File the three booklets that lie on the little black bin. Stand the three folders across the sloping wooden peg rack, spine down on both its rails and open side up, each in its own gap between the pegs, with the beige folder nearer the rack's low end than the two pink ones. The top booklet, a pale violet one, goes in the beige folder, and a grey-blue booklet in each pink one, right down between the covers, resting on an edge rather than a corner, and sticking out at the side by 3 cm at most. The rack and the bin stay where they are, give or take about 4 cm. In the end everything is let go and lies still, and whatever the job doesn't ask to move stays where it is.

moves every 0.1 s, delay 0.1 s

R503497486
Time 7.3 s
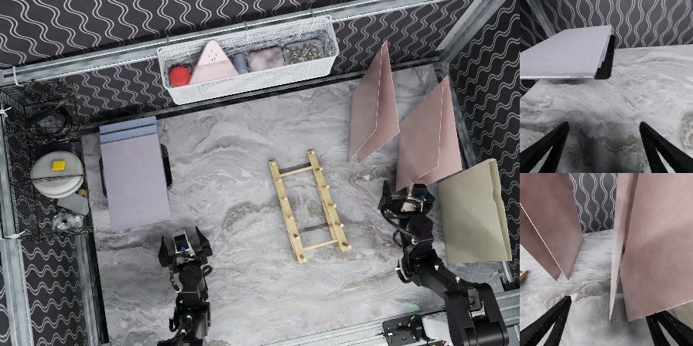C578 R599824311500535594600507497093 L443830276468538587595511530093

R506494472
R504488463
R500482464
R493480470500500499500
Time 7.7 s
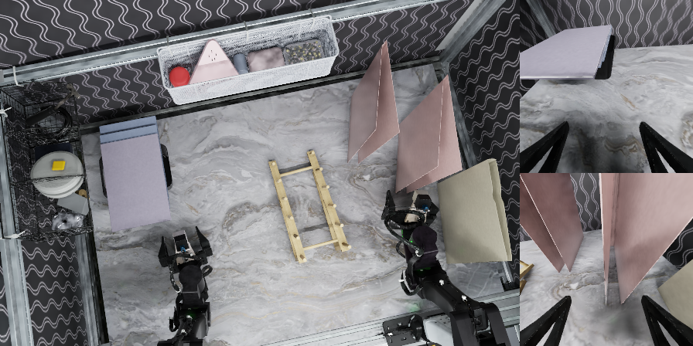C578 R600821303500534594600507498093 L443830276468538587595511530093

R488484472
R487484477495501498500
R488483480493502498500
R493475489491504498487
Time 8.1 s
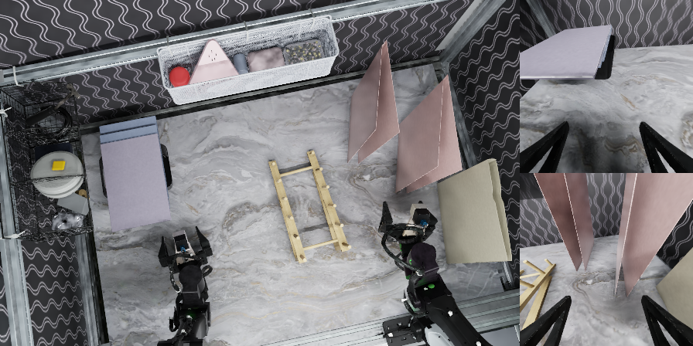C578 R594813294495532595600506503093 L443830276468538587595511530093

R496465496491504499487
R505460500489504500478
R511462499487503500486
R519463496485501501478
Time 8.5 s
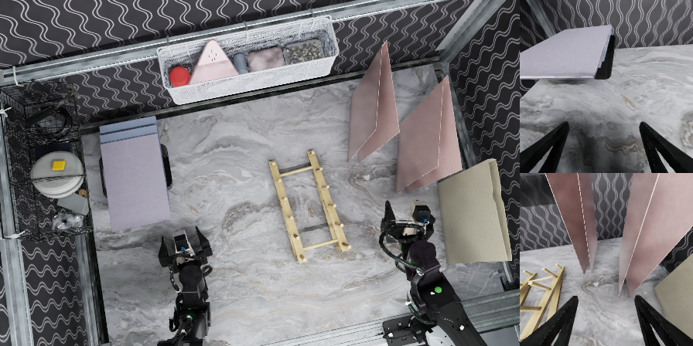C578 R591799294496536593600506502071 L443830276468538587595511530093

R525463494483500502486
R531463492482497503478
R532463492482494503486
R532470495482492503492
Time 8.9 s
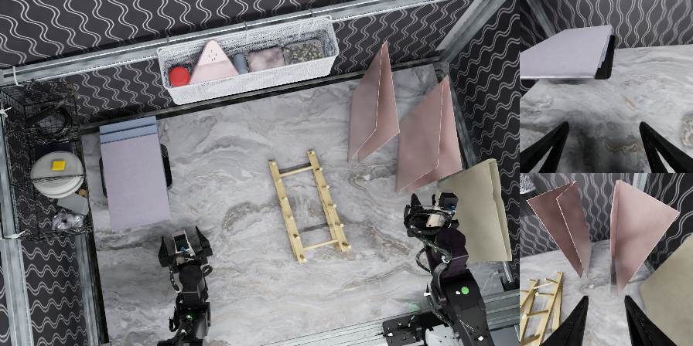C578 R601783295499546589599509496045 L443830276468538587595511530093

R528476499482489503500
R517486502484488503500
R508492503488488502500
R501496502492489502500
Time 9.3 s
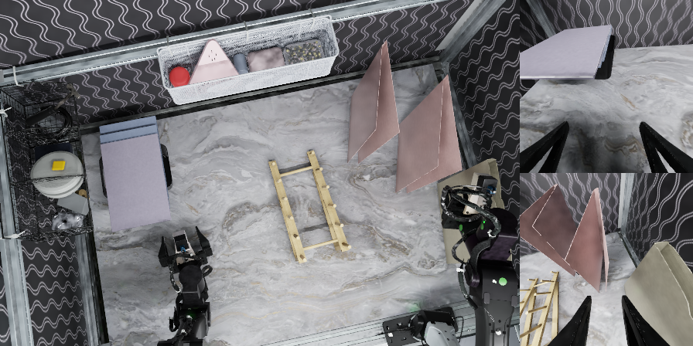C578 R615773298496558581599512496041 L443830276468538587595511530093

R499496501495491502500
R500495503498494501500
R498495505500495500500
R499496507501497500500
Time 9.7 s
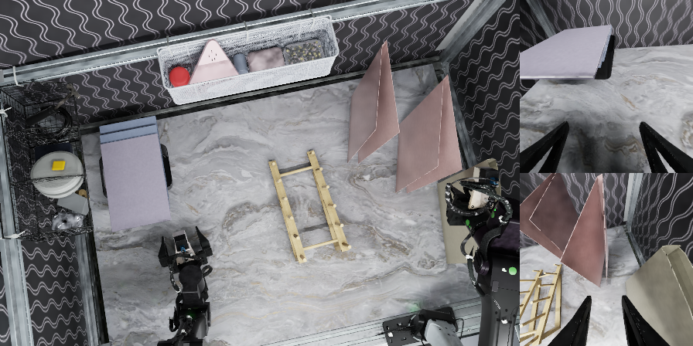C578 R615775299490564576599513502041 L443830276468538587595511530093

R501495509
R501494510
R502492511503498500500
R502489510504498500500
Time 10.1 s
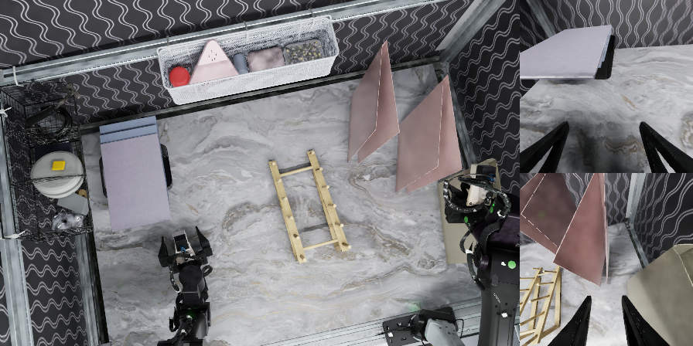C578 R615777301488566574599514503041 L443830276468538587595511530093

R501487508504499500500
R501486506505499499500
R501486505505499499500
R501486505504499499500
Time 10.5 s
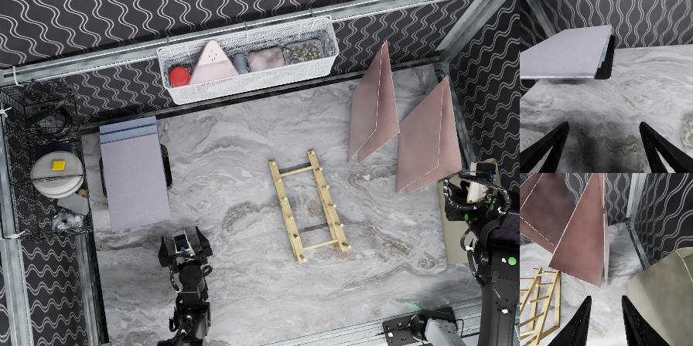C578 R615778302488566574599514504041 L443830276468538587595511530093

R501487505504499499500
R501487504504499500500
R500489504504499500500
R500489504504499500500
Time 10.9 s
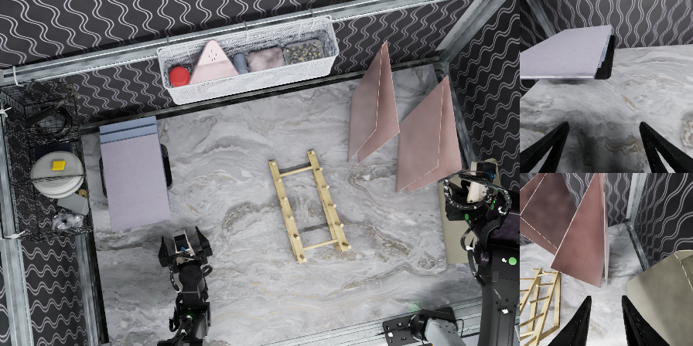C578 R615777302487565575599514504041 L443830276468538587595511530093

R501489504504499500500
R501489504503499500500
R501489504503500500500
R501489504503500499500
R501489503503500499500
R501489503503500499500
R501489503503500499500
R501489503503500499500
R501489503503500499500
R501491503
R501496502
hold
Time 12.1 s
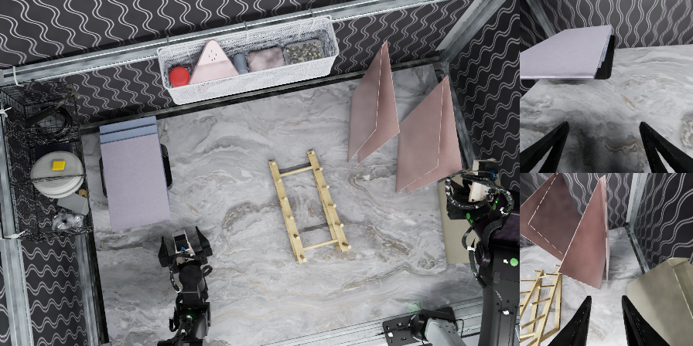C578 R615774303488564576599514505041 L443830276468538587595511530093

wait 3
R500506509
R499512518
R498517524
R497520525
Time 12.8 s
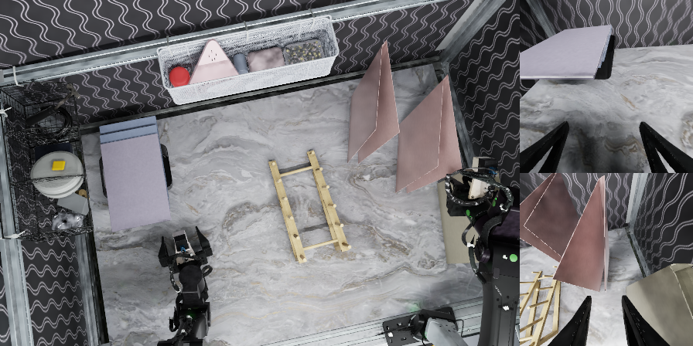C578 R615776306488564576599513505041 L443830276468538587595511530093

R496519521
R496518517
R498514511
R498510505
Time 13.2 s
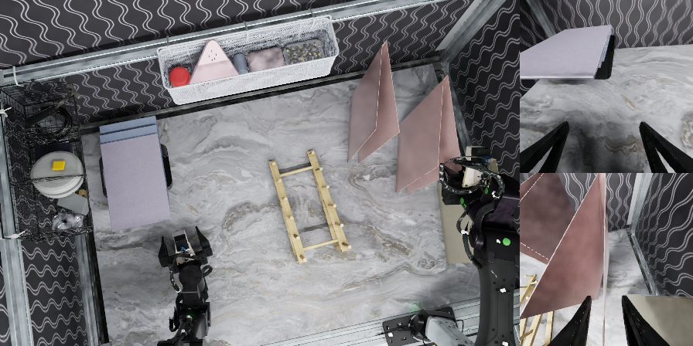C578 R615780312488563576599512506041 L443830276468538587595511530093

R498508501499501501460
R498508499499501501460
R498509499498501501472
R498509498498501502492
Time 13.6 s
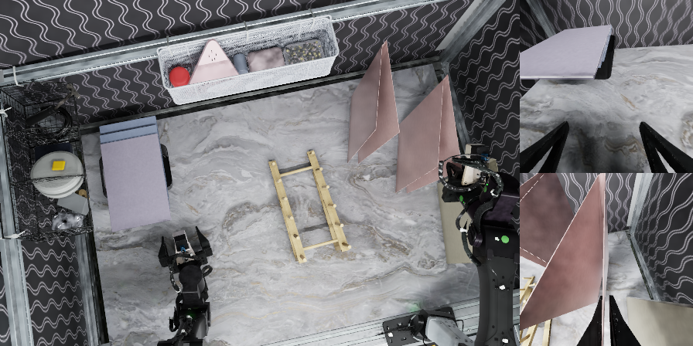C578 R615780314488562577599512506005 L443830276468538587595511530093

R498510498
R498510498
R498510498
R498498496
R498485494
R499471489
R499458485
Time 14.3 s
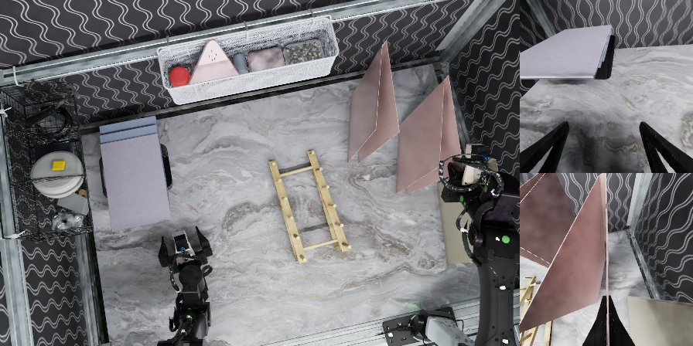C578 R615778313488563576599512506002 L443830276468538587595511530093

R500450480
R500450476
R499468479
R499485485
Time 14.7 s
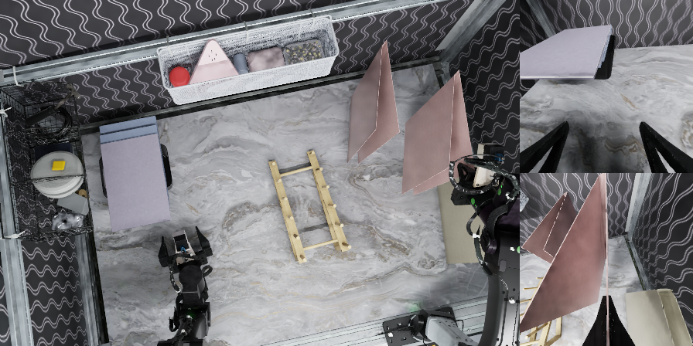C578 R615763309489562578599511505002 L443830276468538587595511530093

R499499490497499501499
R499500493
R500496496
R500494498
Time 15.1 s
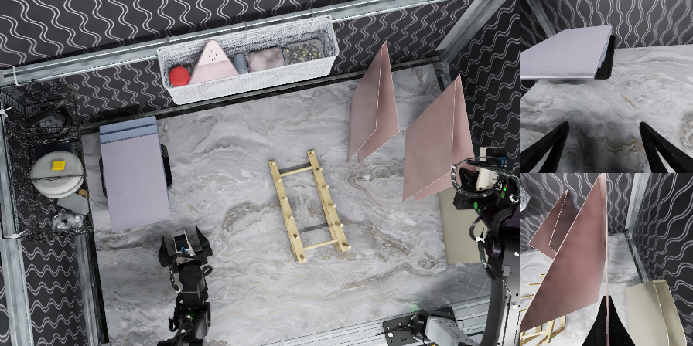C578 R614762307488565575599512505002 L443830276468538587595511530093

R500493498
R500493498
R500493499
R500493499
R500492499
R500492499
R500493499
R500486486502502505499
R499478472502505510499
R498476470502505510499
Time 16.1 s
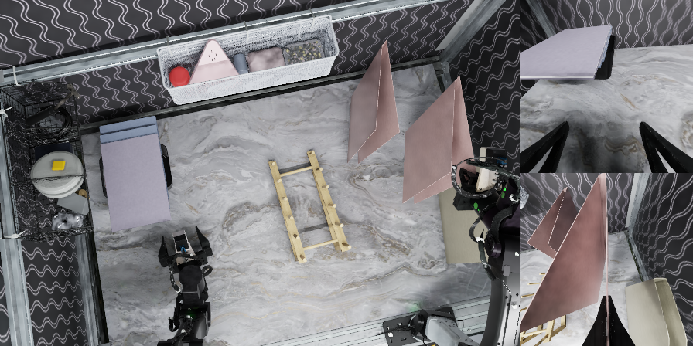C578 R615763305488566574599513504002 L443830276468538587595511530093

R495469462503507513499
R493466459503507515499
R494471461502507515499
R492473459501507517499
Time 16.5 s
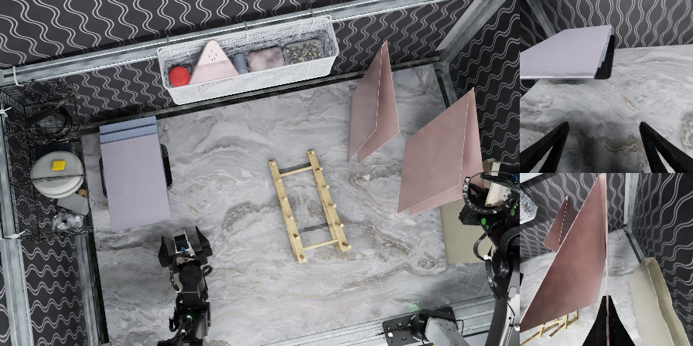C578 R615757296488564575597523496002 L443830276468538587595511530093

R489474457500507519499
R489478461500507518499
R485477458500507520499
R481479456499507522499
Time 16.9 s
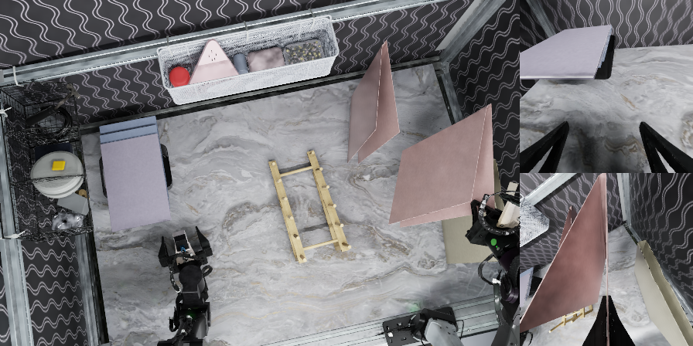C578 R614751285485563577592536488002 L443830276468538587595511530093

R483482464499506519499
R478484466498506521499
R475487466496506524499
R469489467494506527499
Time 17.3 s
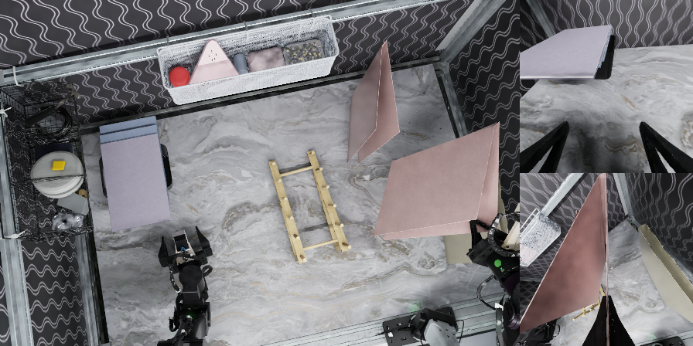C578 R610746275481561577584551480002 L443830276468538587595511530093

R464489468494506528499
R460491473493505528499
R460492477492505528499
R464494484490507526499
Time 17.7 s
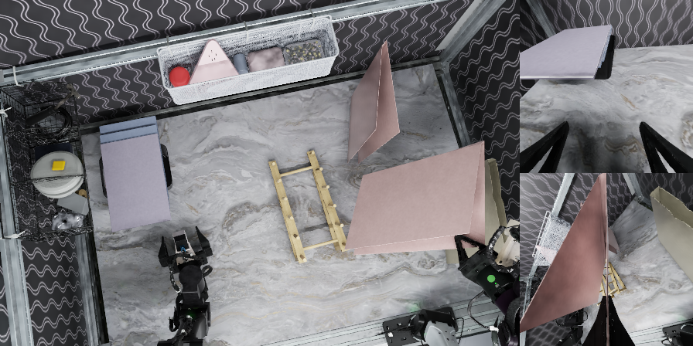C578 R599744267469560574569568474002 L443830276468538587595511530093

R467494488489509525499
R468494491488510524499
R469493495488510524499
R471492496487510523499
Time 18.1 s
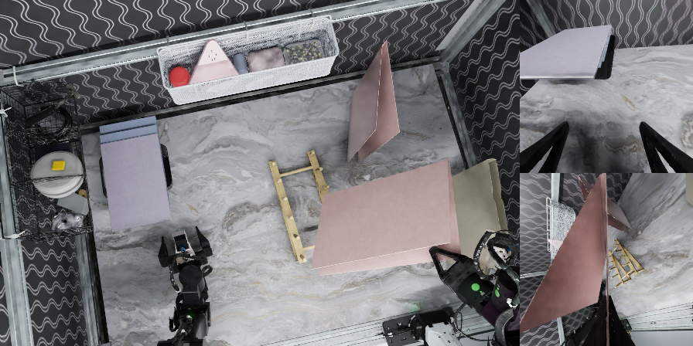C578 R586744260455561565552577465002 L443830276468538587595511530093

R471492497485510523499
R474494493483509522499
R477494489482507521499
R484497481482506520499
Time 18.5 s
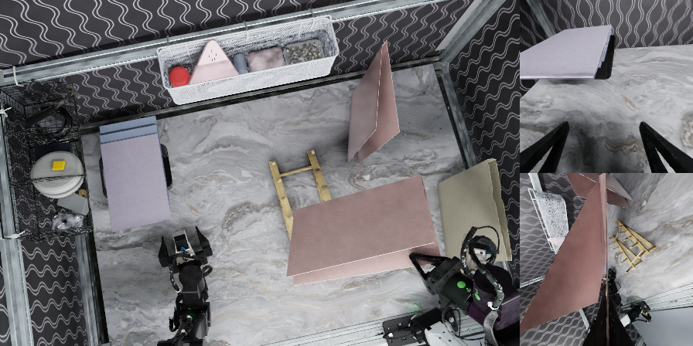C578 R576745257446563556536578448002 L443830276468538587595511530093

R488500473482504518499
R492508466481501516499
R495515465480500513499
R499514470484499510499
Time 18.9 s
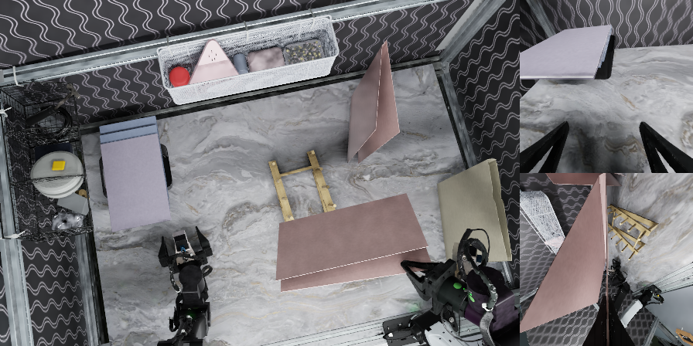C578 R572747252439563548522571433002 L443830276468538587595511530093

R499513475486499508499
R499512480488499506499
R498514484489499505499
R498511488492499504499
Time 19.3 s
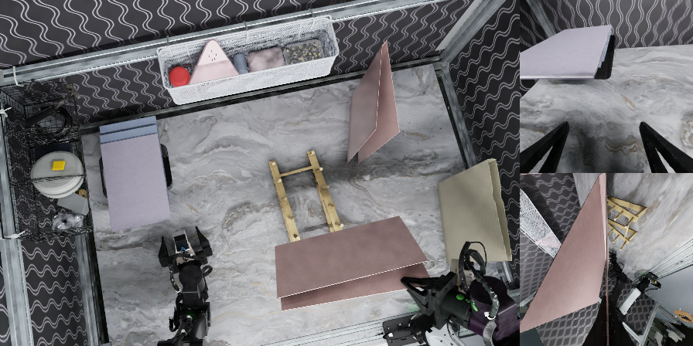C578 R573750245435564540518565426002 L443830276468538587595511530093

R499508492494500503499
R498506496495500503499
R498507498495500502499
R497509500495499502499
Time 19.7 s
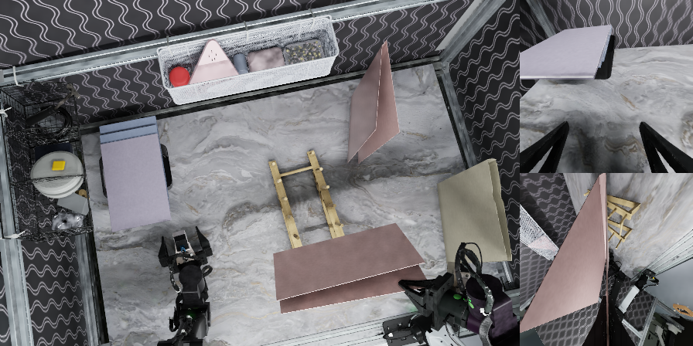C578 R572753244434566537517561422002 L443830276468538587595511530093

R496508500495499502499
R496507500496499502499
R496504500497499502499
R497501500498499502499
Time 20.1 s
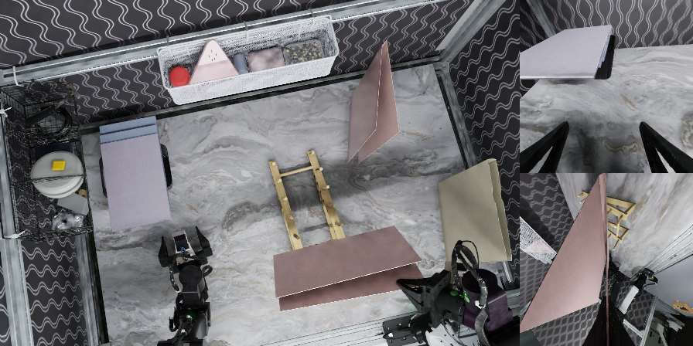C578 R572756244434567534517557420002 L443830276468538587595511530093

R497499499
R498499499
R498499499
R498499498
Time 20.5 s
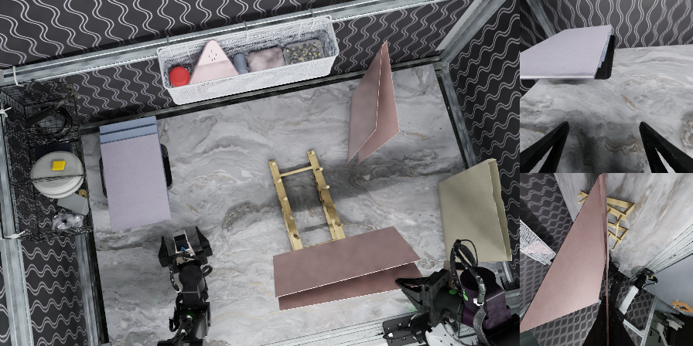C578 R572756244434568533517556419002 L443830276468538587595511530093

R498499498
R498499498
R498499498
R498499498
R498499498
R498499498
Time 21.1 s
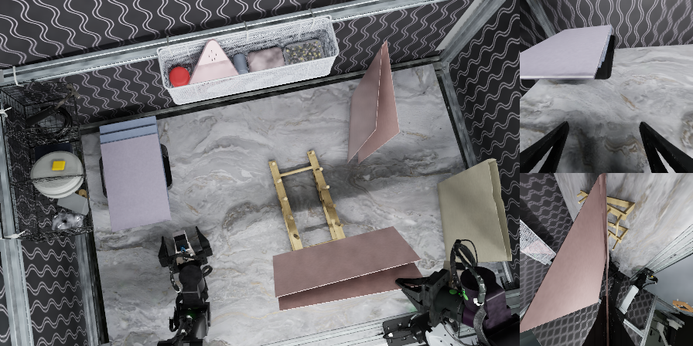C578 R572756244434568533517556419002 L443830276468538587595511530093

hold
hold
hold
hold
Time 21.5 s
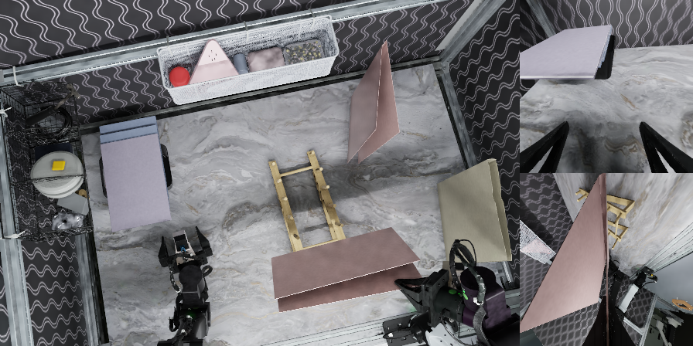C578 R571756244433567532517556419002 L443830276468538587595511530093

R498505506499500501499
R496511513497500501499
R494518517495500500499
R493520519494499500499
R493521518494498499499
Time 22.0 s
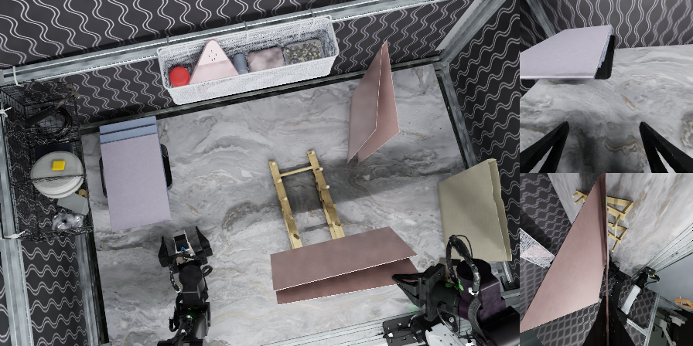C578 R571760247433568530515552416002 L443830276468538587595511530093

R494522518495498499499
R494521516496498499499
R495520514496498499499
R496514511497498499499
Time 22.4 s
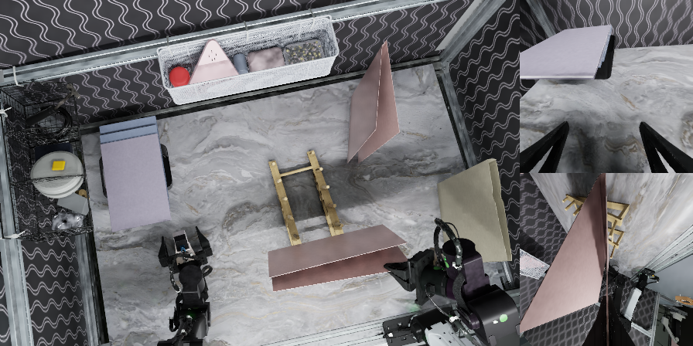C578 R569768253435572524516544412002 L443830276468538587595511530093

R497511508
R498510506499498500499
R498510505498498499499
R498510505498498499499
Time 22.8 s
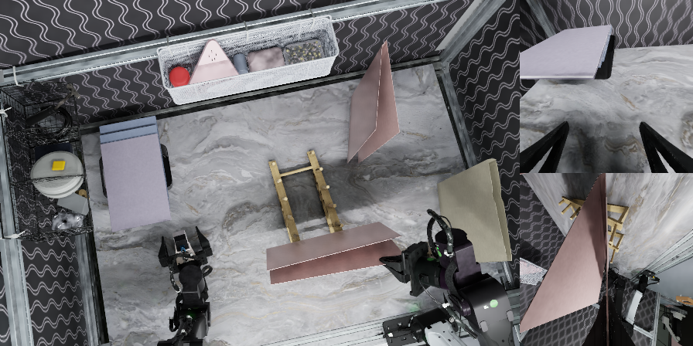C578 R568772256435573522516542411002 L443830276468538587595511530093

R498509505
R498509504
R499509504498499499499
R499508504
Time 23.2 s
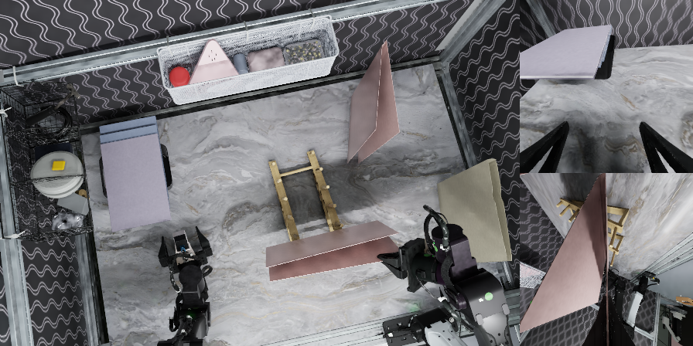C578 R567775258435573521517541410002 L443830276468538587595511530093

R499506502
R500505500
R501504499
R501504498
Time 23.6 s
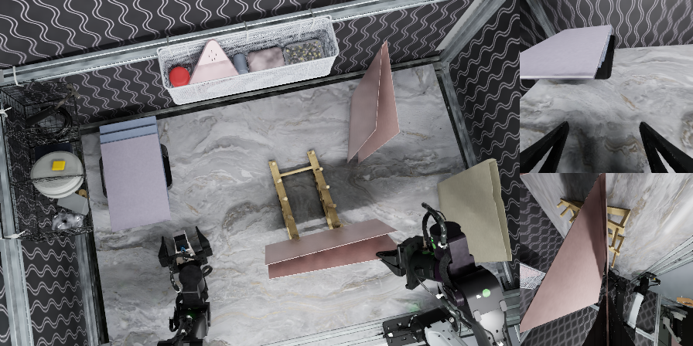C578 R567775259435573521517541410002 L443830276468538587595511530093

R501504498
R500504498
R501504498
R501504498
R501504498
R501504498
R501504498
R500504498
R500504498
R501503498
R501503497
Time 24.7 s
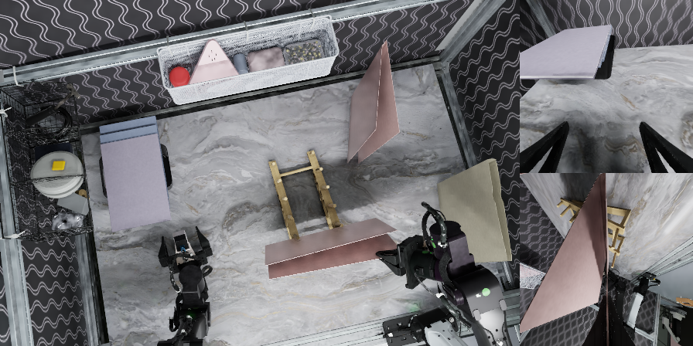C578 R567776259435573521517541411002 L443830276468538587595511530093

R501503497498499499531
R501503497498500499531
R501504498498500499524
R502504498498500499505
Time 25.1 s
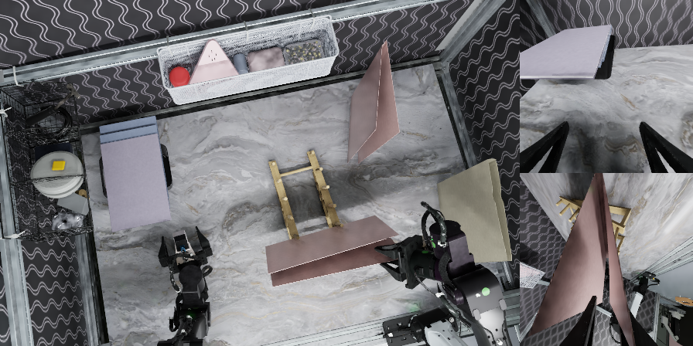C578 R567776259434573520518541411030 L443830276468538587595511530093

R502504498
R502503498
R502504498
R500492493
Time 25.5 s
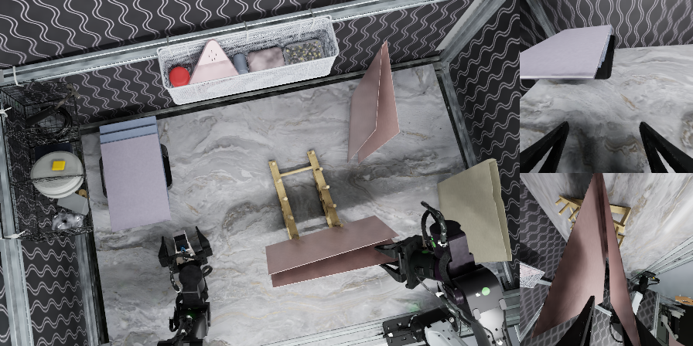C578 R567776259434572520518541410032 L443830276468538587595511530093

R498480487
R498469484500501498500
R499463484502501497500
R505468491504502496500
R510475498506502494500
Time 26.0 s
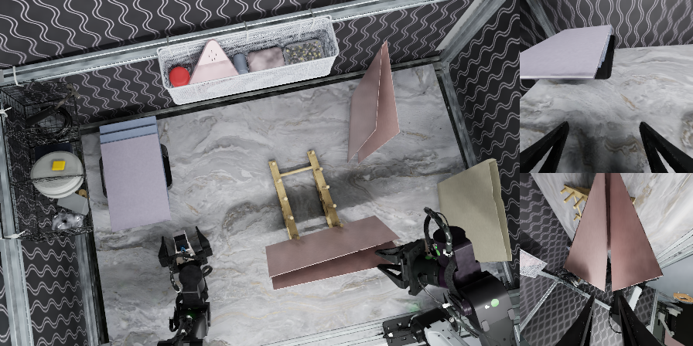C578 R565765256432570521519545413032 L443830276468538587595511530093

R515480507510501493500
R518480513514499491500
R521479519518498490500
R522479523521497489500
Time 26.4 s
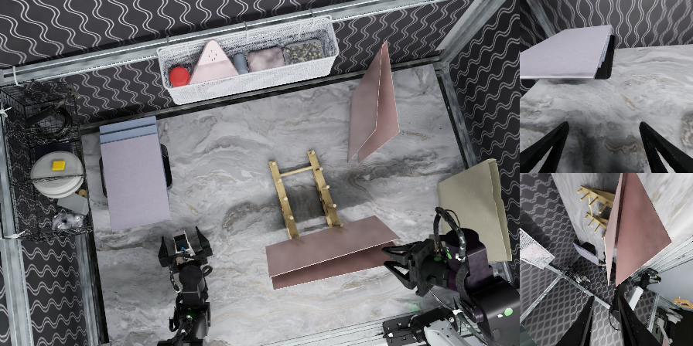C578 R567757259433569528521554418032 L443830276468538587595511530093

R523482526523496487500
R523483528524495485500
R523487531523494483500
R524489534523493482500
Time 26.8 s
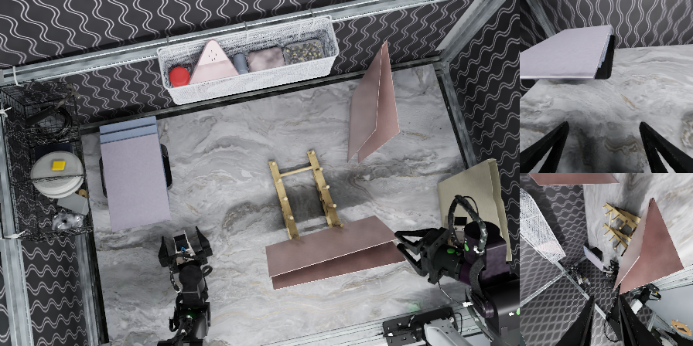C578 R573751267438567541528568432032 L443830276468538587595511530093

R523494537522492480500
R522497538522492479500
R519499539522491478500
R518501539521491477500
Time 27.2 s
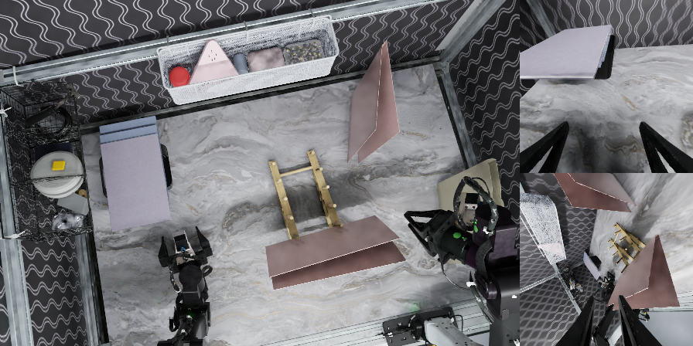C578 R578750278445568548544573447032 L443830276468538587595511530093

R516502539520490476500
R515503538520490475500
R513504537519490474505
R511504535518491474505
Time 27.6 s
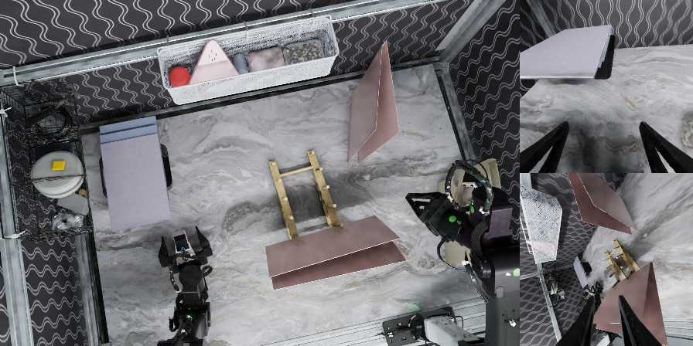C578 R582753289452570553563569465033 L443830276468538587595511530093

R507506534516490473505
R504507533515490473500
R501508532514490473500
R501507532515490473500
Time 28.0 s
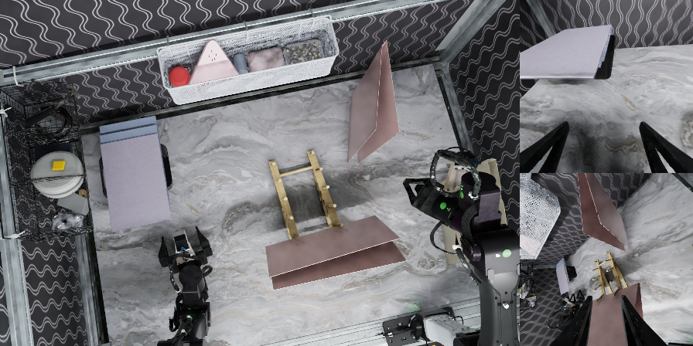C578 R583757298462573557580557480038 L443830276468538587595511530093

R500509535515491473500
R500513538514492473500
R501519542513493474500
R502522543512494476500
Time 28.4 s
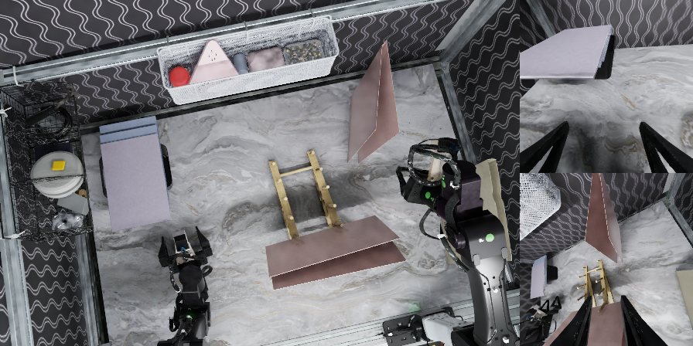C578 R581761307471574561592539497038 L443830276468538587595511530093

R504514533510497481500
R503510530509498485500
R502506527509499488500
R502508525507499489500
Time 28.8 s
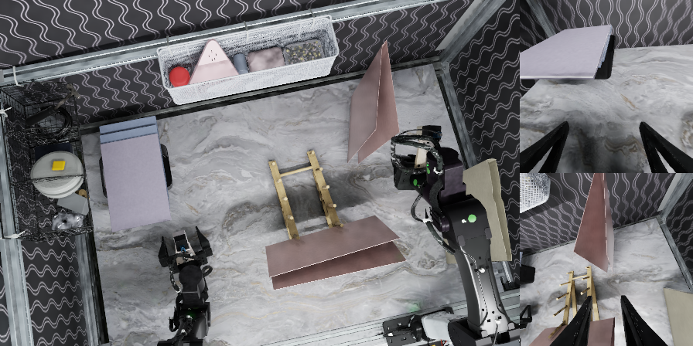C578 R582767316479573565597524504038 L443830276468538587595511530093

R501509521505500491500
R500509518504500493500
R500507515503501495500
R500506513503501495500
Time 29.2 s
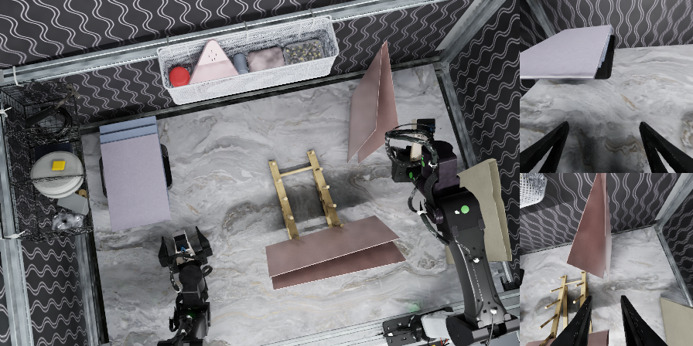C578 R582770321482572567598518507038 L443830276468538587595511530093

R500507513503502496500
R500507512502502496500
R500507512502502496500
R500507512502502496500
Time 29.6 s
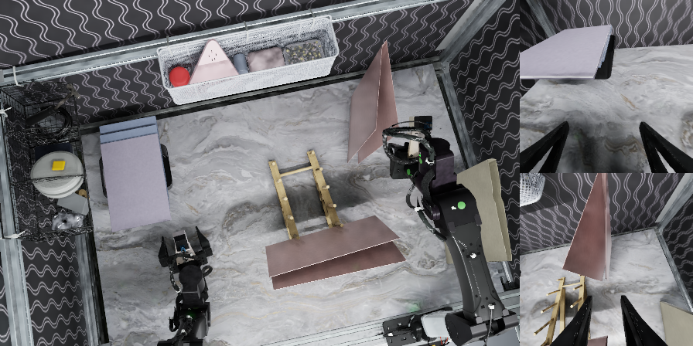C578 R581772324482572568598516508038 L443830276468538587595511530093

R500505510502502496500
R501503507502502497500
R501502505501502497500
R501503504501502497500
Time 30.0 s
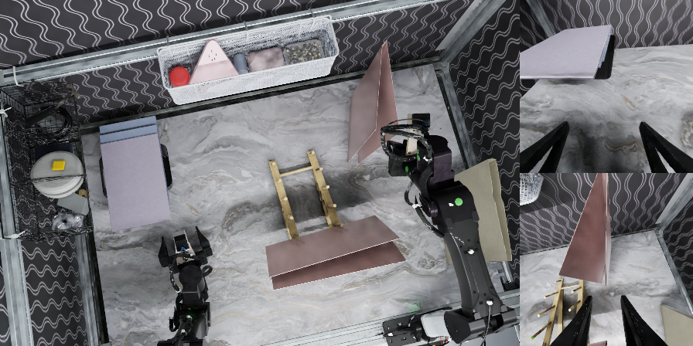C578 R581773326483571568598516508038 L443830276468538587595511530093

R501502504501502497500
R501502504501502497500
R501503504501502497500
R501503504501502497500
R501503504501502497500
R501503503500502497500
R501503503500502497500
R501502503500502497500
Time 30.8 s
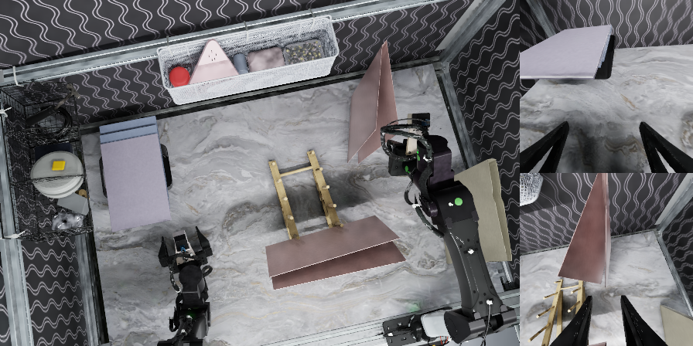C578 R581773326483571568598515508038 L443830276468538587595511530093

R500501502
hold
hold
hold
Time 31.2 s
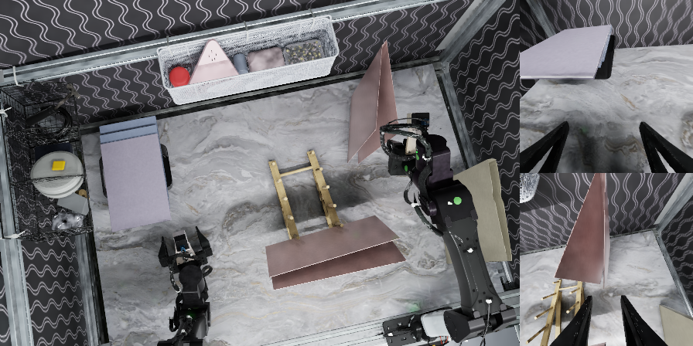C578 R581774326484571568599514508038 L443830276468538587595511530093

hold
hold
hold
R501498501
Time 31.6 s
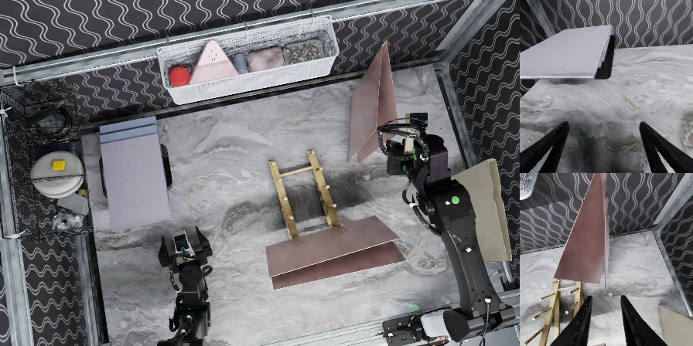C578 R581774326486572568599513507038 L443830276468538587595511530093

R501497501
R500497500
R500497500
R498504507
R496512514502500501500
R495517520
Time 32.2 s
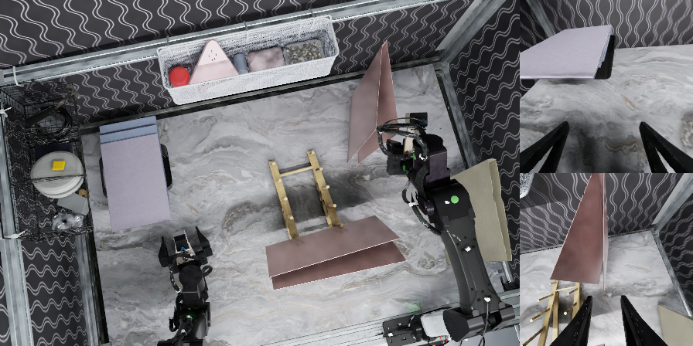C578 R581775327487572568599512507038 L443830276468538587595511530093

R494520522503500502500
R495520520
R496517517
R498510512
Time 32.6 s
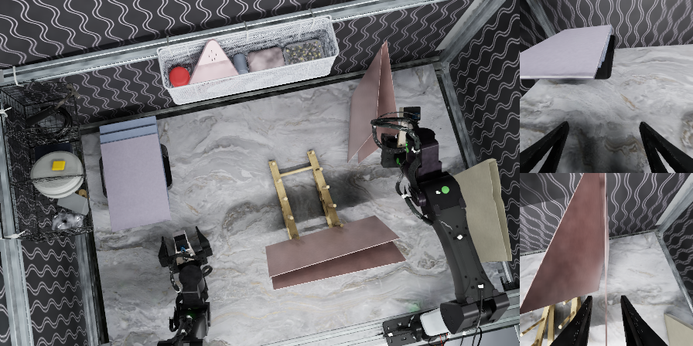C578 R580781333486571569599512507038 L443830276468538587595511530093

R499504507
R500503503501500501462
R501503502500500501462
R501504501500500501474
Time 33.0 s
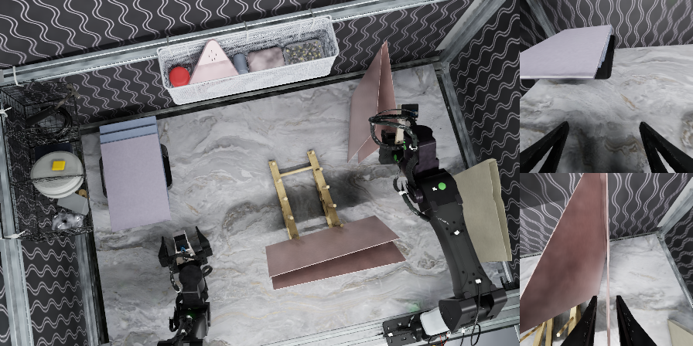C578 R579782335486570570599513507016 L443830276468538587595511530093

R501504501500500501494
R501504501
R501504501
R500504501
R501492499
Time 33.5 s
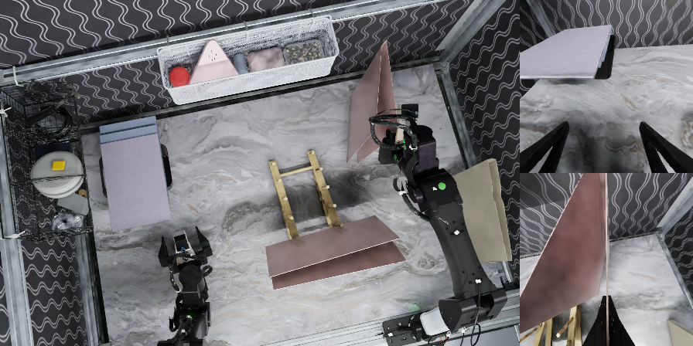C578 R579782335486570571599513507002 L443830276468538587595511530093

R500480496
R501465490
R502453486
R502445480
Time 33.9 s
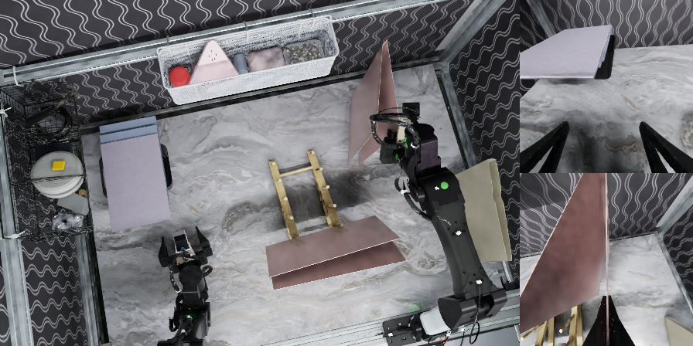C578 R579777334486570570599512507002 L443830276468538587595511530093

R502445476
R501464480
R500483486
R501500491496501500499
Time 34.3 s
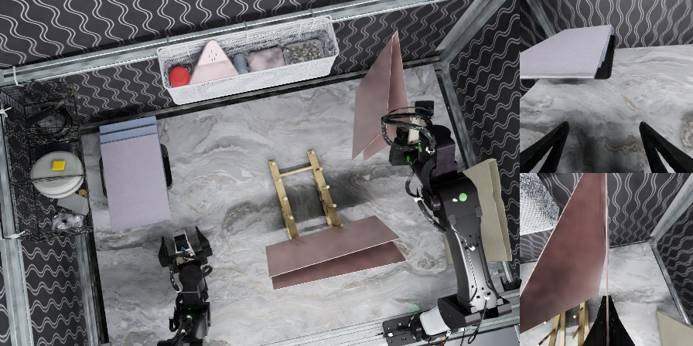C578 R580761330485567572599513508002 L443830276468538587595511530093

R501502495497501500499
R500497498
R499492499
R499490499503501502499
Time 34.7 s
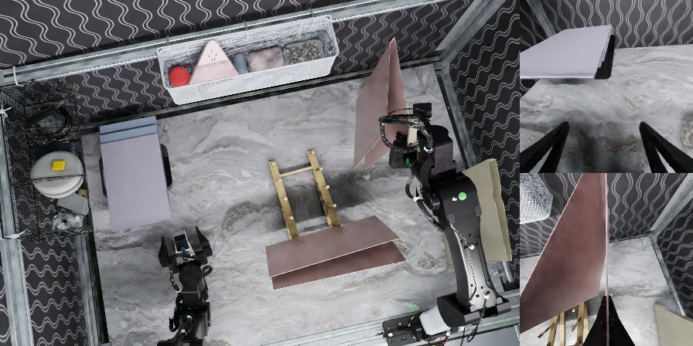C578 R580764328486572568599512507002 L443830276468538587595511530093

R499490500503501502499
R499490500503501502499
R499490500503501502499
R499490500503501502499
R499490500503501502499
R499490500503501502499
R501481495502503507499
R503472490501506513499
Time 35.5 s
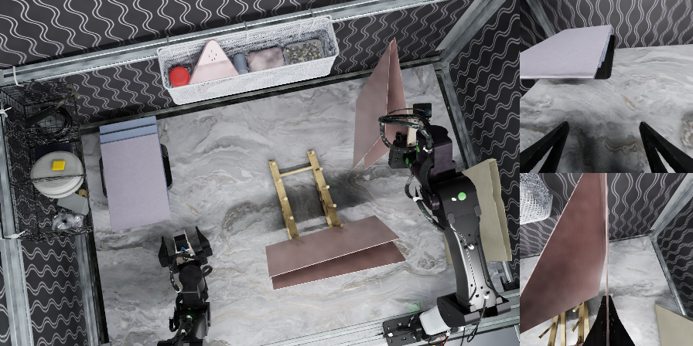C578 R580764328486571569599513507002 L443830276468538587595511530093

R503467485500509518499
R501470481497510522499
R501480477492510524499
R501485475490511525499
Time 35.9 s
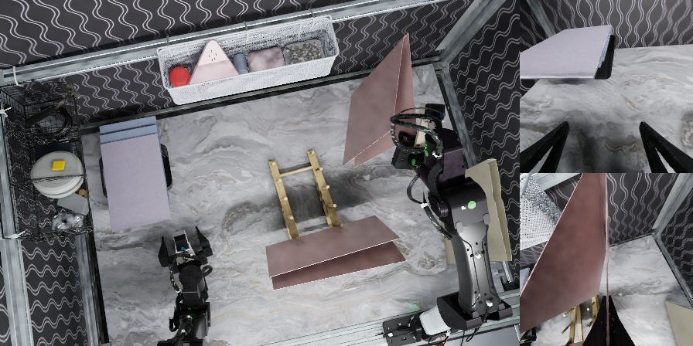C578 R579755325481568571596527499002 L443830276468538587595511530093

R498491473488511525499
R495495472486510525499
R493496469485509526499
R493492468486509526499
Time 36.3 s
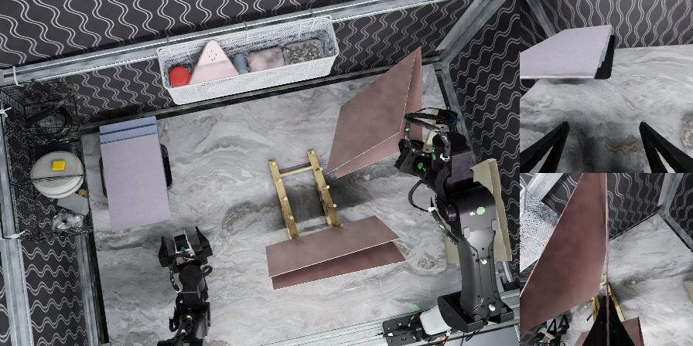C578 R578754320475572565587546484002 L443830276468538587595511530093

R493493466486509526499
R492493464485509525499
R492496463484509525499
R491499464482508525499
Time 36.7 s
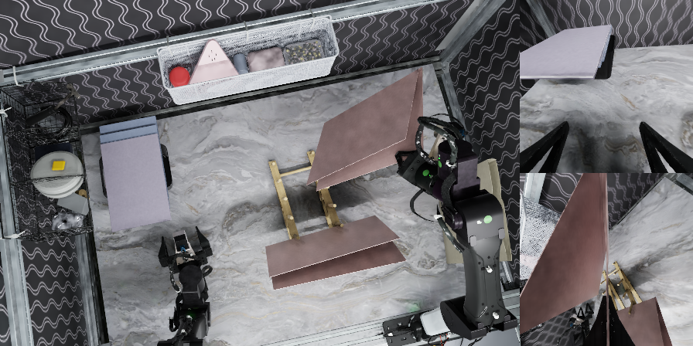C578 R575753312465573559573561469002 L443830276468538587595511530093

R491502463481508524499
R490501463481507524499
R489500461480507524499
R489498460480507524499
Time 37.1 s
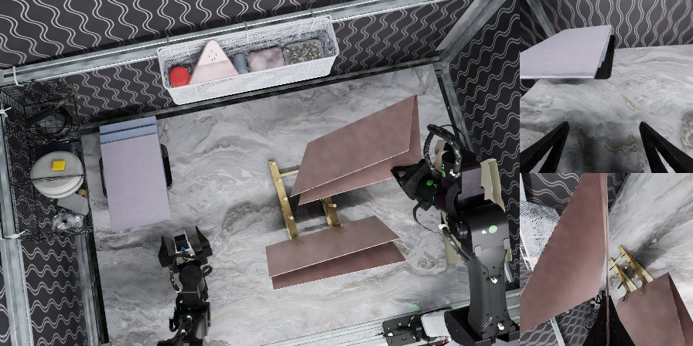C578 R573754303454573550556568452002 L443830276468538587595511530093

R489497459480507523499
R489497457479506523499
R489498456478506523499
R488499455478505522499
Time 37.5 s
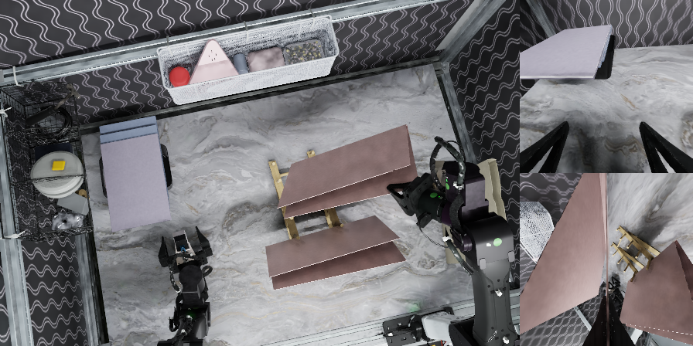C578 R570754293444571542538567436002 L443830276468538587595511530093

R488501456477504520499
R488502459479503518499
R490501467483501515499
R490505472484500512499
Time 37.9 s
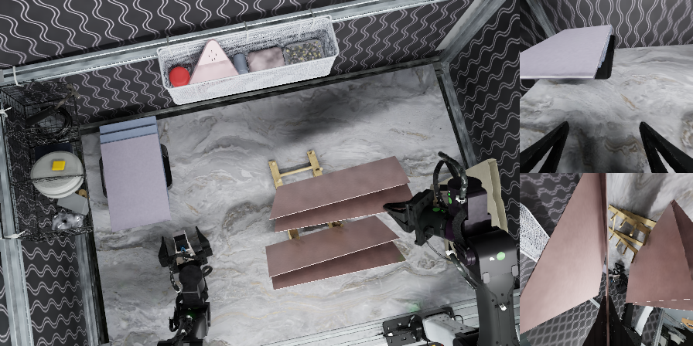C578 R567755283435569533523559422002 L443830276468538587595511530093

R490505477485499510499
R490507479486499509499
R492507483489498507499
R493506486491498506499
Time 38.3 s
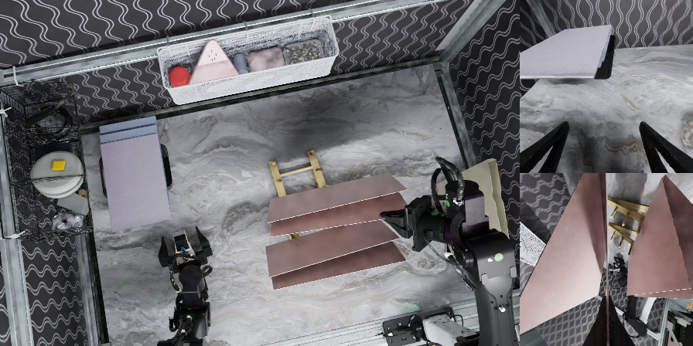C578 R566757279432568527517551416002 L443830276468538587595511530093

R493504490493497505499
R493505492494497505499
R493507493494497504499
R493508494493497504499
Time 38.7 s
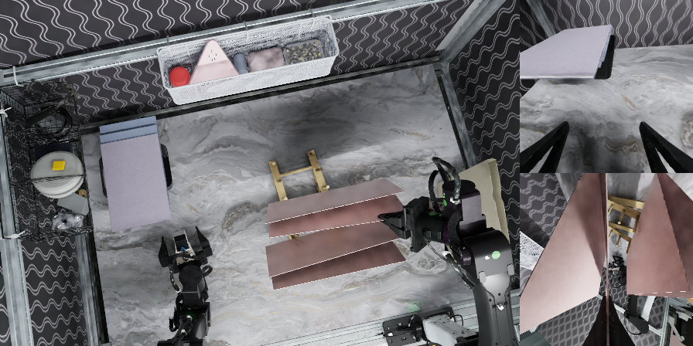C578 R565759279431568525516547413002 L443830276468538587595511530093

R493505494494497504499
R494503494495497504499
R494503494496497504499
R495502494496497504499
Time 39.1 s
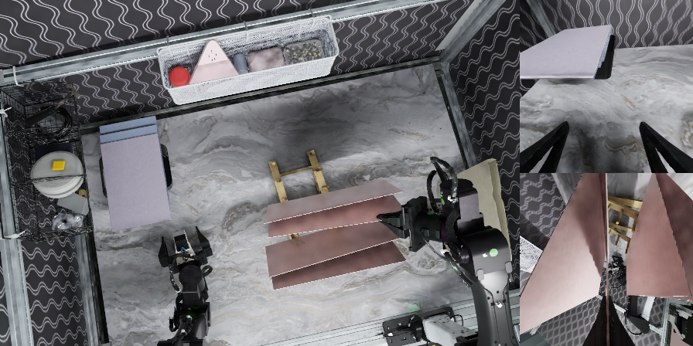C578 R565760279431568524516546413002 L443830276468538587595511530093

R495502494496497504499
R495502493496497504499
R495502493496497504499
R495502493496497504499
R495502493496497504499
R495502493496497504499
R496502494497497503499
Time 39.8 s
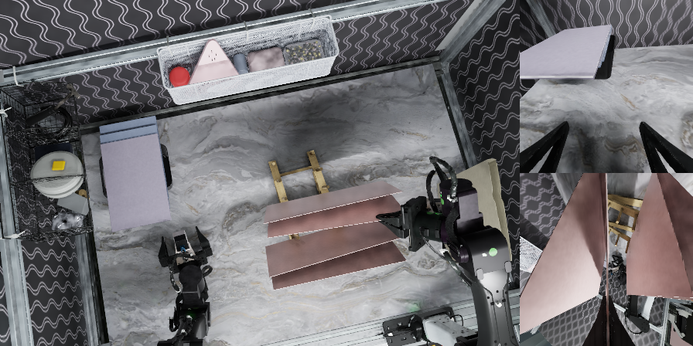C578 R564760279430568523515545412002 L443830276468538587595511530093

R497501495498498502499
R499500497
R499500498
R500500498
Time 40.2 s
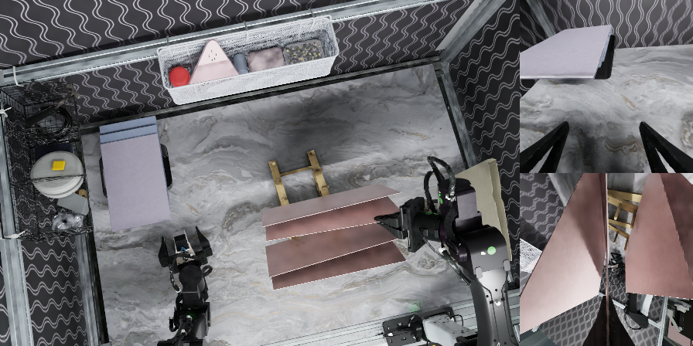C578 R563761278428567520516544412002 L443830276468538587595511530093

R500500498
R500500498
R500500498
R500500498
R500500498
R500500498
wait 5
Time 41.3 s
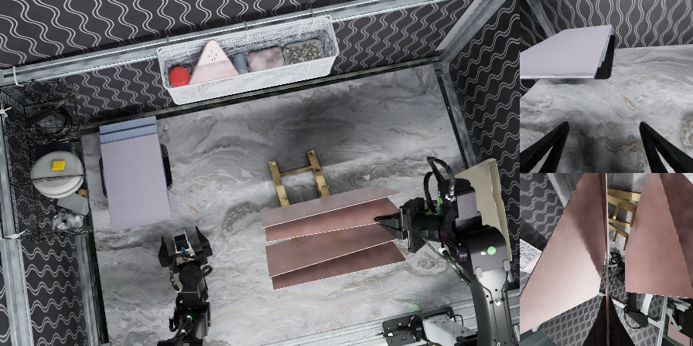C578 R563761277428567520516543411002 L443830276468538587595511530093

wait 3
R498507505499499500499
R497515511497498500499
R496524516495498500499
R495530520493498499499
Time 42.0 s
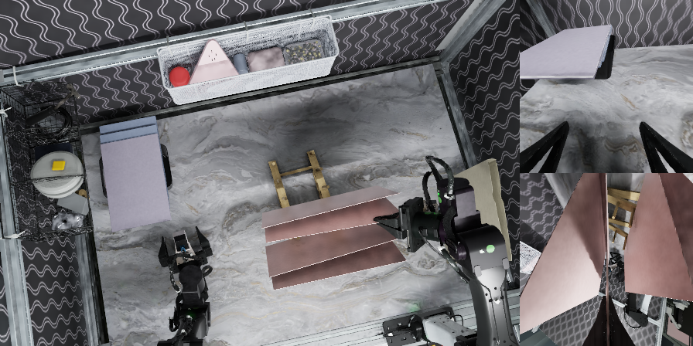C578 R563762278428567518517541410002 L443830276468538587595511530093

R496532521493499499499
R496528520495499499499
R498521514497500499499
R498518512497500499499
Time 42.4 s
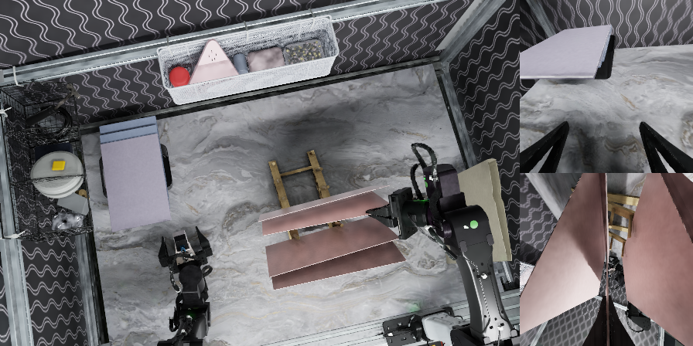C578 R561771283429569511518533408002 L443830276468538587595511530093

R499517510497500499499
R499518511497500499499
R500517510497500499499
R500515509
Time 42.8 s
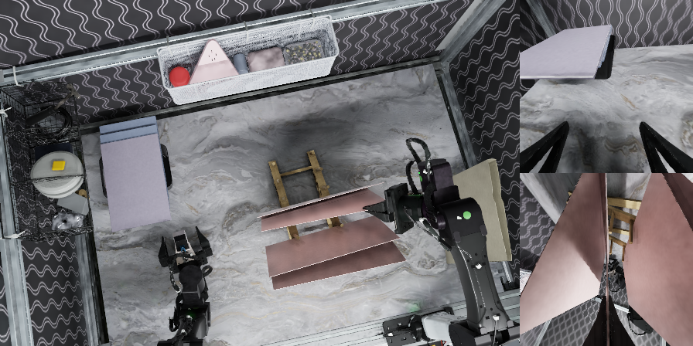C578 R560775286429570509519531407002 L443830276468538587595511530093

R500513508
R500513507498500500499
R500513507
R500513507
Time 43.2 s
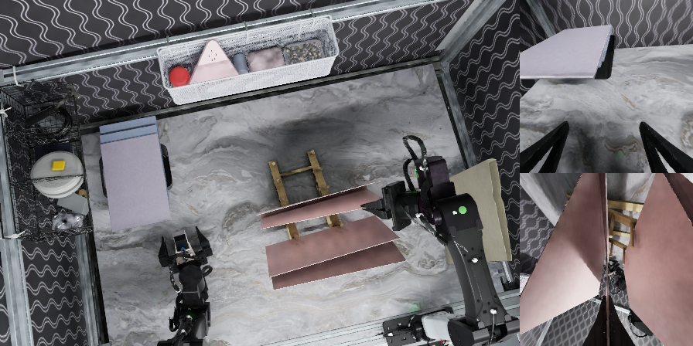C578 R560778287429570508519529406002 L443830276468538587595511530093

R500511505
R500508505
R501506504
R501506503
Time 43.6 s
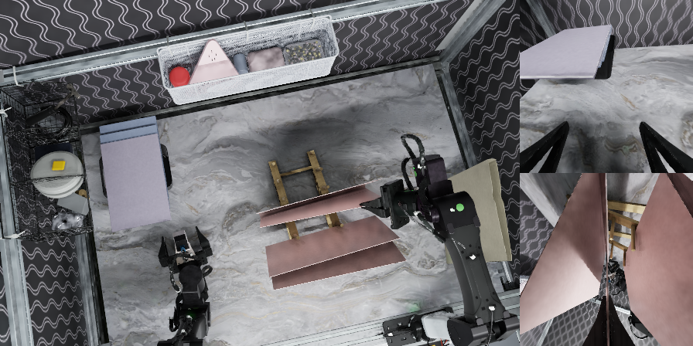C578 R560780288429570508519529406002 L443830276468538587595511530093

R501506502
R501506502
R501506502
R501505502
R502506502
R502506502
R502506502
R501505502
R501505502
R501505501
R501505501
R501505501
R501505501499500499531
R501505501499500499531
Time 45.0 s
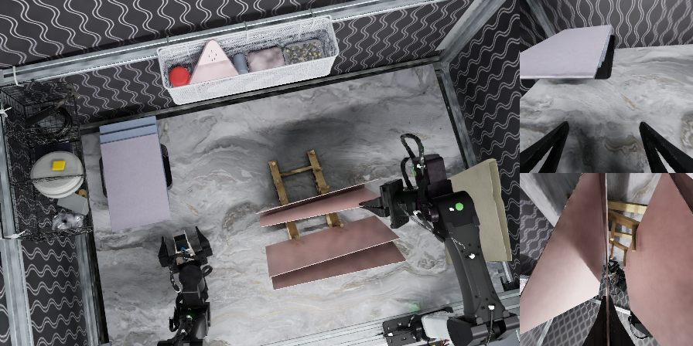C578 R559780288429570507519530406005 L443830276468538587595511530093

R501505501499501499524
R502506501498501498505
R502506501
R503505501
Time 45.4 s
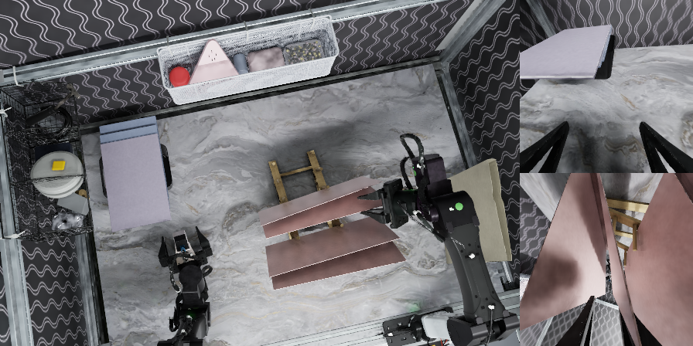C578 R559780288428569507519530407032 L443830276468538587595511530093

R503505501
R502492497
R501479492
R502468491500501498500
R503464490502501497500
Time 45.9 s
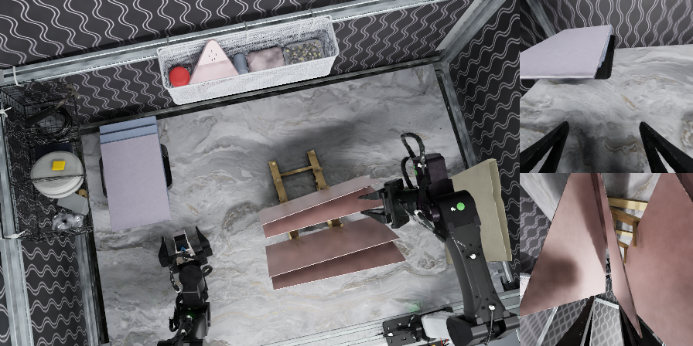C578 R559776288428569508519530407032 L443830276468538587595511530093

R505471493504500496500
R507478496505499494500
R511486503509499492500
R514489508513498491500
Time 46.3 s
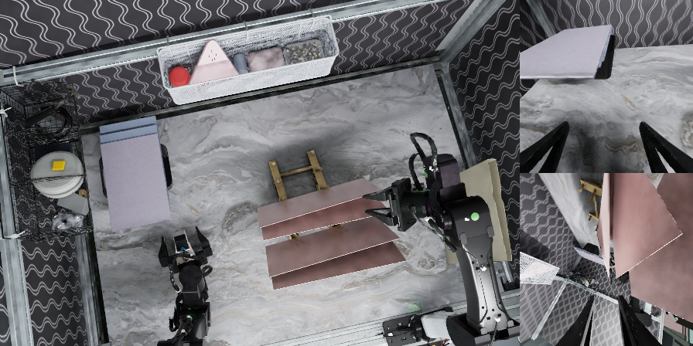C578 R559764287427567512520538410032 L443830276468538587595511530093

R517490511517497489500
R520488513521496488500
R523489515523496487500
R527491516524496485500
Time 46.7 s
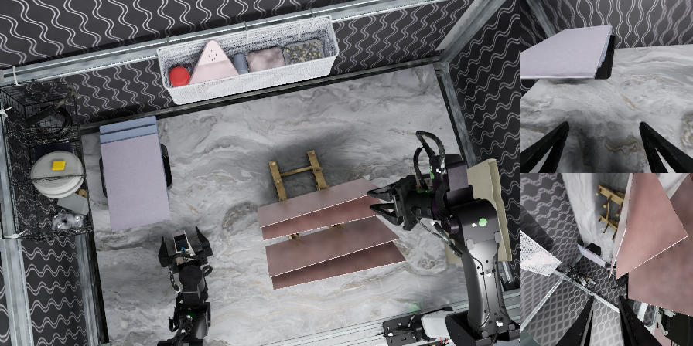C578 R561759289430569519528551419032 L443830276468538587595511530093

R530493514525496484500
R532491513526495483500
R534492510527494482500
R537492508527494481500
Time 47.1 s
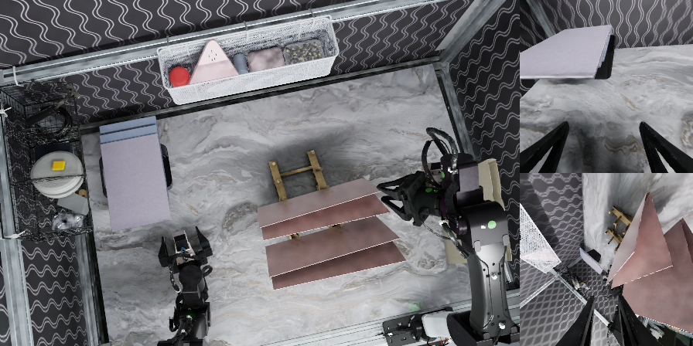C578 R567759293436571529539562432032 L443830276468538587595511530093

R539494506527494479507
R541497505526494478507
R543500505524493477508
R545500504523492476500
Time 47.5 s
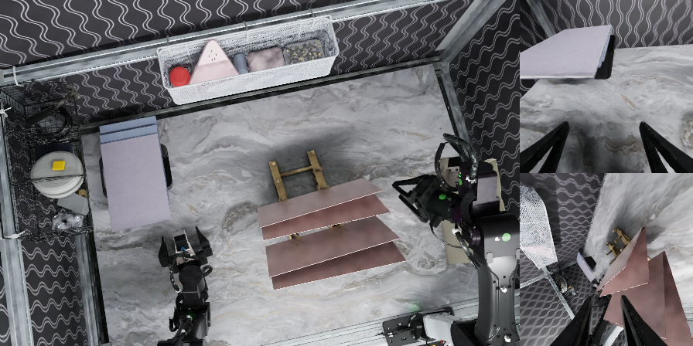C578 R577758294444572540553569450039 L443830276468538587595511530093

R548500503522492476506
R549500500522491475500
R551498497521491474506
R551495495520490473500
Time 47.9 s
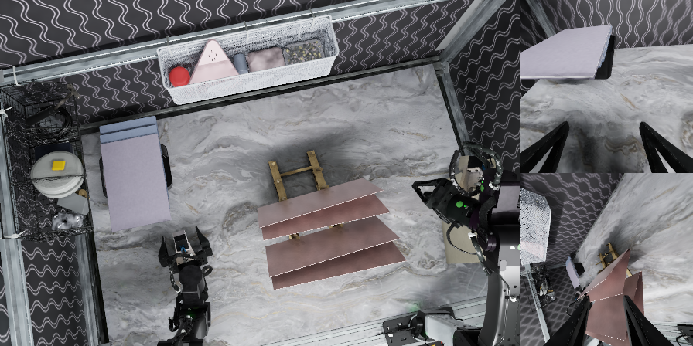C578 R590759294453573549569565468046 L443830276468538587595511530093

R552494493519490473506
R552495491517490473500
R539497491511492478500
R537497487509492479505
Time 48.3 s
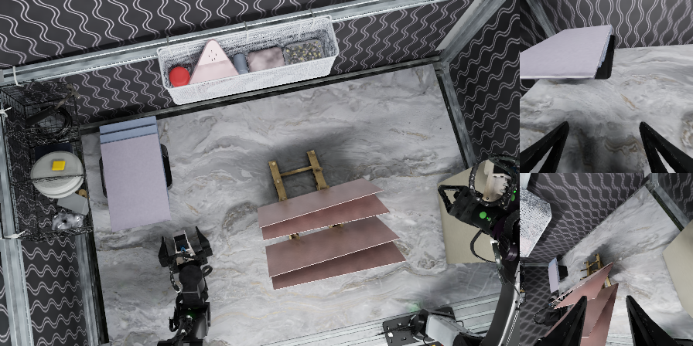C578 R605757293464573559583554485052 L443830276468538587595511530093

R538496484508491479505
R535495485508494482500
R534493480508492482500
R532492477508491482500
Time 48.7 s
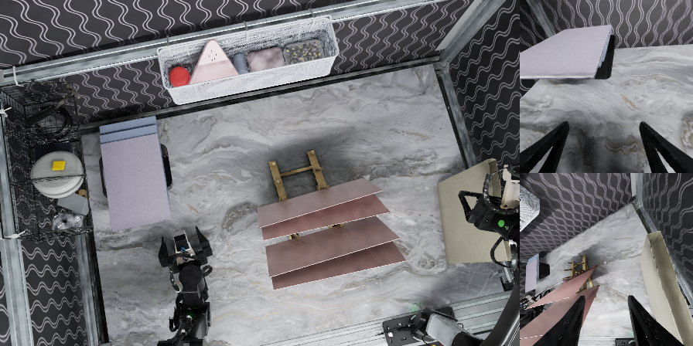C578 R616758290472574561591540493057 L443830276468538587595511530093

R528493478506493484500
R528495475505492484500
R527497472505491483500
R522497475504493486500
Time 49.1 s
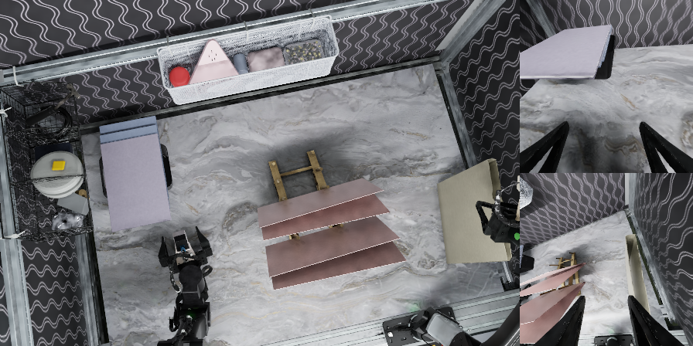C578 R627757285478574564596528501057 L443830276468538587595511530093

R518500474503494487500
R513504474501493489500
R512507476500495491500
R511509479499496492500
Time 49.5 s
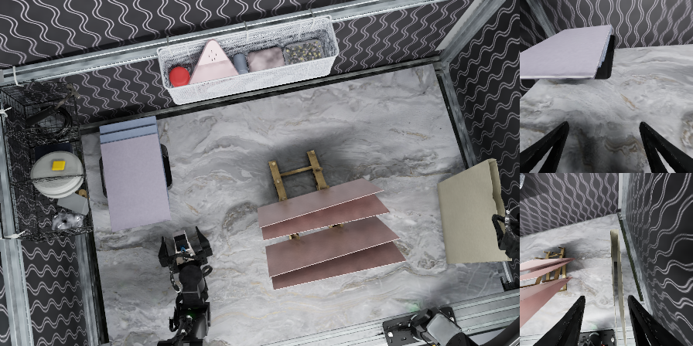C578 R635757278485574566599516505057 L443830276468538587595511530093

R507510483498496493500
R506510484498497494500
R504507487499498495500
R502507491499499497500
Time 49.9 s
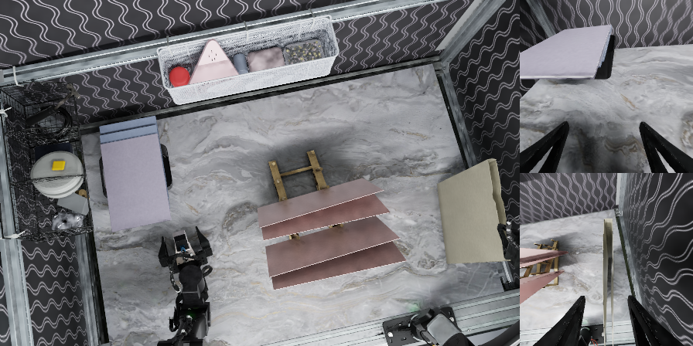C578 R638760274487575564599510509057 L443830276468538587595511530093

R501506495
R501507498499500498500
R502507500
R503506501500501497500
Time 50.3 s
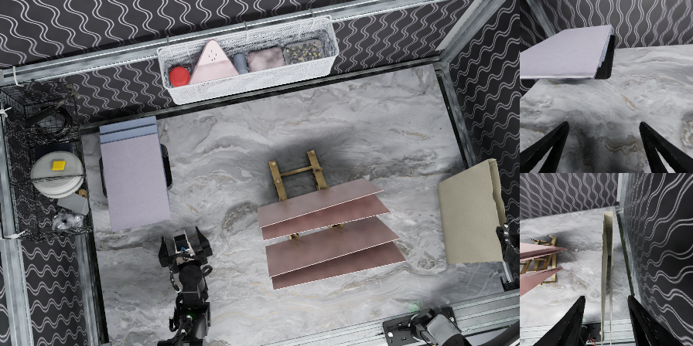C578 R638763274486576563599510510057 L443830276468538587595511530093

R503504500500501497500
R503502499500502497500
R502500498500502497500
R501500497500502497500
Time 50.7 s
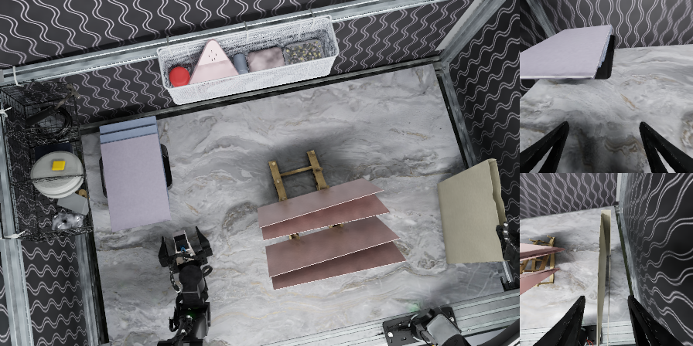C578 R639764275487576564599509510057 L443830276468538587595511530093

R500500496
R500500496
R500500496
R500501496
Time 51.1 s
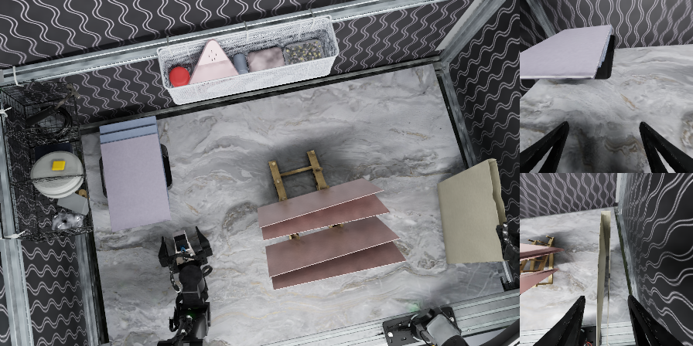C578 R639764275487575564599508510057 L443830276468538587595511530093

R500501496
R500501496
R500500496
R500500496
R500500497
R501501497
R501501497
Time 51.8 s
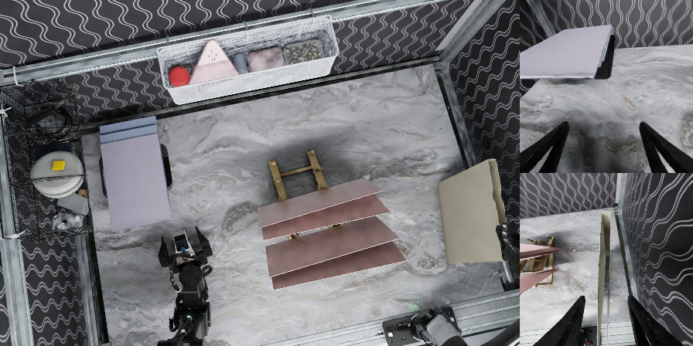C578 R639764274488575565599507510057 L443830276468538587595511530093

R502501497
R502501497
R500510504
R497518511
R496523515499502498500
R500521517500504497500
R505516516502505496500
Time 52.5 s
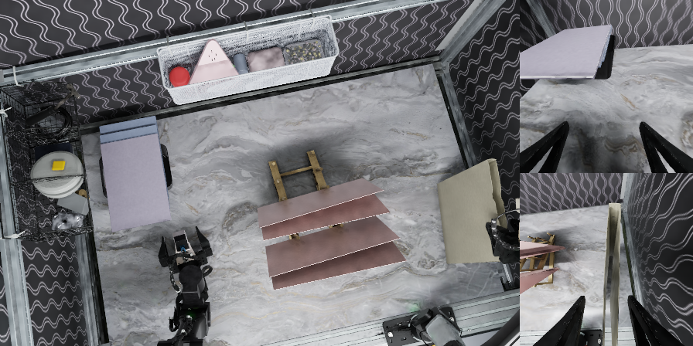C578 R636771278485576563599509513057 L443830276468538587595511530093

R507513516502506496500
R507506511502505497500
R507501506501505497500
R507498502501504497460
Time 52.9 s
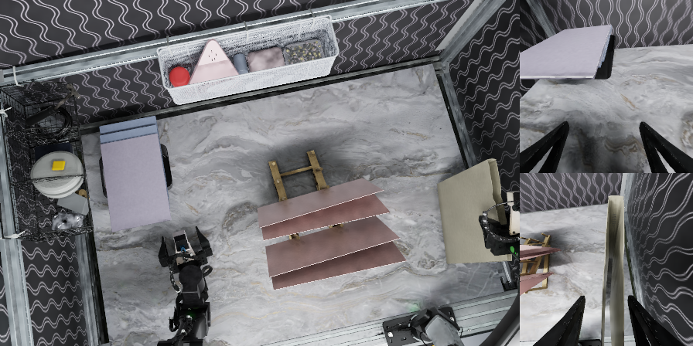C578 R635775282486576564599507512057 L443830276468538587595511530093

R506499500500504498460
R504499499500503498460
R504500499500503499475
R503500499500503499481
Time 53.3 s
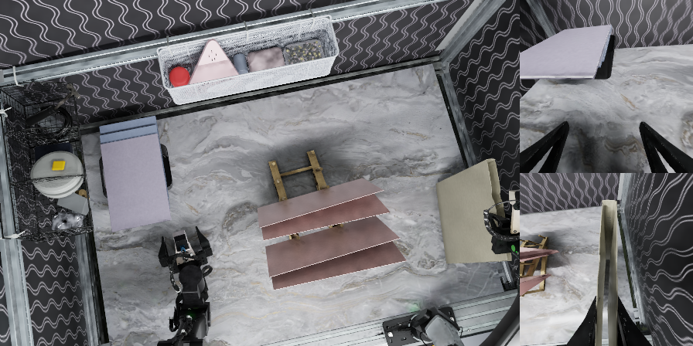C578 R636775282488576564599506511020 L443830276468538587595511530093

R503500499500503499481
R503500499500503499481
R503489500500503499490
R503479500499503499490
R502467504
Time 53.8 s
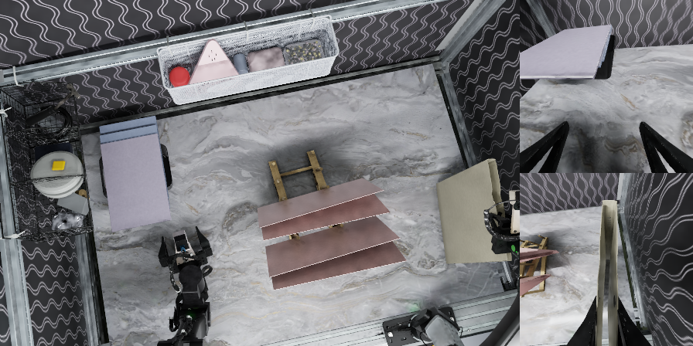C578 R636775282488576564599506510020 L443830276468538587595511530093

R501457509
R499452513
R498452514
R498467508
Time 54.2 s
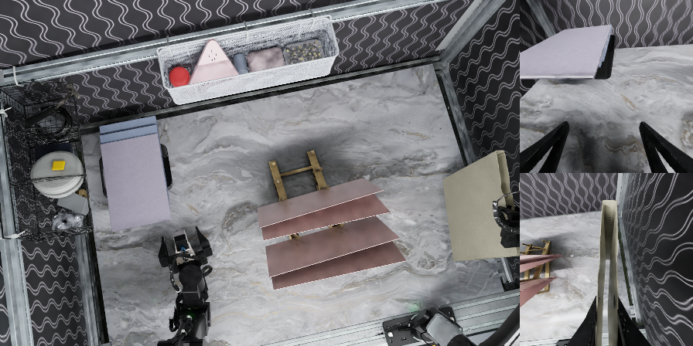C578 R637763286490576564599505510020 L443830276468538587595511530093

R499483502
R499495497
R500496498
R501493501
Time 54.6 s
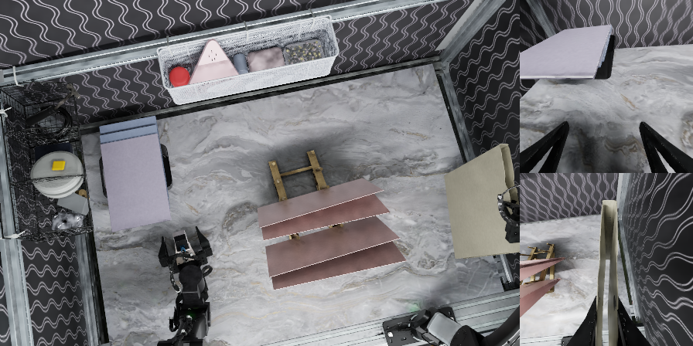C578 R636759287489577563599506510020 L443830276468538587595511530093

R502492502503501499490
R502492503503501498490
R502492503503501498490
R502492503503501498490
R502491503503501498490
R502491503503501498490
R502491503503501498490
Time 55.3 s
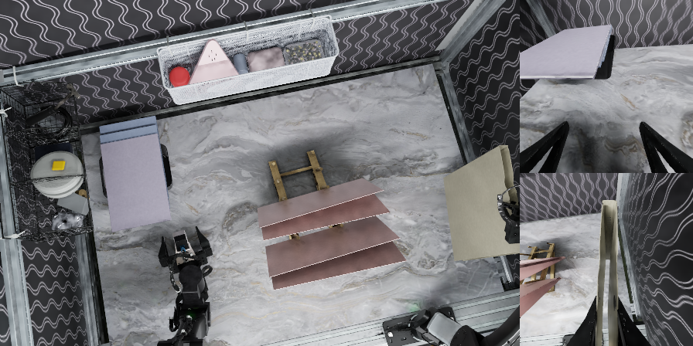C578 R636759286489578562599507509020 L443830276468538587595511530093

R502491503504501498490
R495485515508503500490 L495494497499501506500
R488480528512505501490 L490488494497502511500
R489480527512504500490 L491487494497502511500
R489477531515507501490 L489485493497502514500
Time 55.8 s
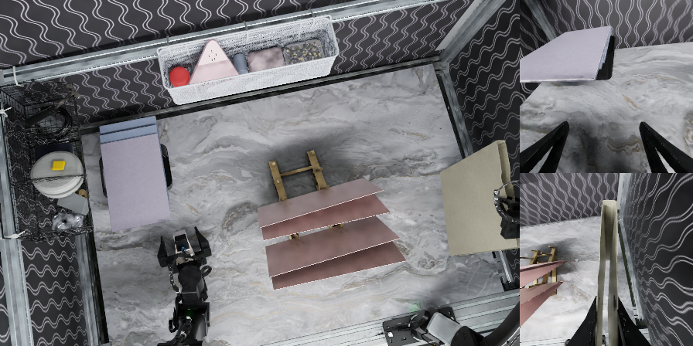C578 R633758290488576564599508509020 L442828276467537587594515529093

R490474533516510501490 L489489492495503516500
R492473533516510501490 L488494491493503516500
R488469537518510502490 L488493491493502517495
R491467540519511504490 L489492493493503517495
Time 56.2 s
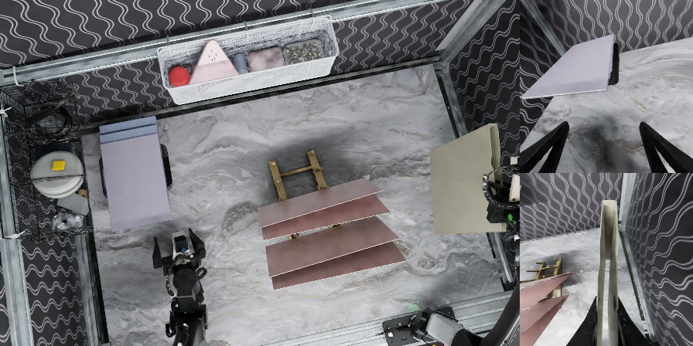C578 R627756299489571570599510505020 L438824275464535587592528527092

R490468543519512504490 L489493493493503518500
R489467546519512507490 L488494494493502519494
R490470550518513509490 L490494495493502519495
R491473551516513510490 L490495496494502519500
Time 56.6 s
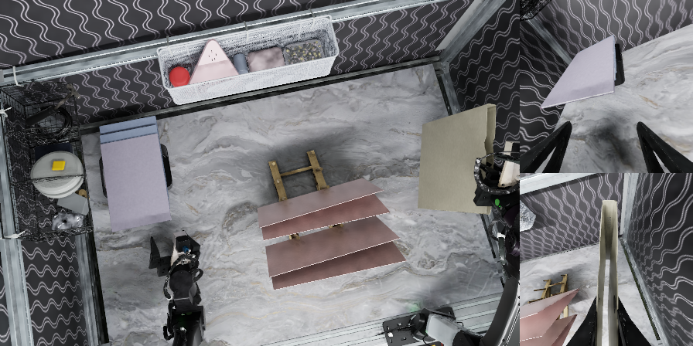C578 R620751308490562578599516500020 L436821274462533586587544522085

R490473551515514513490 L489493496494501521495
R489469550514514516490 L488492497494501523495
R494464540515512514490 L490493498496501519500
R494464534513512516490 L491494498495501521495
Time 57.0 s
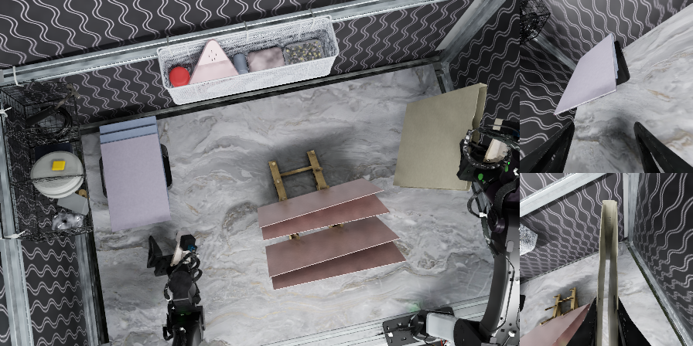C578 R614753322489560579595529491020 L434820274458531586578560516079

R493468530509511518490 L491496497494501523495
R489473526505510521490 L492497497493501526493
R486481522501509523490 L493496497492501527495
R483491513496507524490 L494495497493501528492
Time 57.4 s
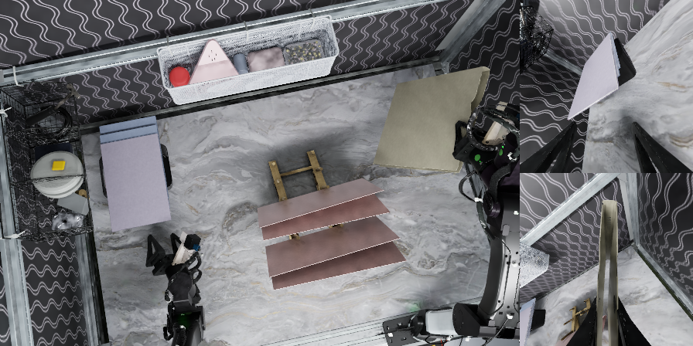C578 R611750330488557581588544483020 L432819274454527585564576510072

R480495507493506524490 L495493496493501528495
R478496503492504524490 L498494496493502528492
R477497500491504524490 L500492495493502528494
R475499496489503524490 L500491496494503528494
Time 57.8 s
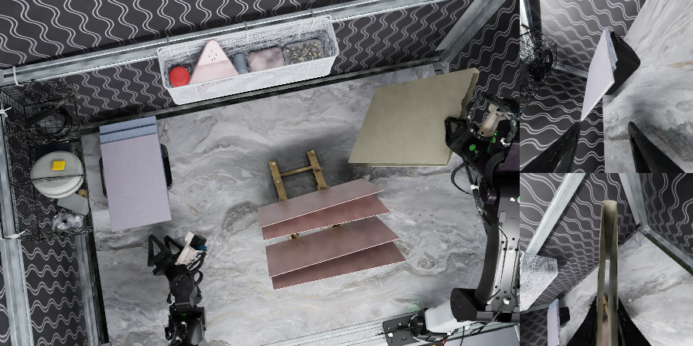C578 R605753332480563575576559471020 L431819273450522584542591502062

R473500495489503524490 L499491495494503528500
R471502493488502524490 L496491498495503527500
R470503492487502524490 L494490501496503526500
R468503491486501524490 L491489509498502521500
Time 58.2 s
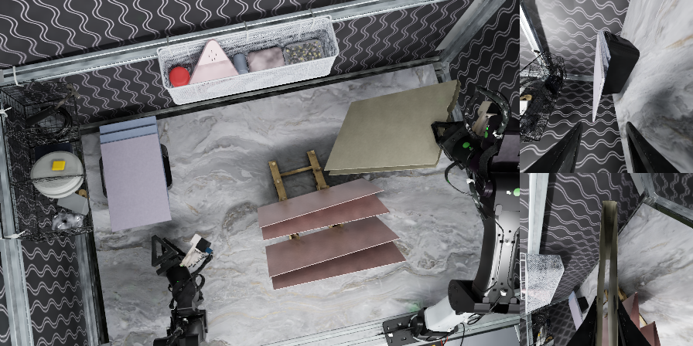C578 R598757329469569566561568459020 L431818272449515585518598493058

R467503491486501523490 L488489514500502517500
R466504489485500523490 L488488524503502511500
R465505488485500523490 L488488531505503507500
R464506488484500523490 L490490533506503504500
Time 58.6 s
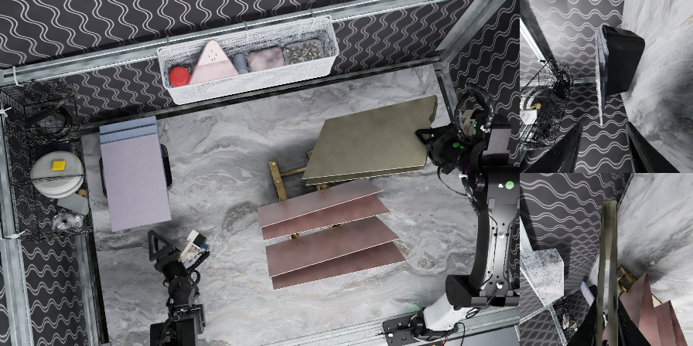C578 R590762326457572554547570445020 L427818276447510585503599490058

R463509488483499523490 L490493533506502503500
R463512488481498523490 L494496522504502502500
R463514489480498522490 L498497512503502501500
R464515490479497521490 L500497503
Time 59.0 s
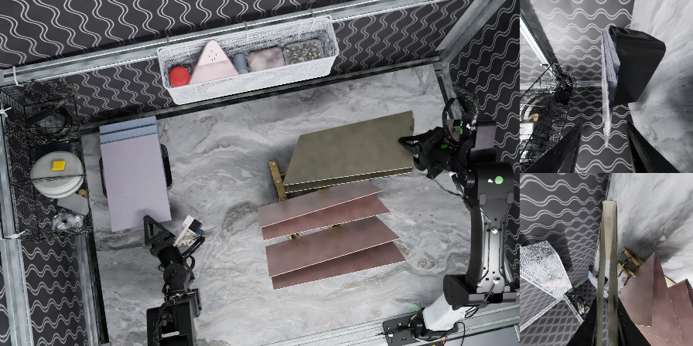C578 R580766322444571543534567434020 L424816285448505585500600494058

R465515490479497521490 L500497502
R467515490479496519490 L499498502
R469514489479496518490 L499498502
R472511491481496517490 L499498502
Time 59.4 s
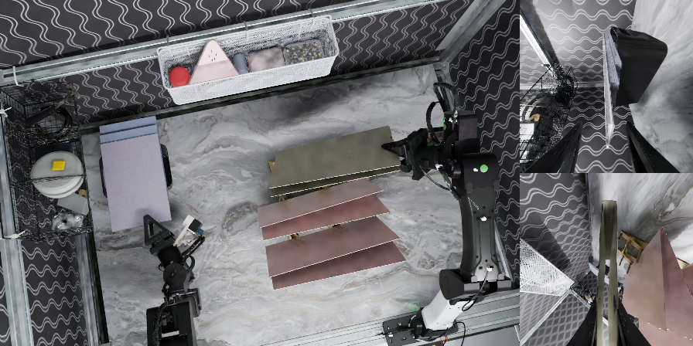C578 R572772320434569529526557422020 L424816285448504586500600495058

R474509491481496516490 L500498502
R478508492483496514490 L500499502
R480506493485496513490 L500498502
R484500494489496511490 L500499502
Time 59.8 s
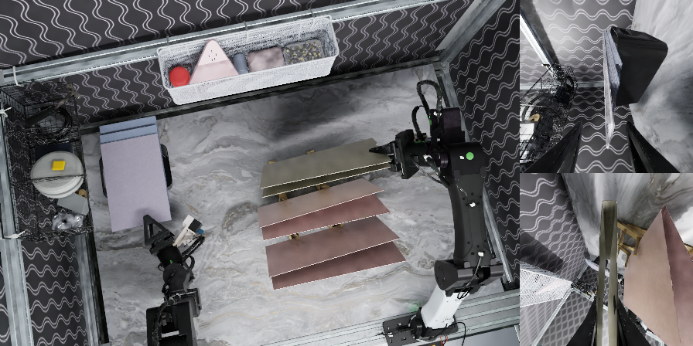C578 R566779319428567515523545414020 L424816285448504586500600495058

R487496495493497510490 L500499502
R489494496495497509490 L500499502
R489495497496498509490 L500499502
R489498498495498508490 L500499502
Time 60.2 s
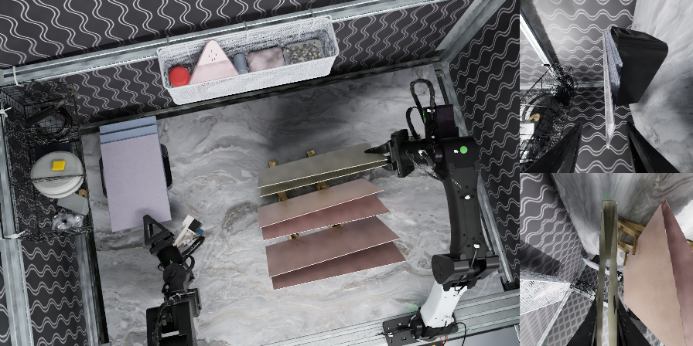C578 R565782319426566511523541412020 L424816285448504586500600495058

R489500499495498508490 L499499502
R489502500494498508490 L499499502
R490500499495498508490 L499498501
R491496499496498508490 L500499502
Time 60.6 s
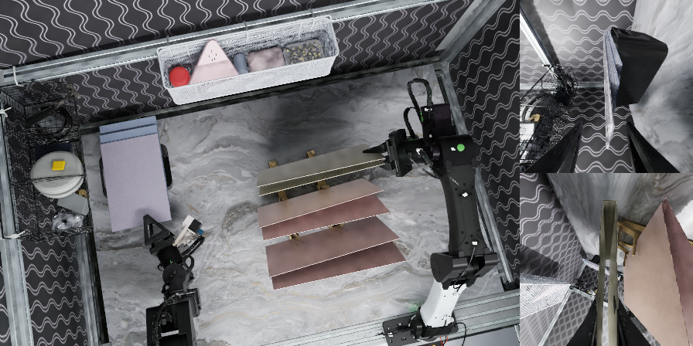C578 R564784319426566509523538411020 L424816285449504586500600496058

R491492497498498508490 L500499502
R491491497498498508490 L499499501
R492490497498498508490 L499498501
R492490496498498508490 L500498501
R492491496498498508490 L500499501
R492491496498498508490 L500498501
R492491496498498508490 L500498501
R492491496498498508490 L500499501
R492491496497498508490 L499498501
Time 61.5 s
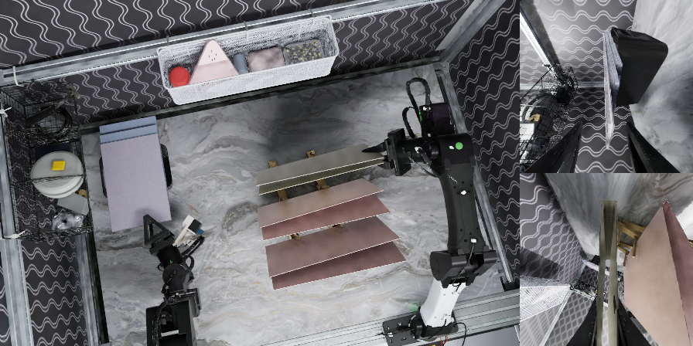C578 R564785320425566509523538411020 L424816285449504586500600496058

R492492496498498507490 L500498501
R494493497498499505490 L500499501
R495495498498499504490
R496495498498499504490
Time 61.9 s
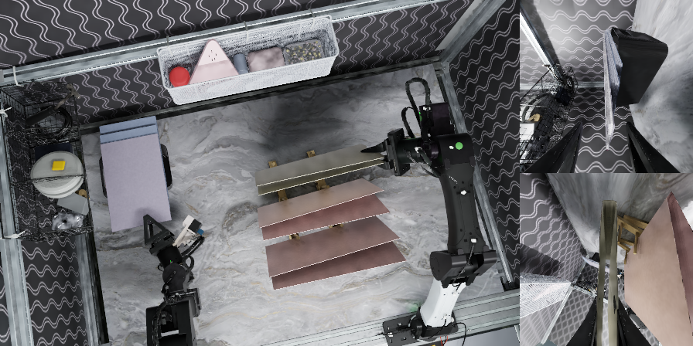C578 R563784320423564508523538410020 L424816285449504586500600496058

R496495498498499504490 L499499501
R496495498498499504490 L499499501
R496494498499499504490 L500499501
R496494498499499504490
R496495498499499503490
R497495498
R497496498
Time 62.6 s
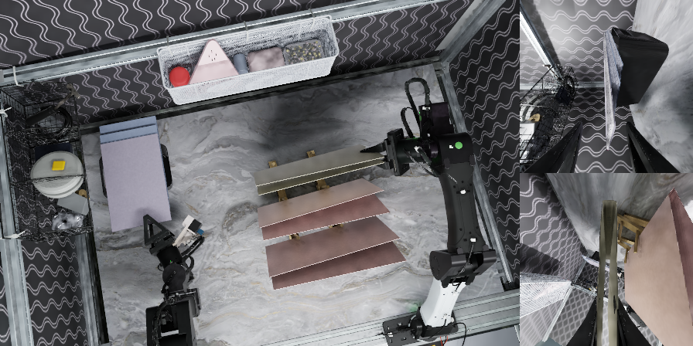C578 R563784319423563507523538410020 L424816285449504586500600496058

R497496498
R497497498
R497497498
R498497498
R497497498
R497497498
R497497498
R497497498
R497497498
R498497498
R498497499
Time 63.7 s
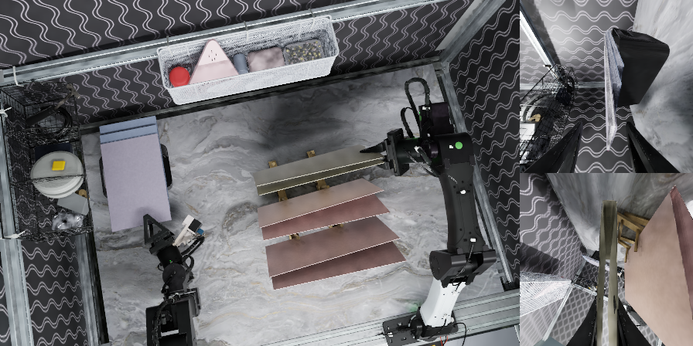C578 R562783319422562507523538410020 L424816286449503586500600496058

hold
hold
hold
hold
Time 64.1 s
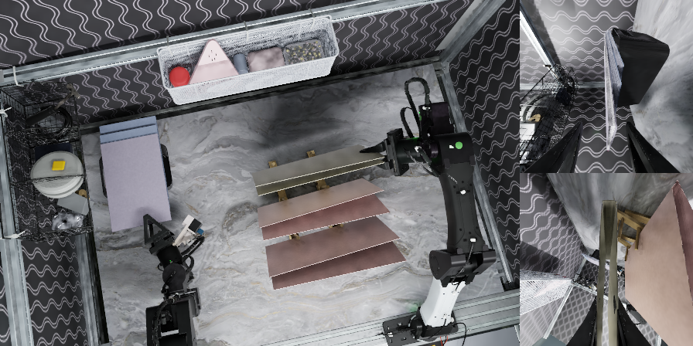C578 R562782319421562506522538410020 L424816286449503586500600496058

hold
R499510502499501501490 L500500500500500500460
R498520503498501502490 L500500500500500500460
R497529505497501502490 L500500500500500500460
R497528505498501501490 L500500500500500500474
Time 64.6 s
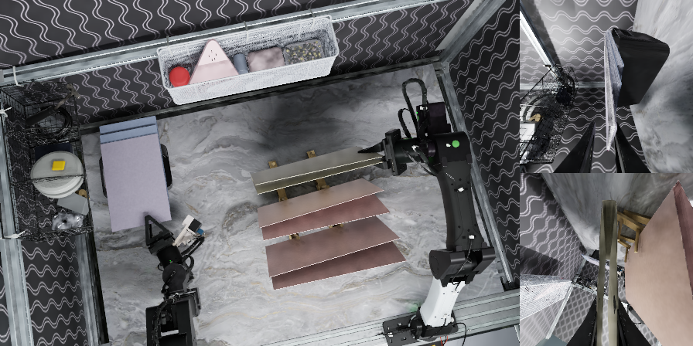C578 R561787319421561504522535409020 L424816286449503586500600496019

R497523508500500501490 L500500500500500500488
R496524510500500501490 L500501500499500500494
R497528511498500500490 L500501500499500500494
R497534510496500499490 L500501500499500500495
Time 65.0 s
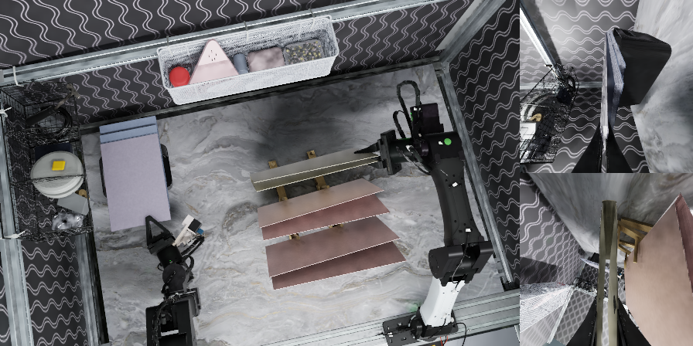C578 R561794322420560504521534408020 L424815286449503586500600497006

R498535509495500499490
R498533508496500498490
R499528507497500499490 L500491500501500501495
R499525506 L500480500504500502495
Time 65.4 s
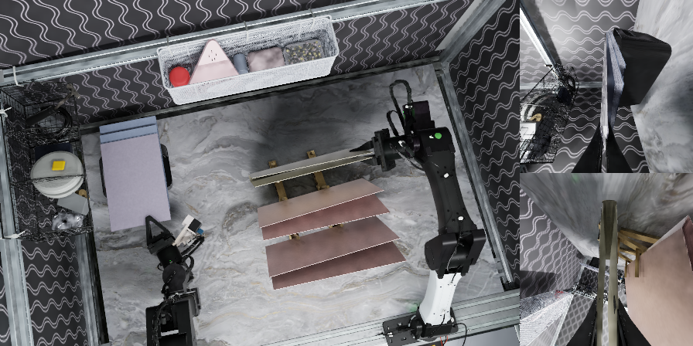C578 R559803325421561501522530407020 L424815286449503586500600497006

R500518503 L500469498506500502495
R500512501 L500461497507500502495
R501508499 L501459496509500502495
R501507498 L501462495509500502495
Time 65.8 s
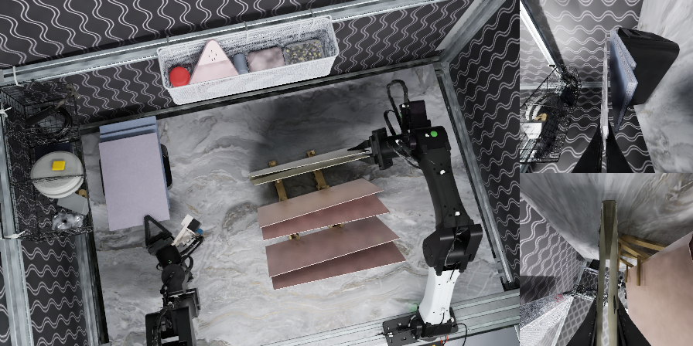C578 R559807326421561501522530407020 L424811285449501586499600498006

R501507498 L501469495507500501495
R501507498 L501474494506500501495
R501507498 L502474494506500501495
R501507498 L502476494506500501495
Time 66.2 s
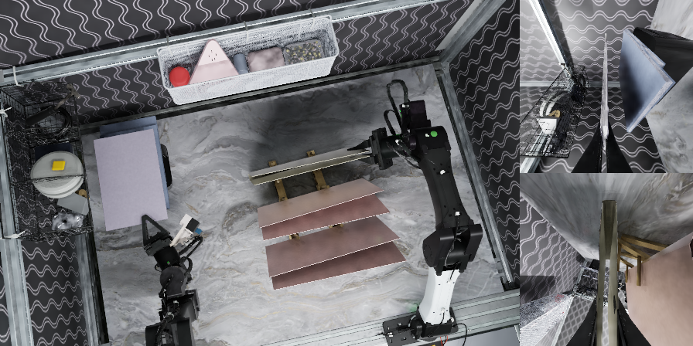C578 R559807326421561501522530407020 L424804285449497586498600502006

R501507498 L502477494505500501495
R501507498 L502478493505500501495
R501507498 L502478493505500501495
R501506498 L502480493505500500494
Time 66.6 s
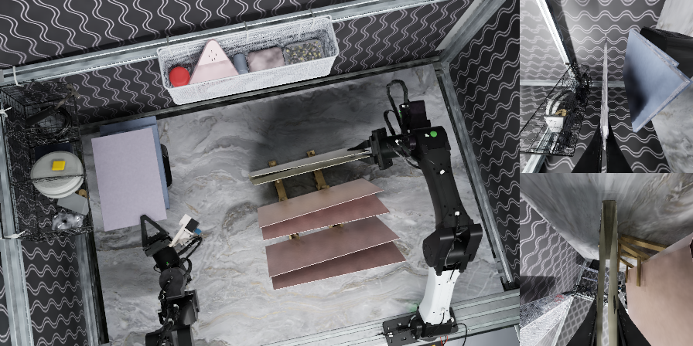C578 R559807326420561501522530407020 L424801285449495586497600504006

R501505498 L502484494504500500494
R502505497498501498490 L501487495504500500494
R502504498498501498490 L501488495504500500494
R502504497498501497490 L501488495504500500494
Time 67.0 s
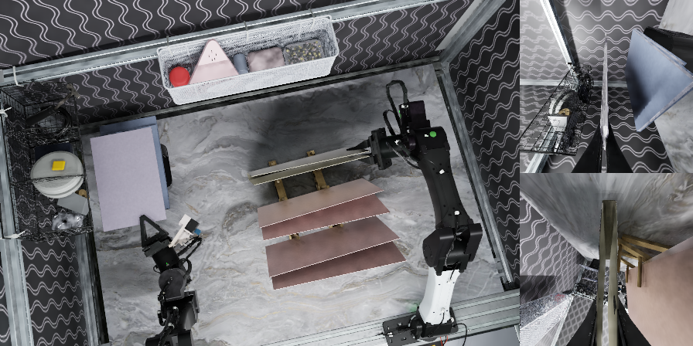C578 R559807327420559501521531407020 L424799284449495586497600504006

R503503498498501497490 L501488495505500500494
R503504497498501497490 L501487495505500500495
R503503497498501497490 L501487495505500500495
R503504498498501497490 L502487495505500500494
R503504498498501497490 L501487495505500500494
R503503498498501497490 L501487495505500500494
R503503498498501497490 L501487495505500500494
R503503498499501497490 L501487495505500500494
R503503498498501497490 L501487495505500500494
R503503498498501497490 L501487495505500500495
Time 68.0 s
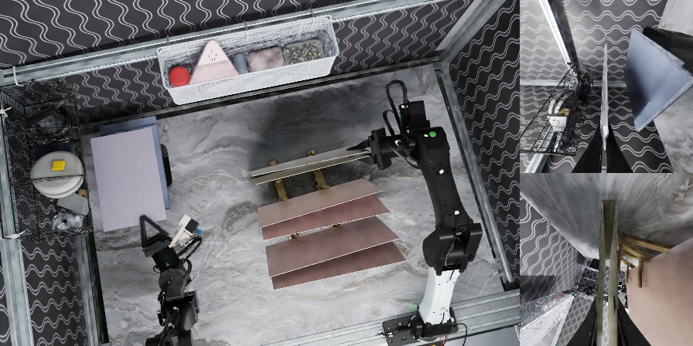C578 R559807327420559501521531407020 L424800284449495586497600504006

R503503497498501497490 L501488497505500500494
R503503498499501497490 L501491498504500500494
R503503498498501497490 L501495499
R503503497498501497490 L500495499
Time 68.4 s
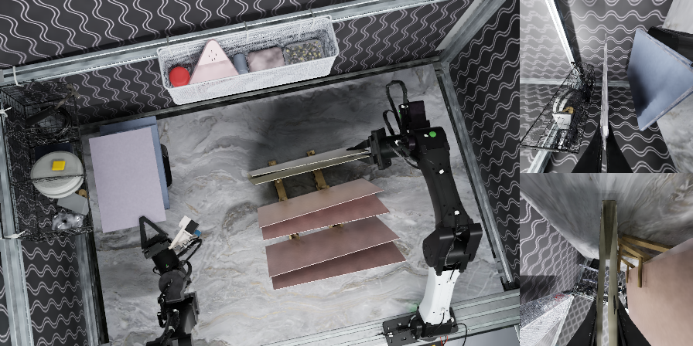C578 R559807327419559501521531407020 L424798283449493586497600506006

R503503497498501497490 L500496499
R503503498498501497540 L513492496502504495494
R503503498499501497540 L526489493502508490494
R504504498499501496535 L538485491501513485494
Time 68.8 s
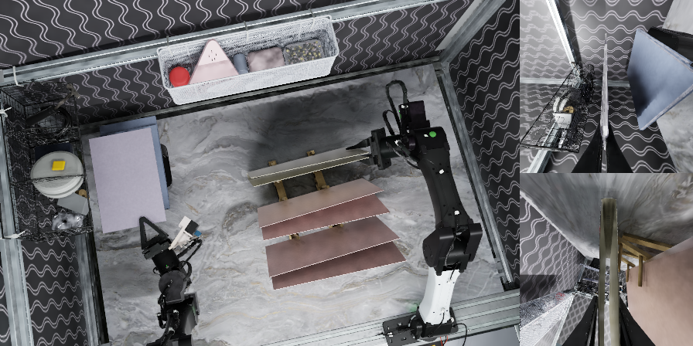C578 R558807326419558501521530407035 L425797282450494586498600506006

R505506499499500495515 L545486492500516482494
R505506499500500495500 L545493492496519481494
R505506500501500494500 L545502492492520480494
R506506501501501494500 L532513496490515485494
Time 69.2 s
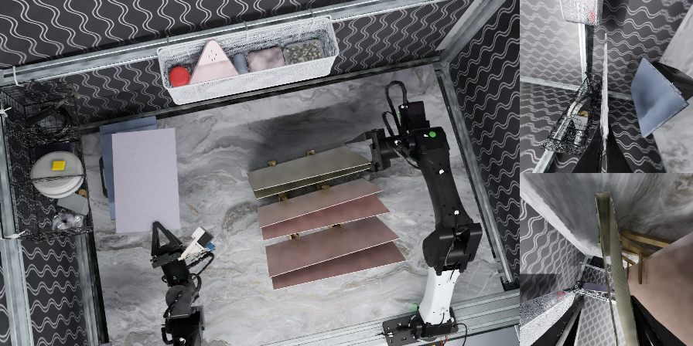C578 R558807326418557500520529406059 L437785278463493592513598513006

R506507501501501493500 L532513496488516485494
R506507501501501493500 L533510496487518485494
R517499500501501493500 L537497495487522485494
R529491500501500493500 L540483495490524484495
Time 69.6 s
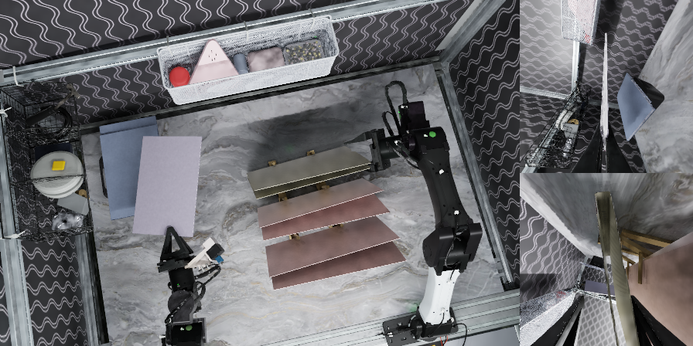C578 R558807326418557499520529406059 L446786275477505597527596501006

R538486499504500491500 L539478498490525484494
R545485498508499490500 L537483498488526484494
R548494492511498486500 L534488499485526485495
R546495489515496483500 L532487498484526485494
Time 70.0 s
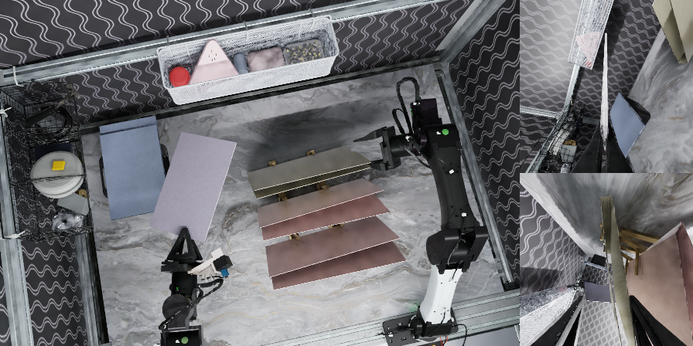C578 R565802326418557501521531407060 L456776274501511599538592489006

R542491488521495479500 L532484499485527486494
R540487488525495477500 L532482500485527486494
R535487492528495475500 L530484503484527486494
R532489498529496474500 L530486503483527486494
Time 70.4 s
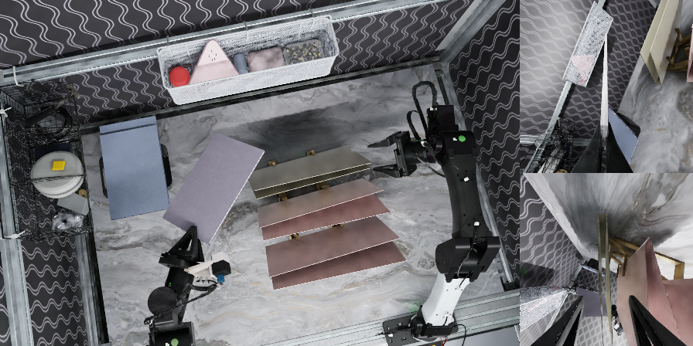C578 R573799321424564506527540413060 L463767275525519595543585471006

R530493502530498474500 L529484503483527486494
R529496503530499474500 L529483503483527486494
R530494501530501475500 L529483503483527486494
R532487502531502476500 L529484502482527486494
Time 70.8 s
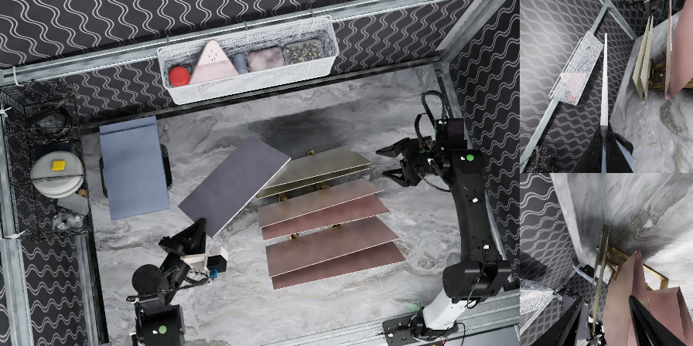C578 R578797318433572519537554424060 L469759278549525584543576452006

R528487506525502480500 L531486501482527486494
R523489511519502484500 L532487500482527486494
R519495513513502487500 L536490497482527486494
R518502510508503488500 L539492495482527486494
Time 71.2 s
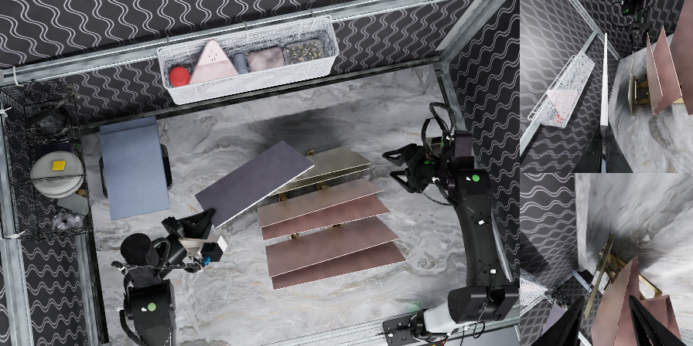C578 R581794317439573532542563435060 L475751283569527567538565435006

R517502507506503489500 L543496491482526487494
R516502507505503489500 L542498488483523488494
R516501506505503490500 L533501487486518490494
R516501506505503490500 L527504488487514491494
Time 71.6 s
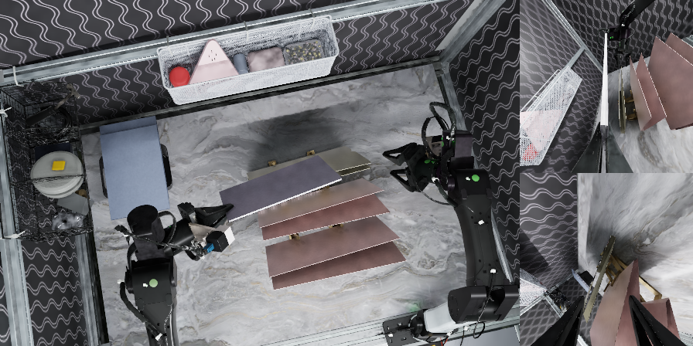C578 R581794317440573533543564436060 L486747283583527549529554421006

R516501506505503490500 L523506491489512492494
R516501506505503490500 L522506494490511492494
R516501506505503490500 L518509498491510493495
R514501505505503491500 L513509500492508494494
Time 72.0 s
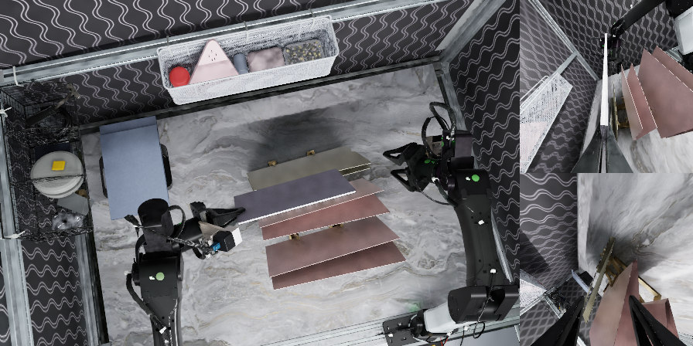C578 R581794317441574533544564436060 L491748282588526540524548416006

R513500505505502491500 L510510501493506495494
R513500504504502492500 L509510502494505495494
R512500504504502492500 L509510501494505495494
R512499504504503492500 L509512501493505495495
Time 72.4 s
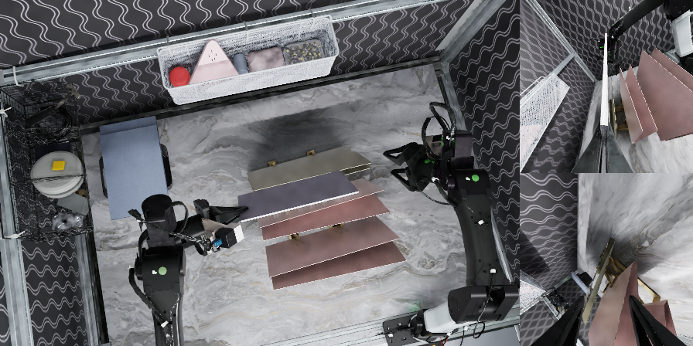C578 R582794318441574534544564437060 L492749283589525538523547415006

R512500504504503492500 L508511500493505496494
R512500504504503492500 L508510499493505496494
R512500504504503492500 L507510499493505496494
R512500504504503492500 L507510499493505496494
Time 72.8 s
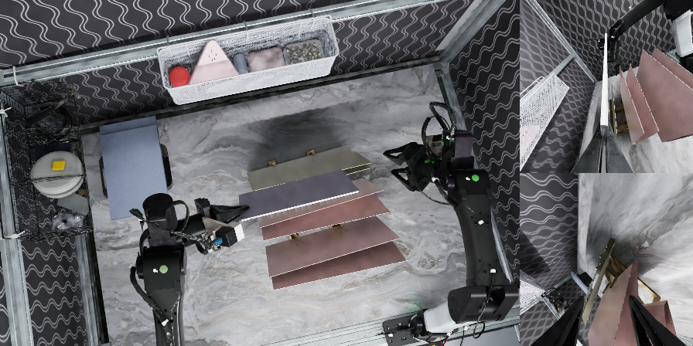C578 R582794318442574534544564437060 L493750283589524538523547415006

R513500504503503492500 L507509498493505496494
R513500503503503492500 L507509498493505496494
R513499503503503492500 L507508498494505496494
R512499503503503492500 L507509498494505496494
R512499503503503492500 L507509498494505496494
R512500503503503493500 L507509498493505496494
R513499503503503493500 L507509498493505496494
R512499503503503493500 L507509498493505496494
R511499503503503493500 L507509498493505497494
R511499503503503493500 L507509498493505497494
R512499503503503493500 L507509498493504497494
R512499503503503493500 L507507497494504497494
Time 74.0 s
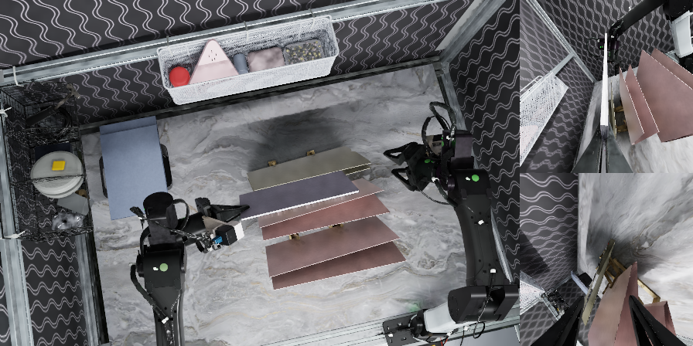C578 R582794318442574534545564437060 L493751284590525537523545414006

R512499503503503493500 L507505497495504497494
R511499503503502493500 L507505497495504497494
R511499503503502493500 L507505497495504497495
R510499502503502493500 L507505497495504497495
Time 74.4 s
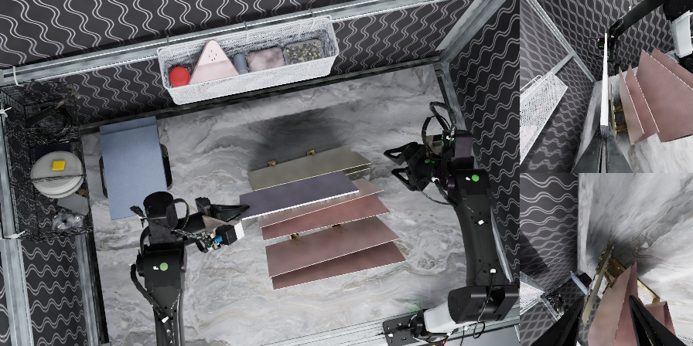C578 R582794318442574534545564437060 L493751284590525537523545414006

R510499502503502494500 L507505497495504497494
R510499502503502494500 L506505497495504497495
R509498502503502494500 L503505498495503497494
R509498502503502494500 L501504499496502498494
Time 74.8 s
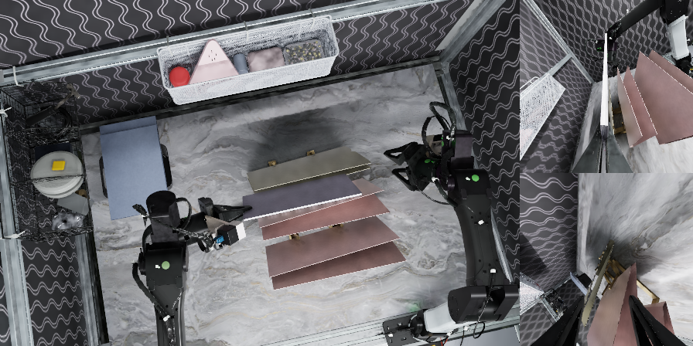C578 R582795318443575534545563437060 L494751283591524534521544413006

R509498502503502494500 L501502499
R509498502503502494500
R509498502503502494500
R508498502503502495500
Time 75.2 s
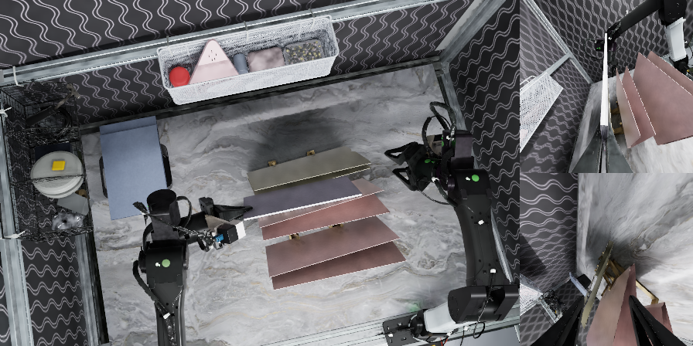C578 R583795318444575535546563437060 L494752283591524533521542412006

R505497501502501497500
R503498501
R502500501
R502500501 L500498499
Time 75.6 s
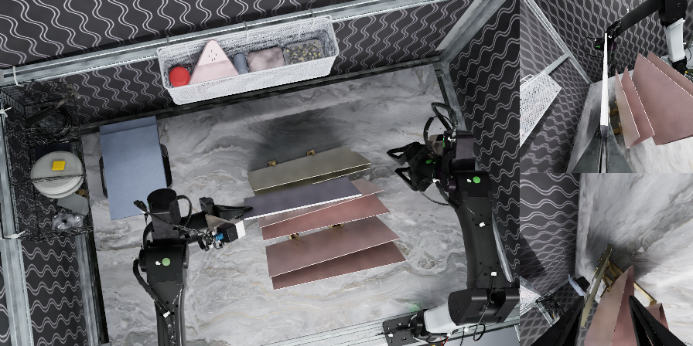C578 R584794318447576537547563438060 L495753283592524532521540411006

L500497499
R502500501 L500498499
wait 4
L494506501503500498494
L489514502504500496495
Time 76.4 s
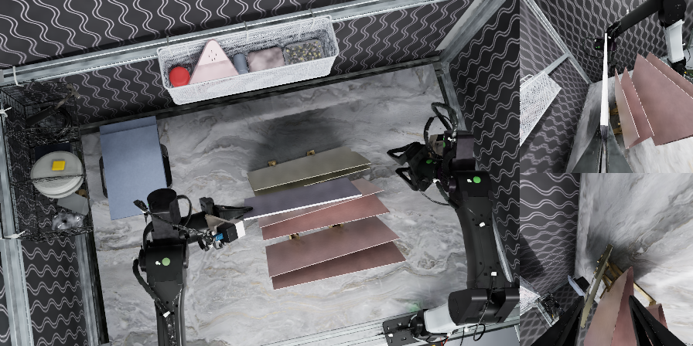C578 R584794319447577537548563438060 L495752283592523532521540411006

L487522504505500495494
L485520504506499496494
L488512505508499497494
L492507504508500498494
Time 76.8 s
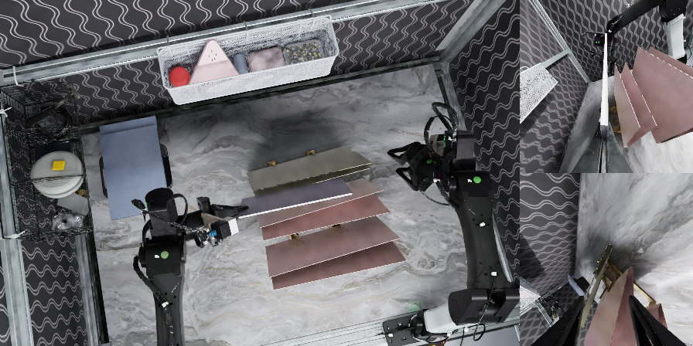C578 R585794319447577537547563438060 L492762285593520532522538410006

L495511506506500499494
L495518508504499500494
L495530513502498501494
L495540518
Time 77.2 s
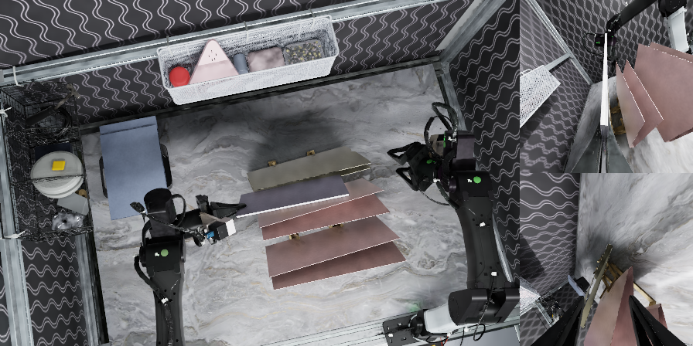C578 R585794319447577537547563438060 L491766286593517532522543413006

L495547522500497502494
L495550524499496502494
L496538519500496502494
L496537519501495503494
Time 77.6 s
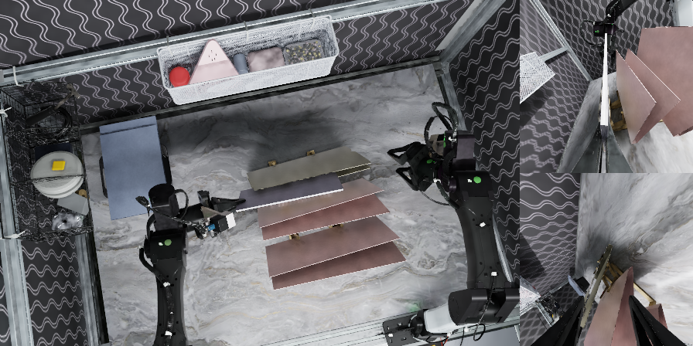C578 R585794319447576537547563438060 L490778291593517532522542412006

L495538521501495504494
L496535519500495504495
L497542520499495505494
L498545520499495505494
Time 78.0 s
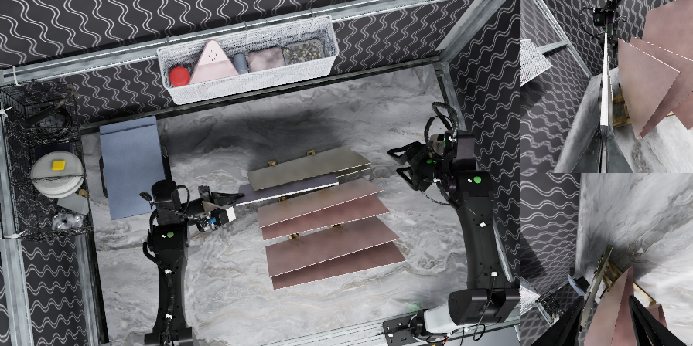C578 R585794319447576537547563438060 L489787296593518533523543413006

L499537517500495505494
L500541518499495505494
L501540519500494506494
L502534517500495505494
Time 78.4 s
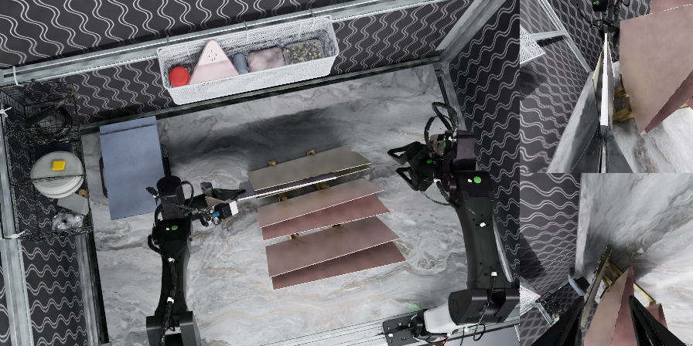C578 R585794319447576537547563438060 L490797300592520534523542413006

L502533516499494506494
L501529515499494505494
L500526515499494505494
L500525514499495505494
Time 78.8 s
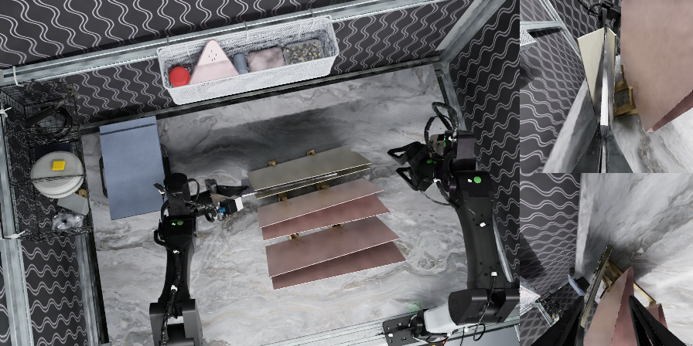C578 R585794319447576537547563438060 L491805304591523536523543413006

L499519511499495504494
L499515510500495504494
L499511511501495504494
L499513511501496504494
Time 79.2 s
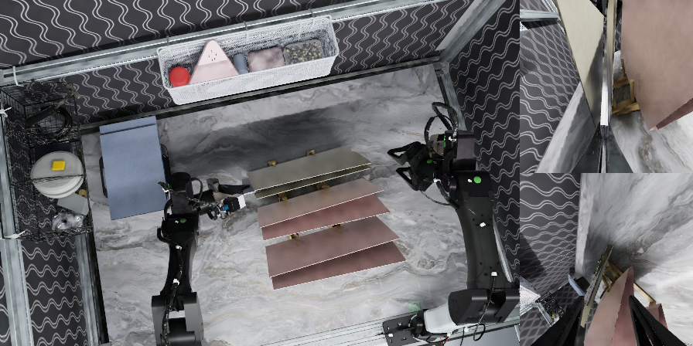C578 R585794319447576537547563438060 L492809305590525536524542413006

L499515511500496503494
L498515511500495503494
L499513511500495504494
L499509510501496503494
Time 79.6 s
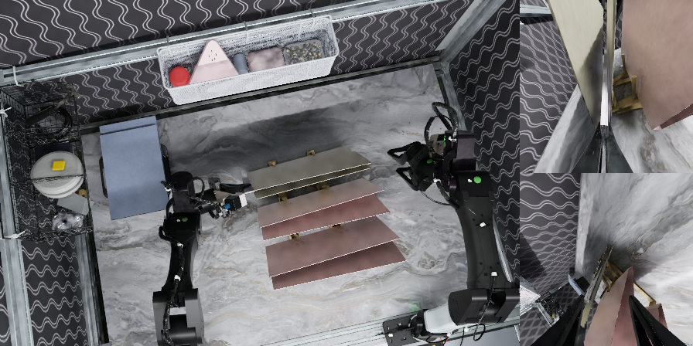C578 R585794319447576537547563438060 L492812307589526537524542413006

L498508508500496503494
L497506508500496503494
L497505507500496503494
L497505507501496502494
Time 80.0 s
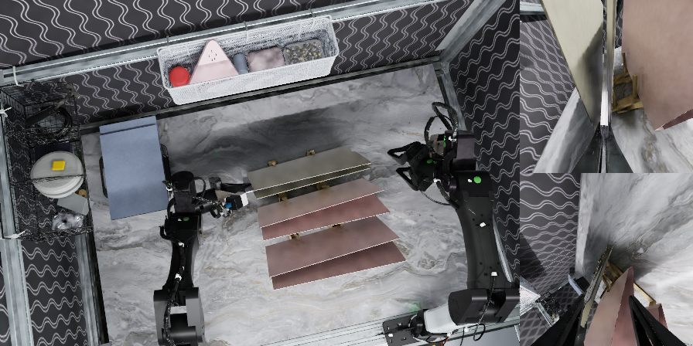C578 R585794319447576537547563438060 L493813307589527537524543413006

L497506506500497502494
L497506506500497502494
L497506506500497502494
L497506506500497502494
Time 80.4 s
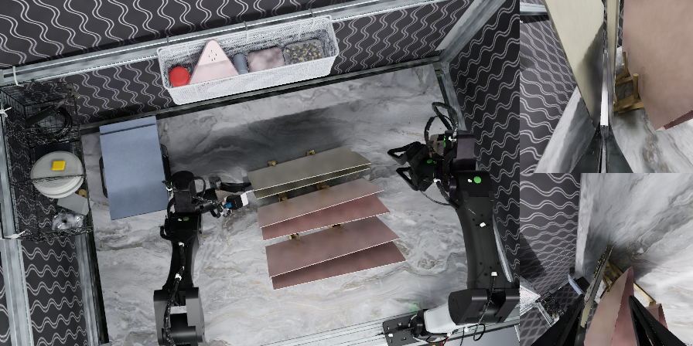C578 R585794319447576537547563438060 L493813307589527538524543413006

L497505506500497502494
L497505506500497502494
L497505506500497502494
L497506505500497502494
L497506505500497502494
L497505505500497502494
L498505505500497502494
L497505505500497502514
L497505505500497502505
L497505505500497502500
L498507504499497502500
L498507504499497502500
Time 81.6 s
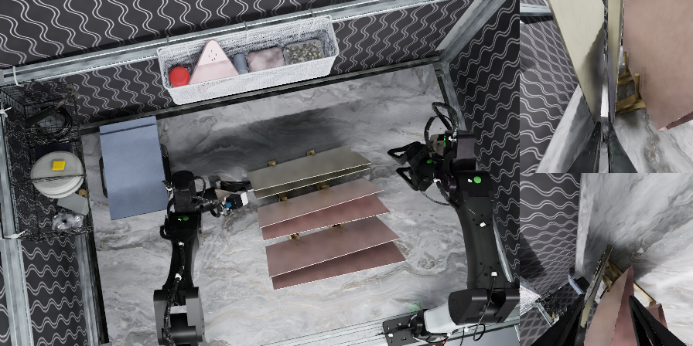C578 R585794319447576537547563438060 L493813308589526538524544413011

L498507504499497502500
L498507504499497502500
L485505499499497502500
L473502494499497502500
L465501488499497503500
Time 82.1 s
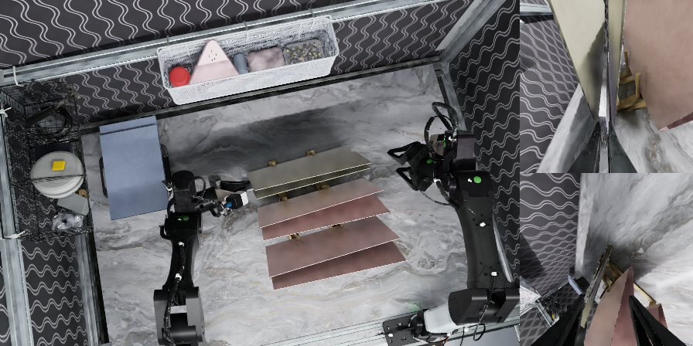C578 R585794319447576537547563438060 L492813308588527539524544414011

L458499485500496503500
L460497480502495506500
L465494476505494508500
L469494474507491512500
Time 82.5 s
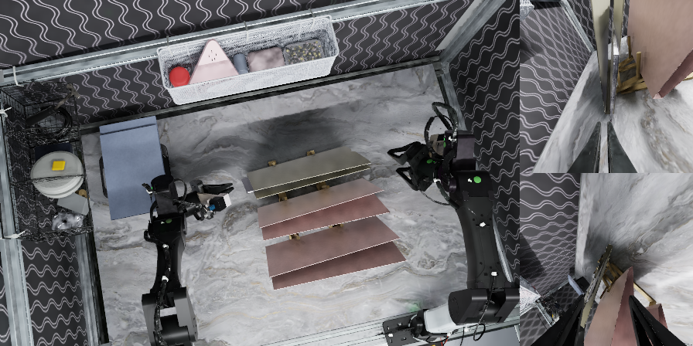C578 R585794319447576537547563438060 L479816306584531544529544415011

L468496477509487515500
L467499481511484518511
L467501485512482519511
L468500488513481519513
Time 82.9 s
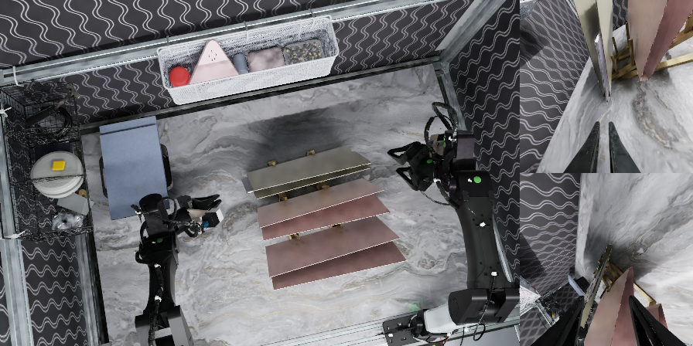C578 R585794319447576537547563438060 L470817298575537555532552421018

L469498491514480519507
L470496493515480519510
L470494494515479519506
L470492494515478519509
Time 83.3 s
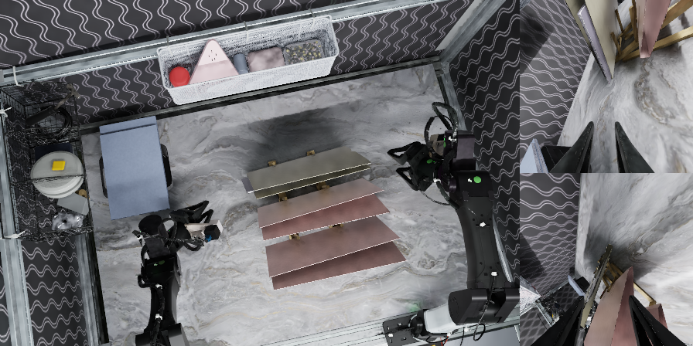C578 R585794319447576537547563438060 L464820293558543569535564432031

L470491494515477519506
L472489494515477518509
L473488494516477518505
L475486494516477517508
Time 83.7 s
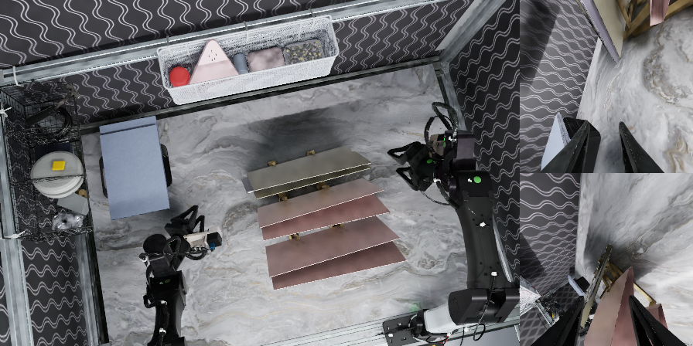C578 R585794319447576537547563438060 L457821290536543583534577446042

L475484494516477517506
L473482493516476517510
L472480492516475518506
L471479491516475518507
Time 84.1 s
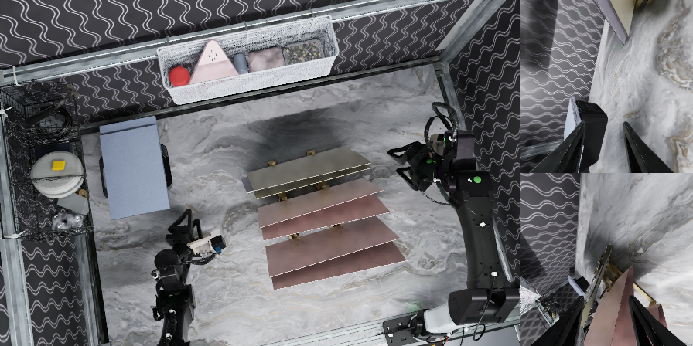C578 R585794319447576537547563438060 L453822287514538591530586459053

L470479491516475519500
L467479490515476519500
L465482489514476519500
L463489488511476519500
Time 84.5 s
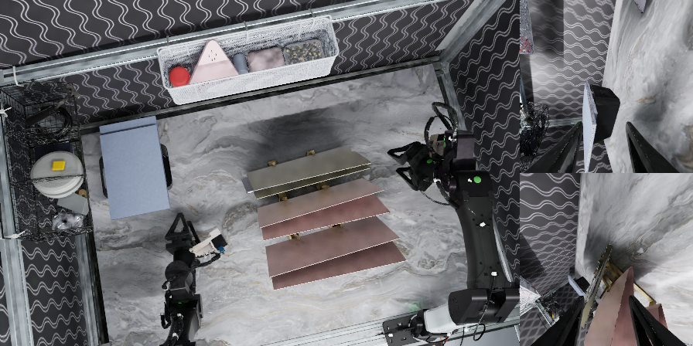C578 R585794319447576537547563438060 L447819285491528596522594475058

L463494487509477518500
L463494488508479517500
L464492490508481516500
L467491496508485513500
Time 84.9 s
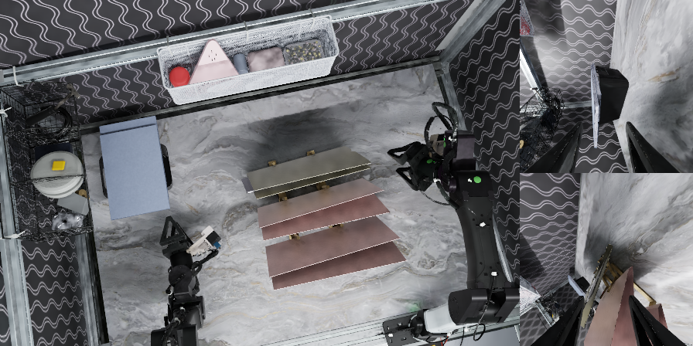C578 R585794319447576537547563438060 L438820284470520593510598482058

L470490502508488511500
L474487511509491508500
L479484516510493506500
L484485515509495505500
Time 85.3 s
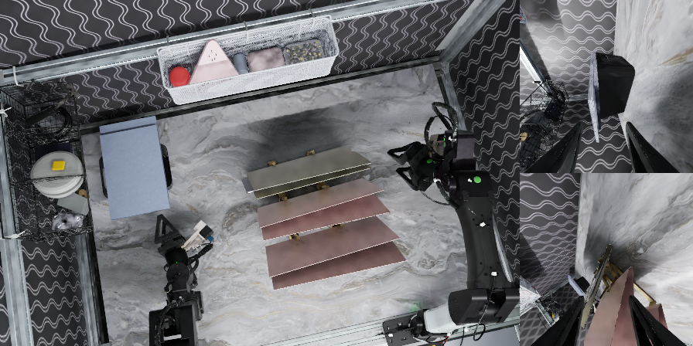C578 R585794319447576537547563438060 L432822287462514591503599487058

L488488506506495504500
L489491503505496503500
L489492503504496502500
L488493505504496502500
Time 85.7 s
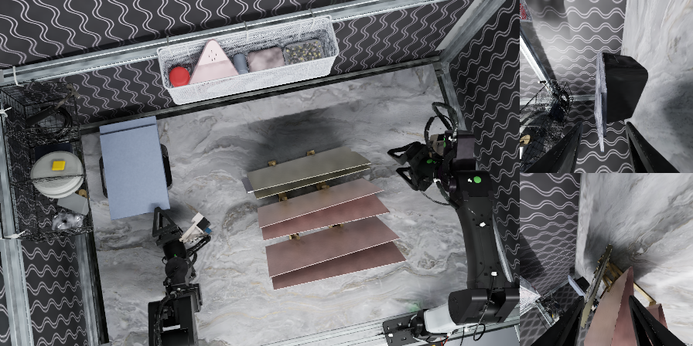C578 R585794319447576537547563438060 L430820291461508592501600491058

L489494505504496502500
L489495504503496502500
L490495503503496502500
L490494502503497502500
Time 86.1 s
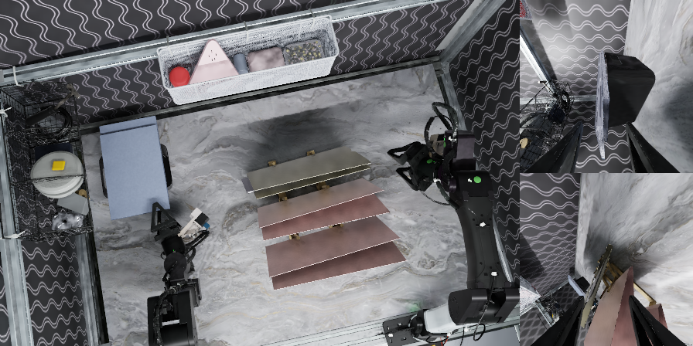C578 R585794319447576537547563438060 L429820294460506591501600494058

L491495499502497501500
L491496497502496501500
L493496496502497501500
L493496496502497501500
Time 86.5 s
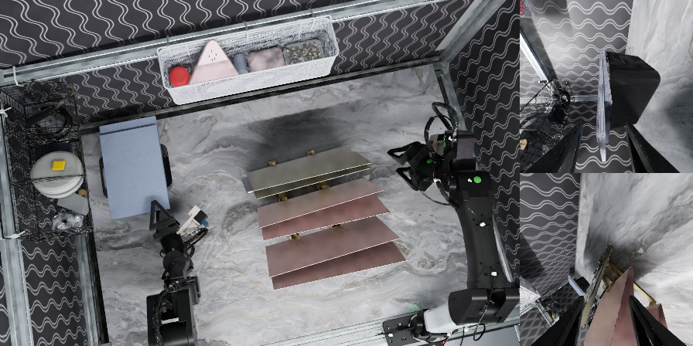C578 R585794319447577537547563438060 L428819295459505591501600494058

L493496496502497501500
L493496496502497501500
L493496496502497501500
L494497496501497501500
L496498497
L498500497
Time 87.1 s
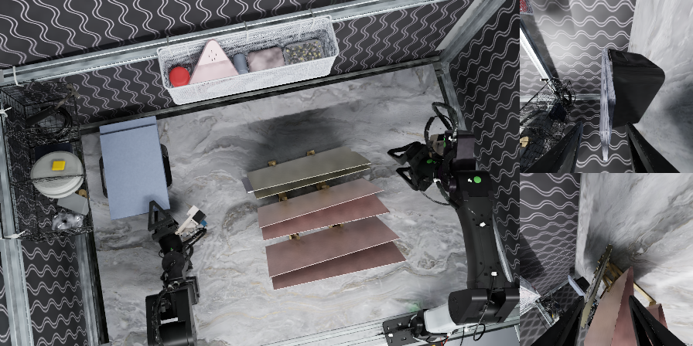C578 R585794319447577537547563438060 L427818295458504591500600496058

L499500498
L499500498
L499500498
L499500498
L499500498
L499500498
L499500498
L499500498
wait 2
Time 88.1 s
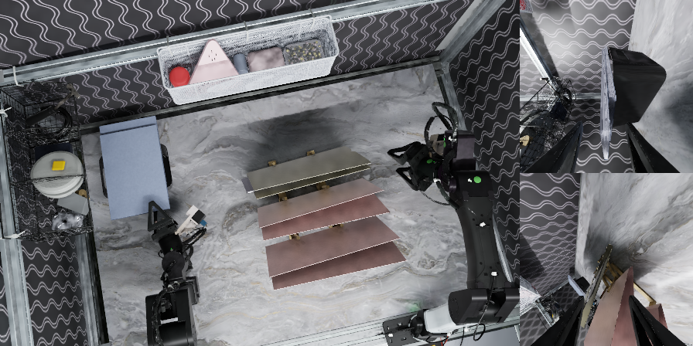C578 R585794319447577537547563438060 L427818295458504590500600496058

hold
hold
L501500499500500500460
L501500499500500500460
L500499500500500500460
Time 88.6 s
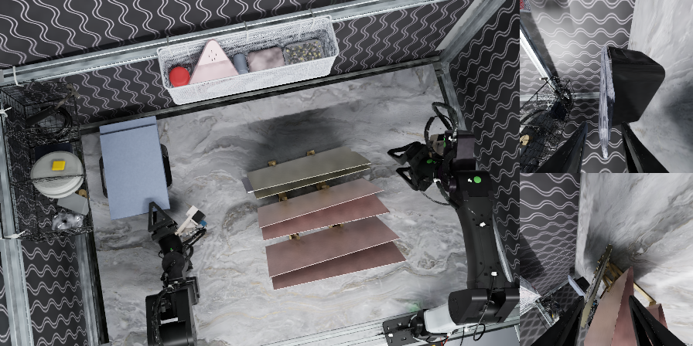C578 R585794319447577537547563438060 L426819295457504590500600495036

L501499500500500500474
L501499500501500500488
L501504500498500500492
L501504500498500500492
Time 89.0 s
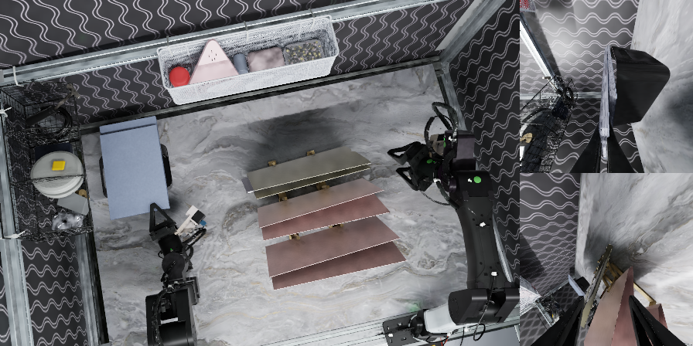C578 R585794319447577537547563438060 L426817294457502590499600497008

L501504500498500500492
L501493500501500501492
L501483500503500501492
L501470498506500502492
L501458496508500503492
L502445493511500503492
L503434491514500503492
L502446493513500503492
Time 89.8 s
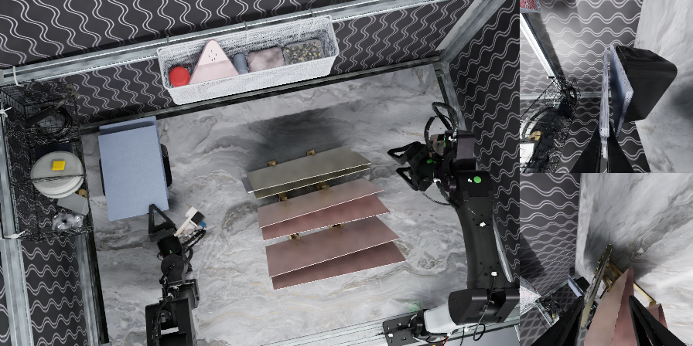C578 R585794319447577537547563438060 L427812293457501590498600498008

L502465497510501502492
L501483500507501502492
L501487500505501501492
L501487500506501501492
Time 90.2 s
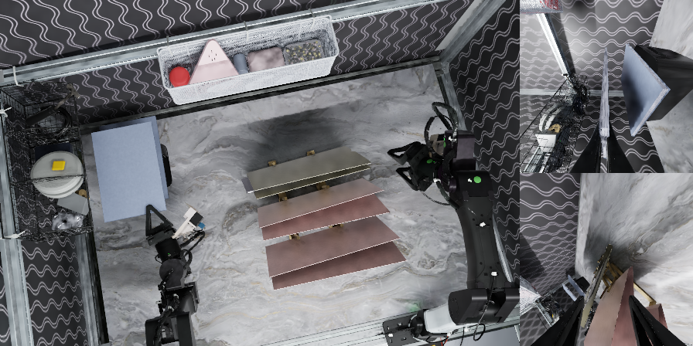C578 R585794319447577537547563438060 L427804292457496590497600503008

L501486501506501501492
L501486501506500501492
L501485501506500501492
L501485501506501501492
L501485501506501501492
L501485501506501501492
L501485501506501501492
L501485501506501501492
L501485501506501501492
L501485501506501501492
L501485501506501501492
L512485495506504497492
L524484488505508492492
L535484482505512488492
L542481480505515484492
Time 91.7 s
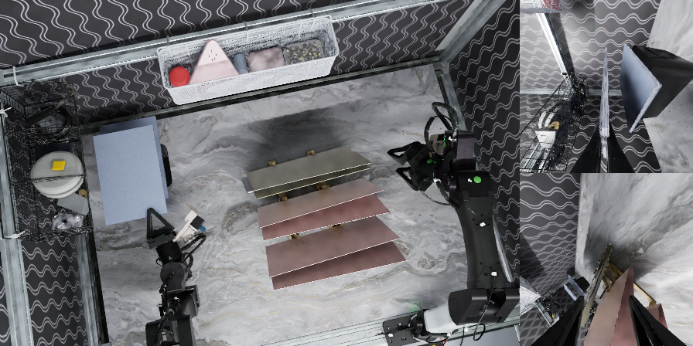C578 R585794319447577537547563438060 L429804289458497591500600503008

L545481482504518482492
L544487481501519481492
L542488481498521480492
L541489481497522480492
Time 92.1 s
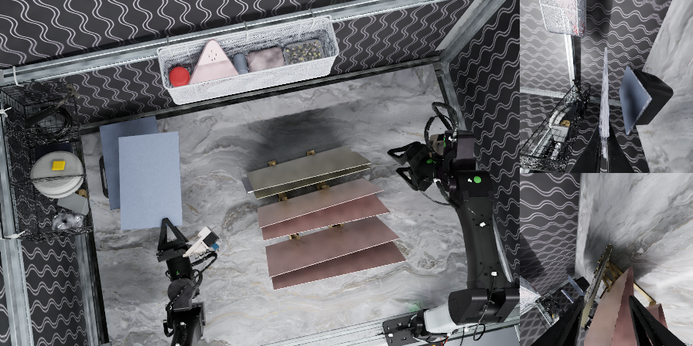C578 R585794319447577537547563438060 L441797282471497596515599507008

L538487482495523480492
L537486483493524481492
L533485485490525482492
L530481486489526482492
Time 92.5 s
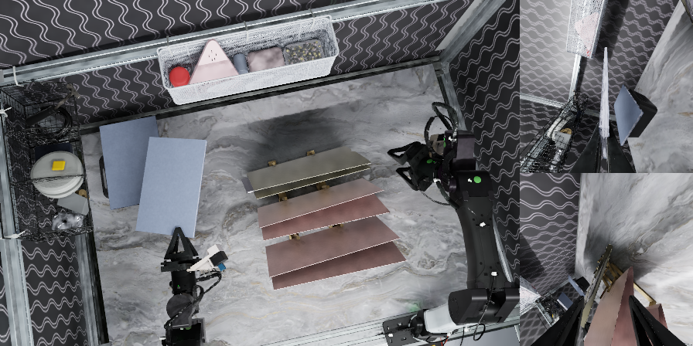C578 R585794319447577537547563438060 L450788275491500600532595503008

L527472489489526483492
L528464489489527483492
L530460488489528484492
L531459486488529485492
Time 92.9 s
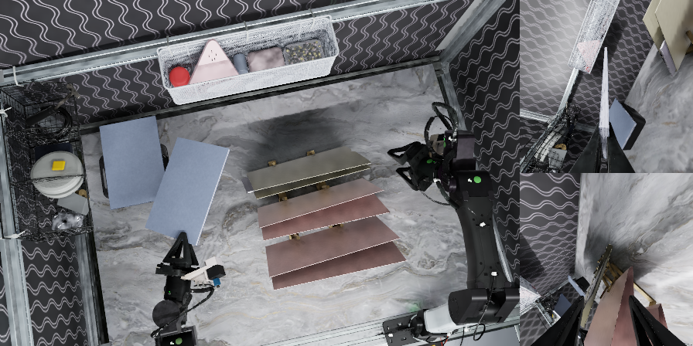C578 R585794319447577537547563438060 L455778272512506599544589489008

L533459484487529485492
L535458483486529485492
L537458482485529486492
L538461482484529486492
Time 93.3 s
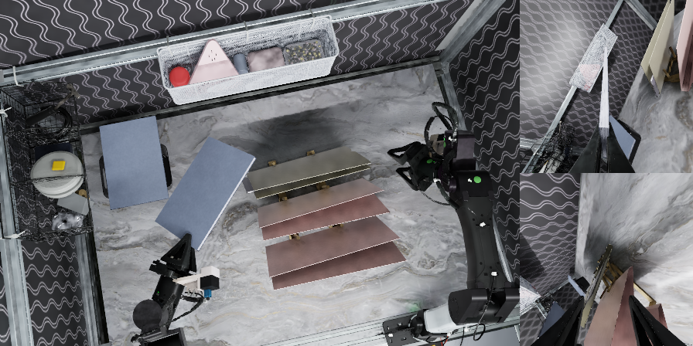C578 R585794319447577537547563438060 L461761269536509593548583473008

L540466481482528486492
L541470479481528486492
L544474478480527486492
L546476476480527486492
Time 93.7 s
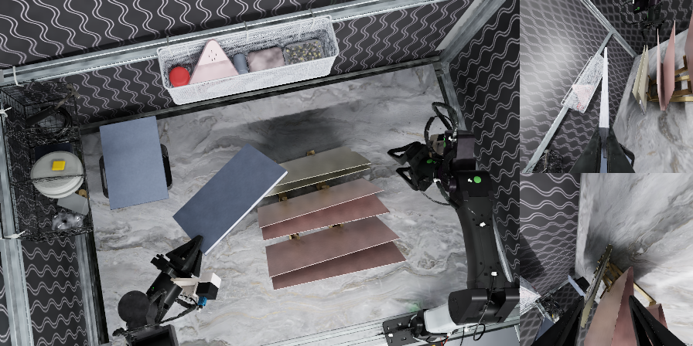C578 R585794319447577537547563438060 L470746267557514581547576454008

L549482474480527486492
L547486473480527486492
L545493473480526486492
L543497473481525486492
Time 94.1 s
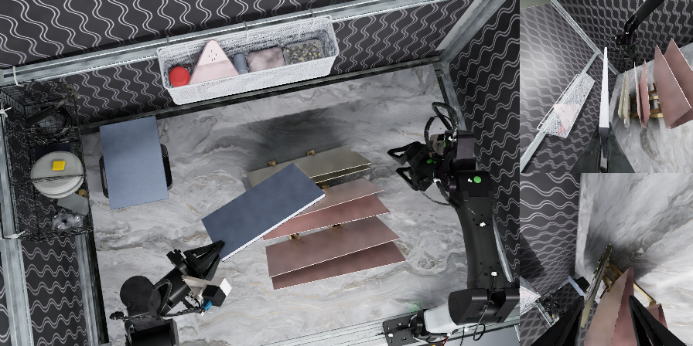C578 R585794319447577537547563438060 L482739263575517563540565435008

L539501473482523487492
L534501474484520488492
L524499478487516490492
L520502482489514491492
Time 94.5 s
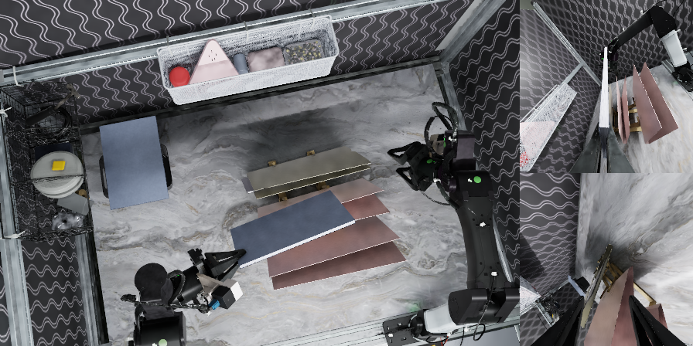C578 R585794319447577537547563438060 L492739259587516547532553422008

L518505486489513492492
L516508488490511493492
L512509492491509494492
L508510494492508495492
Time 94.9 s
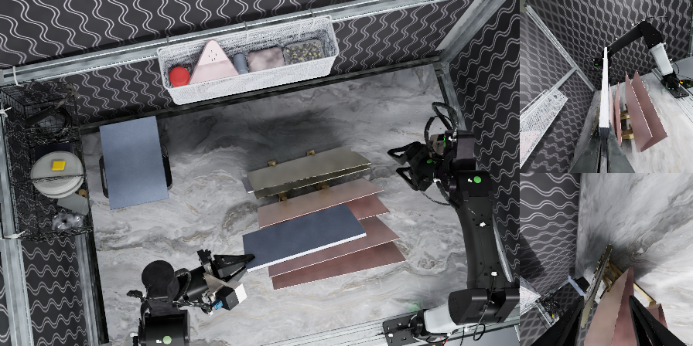C578 R585794319447577537547563438060 L496740257591514540529548417008

L507508495494507496492
L507509496494507496492
L507510496494507496492
L507510495494507496492
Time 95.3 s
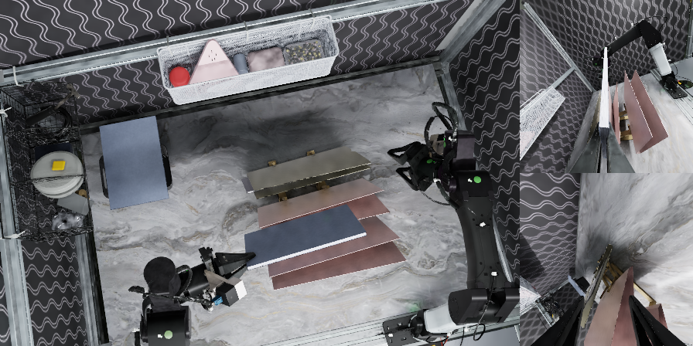C578 R585794319447577537547563438060 L496742258591514538528546416008

L507507494494506497492
L506504493494506497492
L506502492495506497492
L506502492495506497492
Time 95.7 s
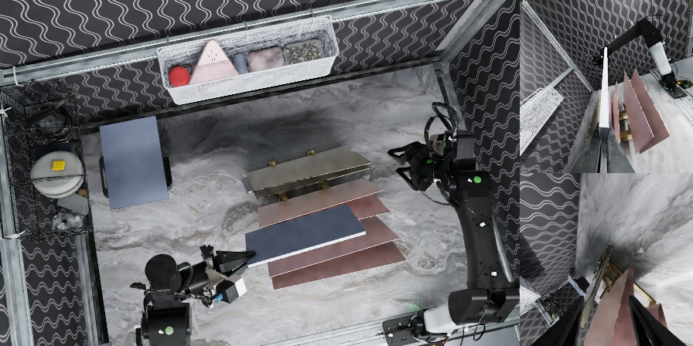C578 R585794319447577537547563438060 L497744259592514538528546416008

L506502491495506497492
L506501491495506497492
L506501491495506497492
L506502491495506497492
L506502491495506497492
L506501491495506497492
L506501491495506497492
L506501491495506497492
L506501491495506497492
L506501491495506497492
L505502492495505497492
L504502494496504498492
L502501496497502499492
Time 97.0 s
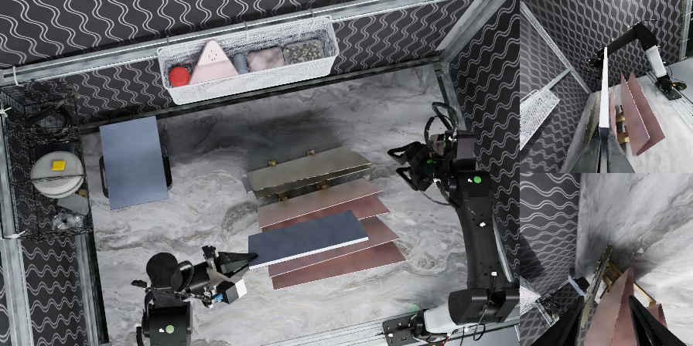C578 R585794319447577537547563438060 L498744257593512534525544414008

L501502498497501499492
L501501498
hold
hold
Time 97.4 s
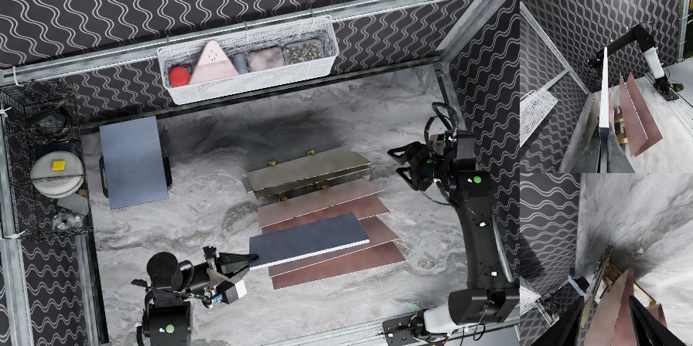C578 R585794319447577537547563438060 L498744257594512533525543413008

hold
hold
hold
hold
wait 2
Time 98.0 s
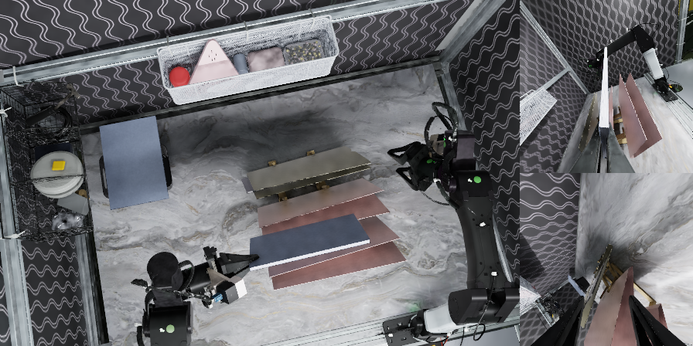C578 R585794319447577537547563438060 L498744257594512532525542412008

hold
L499506502
L498511503499500499492
L497515505
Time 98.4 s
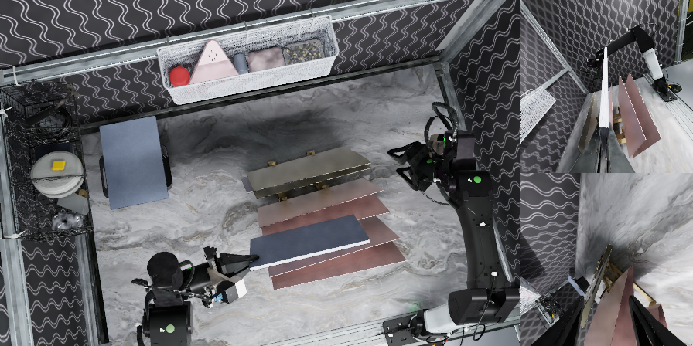C578 R585794319447577537547563438060 L498745257594512532525540412008

L496515506501501498492
L496514508503501498492
L496515509504501498492
L494521513504500499492
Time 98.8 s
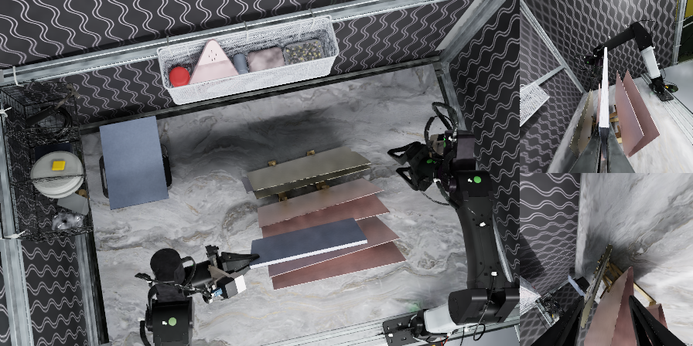C578 R585794319447577537547563438060 L498752257595512530524537410008

L493526516504499500492
L494534520503498501492
L494540523502497502492
L495532520502497502492
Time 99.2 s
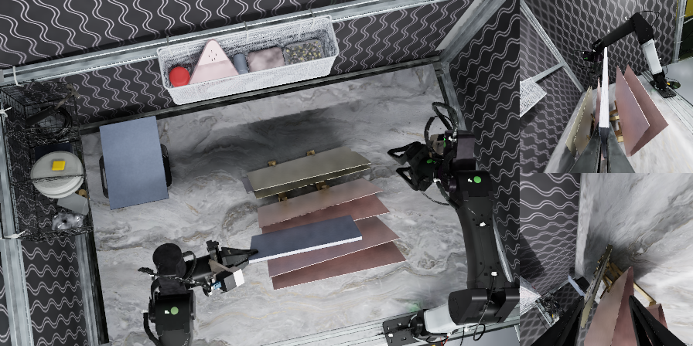C578 R585794319447577537547563438060 L498760261595511529524537410008

L496534520502496502492
L497537521502496503492
L497538521501495503492
L497541524500495504492
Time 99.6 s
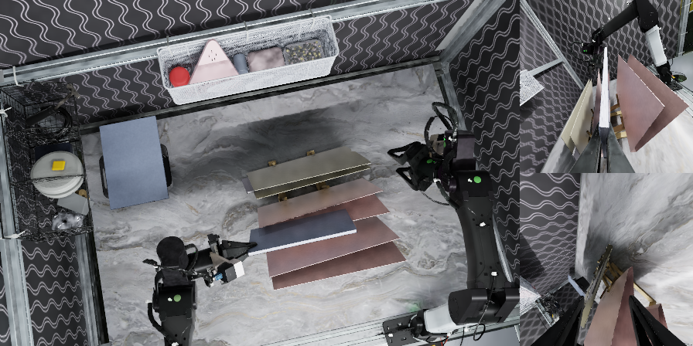C578 R585794319447577537547563438060 L497771265595511530524538411008

L499542524500495505492
L500538522501496505492
L502540522501495505492
L504539521501495505492
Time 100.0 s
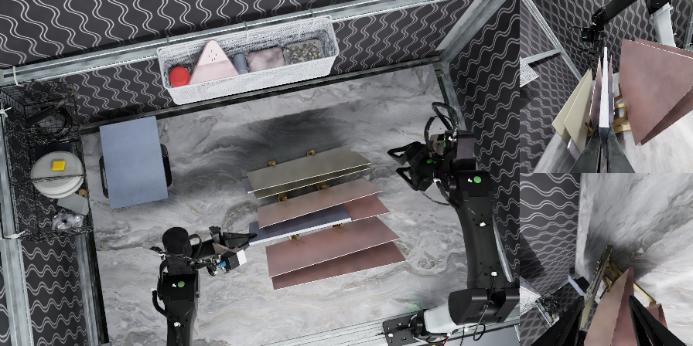C578 R585794319447577537547563438060 L497782271594514532525537411008

L504533518501495505492
L504530517500496505492
L503526515500496504492
L503525515500496504492
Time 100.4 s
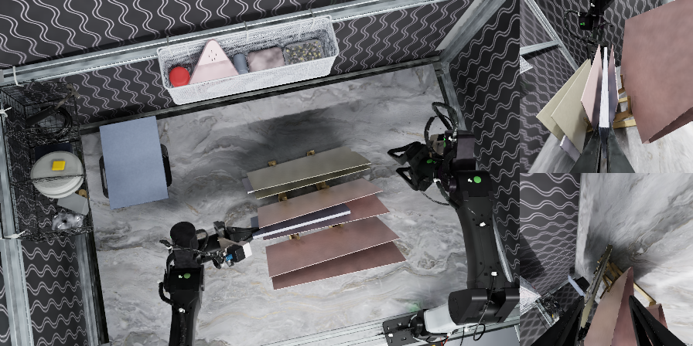C578 R585794319447577537547563438060 L499791275592517534526539411008

L503523513500496504492
L501517510500496503492
L500515508500496503492
L500514508499497503492
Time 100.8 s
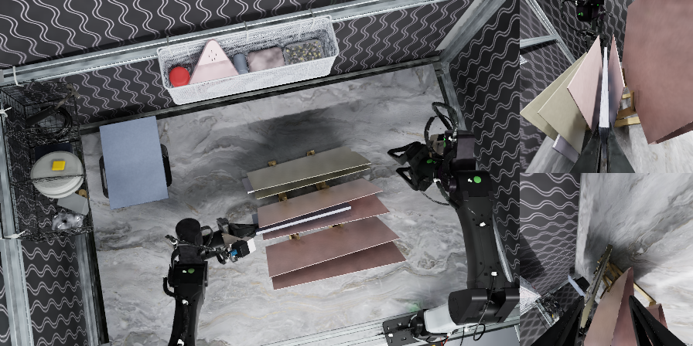C578 R585794319447577537547563438060 L500796278592519535526539412008

L500515509499497503492
L501516510499497503492
L501516509499497503492
L501514509500497503492
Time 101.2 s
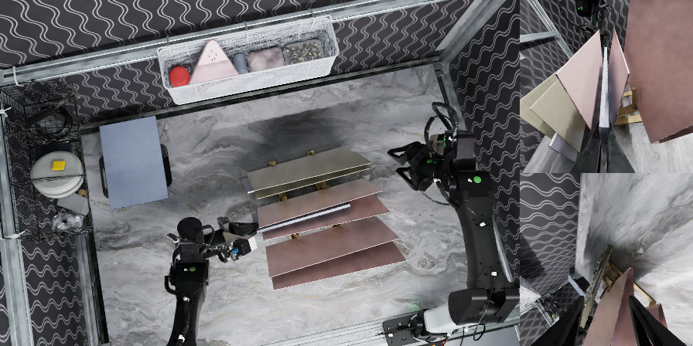C578 R585794319447577537547563438060 L500799279591521536526539412008

L501511507500498502492
L500509506
L500507505
L500506504
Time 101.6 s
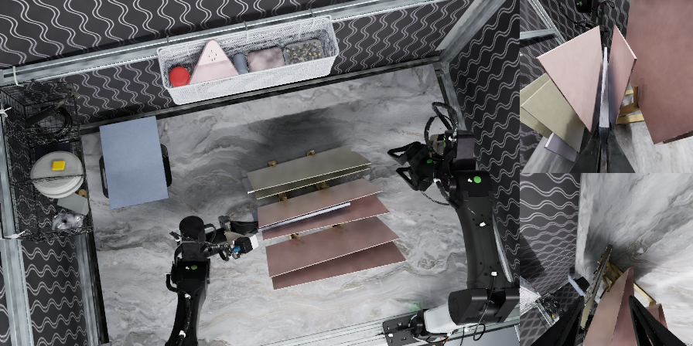C578 R585794319447577537547563438060 L501800280591521537526539412008

L499506504
L499506504
L499506504
L499506504
L499506504
L500506504
L500504503
L500503502
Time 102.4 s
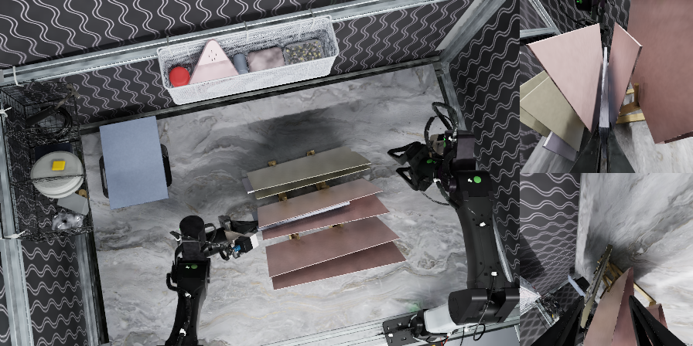C578 R585794319447577537547563438060 L501801280590522537527539412008

L499503502
L499503502
L499503502
L499502502
L499503502
L499503502
L499502502
L499502502
L499502502
L499502502500498501514
L499502502500498501505
L499503502
L500504500
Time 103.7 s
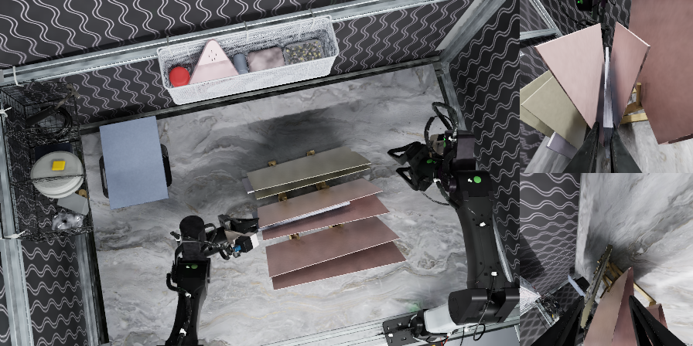C578 R585794319447577537547563438060 L501801281590521538527541413015

L499504500
L499504500
L499504500
L486502495
L473501491
L464502489498498502500
L458500488500497503500
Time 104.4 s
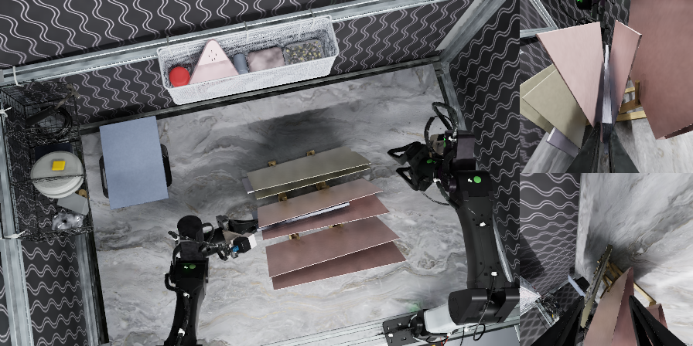C578 R585794319447577537547563438060 L497802280590522538528539412013

L460500492503495506500
L463499496505494509500
L464502502507490512500
L462505506509487515500
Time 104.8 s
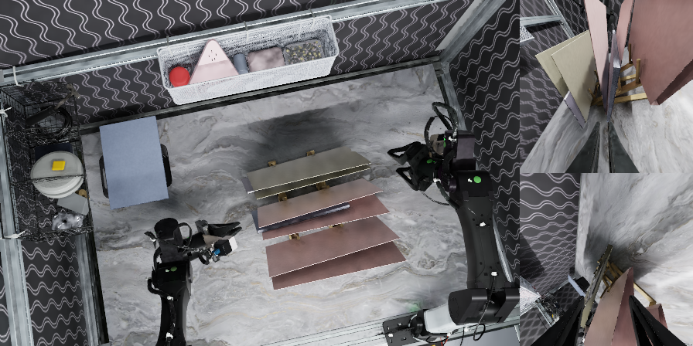C578 R585794319447577537547563438060 L485806279585527544532541414013

L462508507510484518508
L462512505510482519508
L463513505510480519511
L463510506511479520507
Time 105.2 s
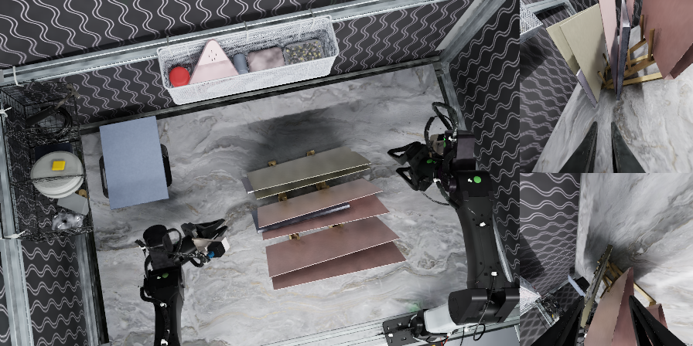C578 R585794319447577537547563438060 L475810281574535557536551422021

L464506507513478520509
L465503507514478520506
L466500507514477520509
L466497508514477520506
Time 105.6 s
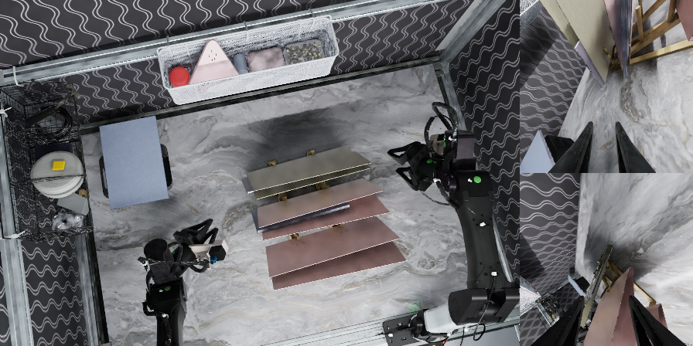C578 R585794319447577537547563438060 L467815281556541572539564433033

L468494509515477520508
L469492508515477520505
L471491507515477520508
L470489507515476520506
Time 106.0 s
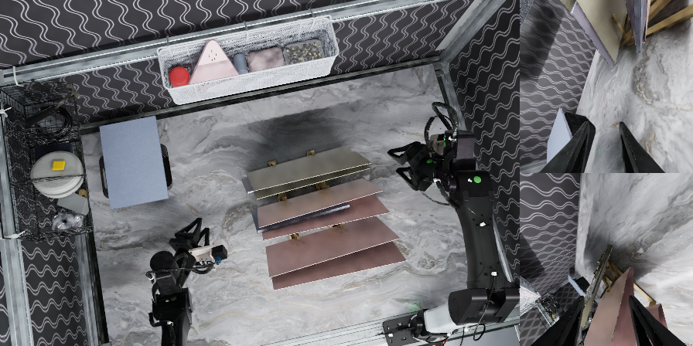C578 R585794319447577537547563438060 L460818282534542584538576447042

L469485508516476520509
L468483508516475520506
L466484508516475520509
L465488507515475520506
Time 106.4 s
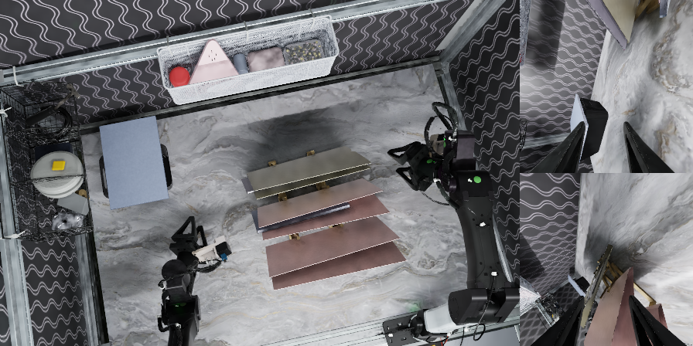C578 R585794319447577537547563438060 L455818283510536593531587463053

L462492506513474520500
L460491505513474520500
L456490505513475520500
L453490505513476519500
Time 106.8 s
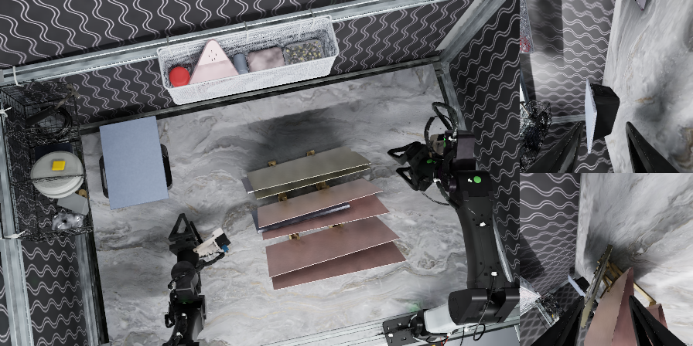C578 R585794319447577537547563438060 L448820286486528595520595475057

L452492505512479518500
L452490507512481517500
L454485513513484515500
L460481518513487512500
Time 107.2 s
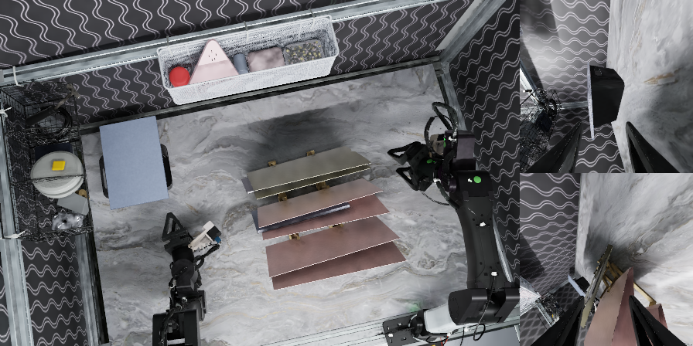C578 R585794319447577537547563438060 L437825288467520592508598481057

L470480521513491509500
L477481520511493506500
L481484517509495504500
L485488510506495503500
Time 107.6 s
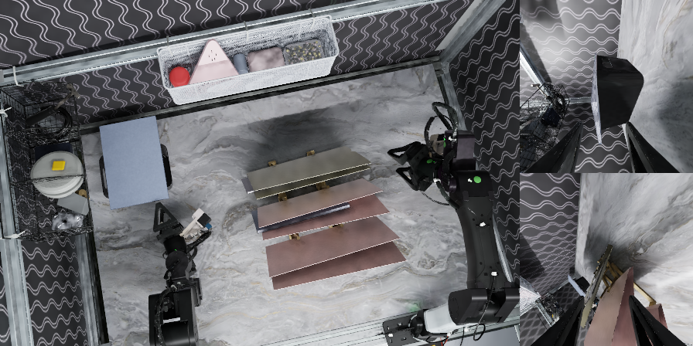C578 R585794319447577537547563438060 L430823295461510592502600490057

L486490507505496502500
L487493507504496501500
L487494507504496501500
L486494508504496501500
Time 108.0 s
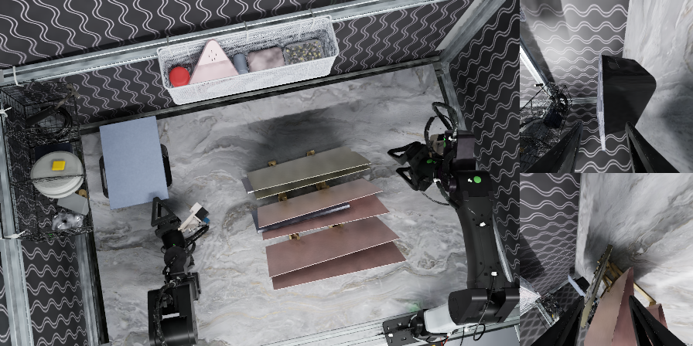C578 R585794319447577537547563438060 L429821298460506592500600493057

L487495507504496501500
L487495507504496501500
L488495505504496501500
L488495502503496501500
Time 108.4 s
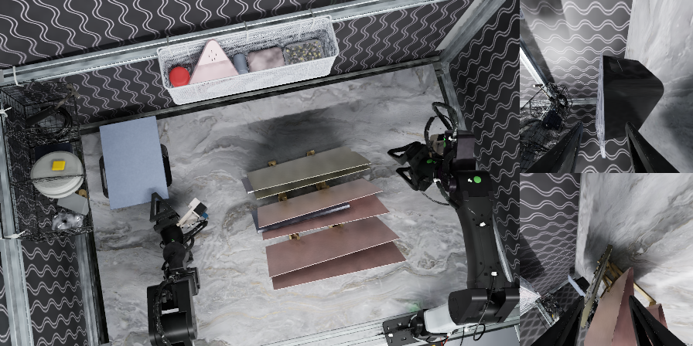C578 R585794319447577537547563438060 L428822301460505591500600495057

L489494500503496501500
L489494499503496501500
L490494499503497501500
L490494499503497501500
L490494499502497501500
L490494499502497501500
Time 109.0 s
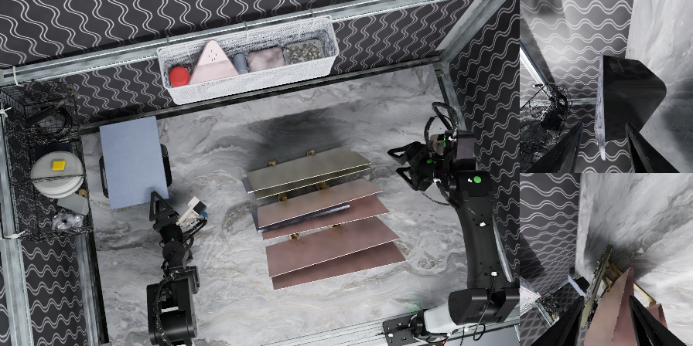C578 R585794319447577537547563438060 L427822302460504591500600495057

L491494499502497501500
L491494499502497501500
L491494499502497501500
L491494499502497500500
L491494499503497500500
L492495499502497500500
L494495500502497500500
L494495500502498500500
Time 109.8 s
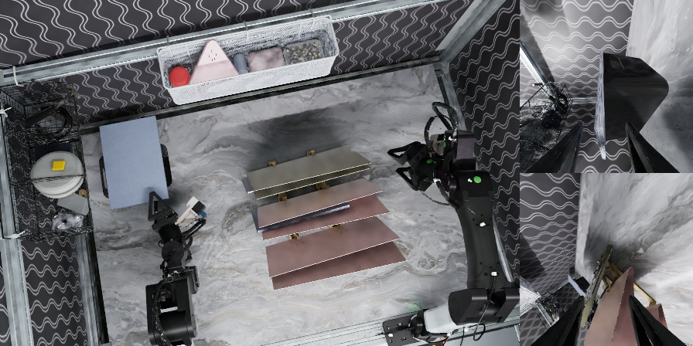C578 R585794319447577537547563438060 L426821302459504591500600496057

L494495500502498500500
L495496499502498500500
L494496499502498500500
L494496499502498500500
L494496499502498500500
L494496499502498500500
L494496499502498500500
L495496499502498500500
L497497500
L499498500
hold
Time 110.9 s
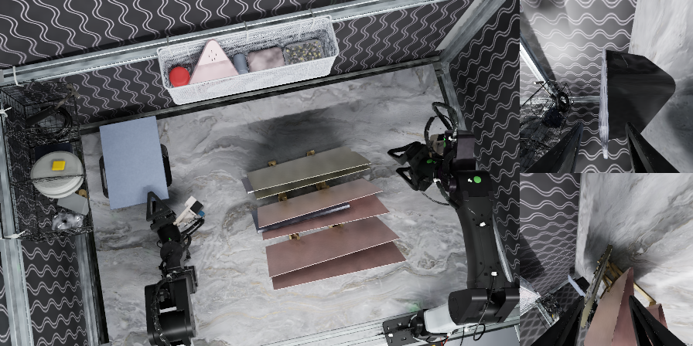C578 R585794319447577537547563438060 L425820302458502591499600497057

hold
hold
L500500500500499500460
L499500500500499500460
L500500500500499500460
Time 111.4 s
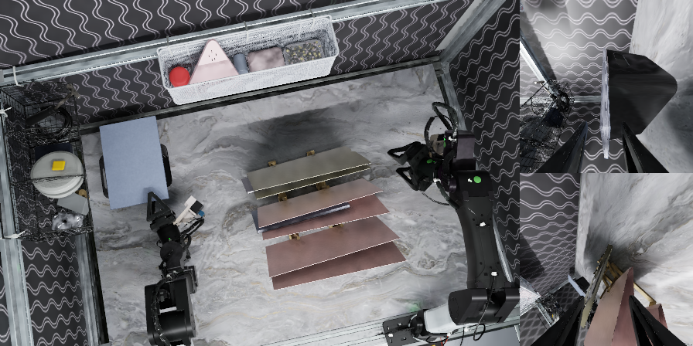C578 R585794319447577537547563438060 L425820302458502591499600497036

L500500500500500500474
L500500500500500500488
L500501500500500500492
L501502500500500500492
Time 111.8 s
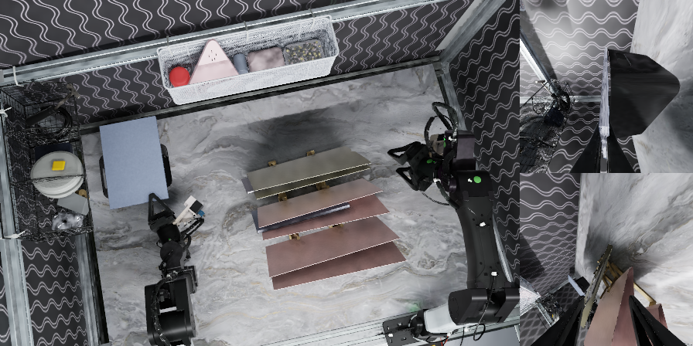C578 R585794319447577537547563438060 L425820302458501591499600498008

L500502500500500500492
L500491500503500501492
L501480500506500502492
L501467498508500502492
L501455496509501503492
L502441492510501503492
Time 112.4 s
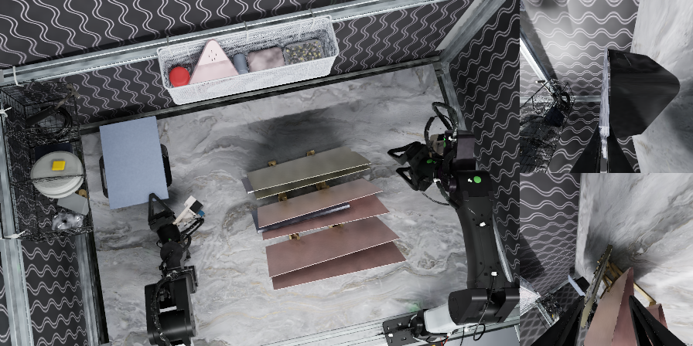C578 R585794319447577537547563438060 L425820302458501591499600498008

L503428488511500503492
L502442490511500503492
L502464493508500503492
L502485496504500502492
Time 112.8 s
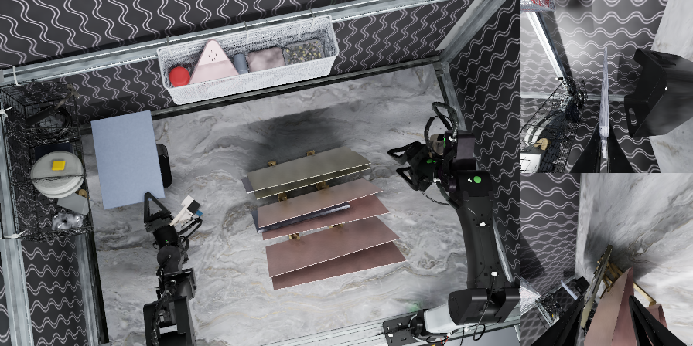C578 R585794319447577537547563438060 L425805300457494590498600505008

L501492496
L501491496503500502492
L502490497503500502492
L501490497503500502492
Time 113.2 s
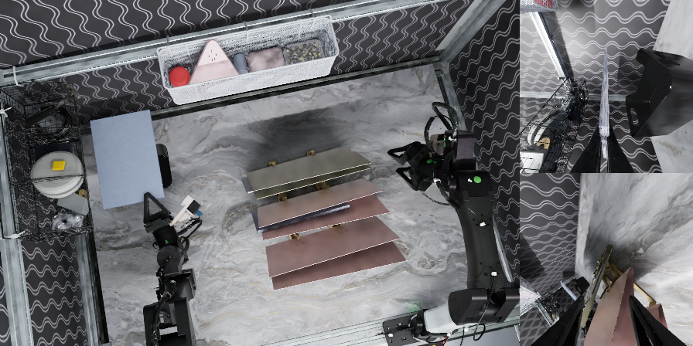C578 R585794319447577537547563438060 L425805300457494590498600505008

L501490497503500502492
L502490497503501502492
L502490497503501502492
L501490497503500501492
L501490497503500501492
L501490496503500501492
L501489496504500501492
L501489497504500502492
L501488497504500502492
L501488497504500502492
L512485488504505498492
L522482480505509494492
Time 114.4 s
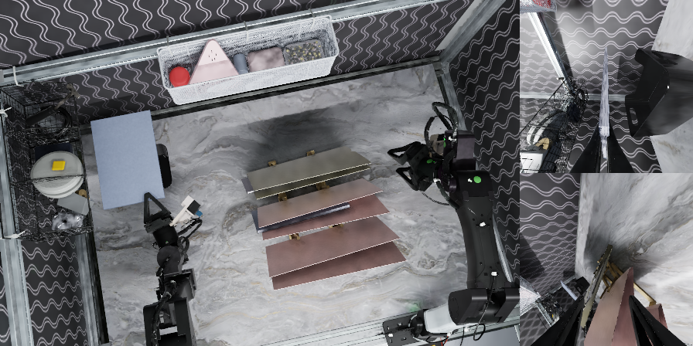C578 R585794319447577537547563438060 L425806300457495590498600504008

L533476472505514491492
L539462472509517489492
L532460482511514491492
L534464482510516490492
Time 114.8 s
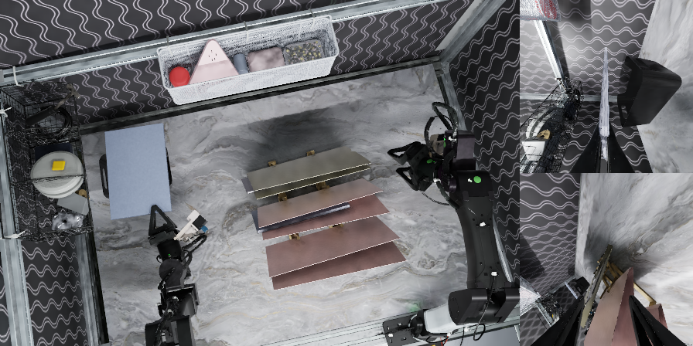C578 R585794319447577537547563438060 L431805291465501594506600502008

L535471479507517489492
L531478479504515490492
L534471478505517489492
L535468478506519488492
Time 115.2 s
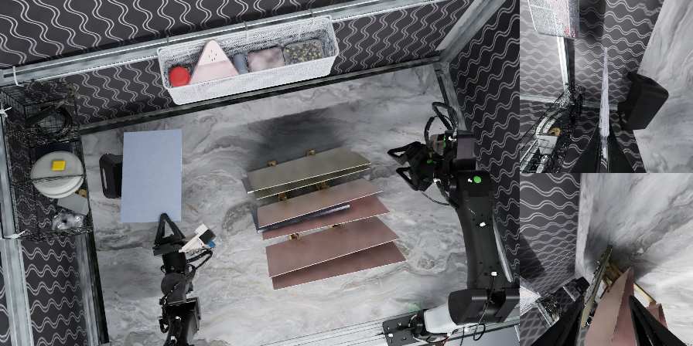C578 R585794319447577537547563438060 L438800285476501597516599503008

L532474478504517490492
L534471476503519489492
L535470474502521487492
L536465470500524486492
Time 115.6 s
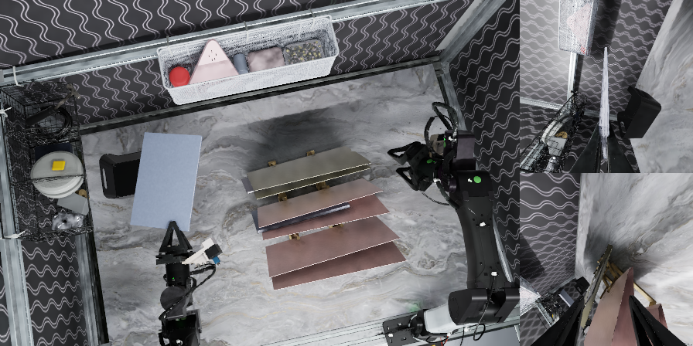C578 R585794319447577537547563438060 L446792279491499600526596503008

L536461469499526486492
L533461471496526486492
L533458474494527486492
L533452475493528486492
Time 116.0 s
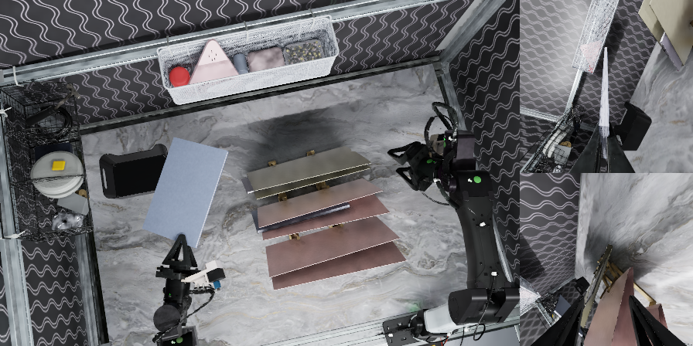C578 R585794319447577537547563438060 L454780270511500599538592496008

L534449473492528486492
L536449471490528487492
L538450469489529487492
L541453468488529487492
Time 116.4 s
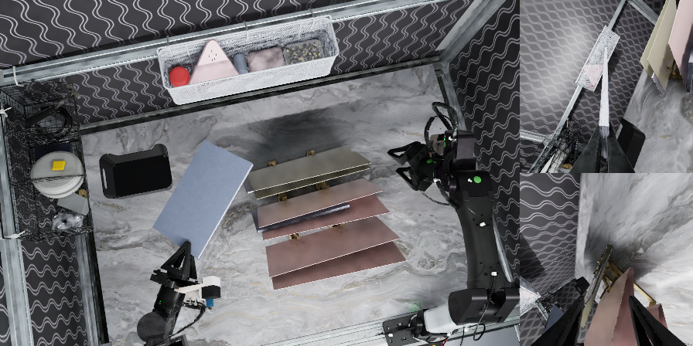C578 R585794319447577537547563438060 L460763265533503594546587481008

L543456466487528488492
L547461465485527488492
L548465464483527488492
L548473464483525489492
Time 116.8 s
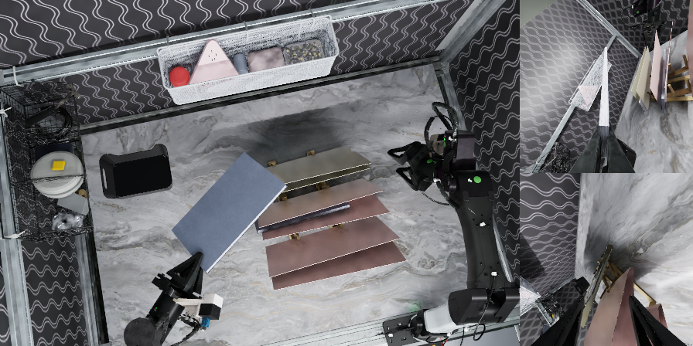C578 R585794319447577537547563438060 L470747258554507584548580463008

L548480463483523490492
L541487466485519491492
L539489465486518492492
L538488463487518492492
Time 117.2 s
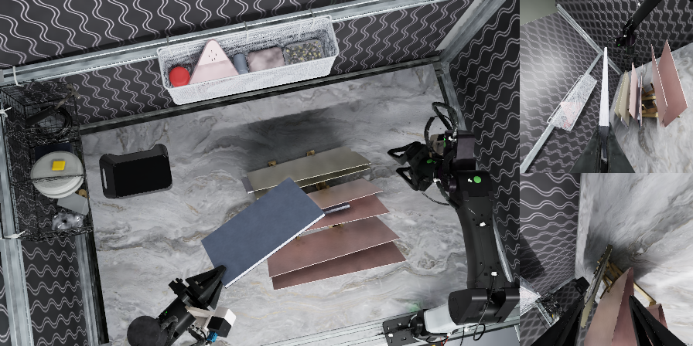C578 R585794319447577537547563438060 L483740251571512570544569443008

L535488465489517493492
L535487460489517492492
L534487457489518492492
L528489461490515493492
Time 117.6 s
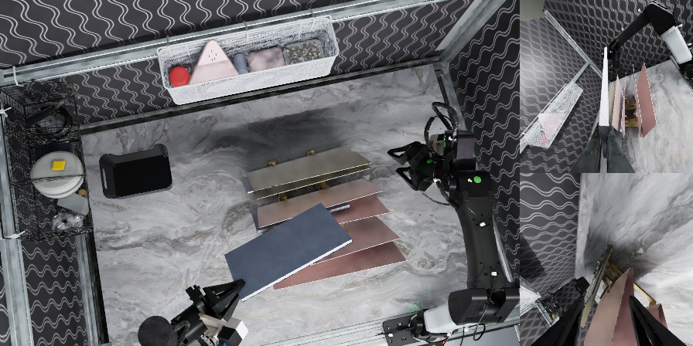C578 R585794319447577537547563438060 L492738244580515557539560430008

L525488459492515493492
L521488460493514493492
L520489459494514493492
L515489466496511495492
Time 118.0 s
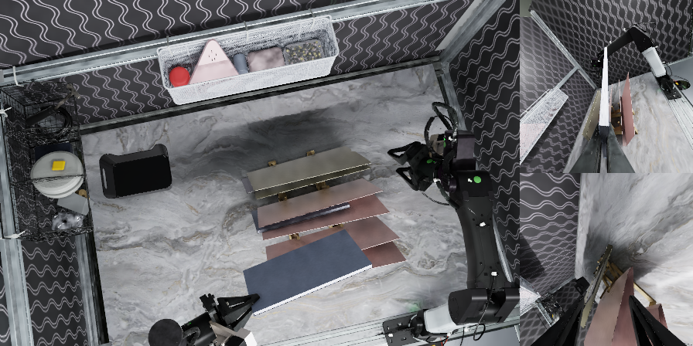C578 R585794319447577537547563438060 L499737237587516547534550420008

L513490469497511495492
L512492471497511496492
L512494471497511496492
L510494474498509496492
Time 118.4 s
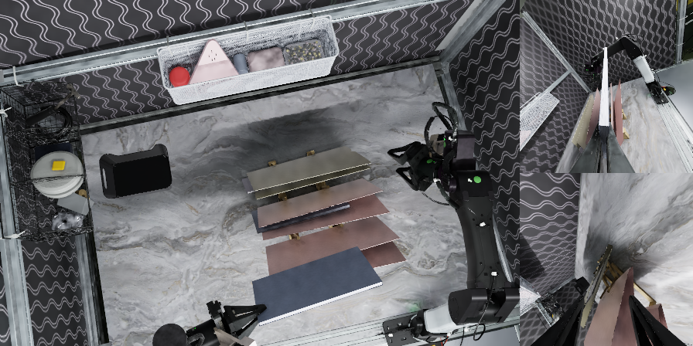C578 R585794319447577537547563438060 L502737232590515540530545416008

L507496478500508496492
L506499483500507497492
L505503487500507498492
L505505489500506498492
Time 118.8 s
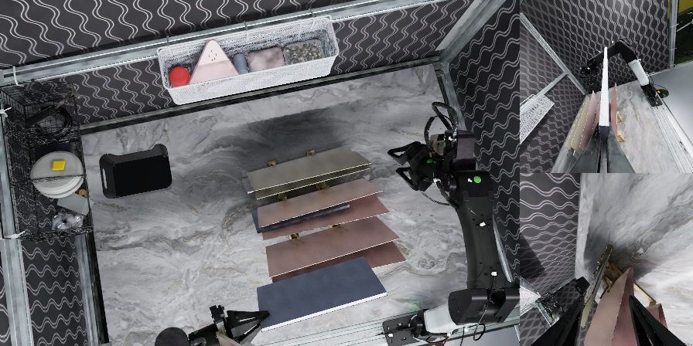C578 R585794319447577537547563438060 L503737230592514538528543414008

L505505489501506498492
L505502488502506498492
L505498488502506498492
L505495486503506498492
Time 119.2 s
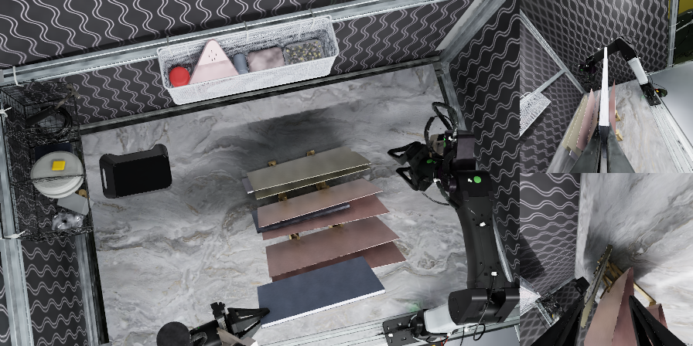C578 R585794319447577537547563438060 L503739231592515537528541413008

L505495486502506498492
L504496486502506498492
L504496486502506498492
L504496486502506498492
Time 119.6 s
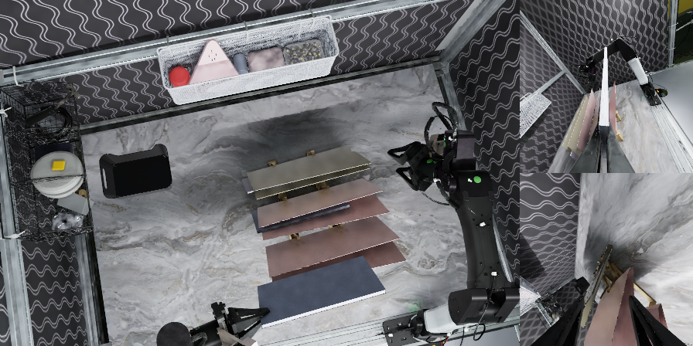C578 R585794319447577537547563438060 L503739231592514537528542414008

L504496487502505498492
L504496487502505498492
L504496487502505498492
L504497487501505498492
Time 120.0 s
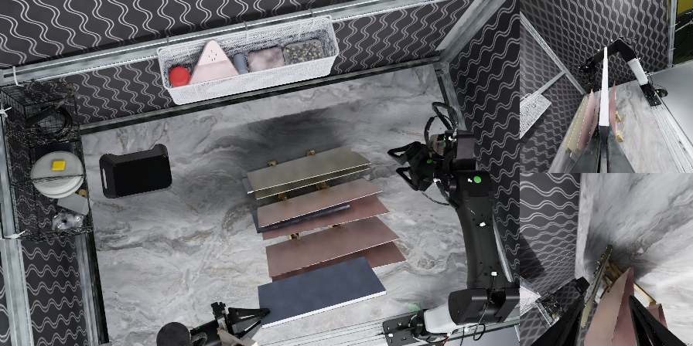C578 R585794319447577537547563438060 L504739231592514536528542414008

L504497487501505498492
L504497486501505498492
L504497486502505498492
L504497487502505499492
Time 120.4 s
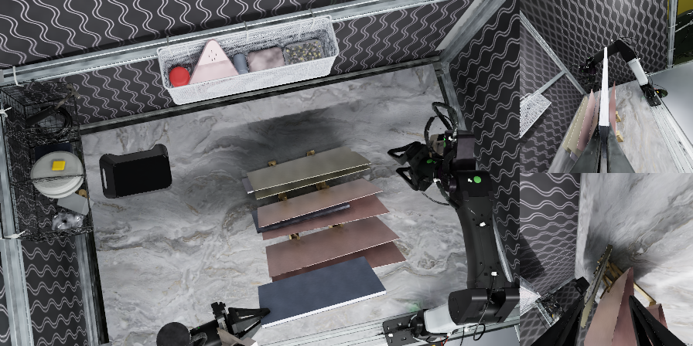C578 R585794319447577537547563438060 L504739231592514536528542413008

L504497486502505499492
L504496486502505499492
L504496486502505499492
L504496486502505499492
L504496486502505499492
L504496486502505499492
L503496487502505499492
L502497490501504499492
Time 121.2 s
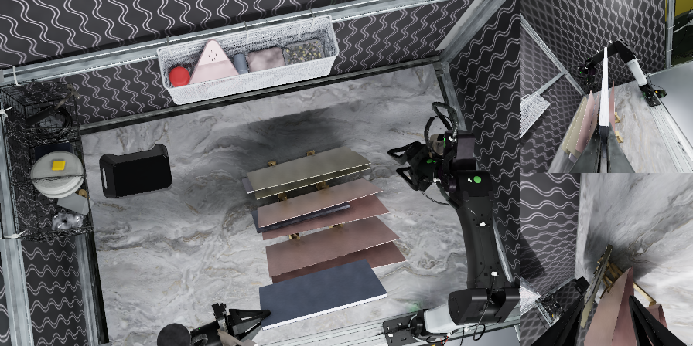C578 R585794319447577537547563438060 L504739229593513535527542413008

L502499494
L501500498
hold
hold
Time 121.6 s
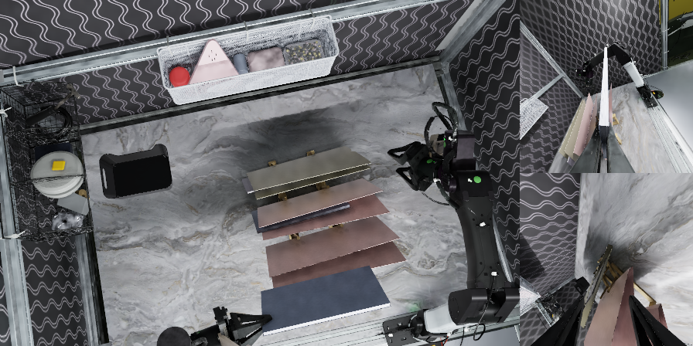C578 R585794319447577537547563438060 L505738228594512533525543413008

hold
L499509503
L497517507
L496527512
L495530514501501499492
L495532517
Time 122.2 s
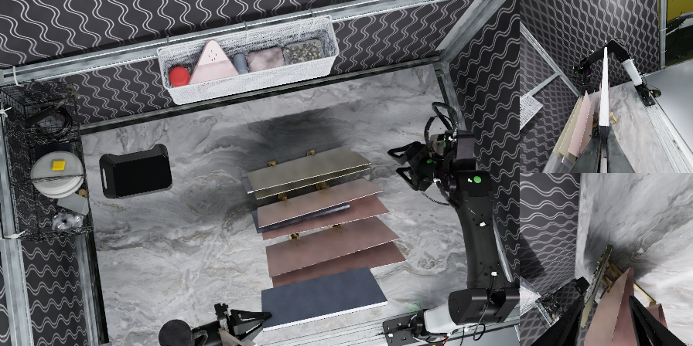C578 R585794319447577537547563438060 L504744229594513531524540411008

L496532517504500500492
L497533518505499501492
L497534519506499502492
L497527517505498502492
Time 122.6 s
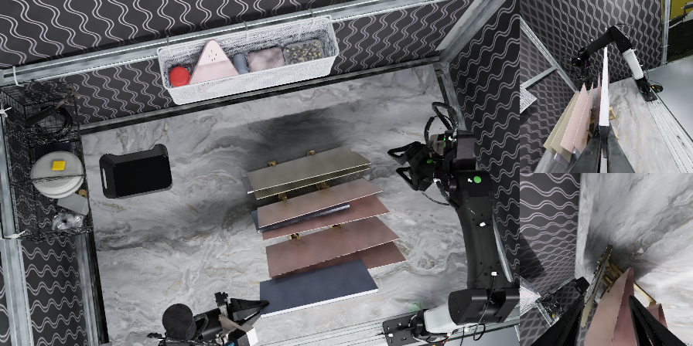C578 R585794319447577537547563438060 L503756234594513531524539411008

L497530519503498502492
L498534521502497503492
L498534521502496503492
L498537522501496503492
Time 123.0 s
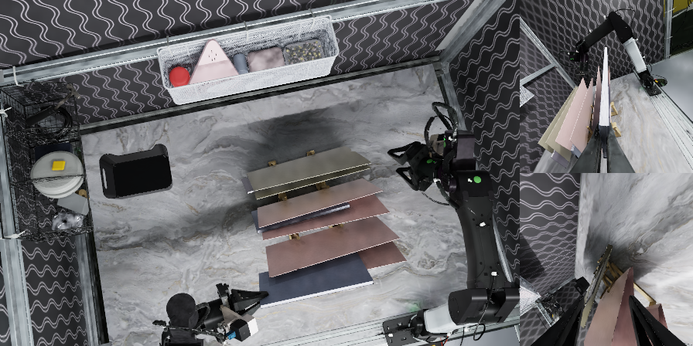C578 R585794319447577537547563438060 L503766238594514531523541412008

L499538524501495504492
L500532520501496503492
L502532521501496504492
L504531520501496504492
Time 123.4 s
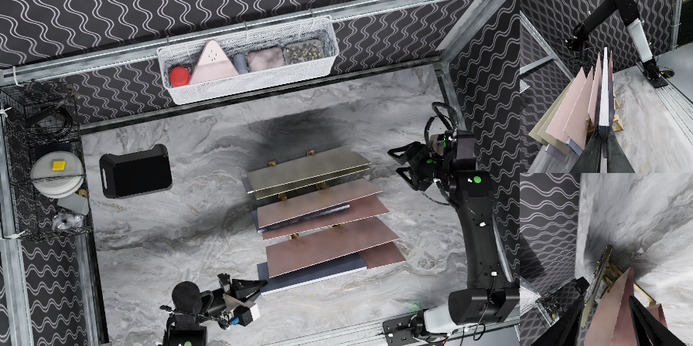C578 R585794319447577537547563438060 L503777244593517533524541412008

L504527518501496504492
L503525517500495503492
L503522514500496503492
L503520514500496503492
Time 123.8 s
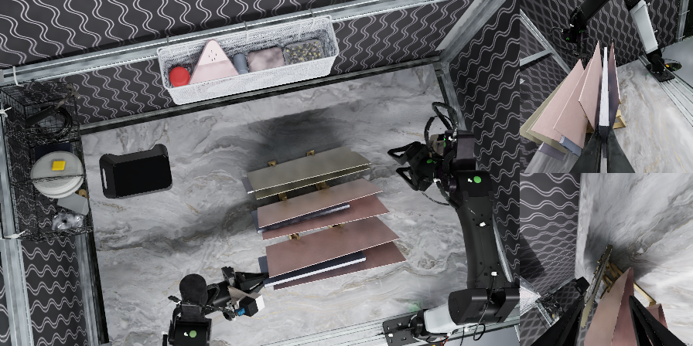C578 R585794319447577537547563438060 L505784248592520535524542413008

L502518513499496502492
L500514509499496502492
L500512508499497502492
L500511507500497502492
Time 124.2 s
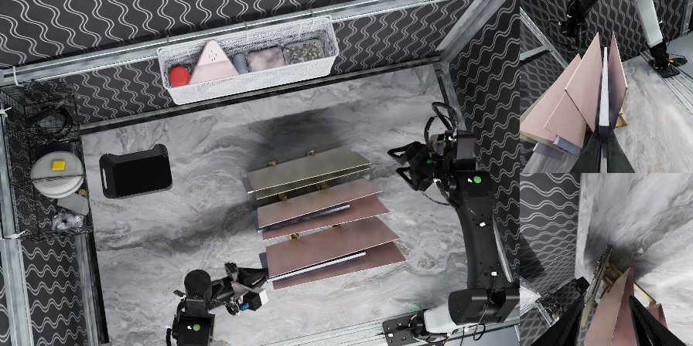C578 R585794319447577537547563438060 L506789250591522536524542413008

L501513508500497502492
L500513508500497502492
L500514508499497502492
L500512507499497501492
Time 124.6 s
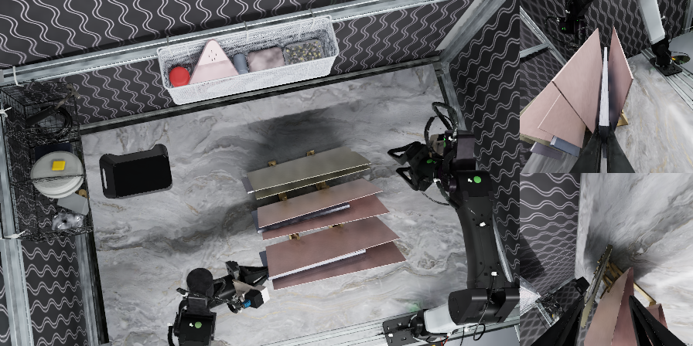C578 R585794319447577537547563438060 L507791252590523536524543413008

L500510506500497501492
L499507504
L499505504
L499505504
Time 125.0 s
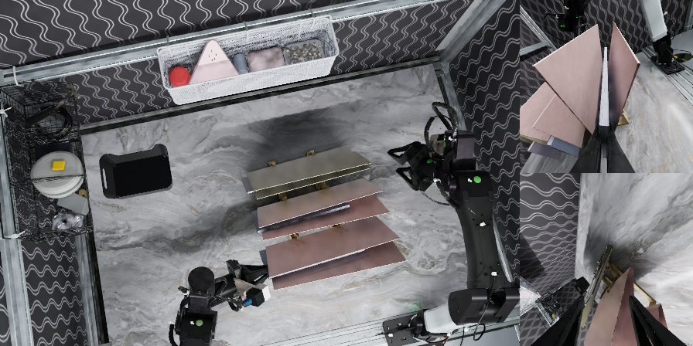C578 R585794319447577537547563438060 L507792252590523537525543413008

L499505504
L498505504
L498505504
L498505504
L498505504
L498505504
L498504503
L499503503
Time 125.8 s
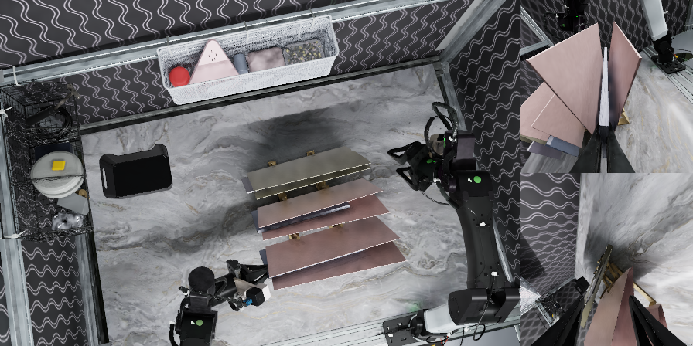C578 R585794319447577537547563438060 L507793253590523537525543413008

L499503503
L499503503
L498503503
L498503503
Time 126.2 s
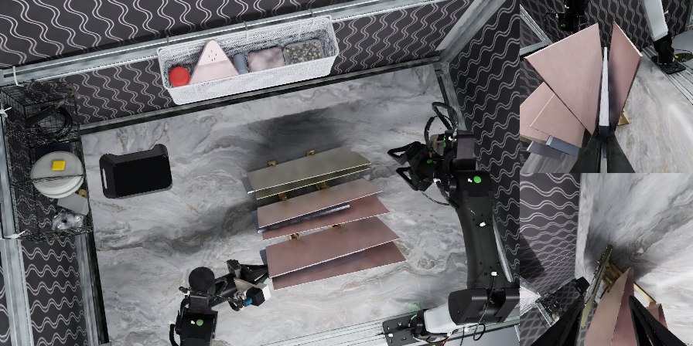C578 R585794319447577537547563438060 L507793253590523537525543413008

L498502503
L498502503
L498502503
L498502503
L498502503
L499502502499498501514
L499502502499498501505
L499502502
L499503500
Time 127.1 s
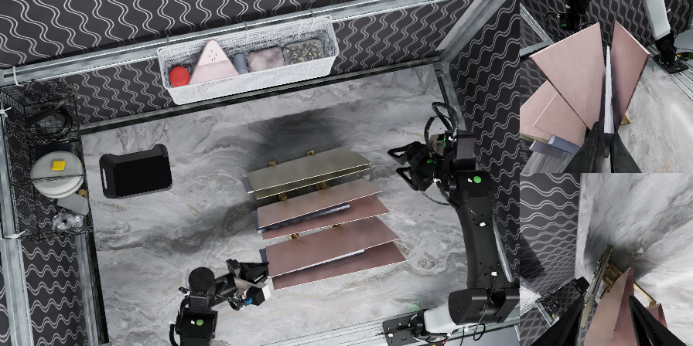C578 R585794319447577537547563438060 L507793253589523539526544414014

L500503500
L500503499
L500503499
L488501495
L476500490
L468497486
L470494482499503500500
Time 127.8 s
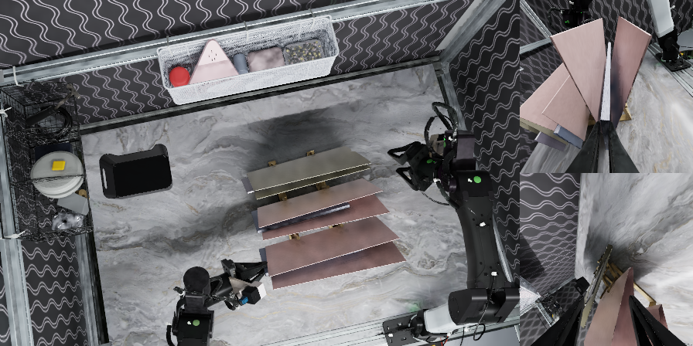C578 R585794319447577537547563438060 L502793254588524542529543415013

L479492481499505499500
L486491481498507499527
L491491481498507498527
L493491483498506498517
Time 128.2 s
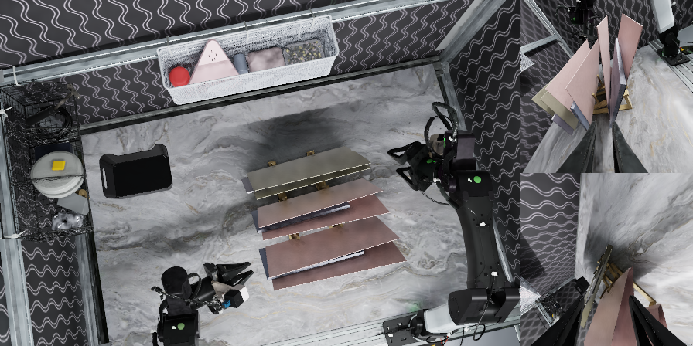C578 R585794319447577537547563438060 L493792252587525543530544415030

L495493484498506497500
L496493485497505497500
L496492487497505497500
L496493488497505497500
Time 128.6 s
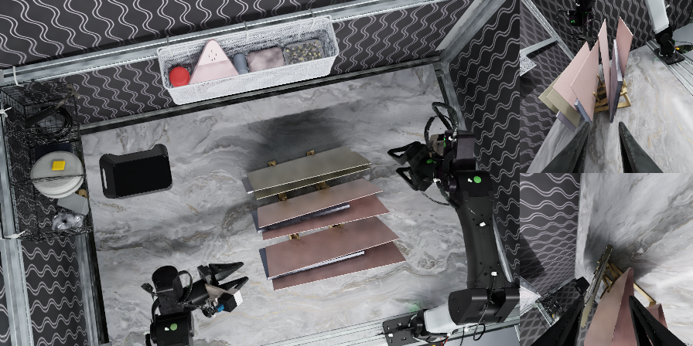C578 R585794319447577537547563438060 L490790250587525542528545415039

L496493488497504496500
L499495488497504496500
L502495489497504495500
L504494490498504495500
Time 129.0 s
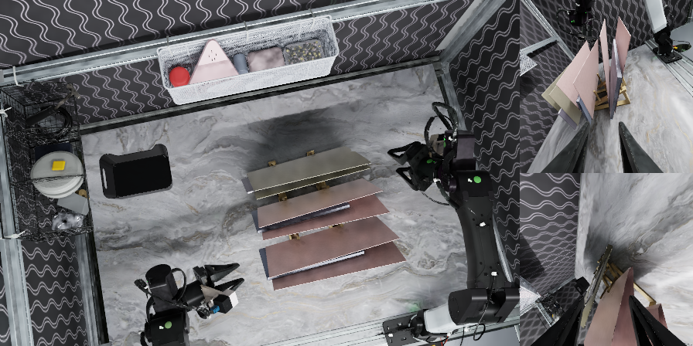C578 R585794319447577537547563438060 L487790250587526542527545415039

L503494492498503495500
L503493492498503496500
L503494492498503496500
L503494493497503496500
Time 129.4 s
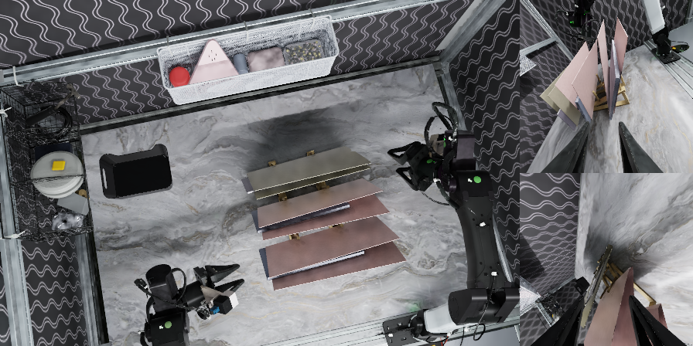C578 R585794319447577537547563438060 L488790249587526541526545415039

L503493493497503496500
L503493493497503495500
L503493493498503495500
L503494493498503495500
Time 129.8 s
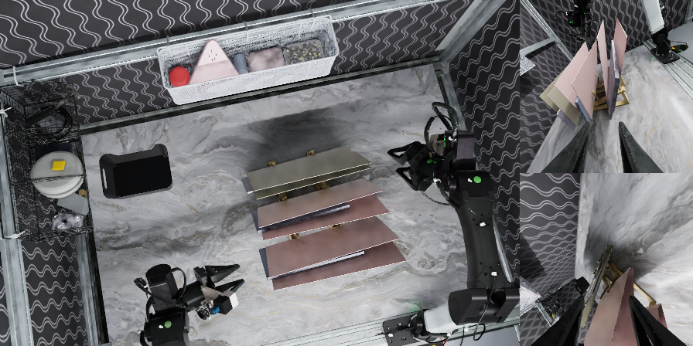C578 R585794319447577537547563438060 L488790249588526541526545415039

L503494493498502496500
L502494493498502496500
L502494493498502496500
L503494493498502496500
L503494493498502496500
L503494493498502496500
L503495493497502496500
L503495493497502496500
L503495493497502496500
L503495493497502496500
L503495493497502496500
L503494493498502496500
L502495495499502497500
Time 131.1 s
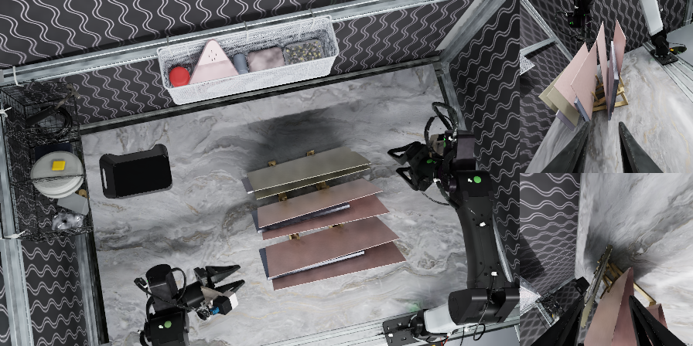C578 R585794319447577537547563438060 L488789249588525540526544414039

L501495497
L500495498
L500496499
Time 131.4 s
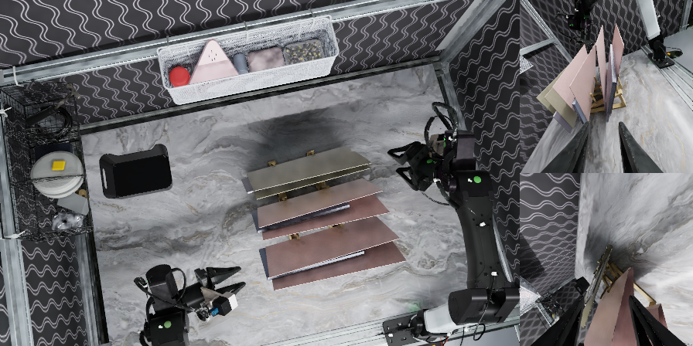C578 R585794319447577537547563438060 L488789248589524539526542413039

done
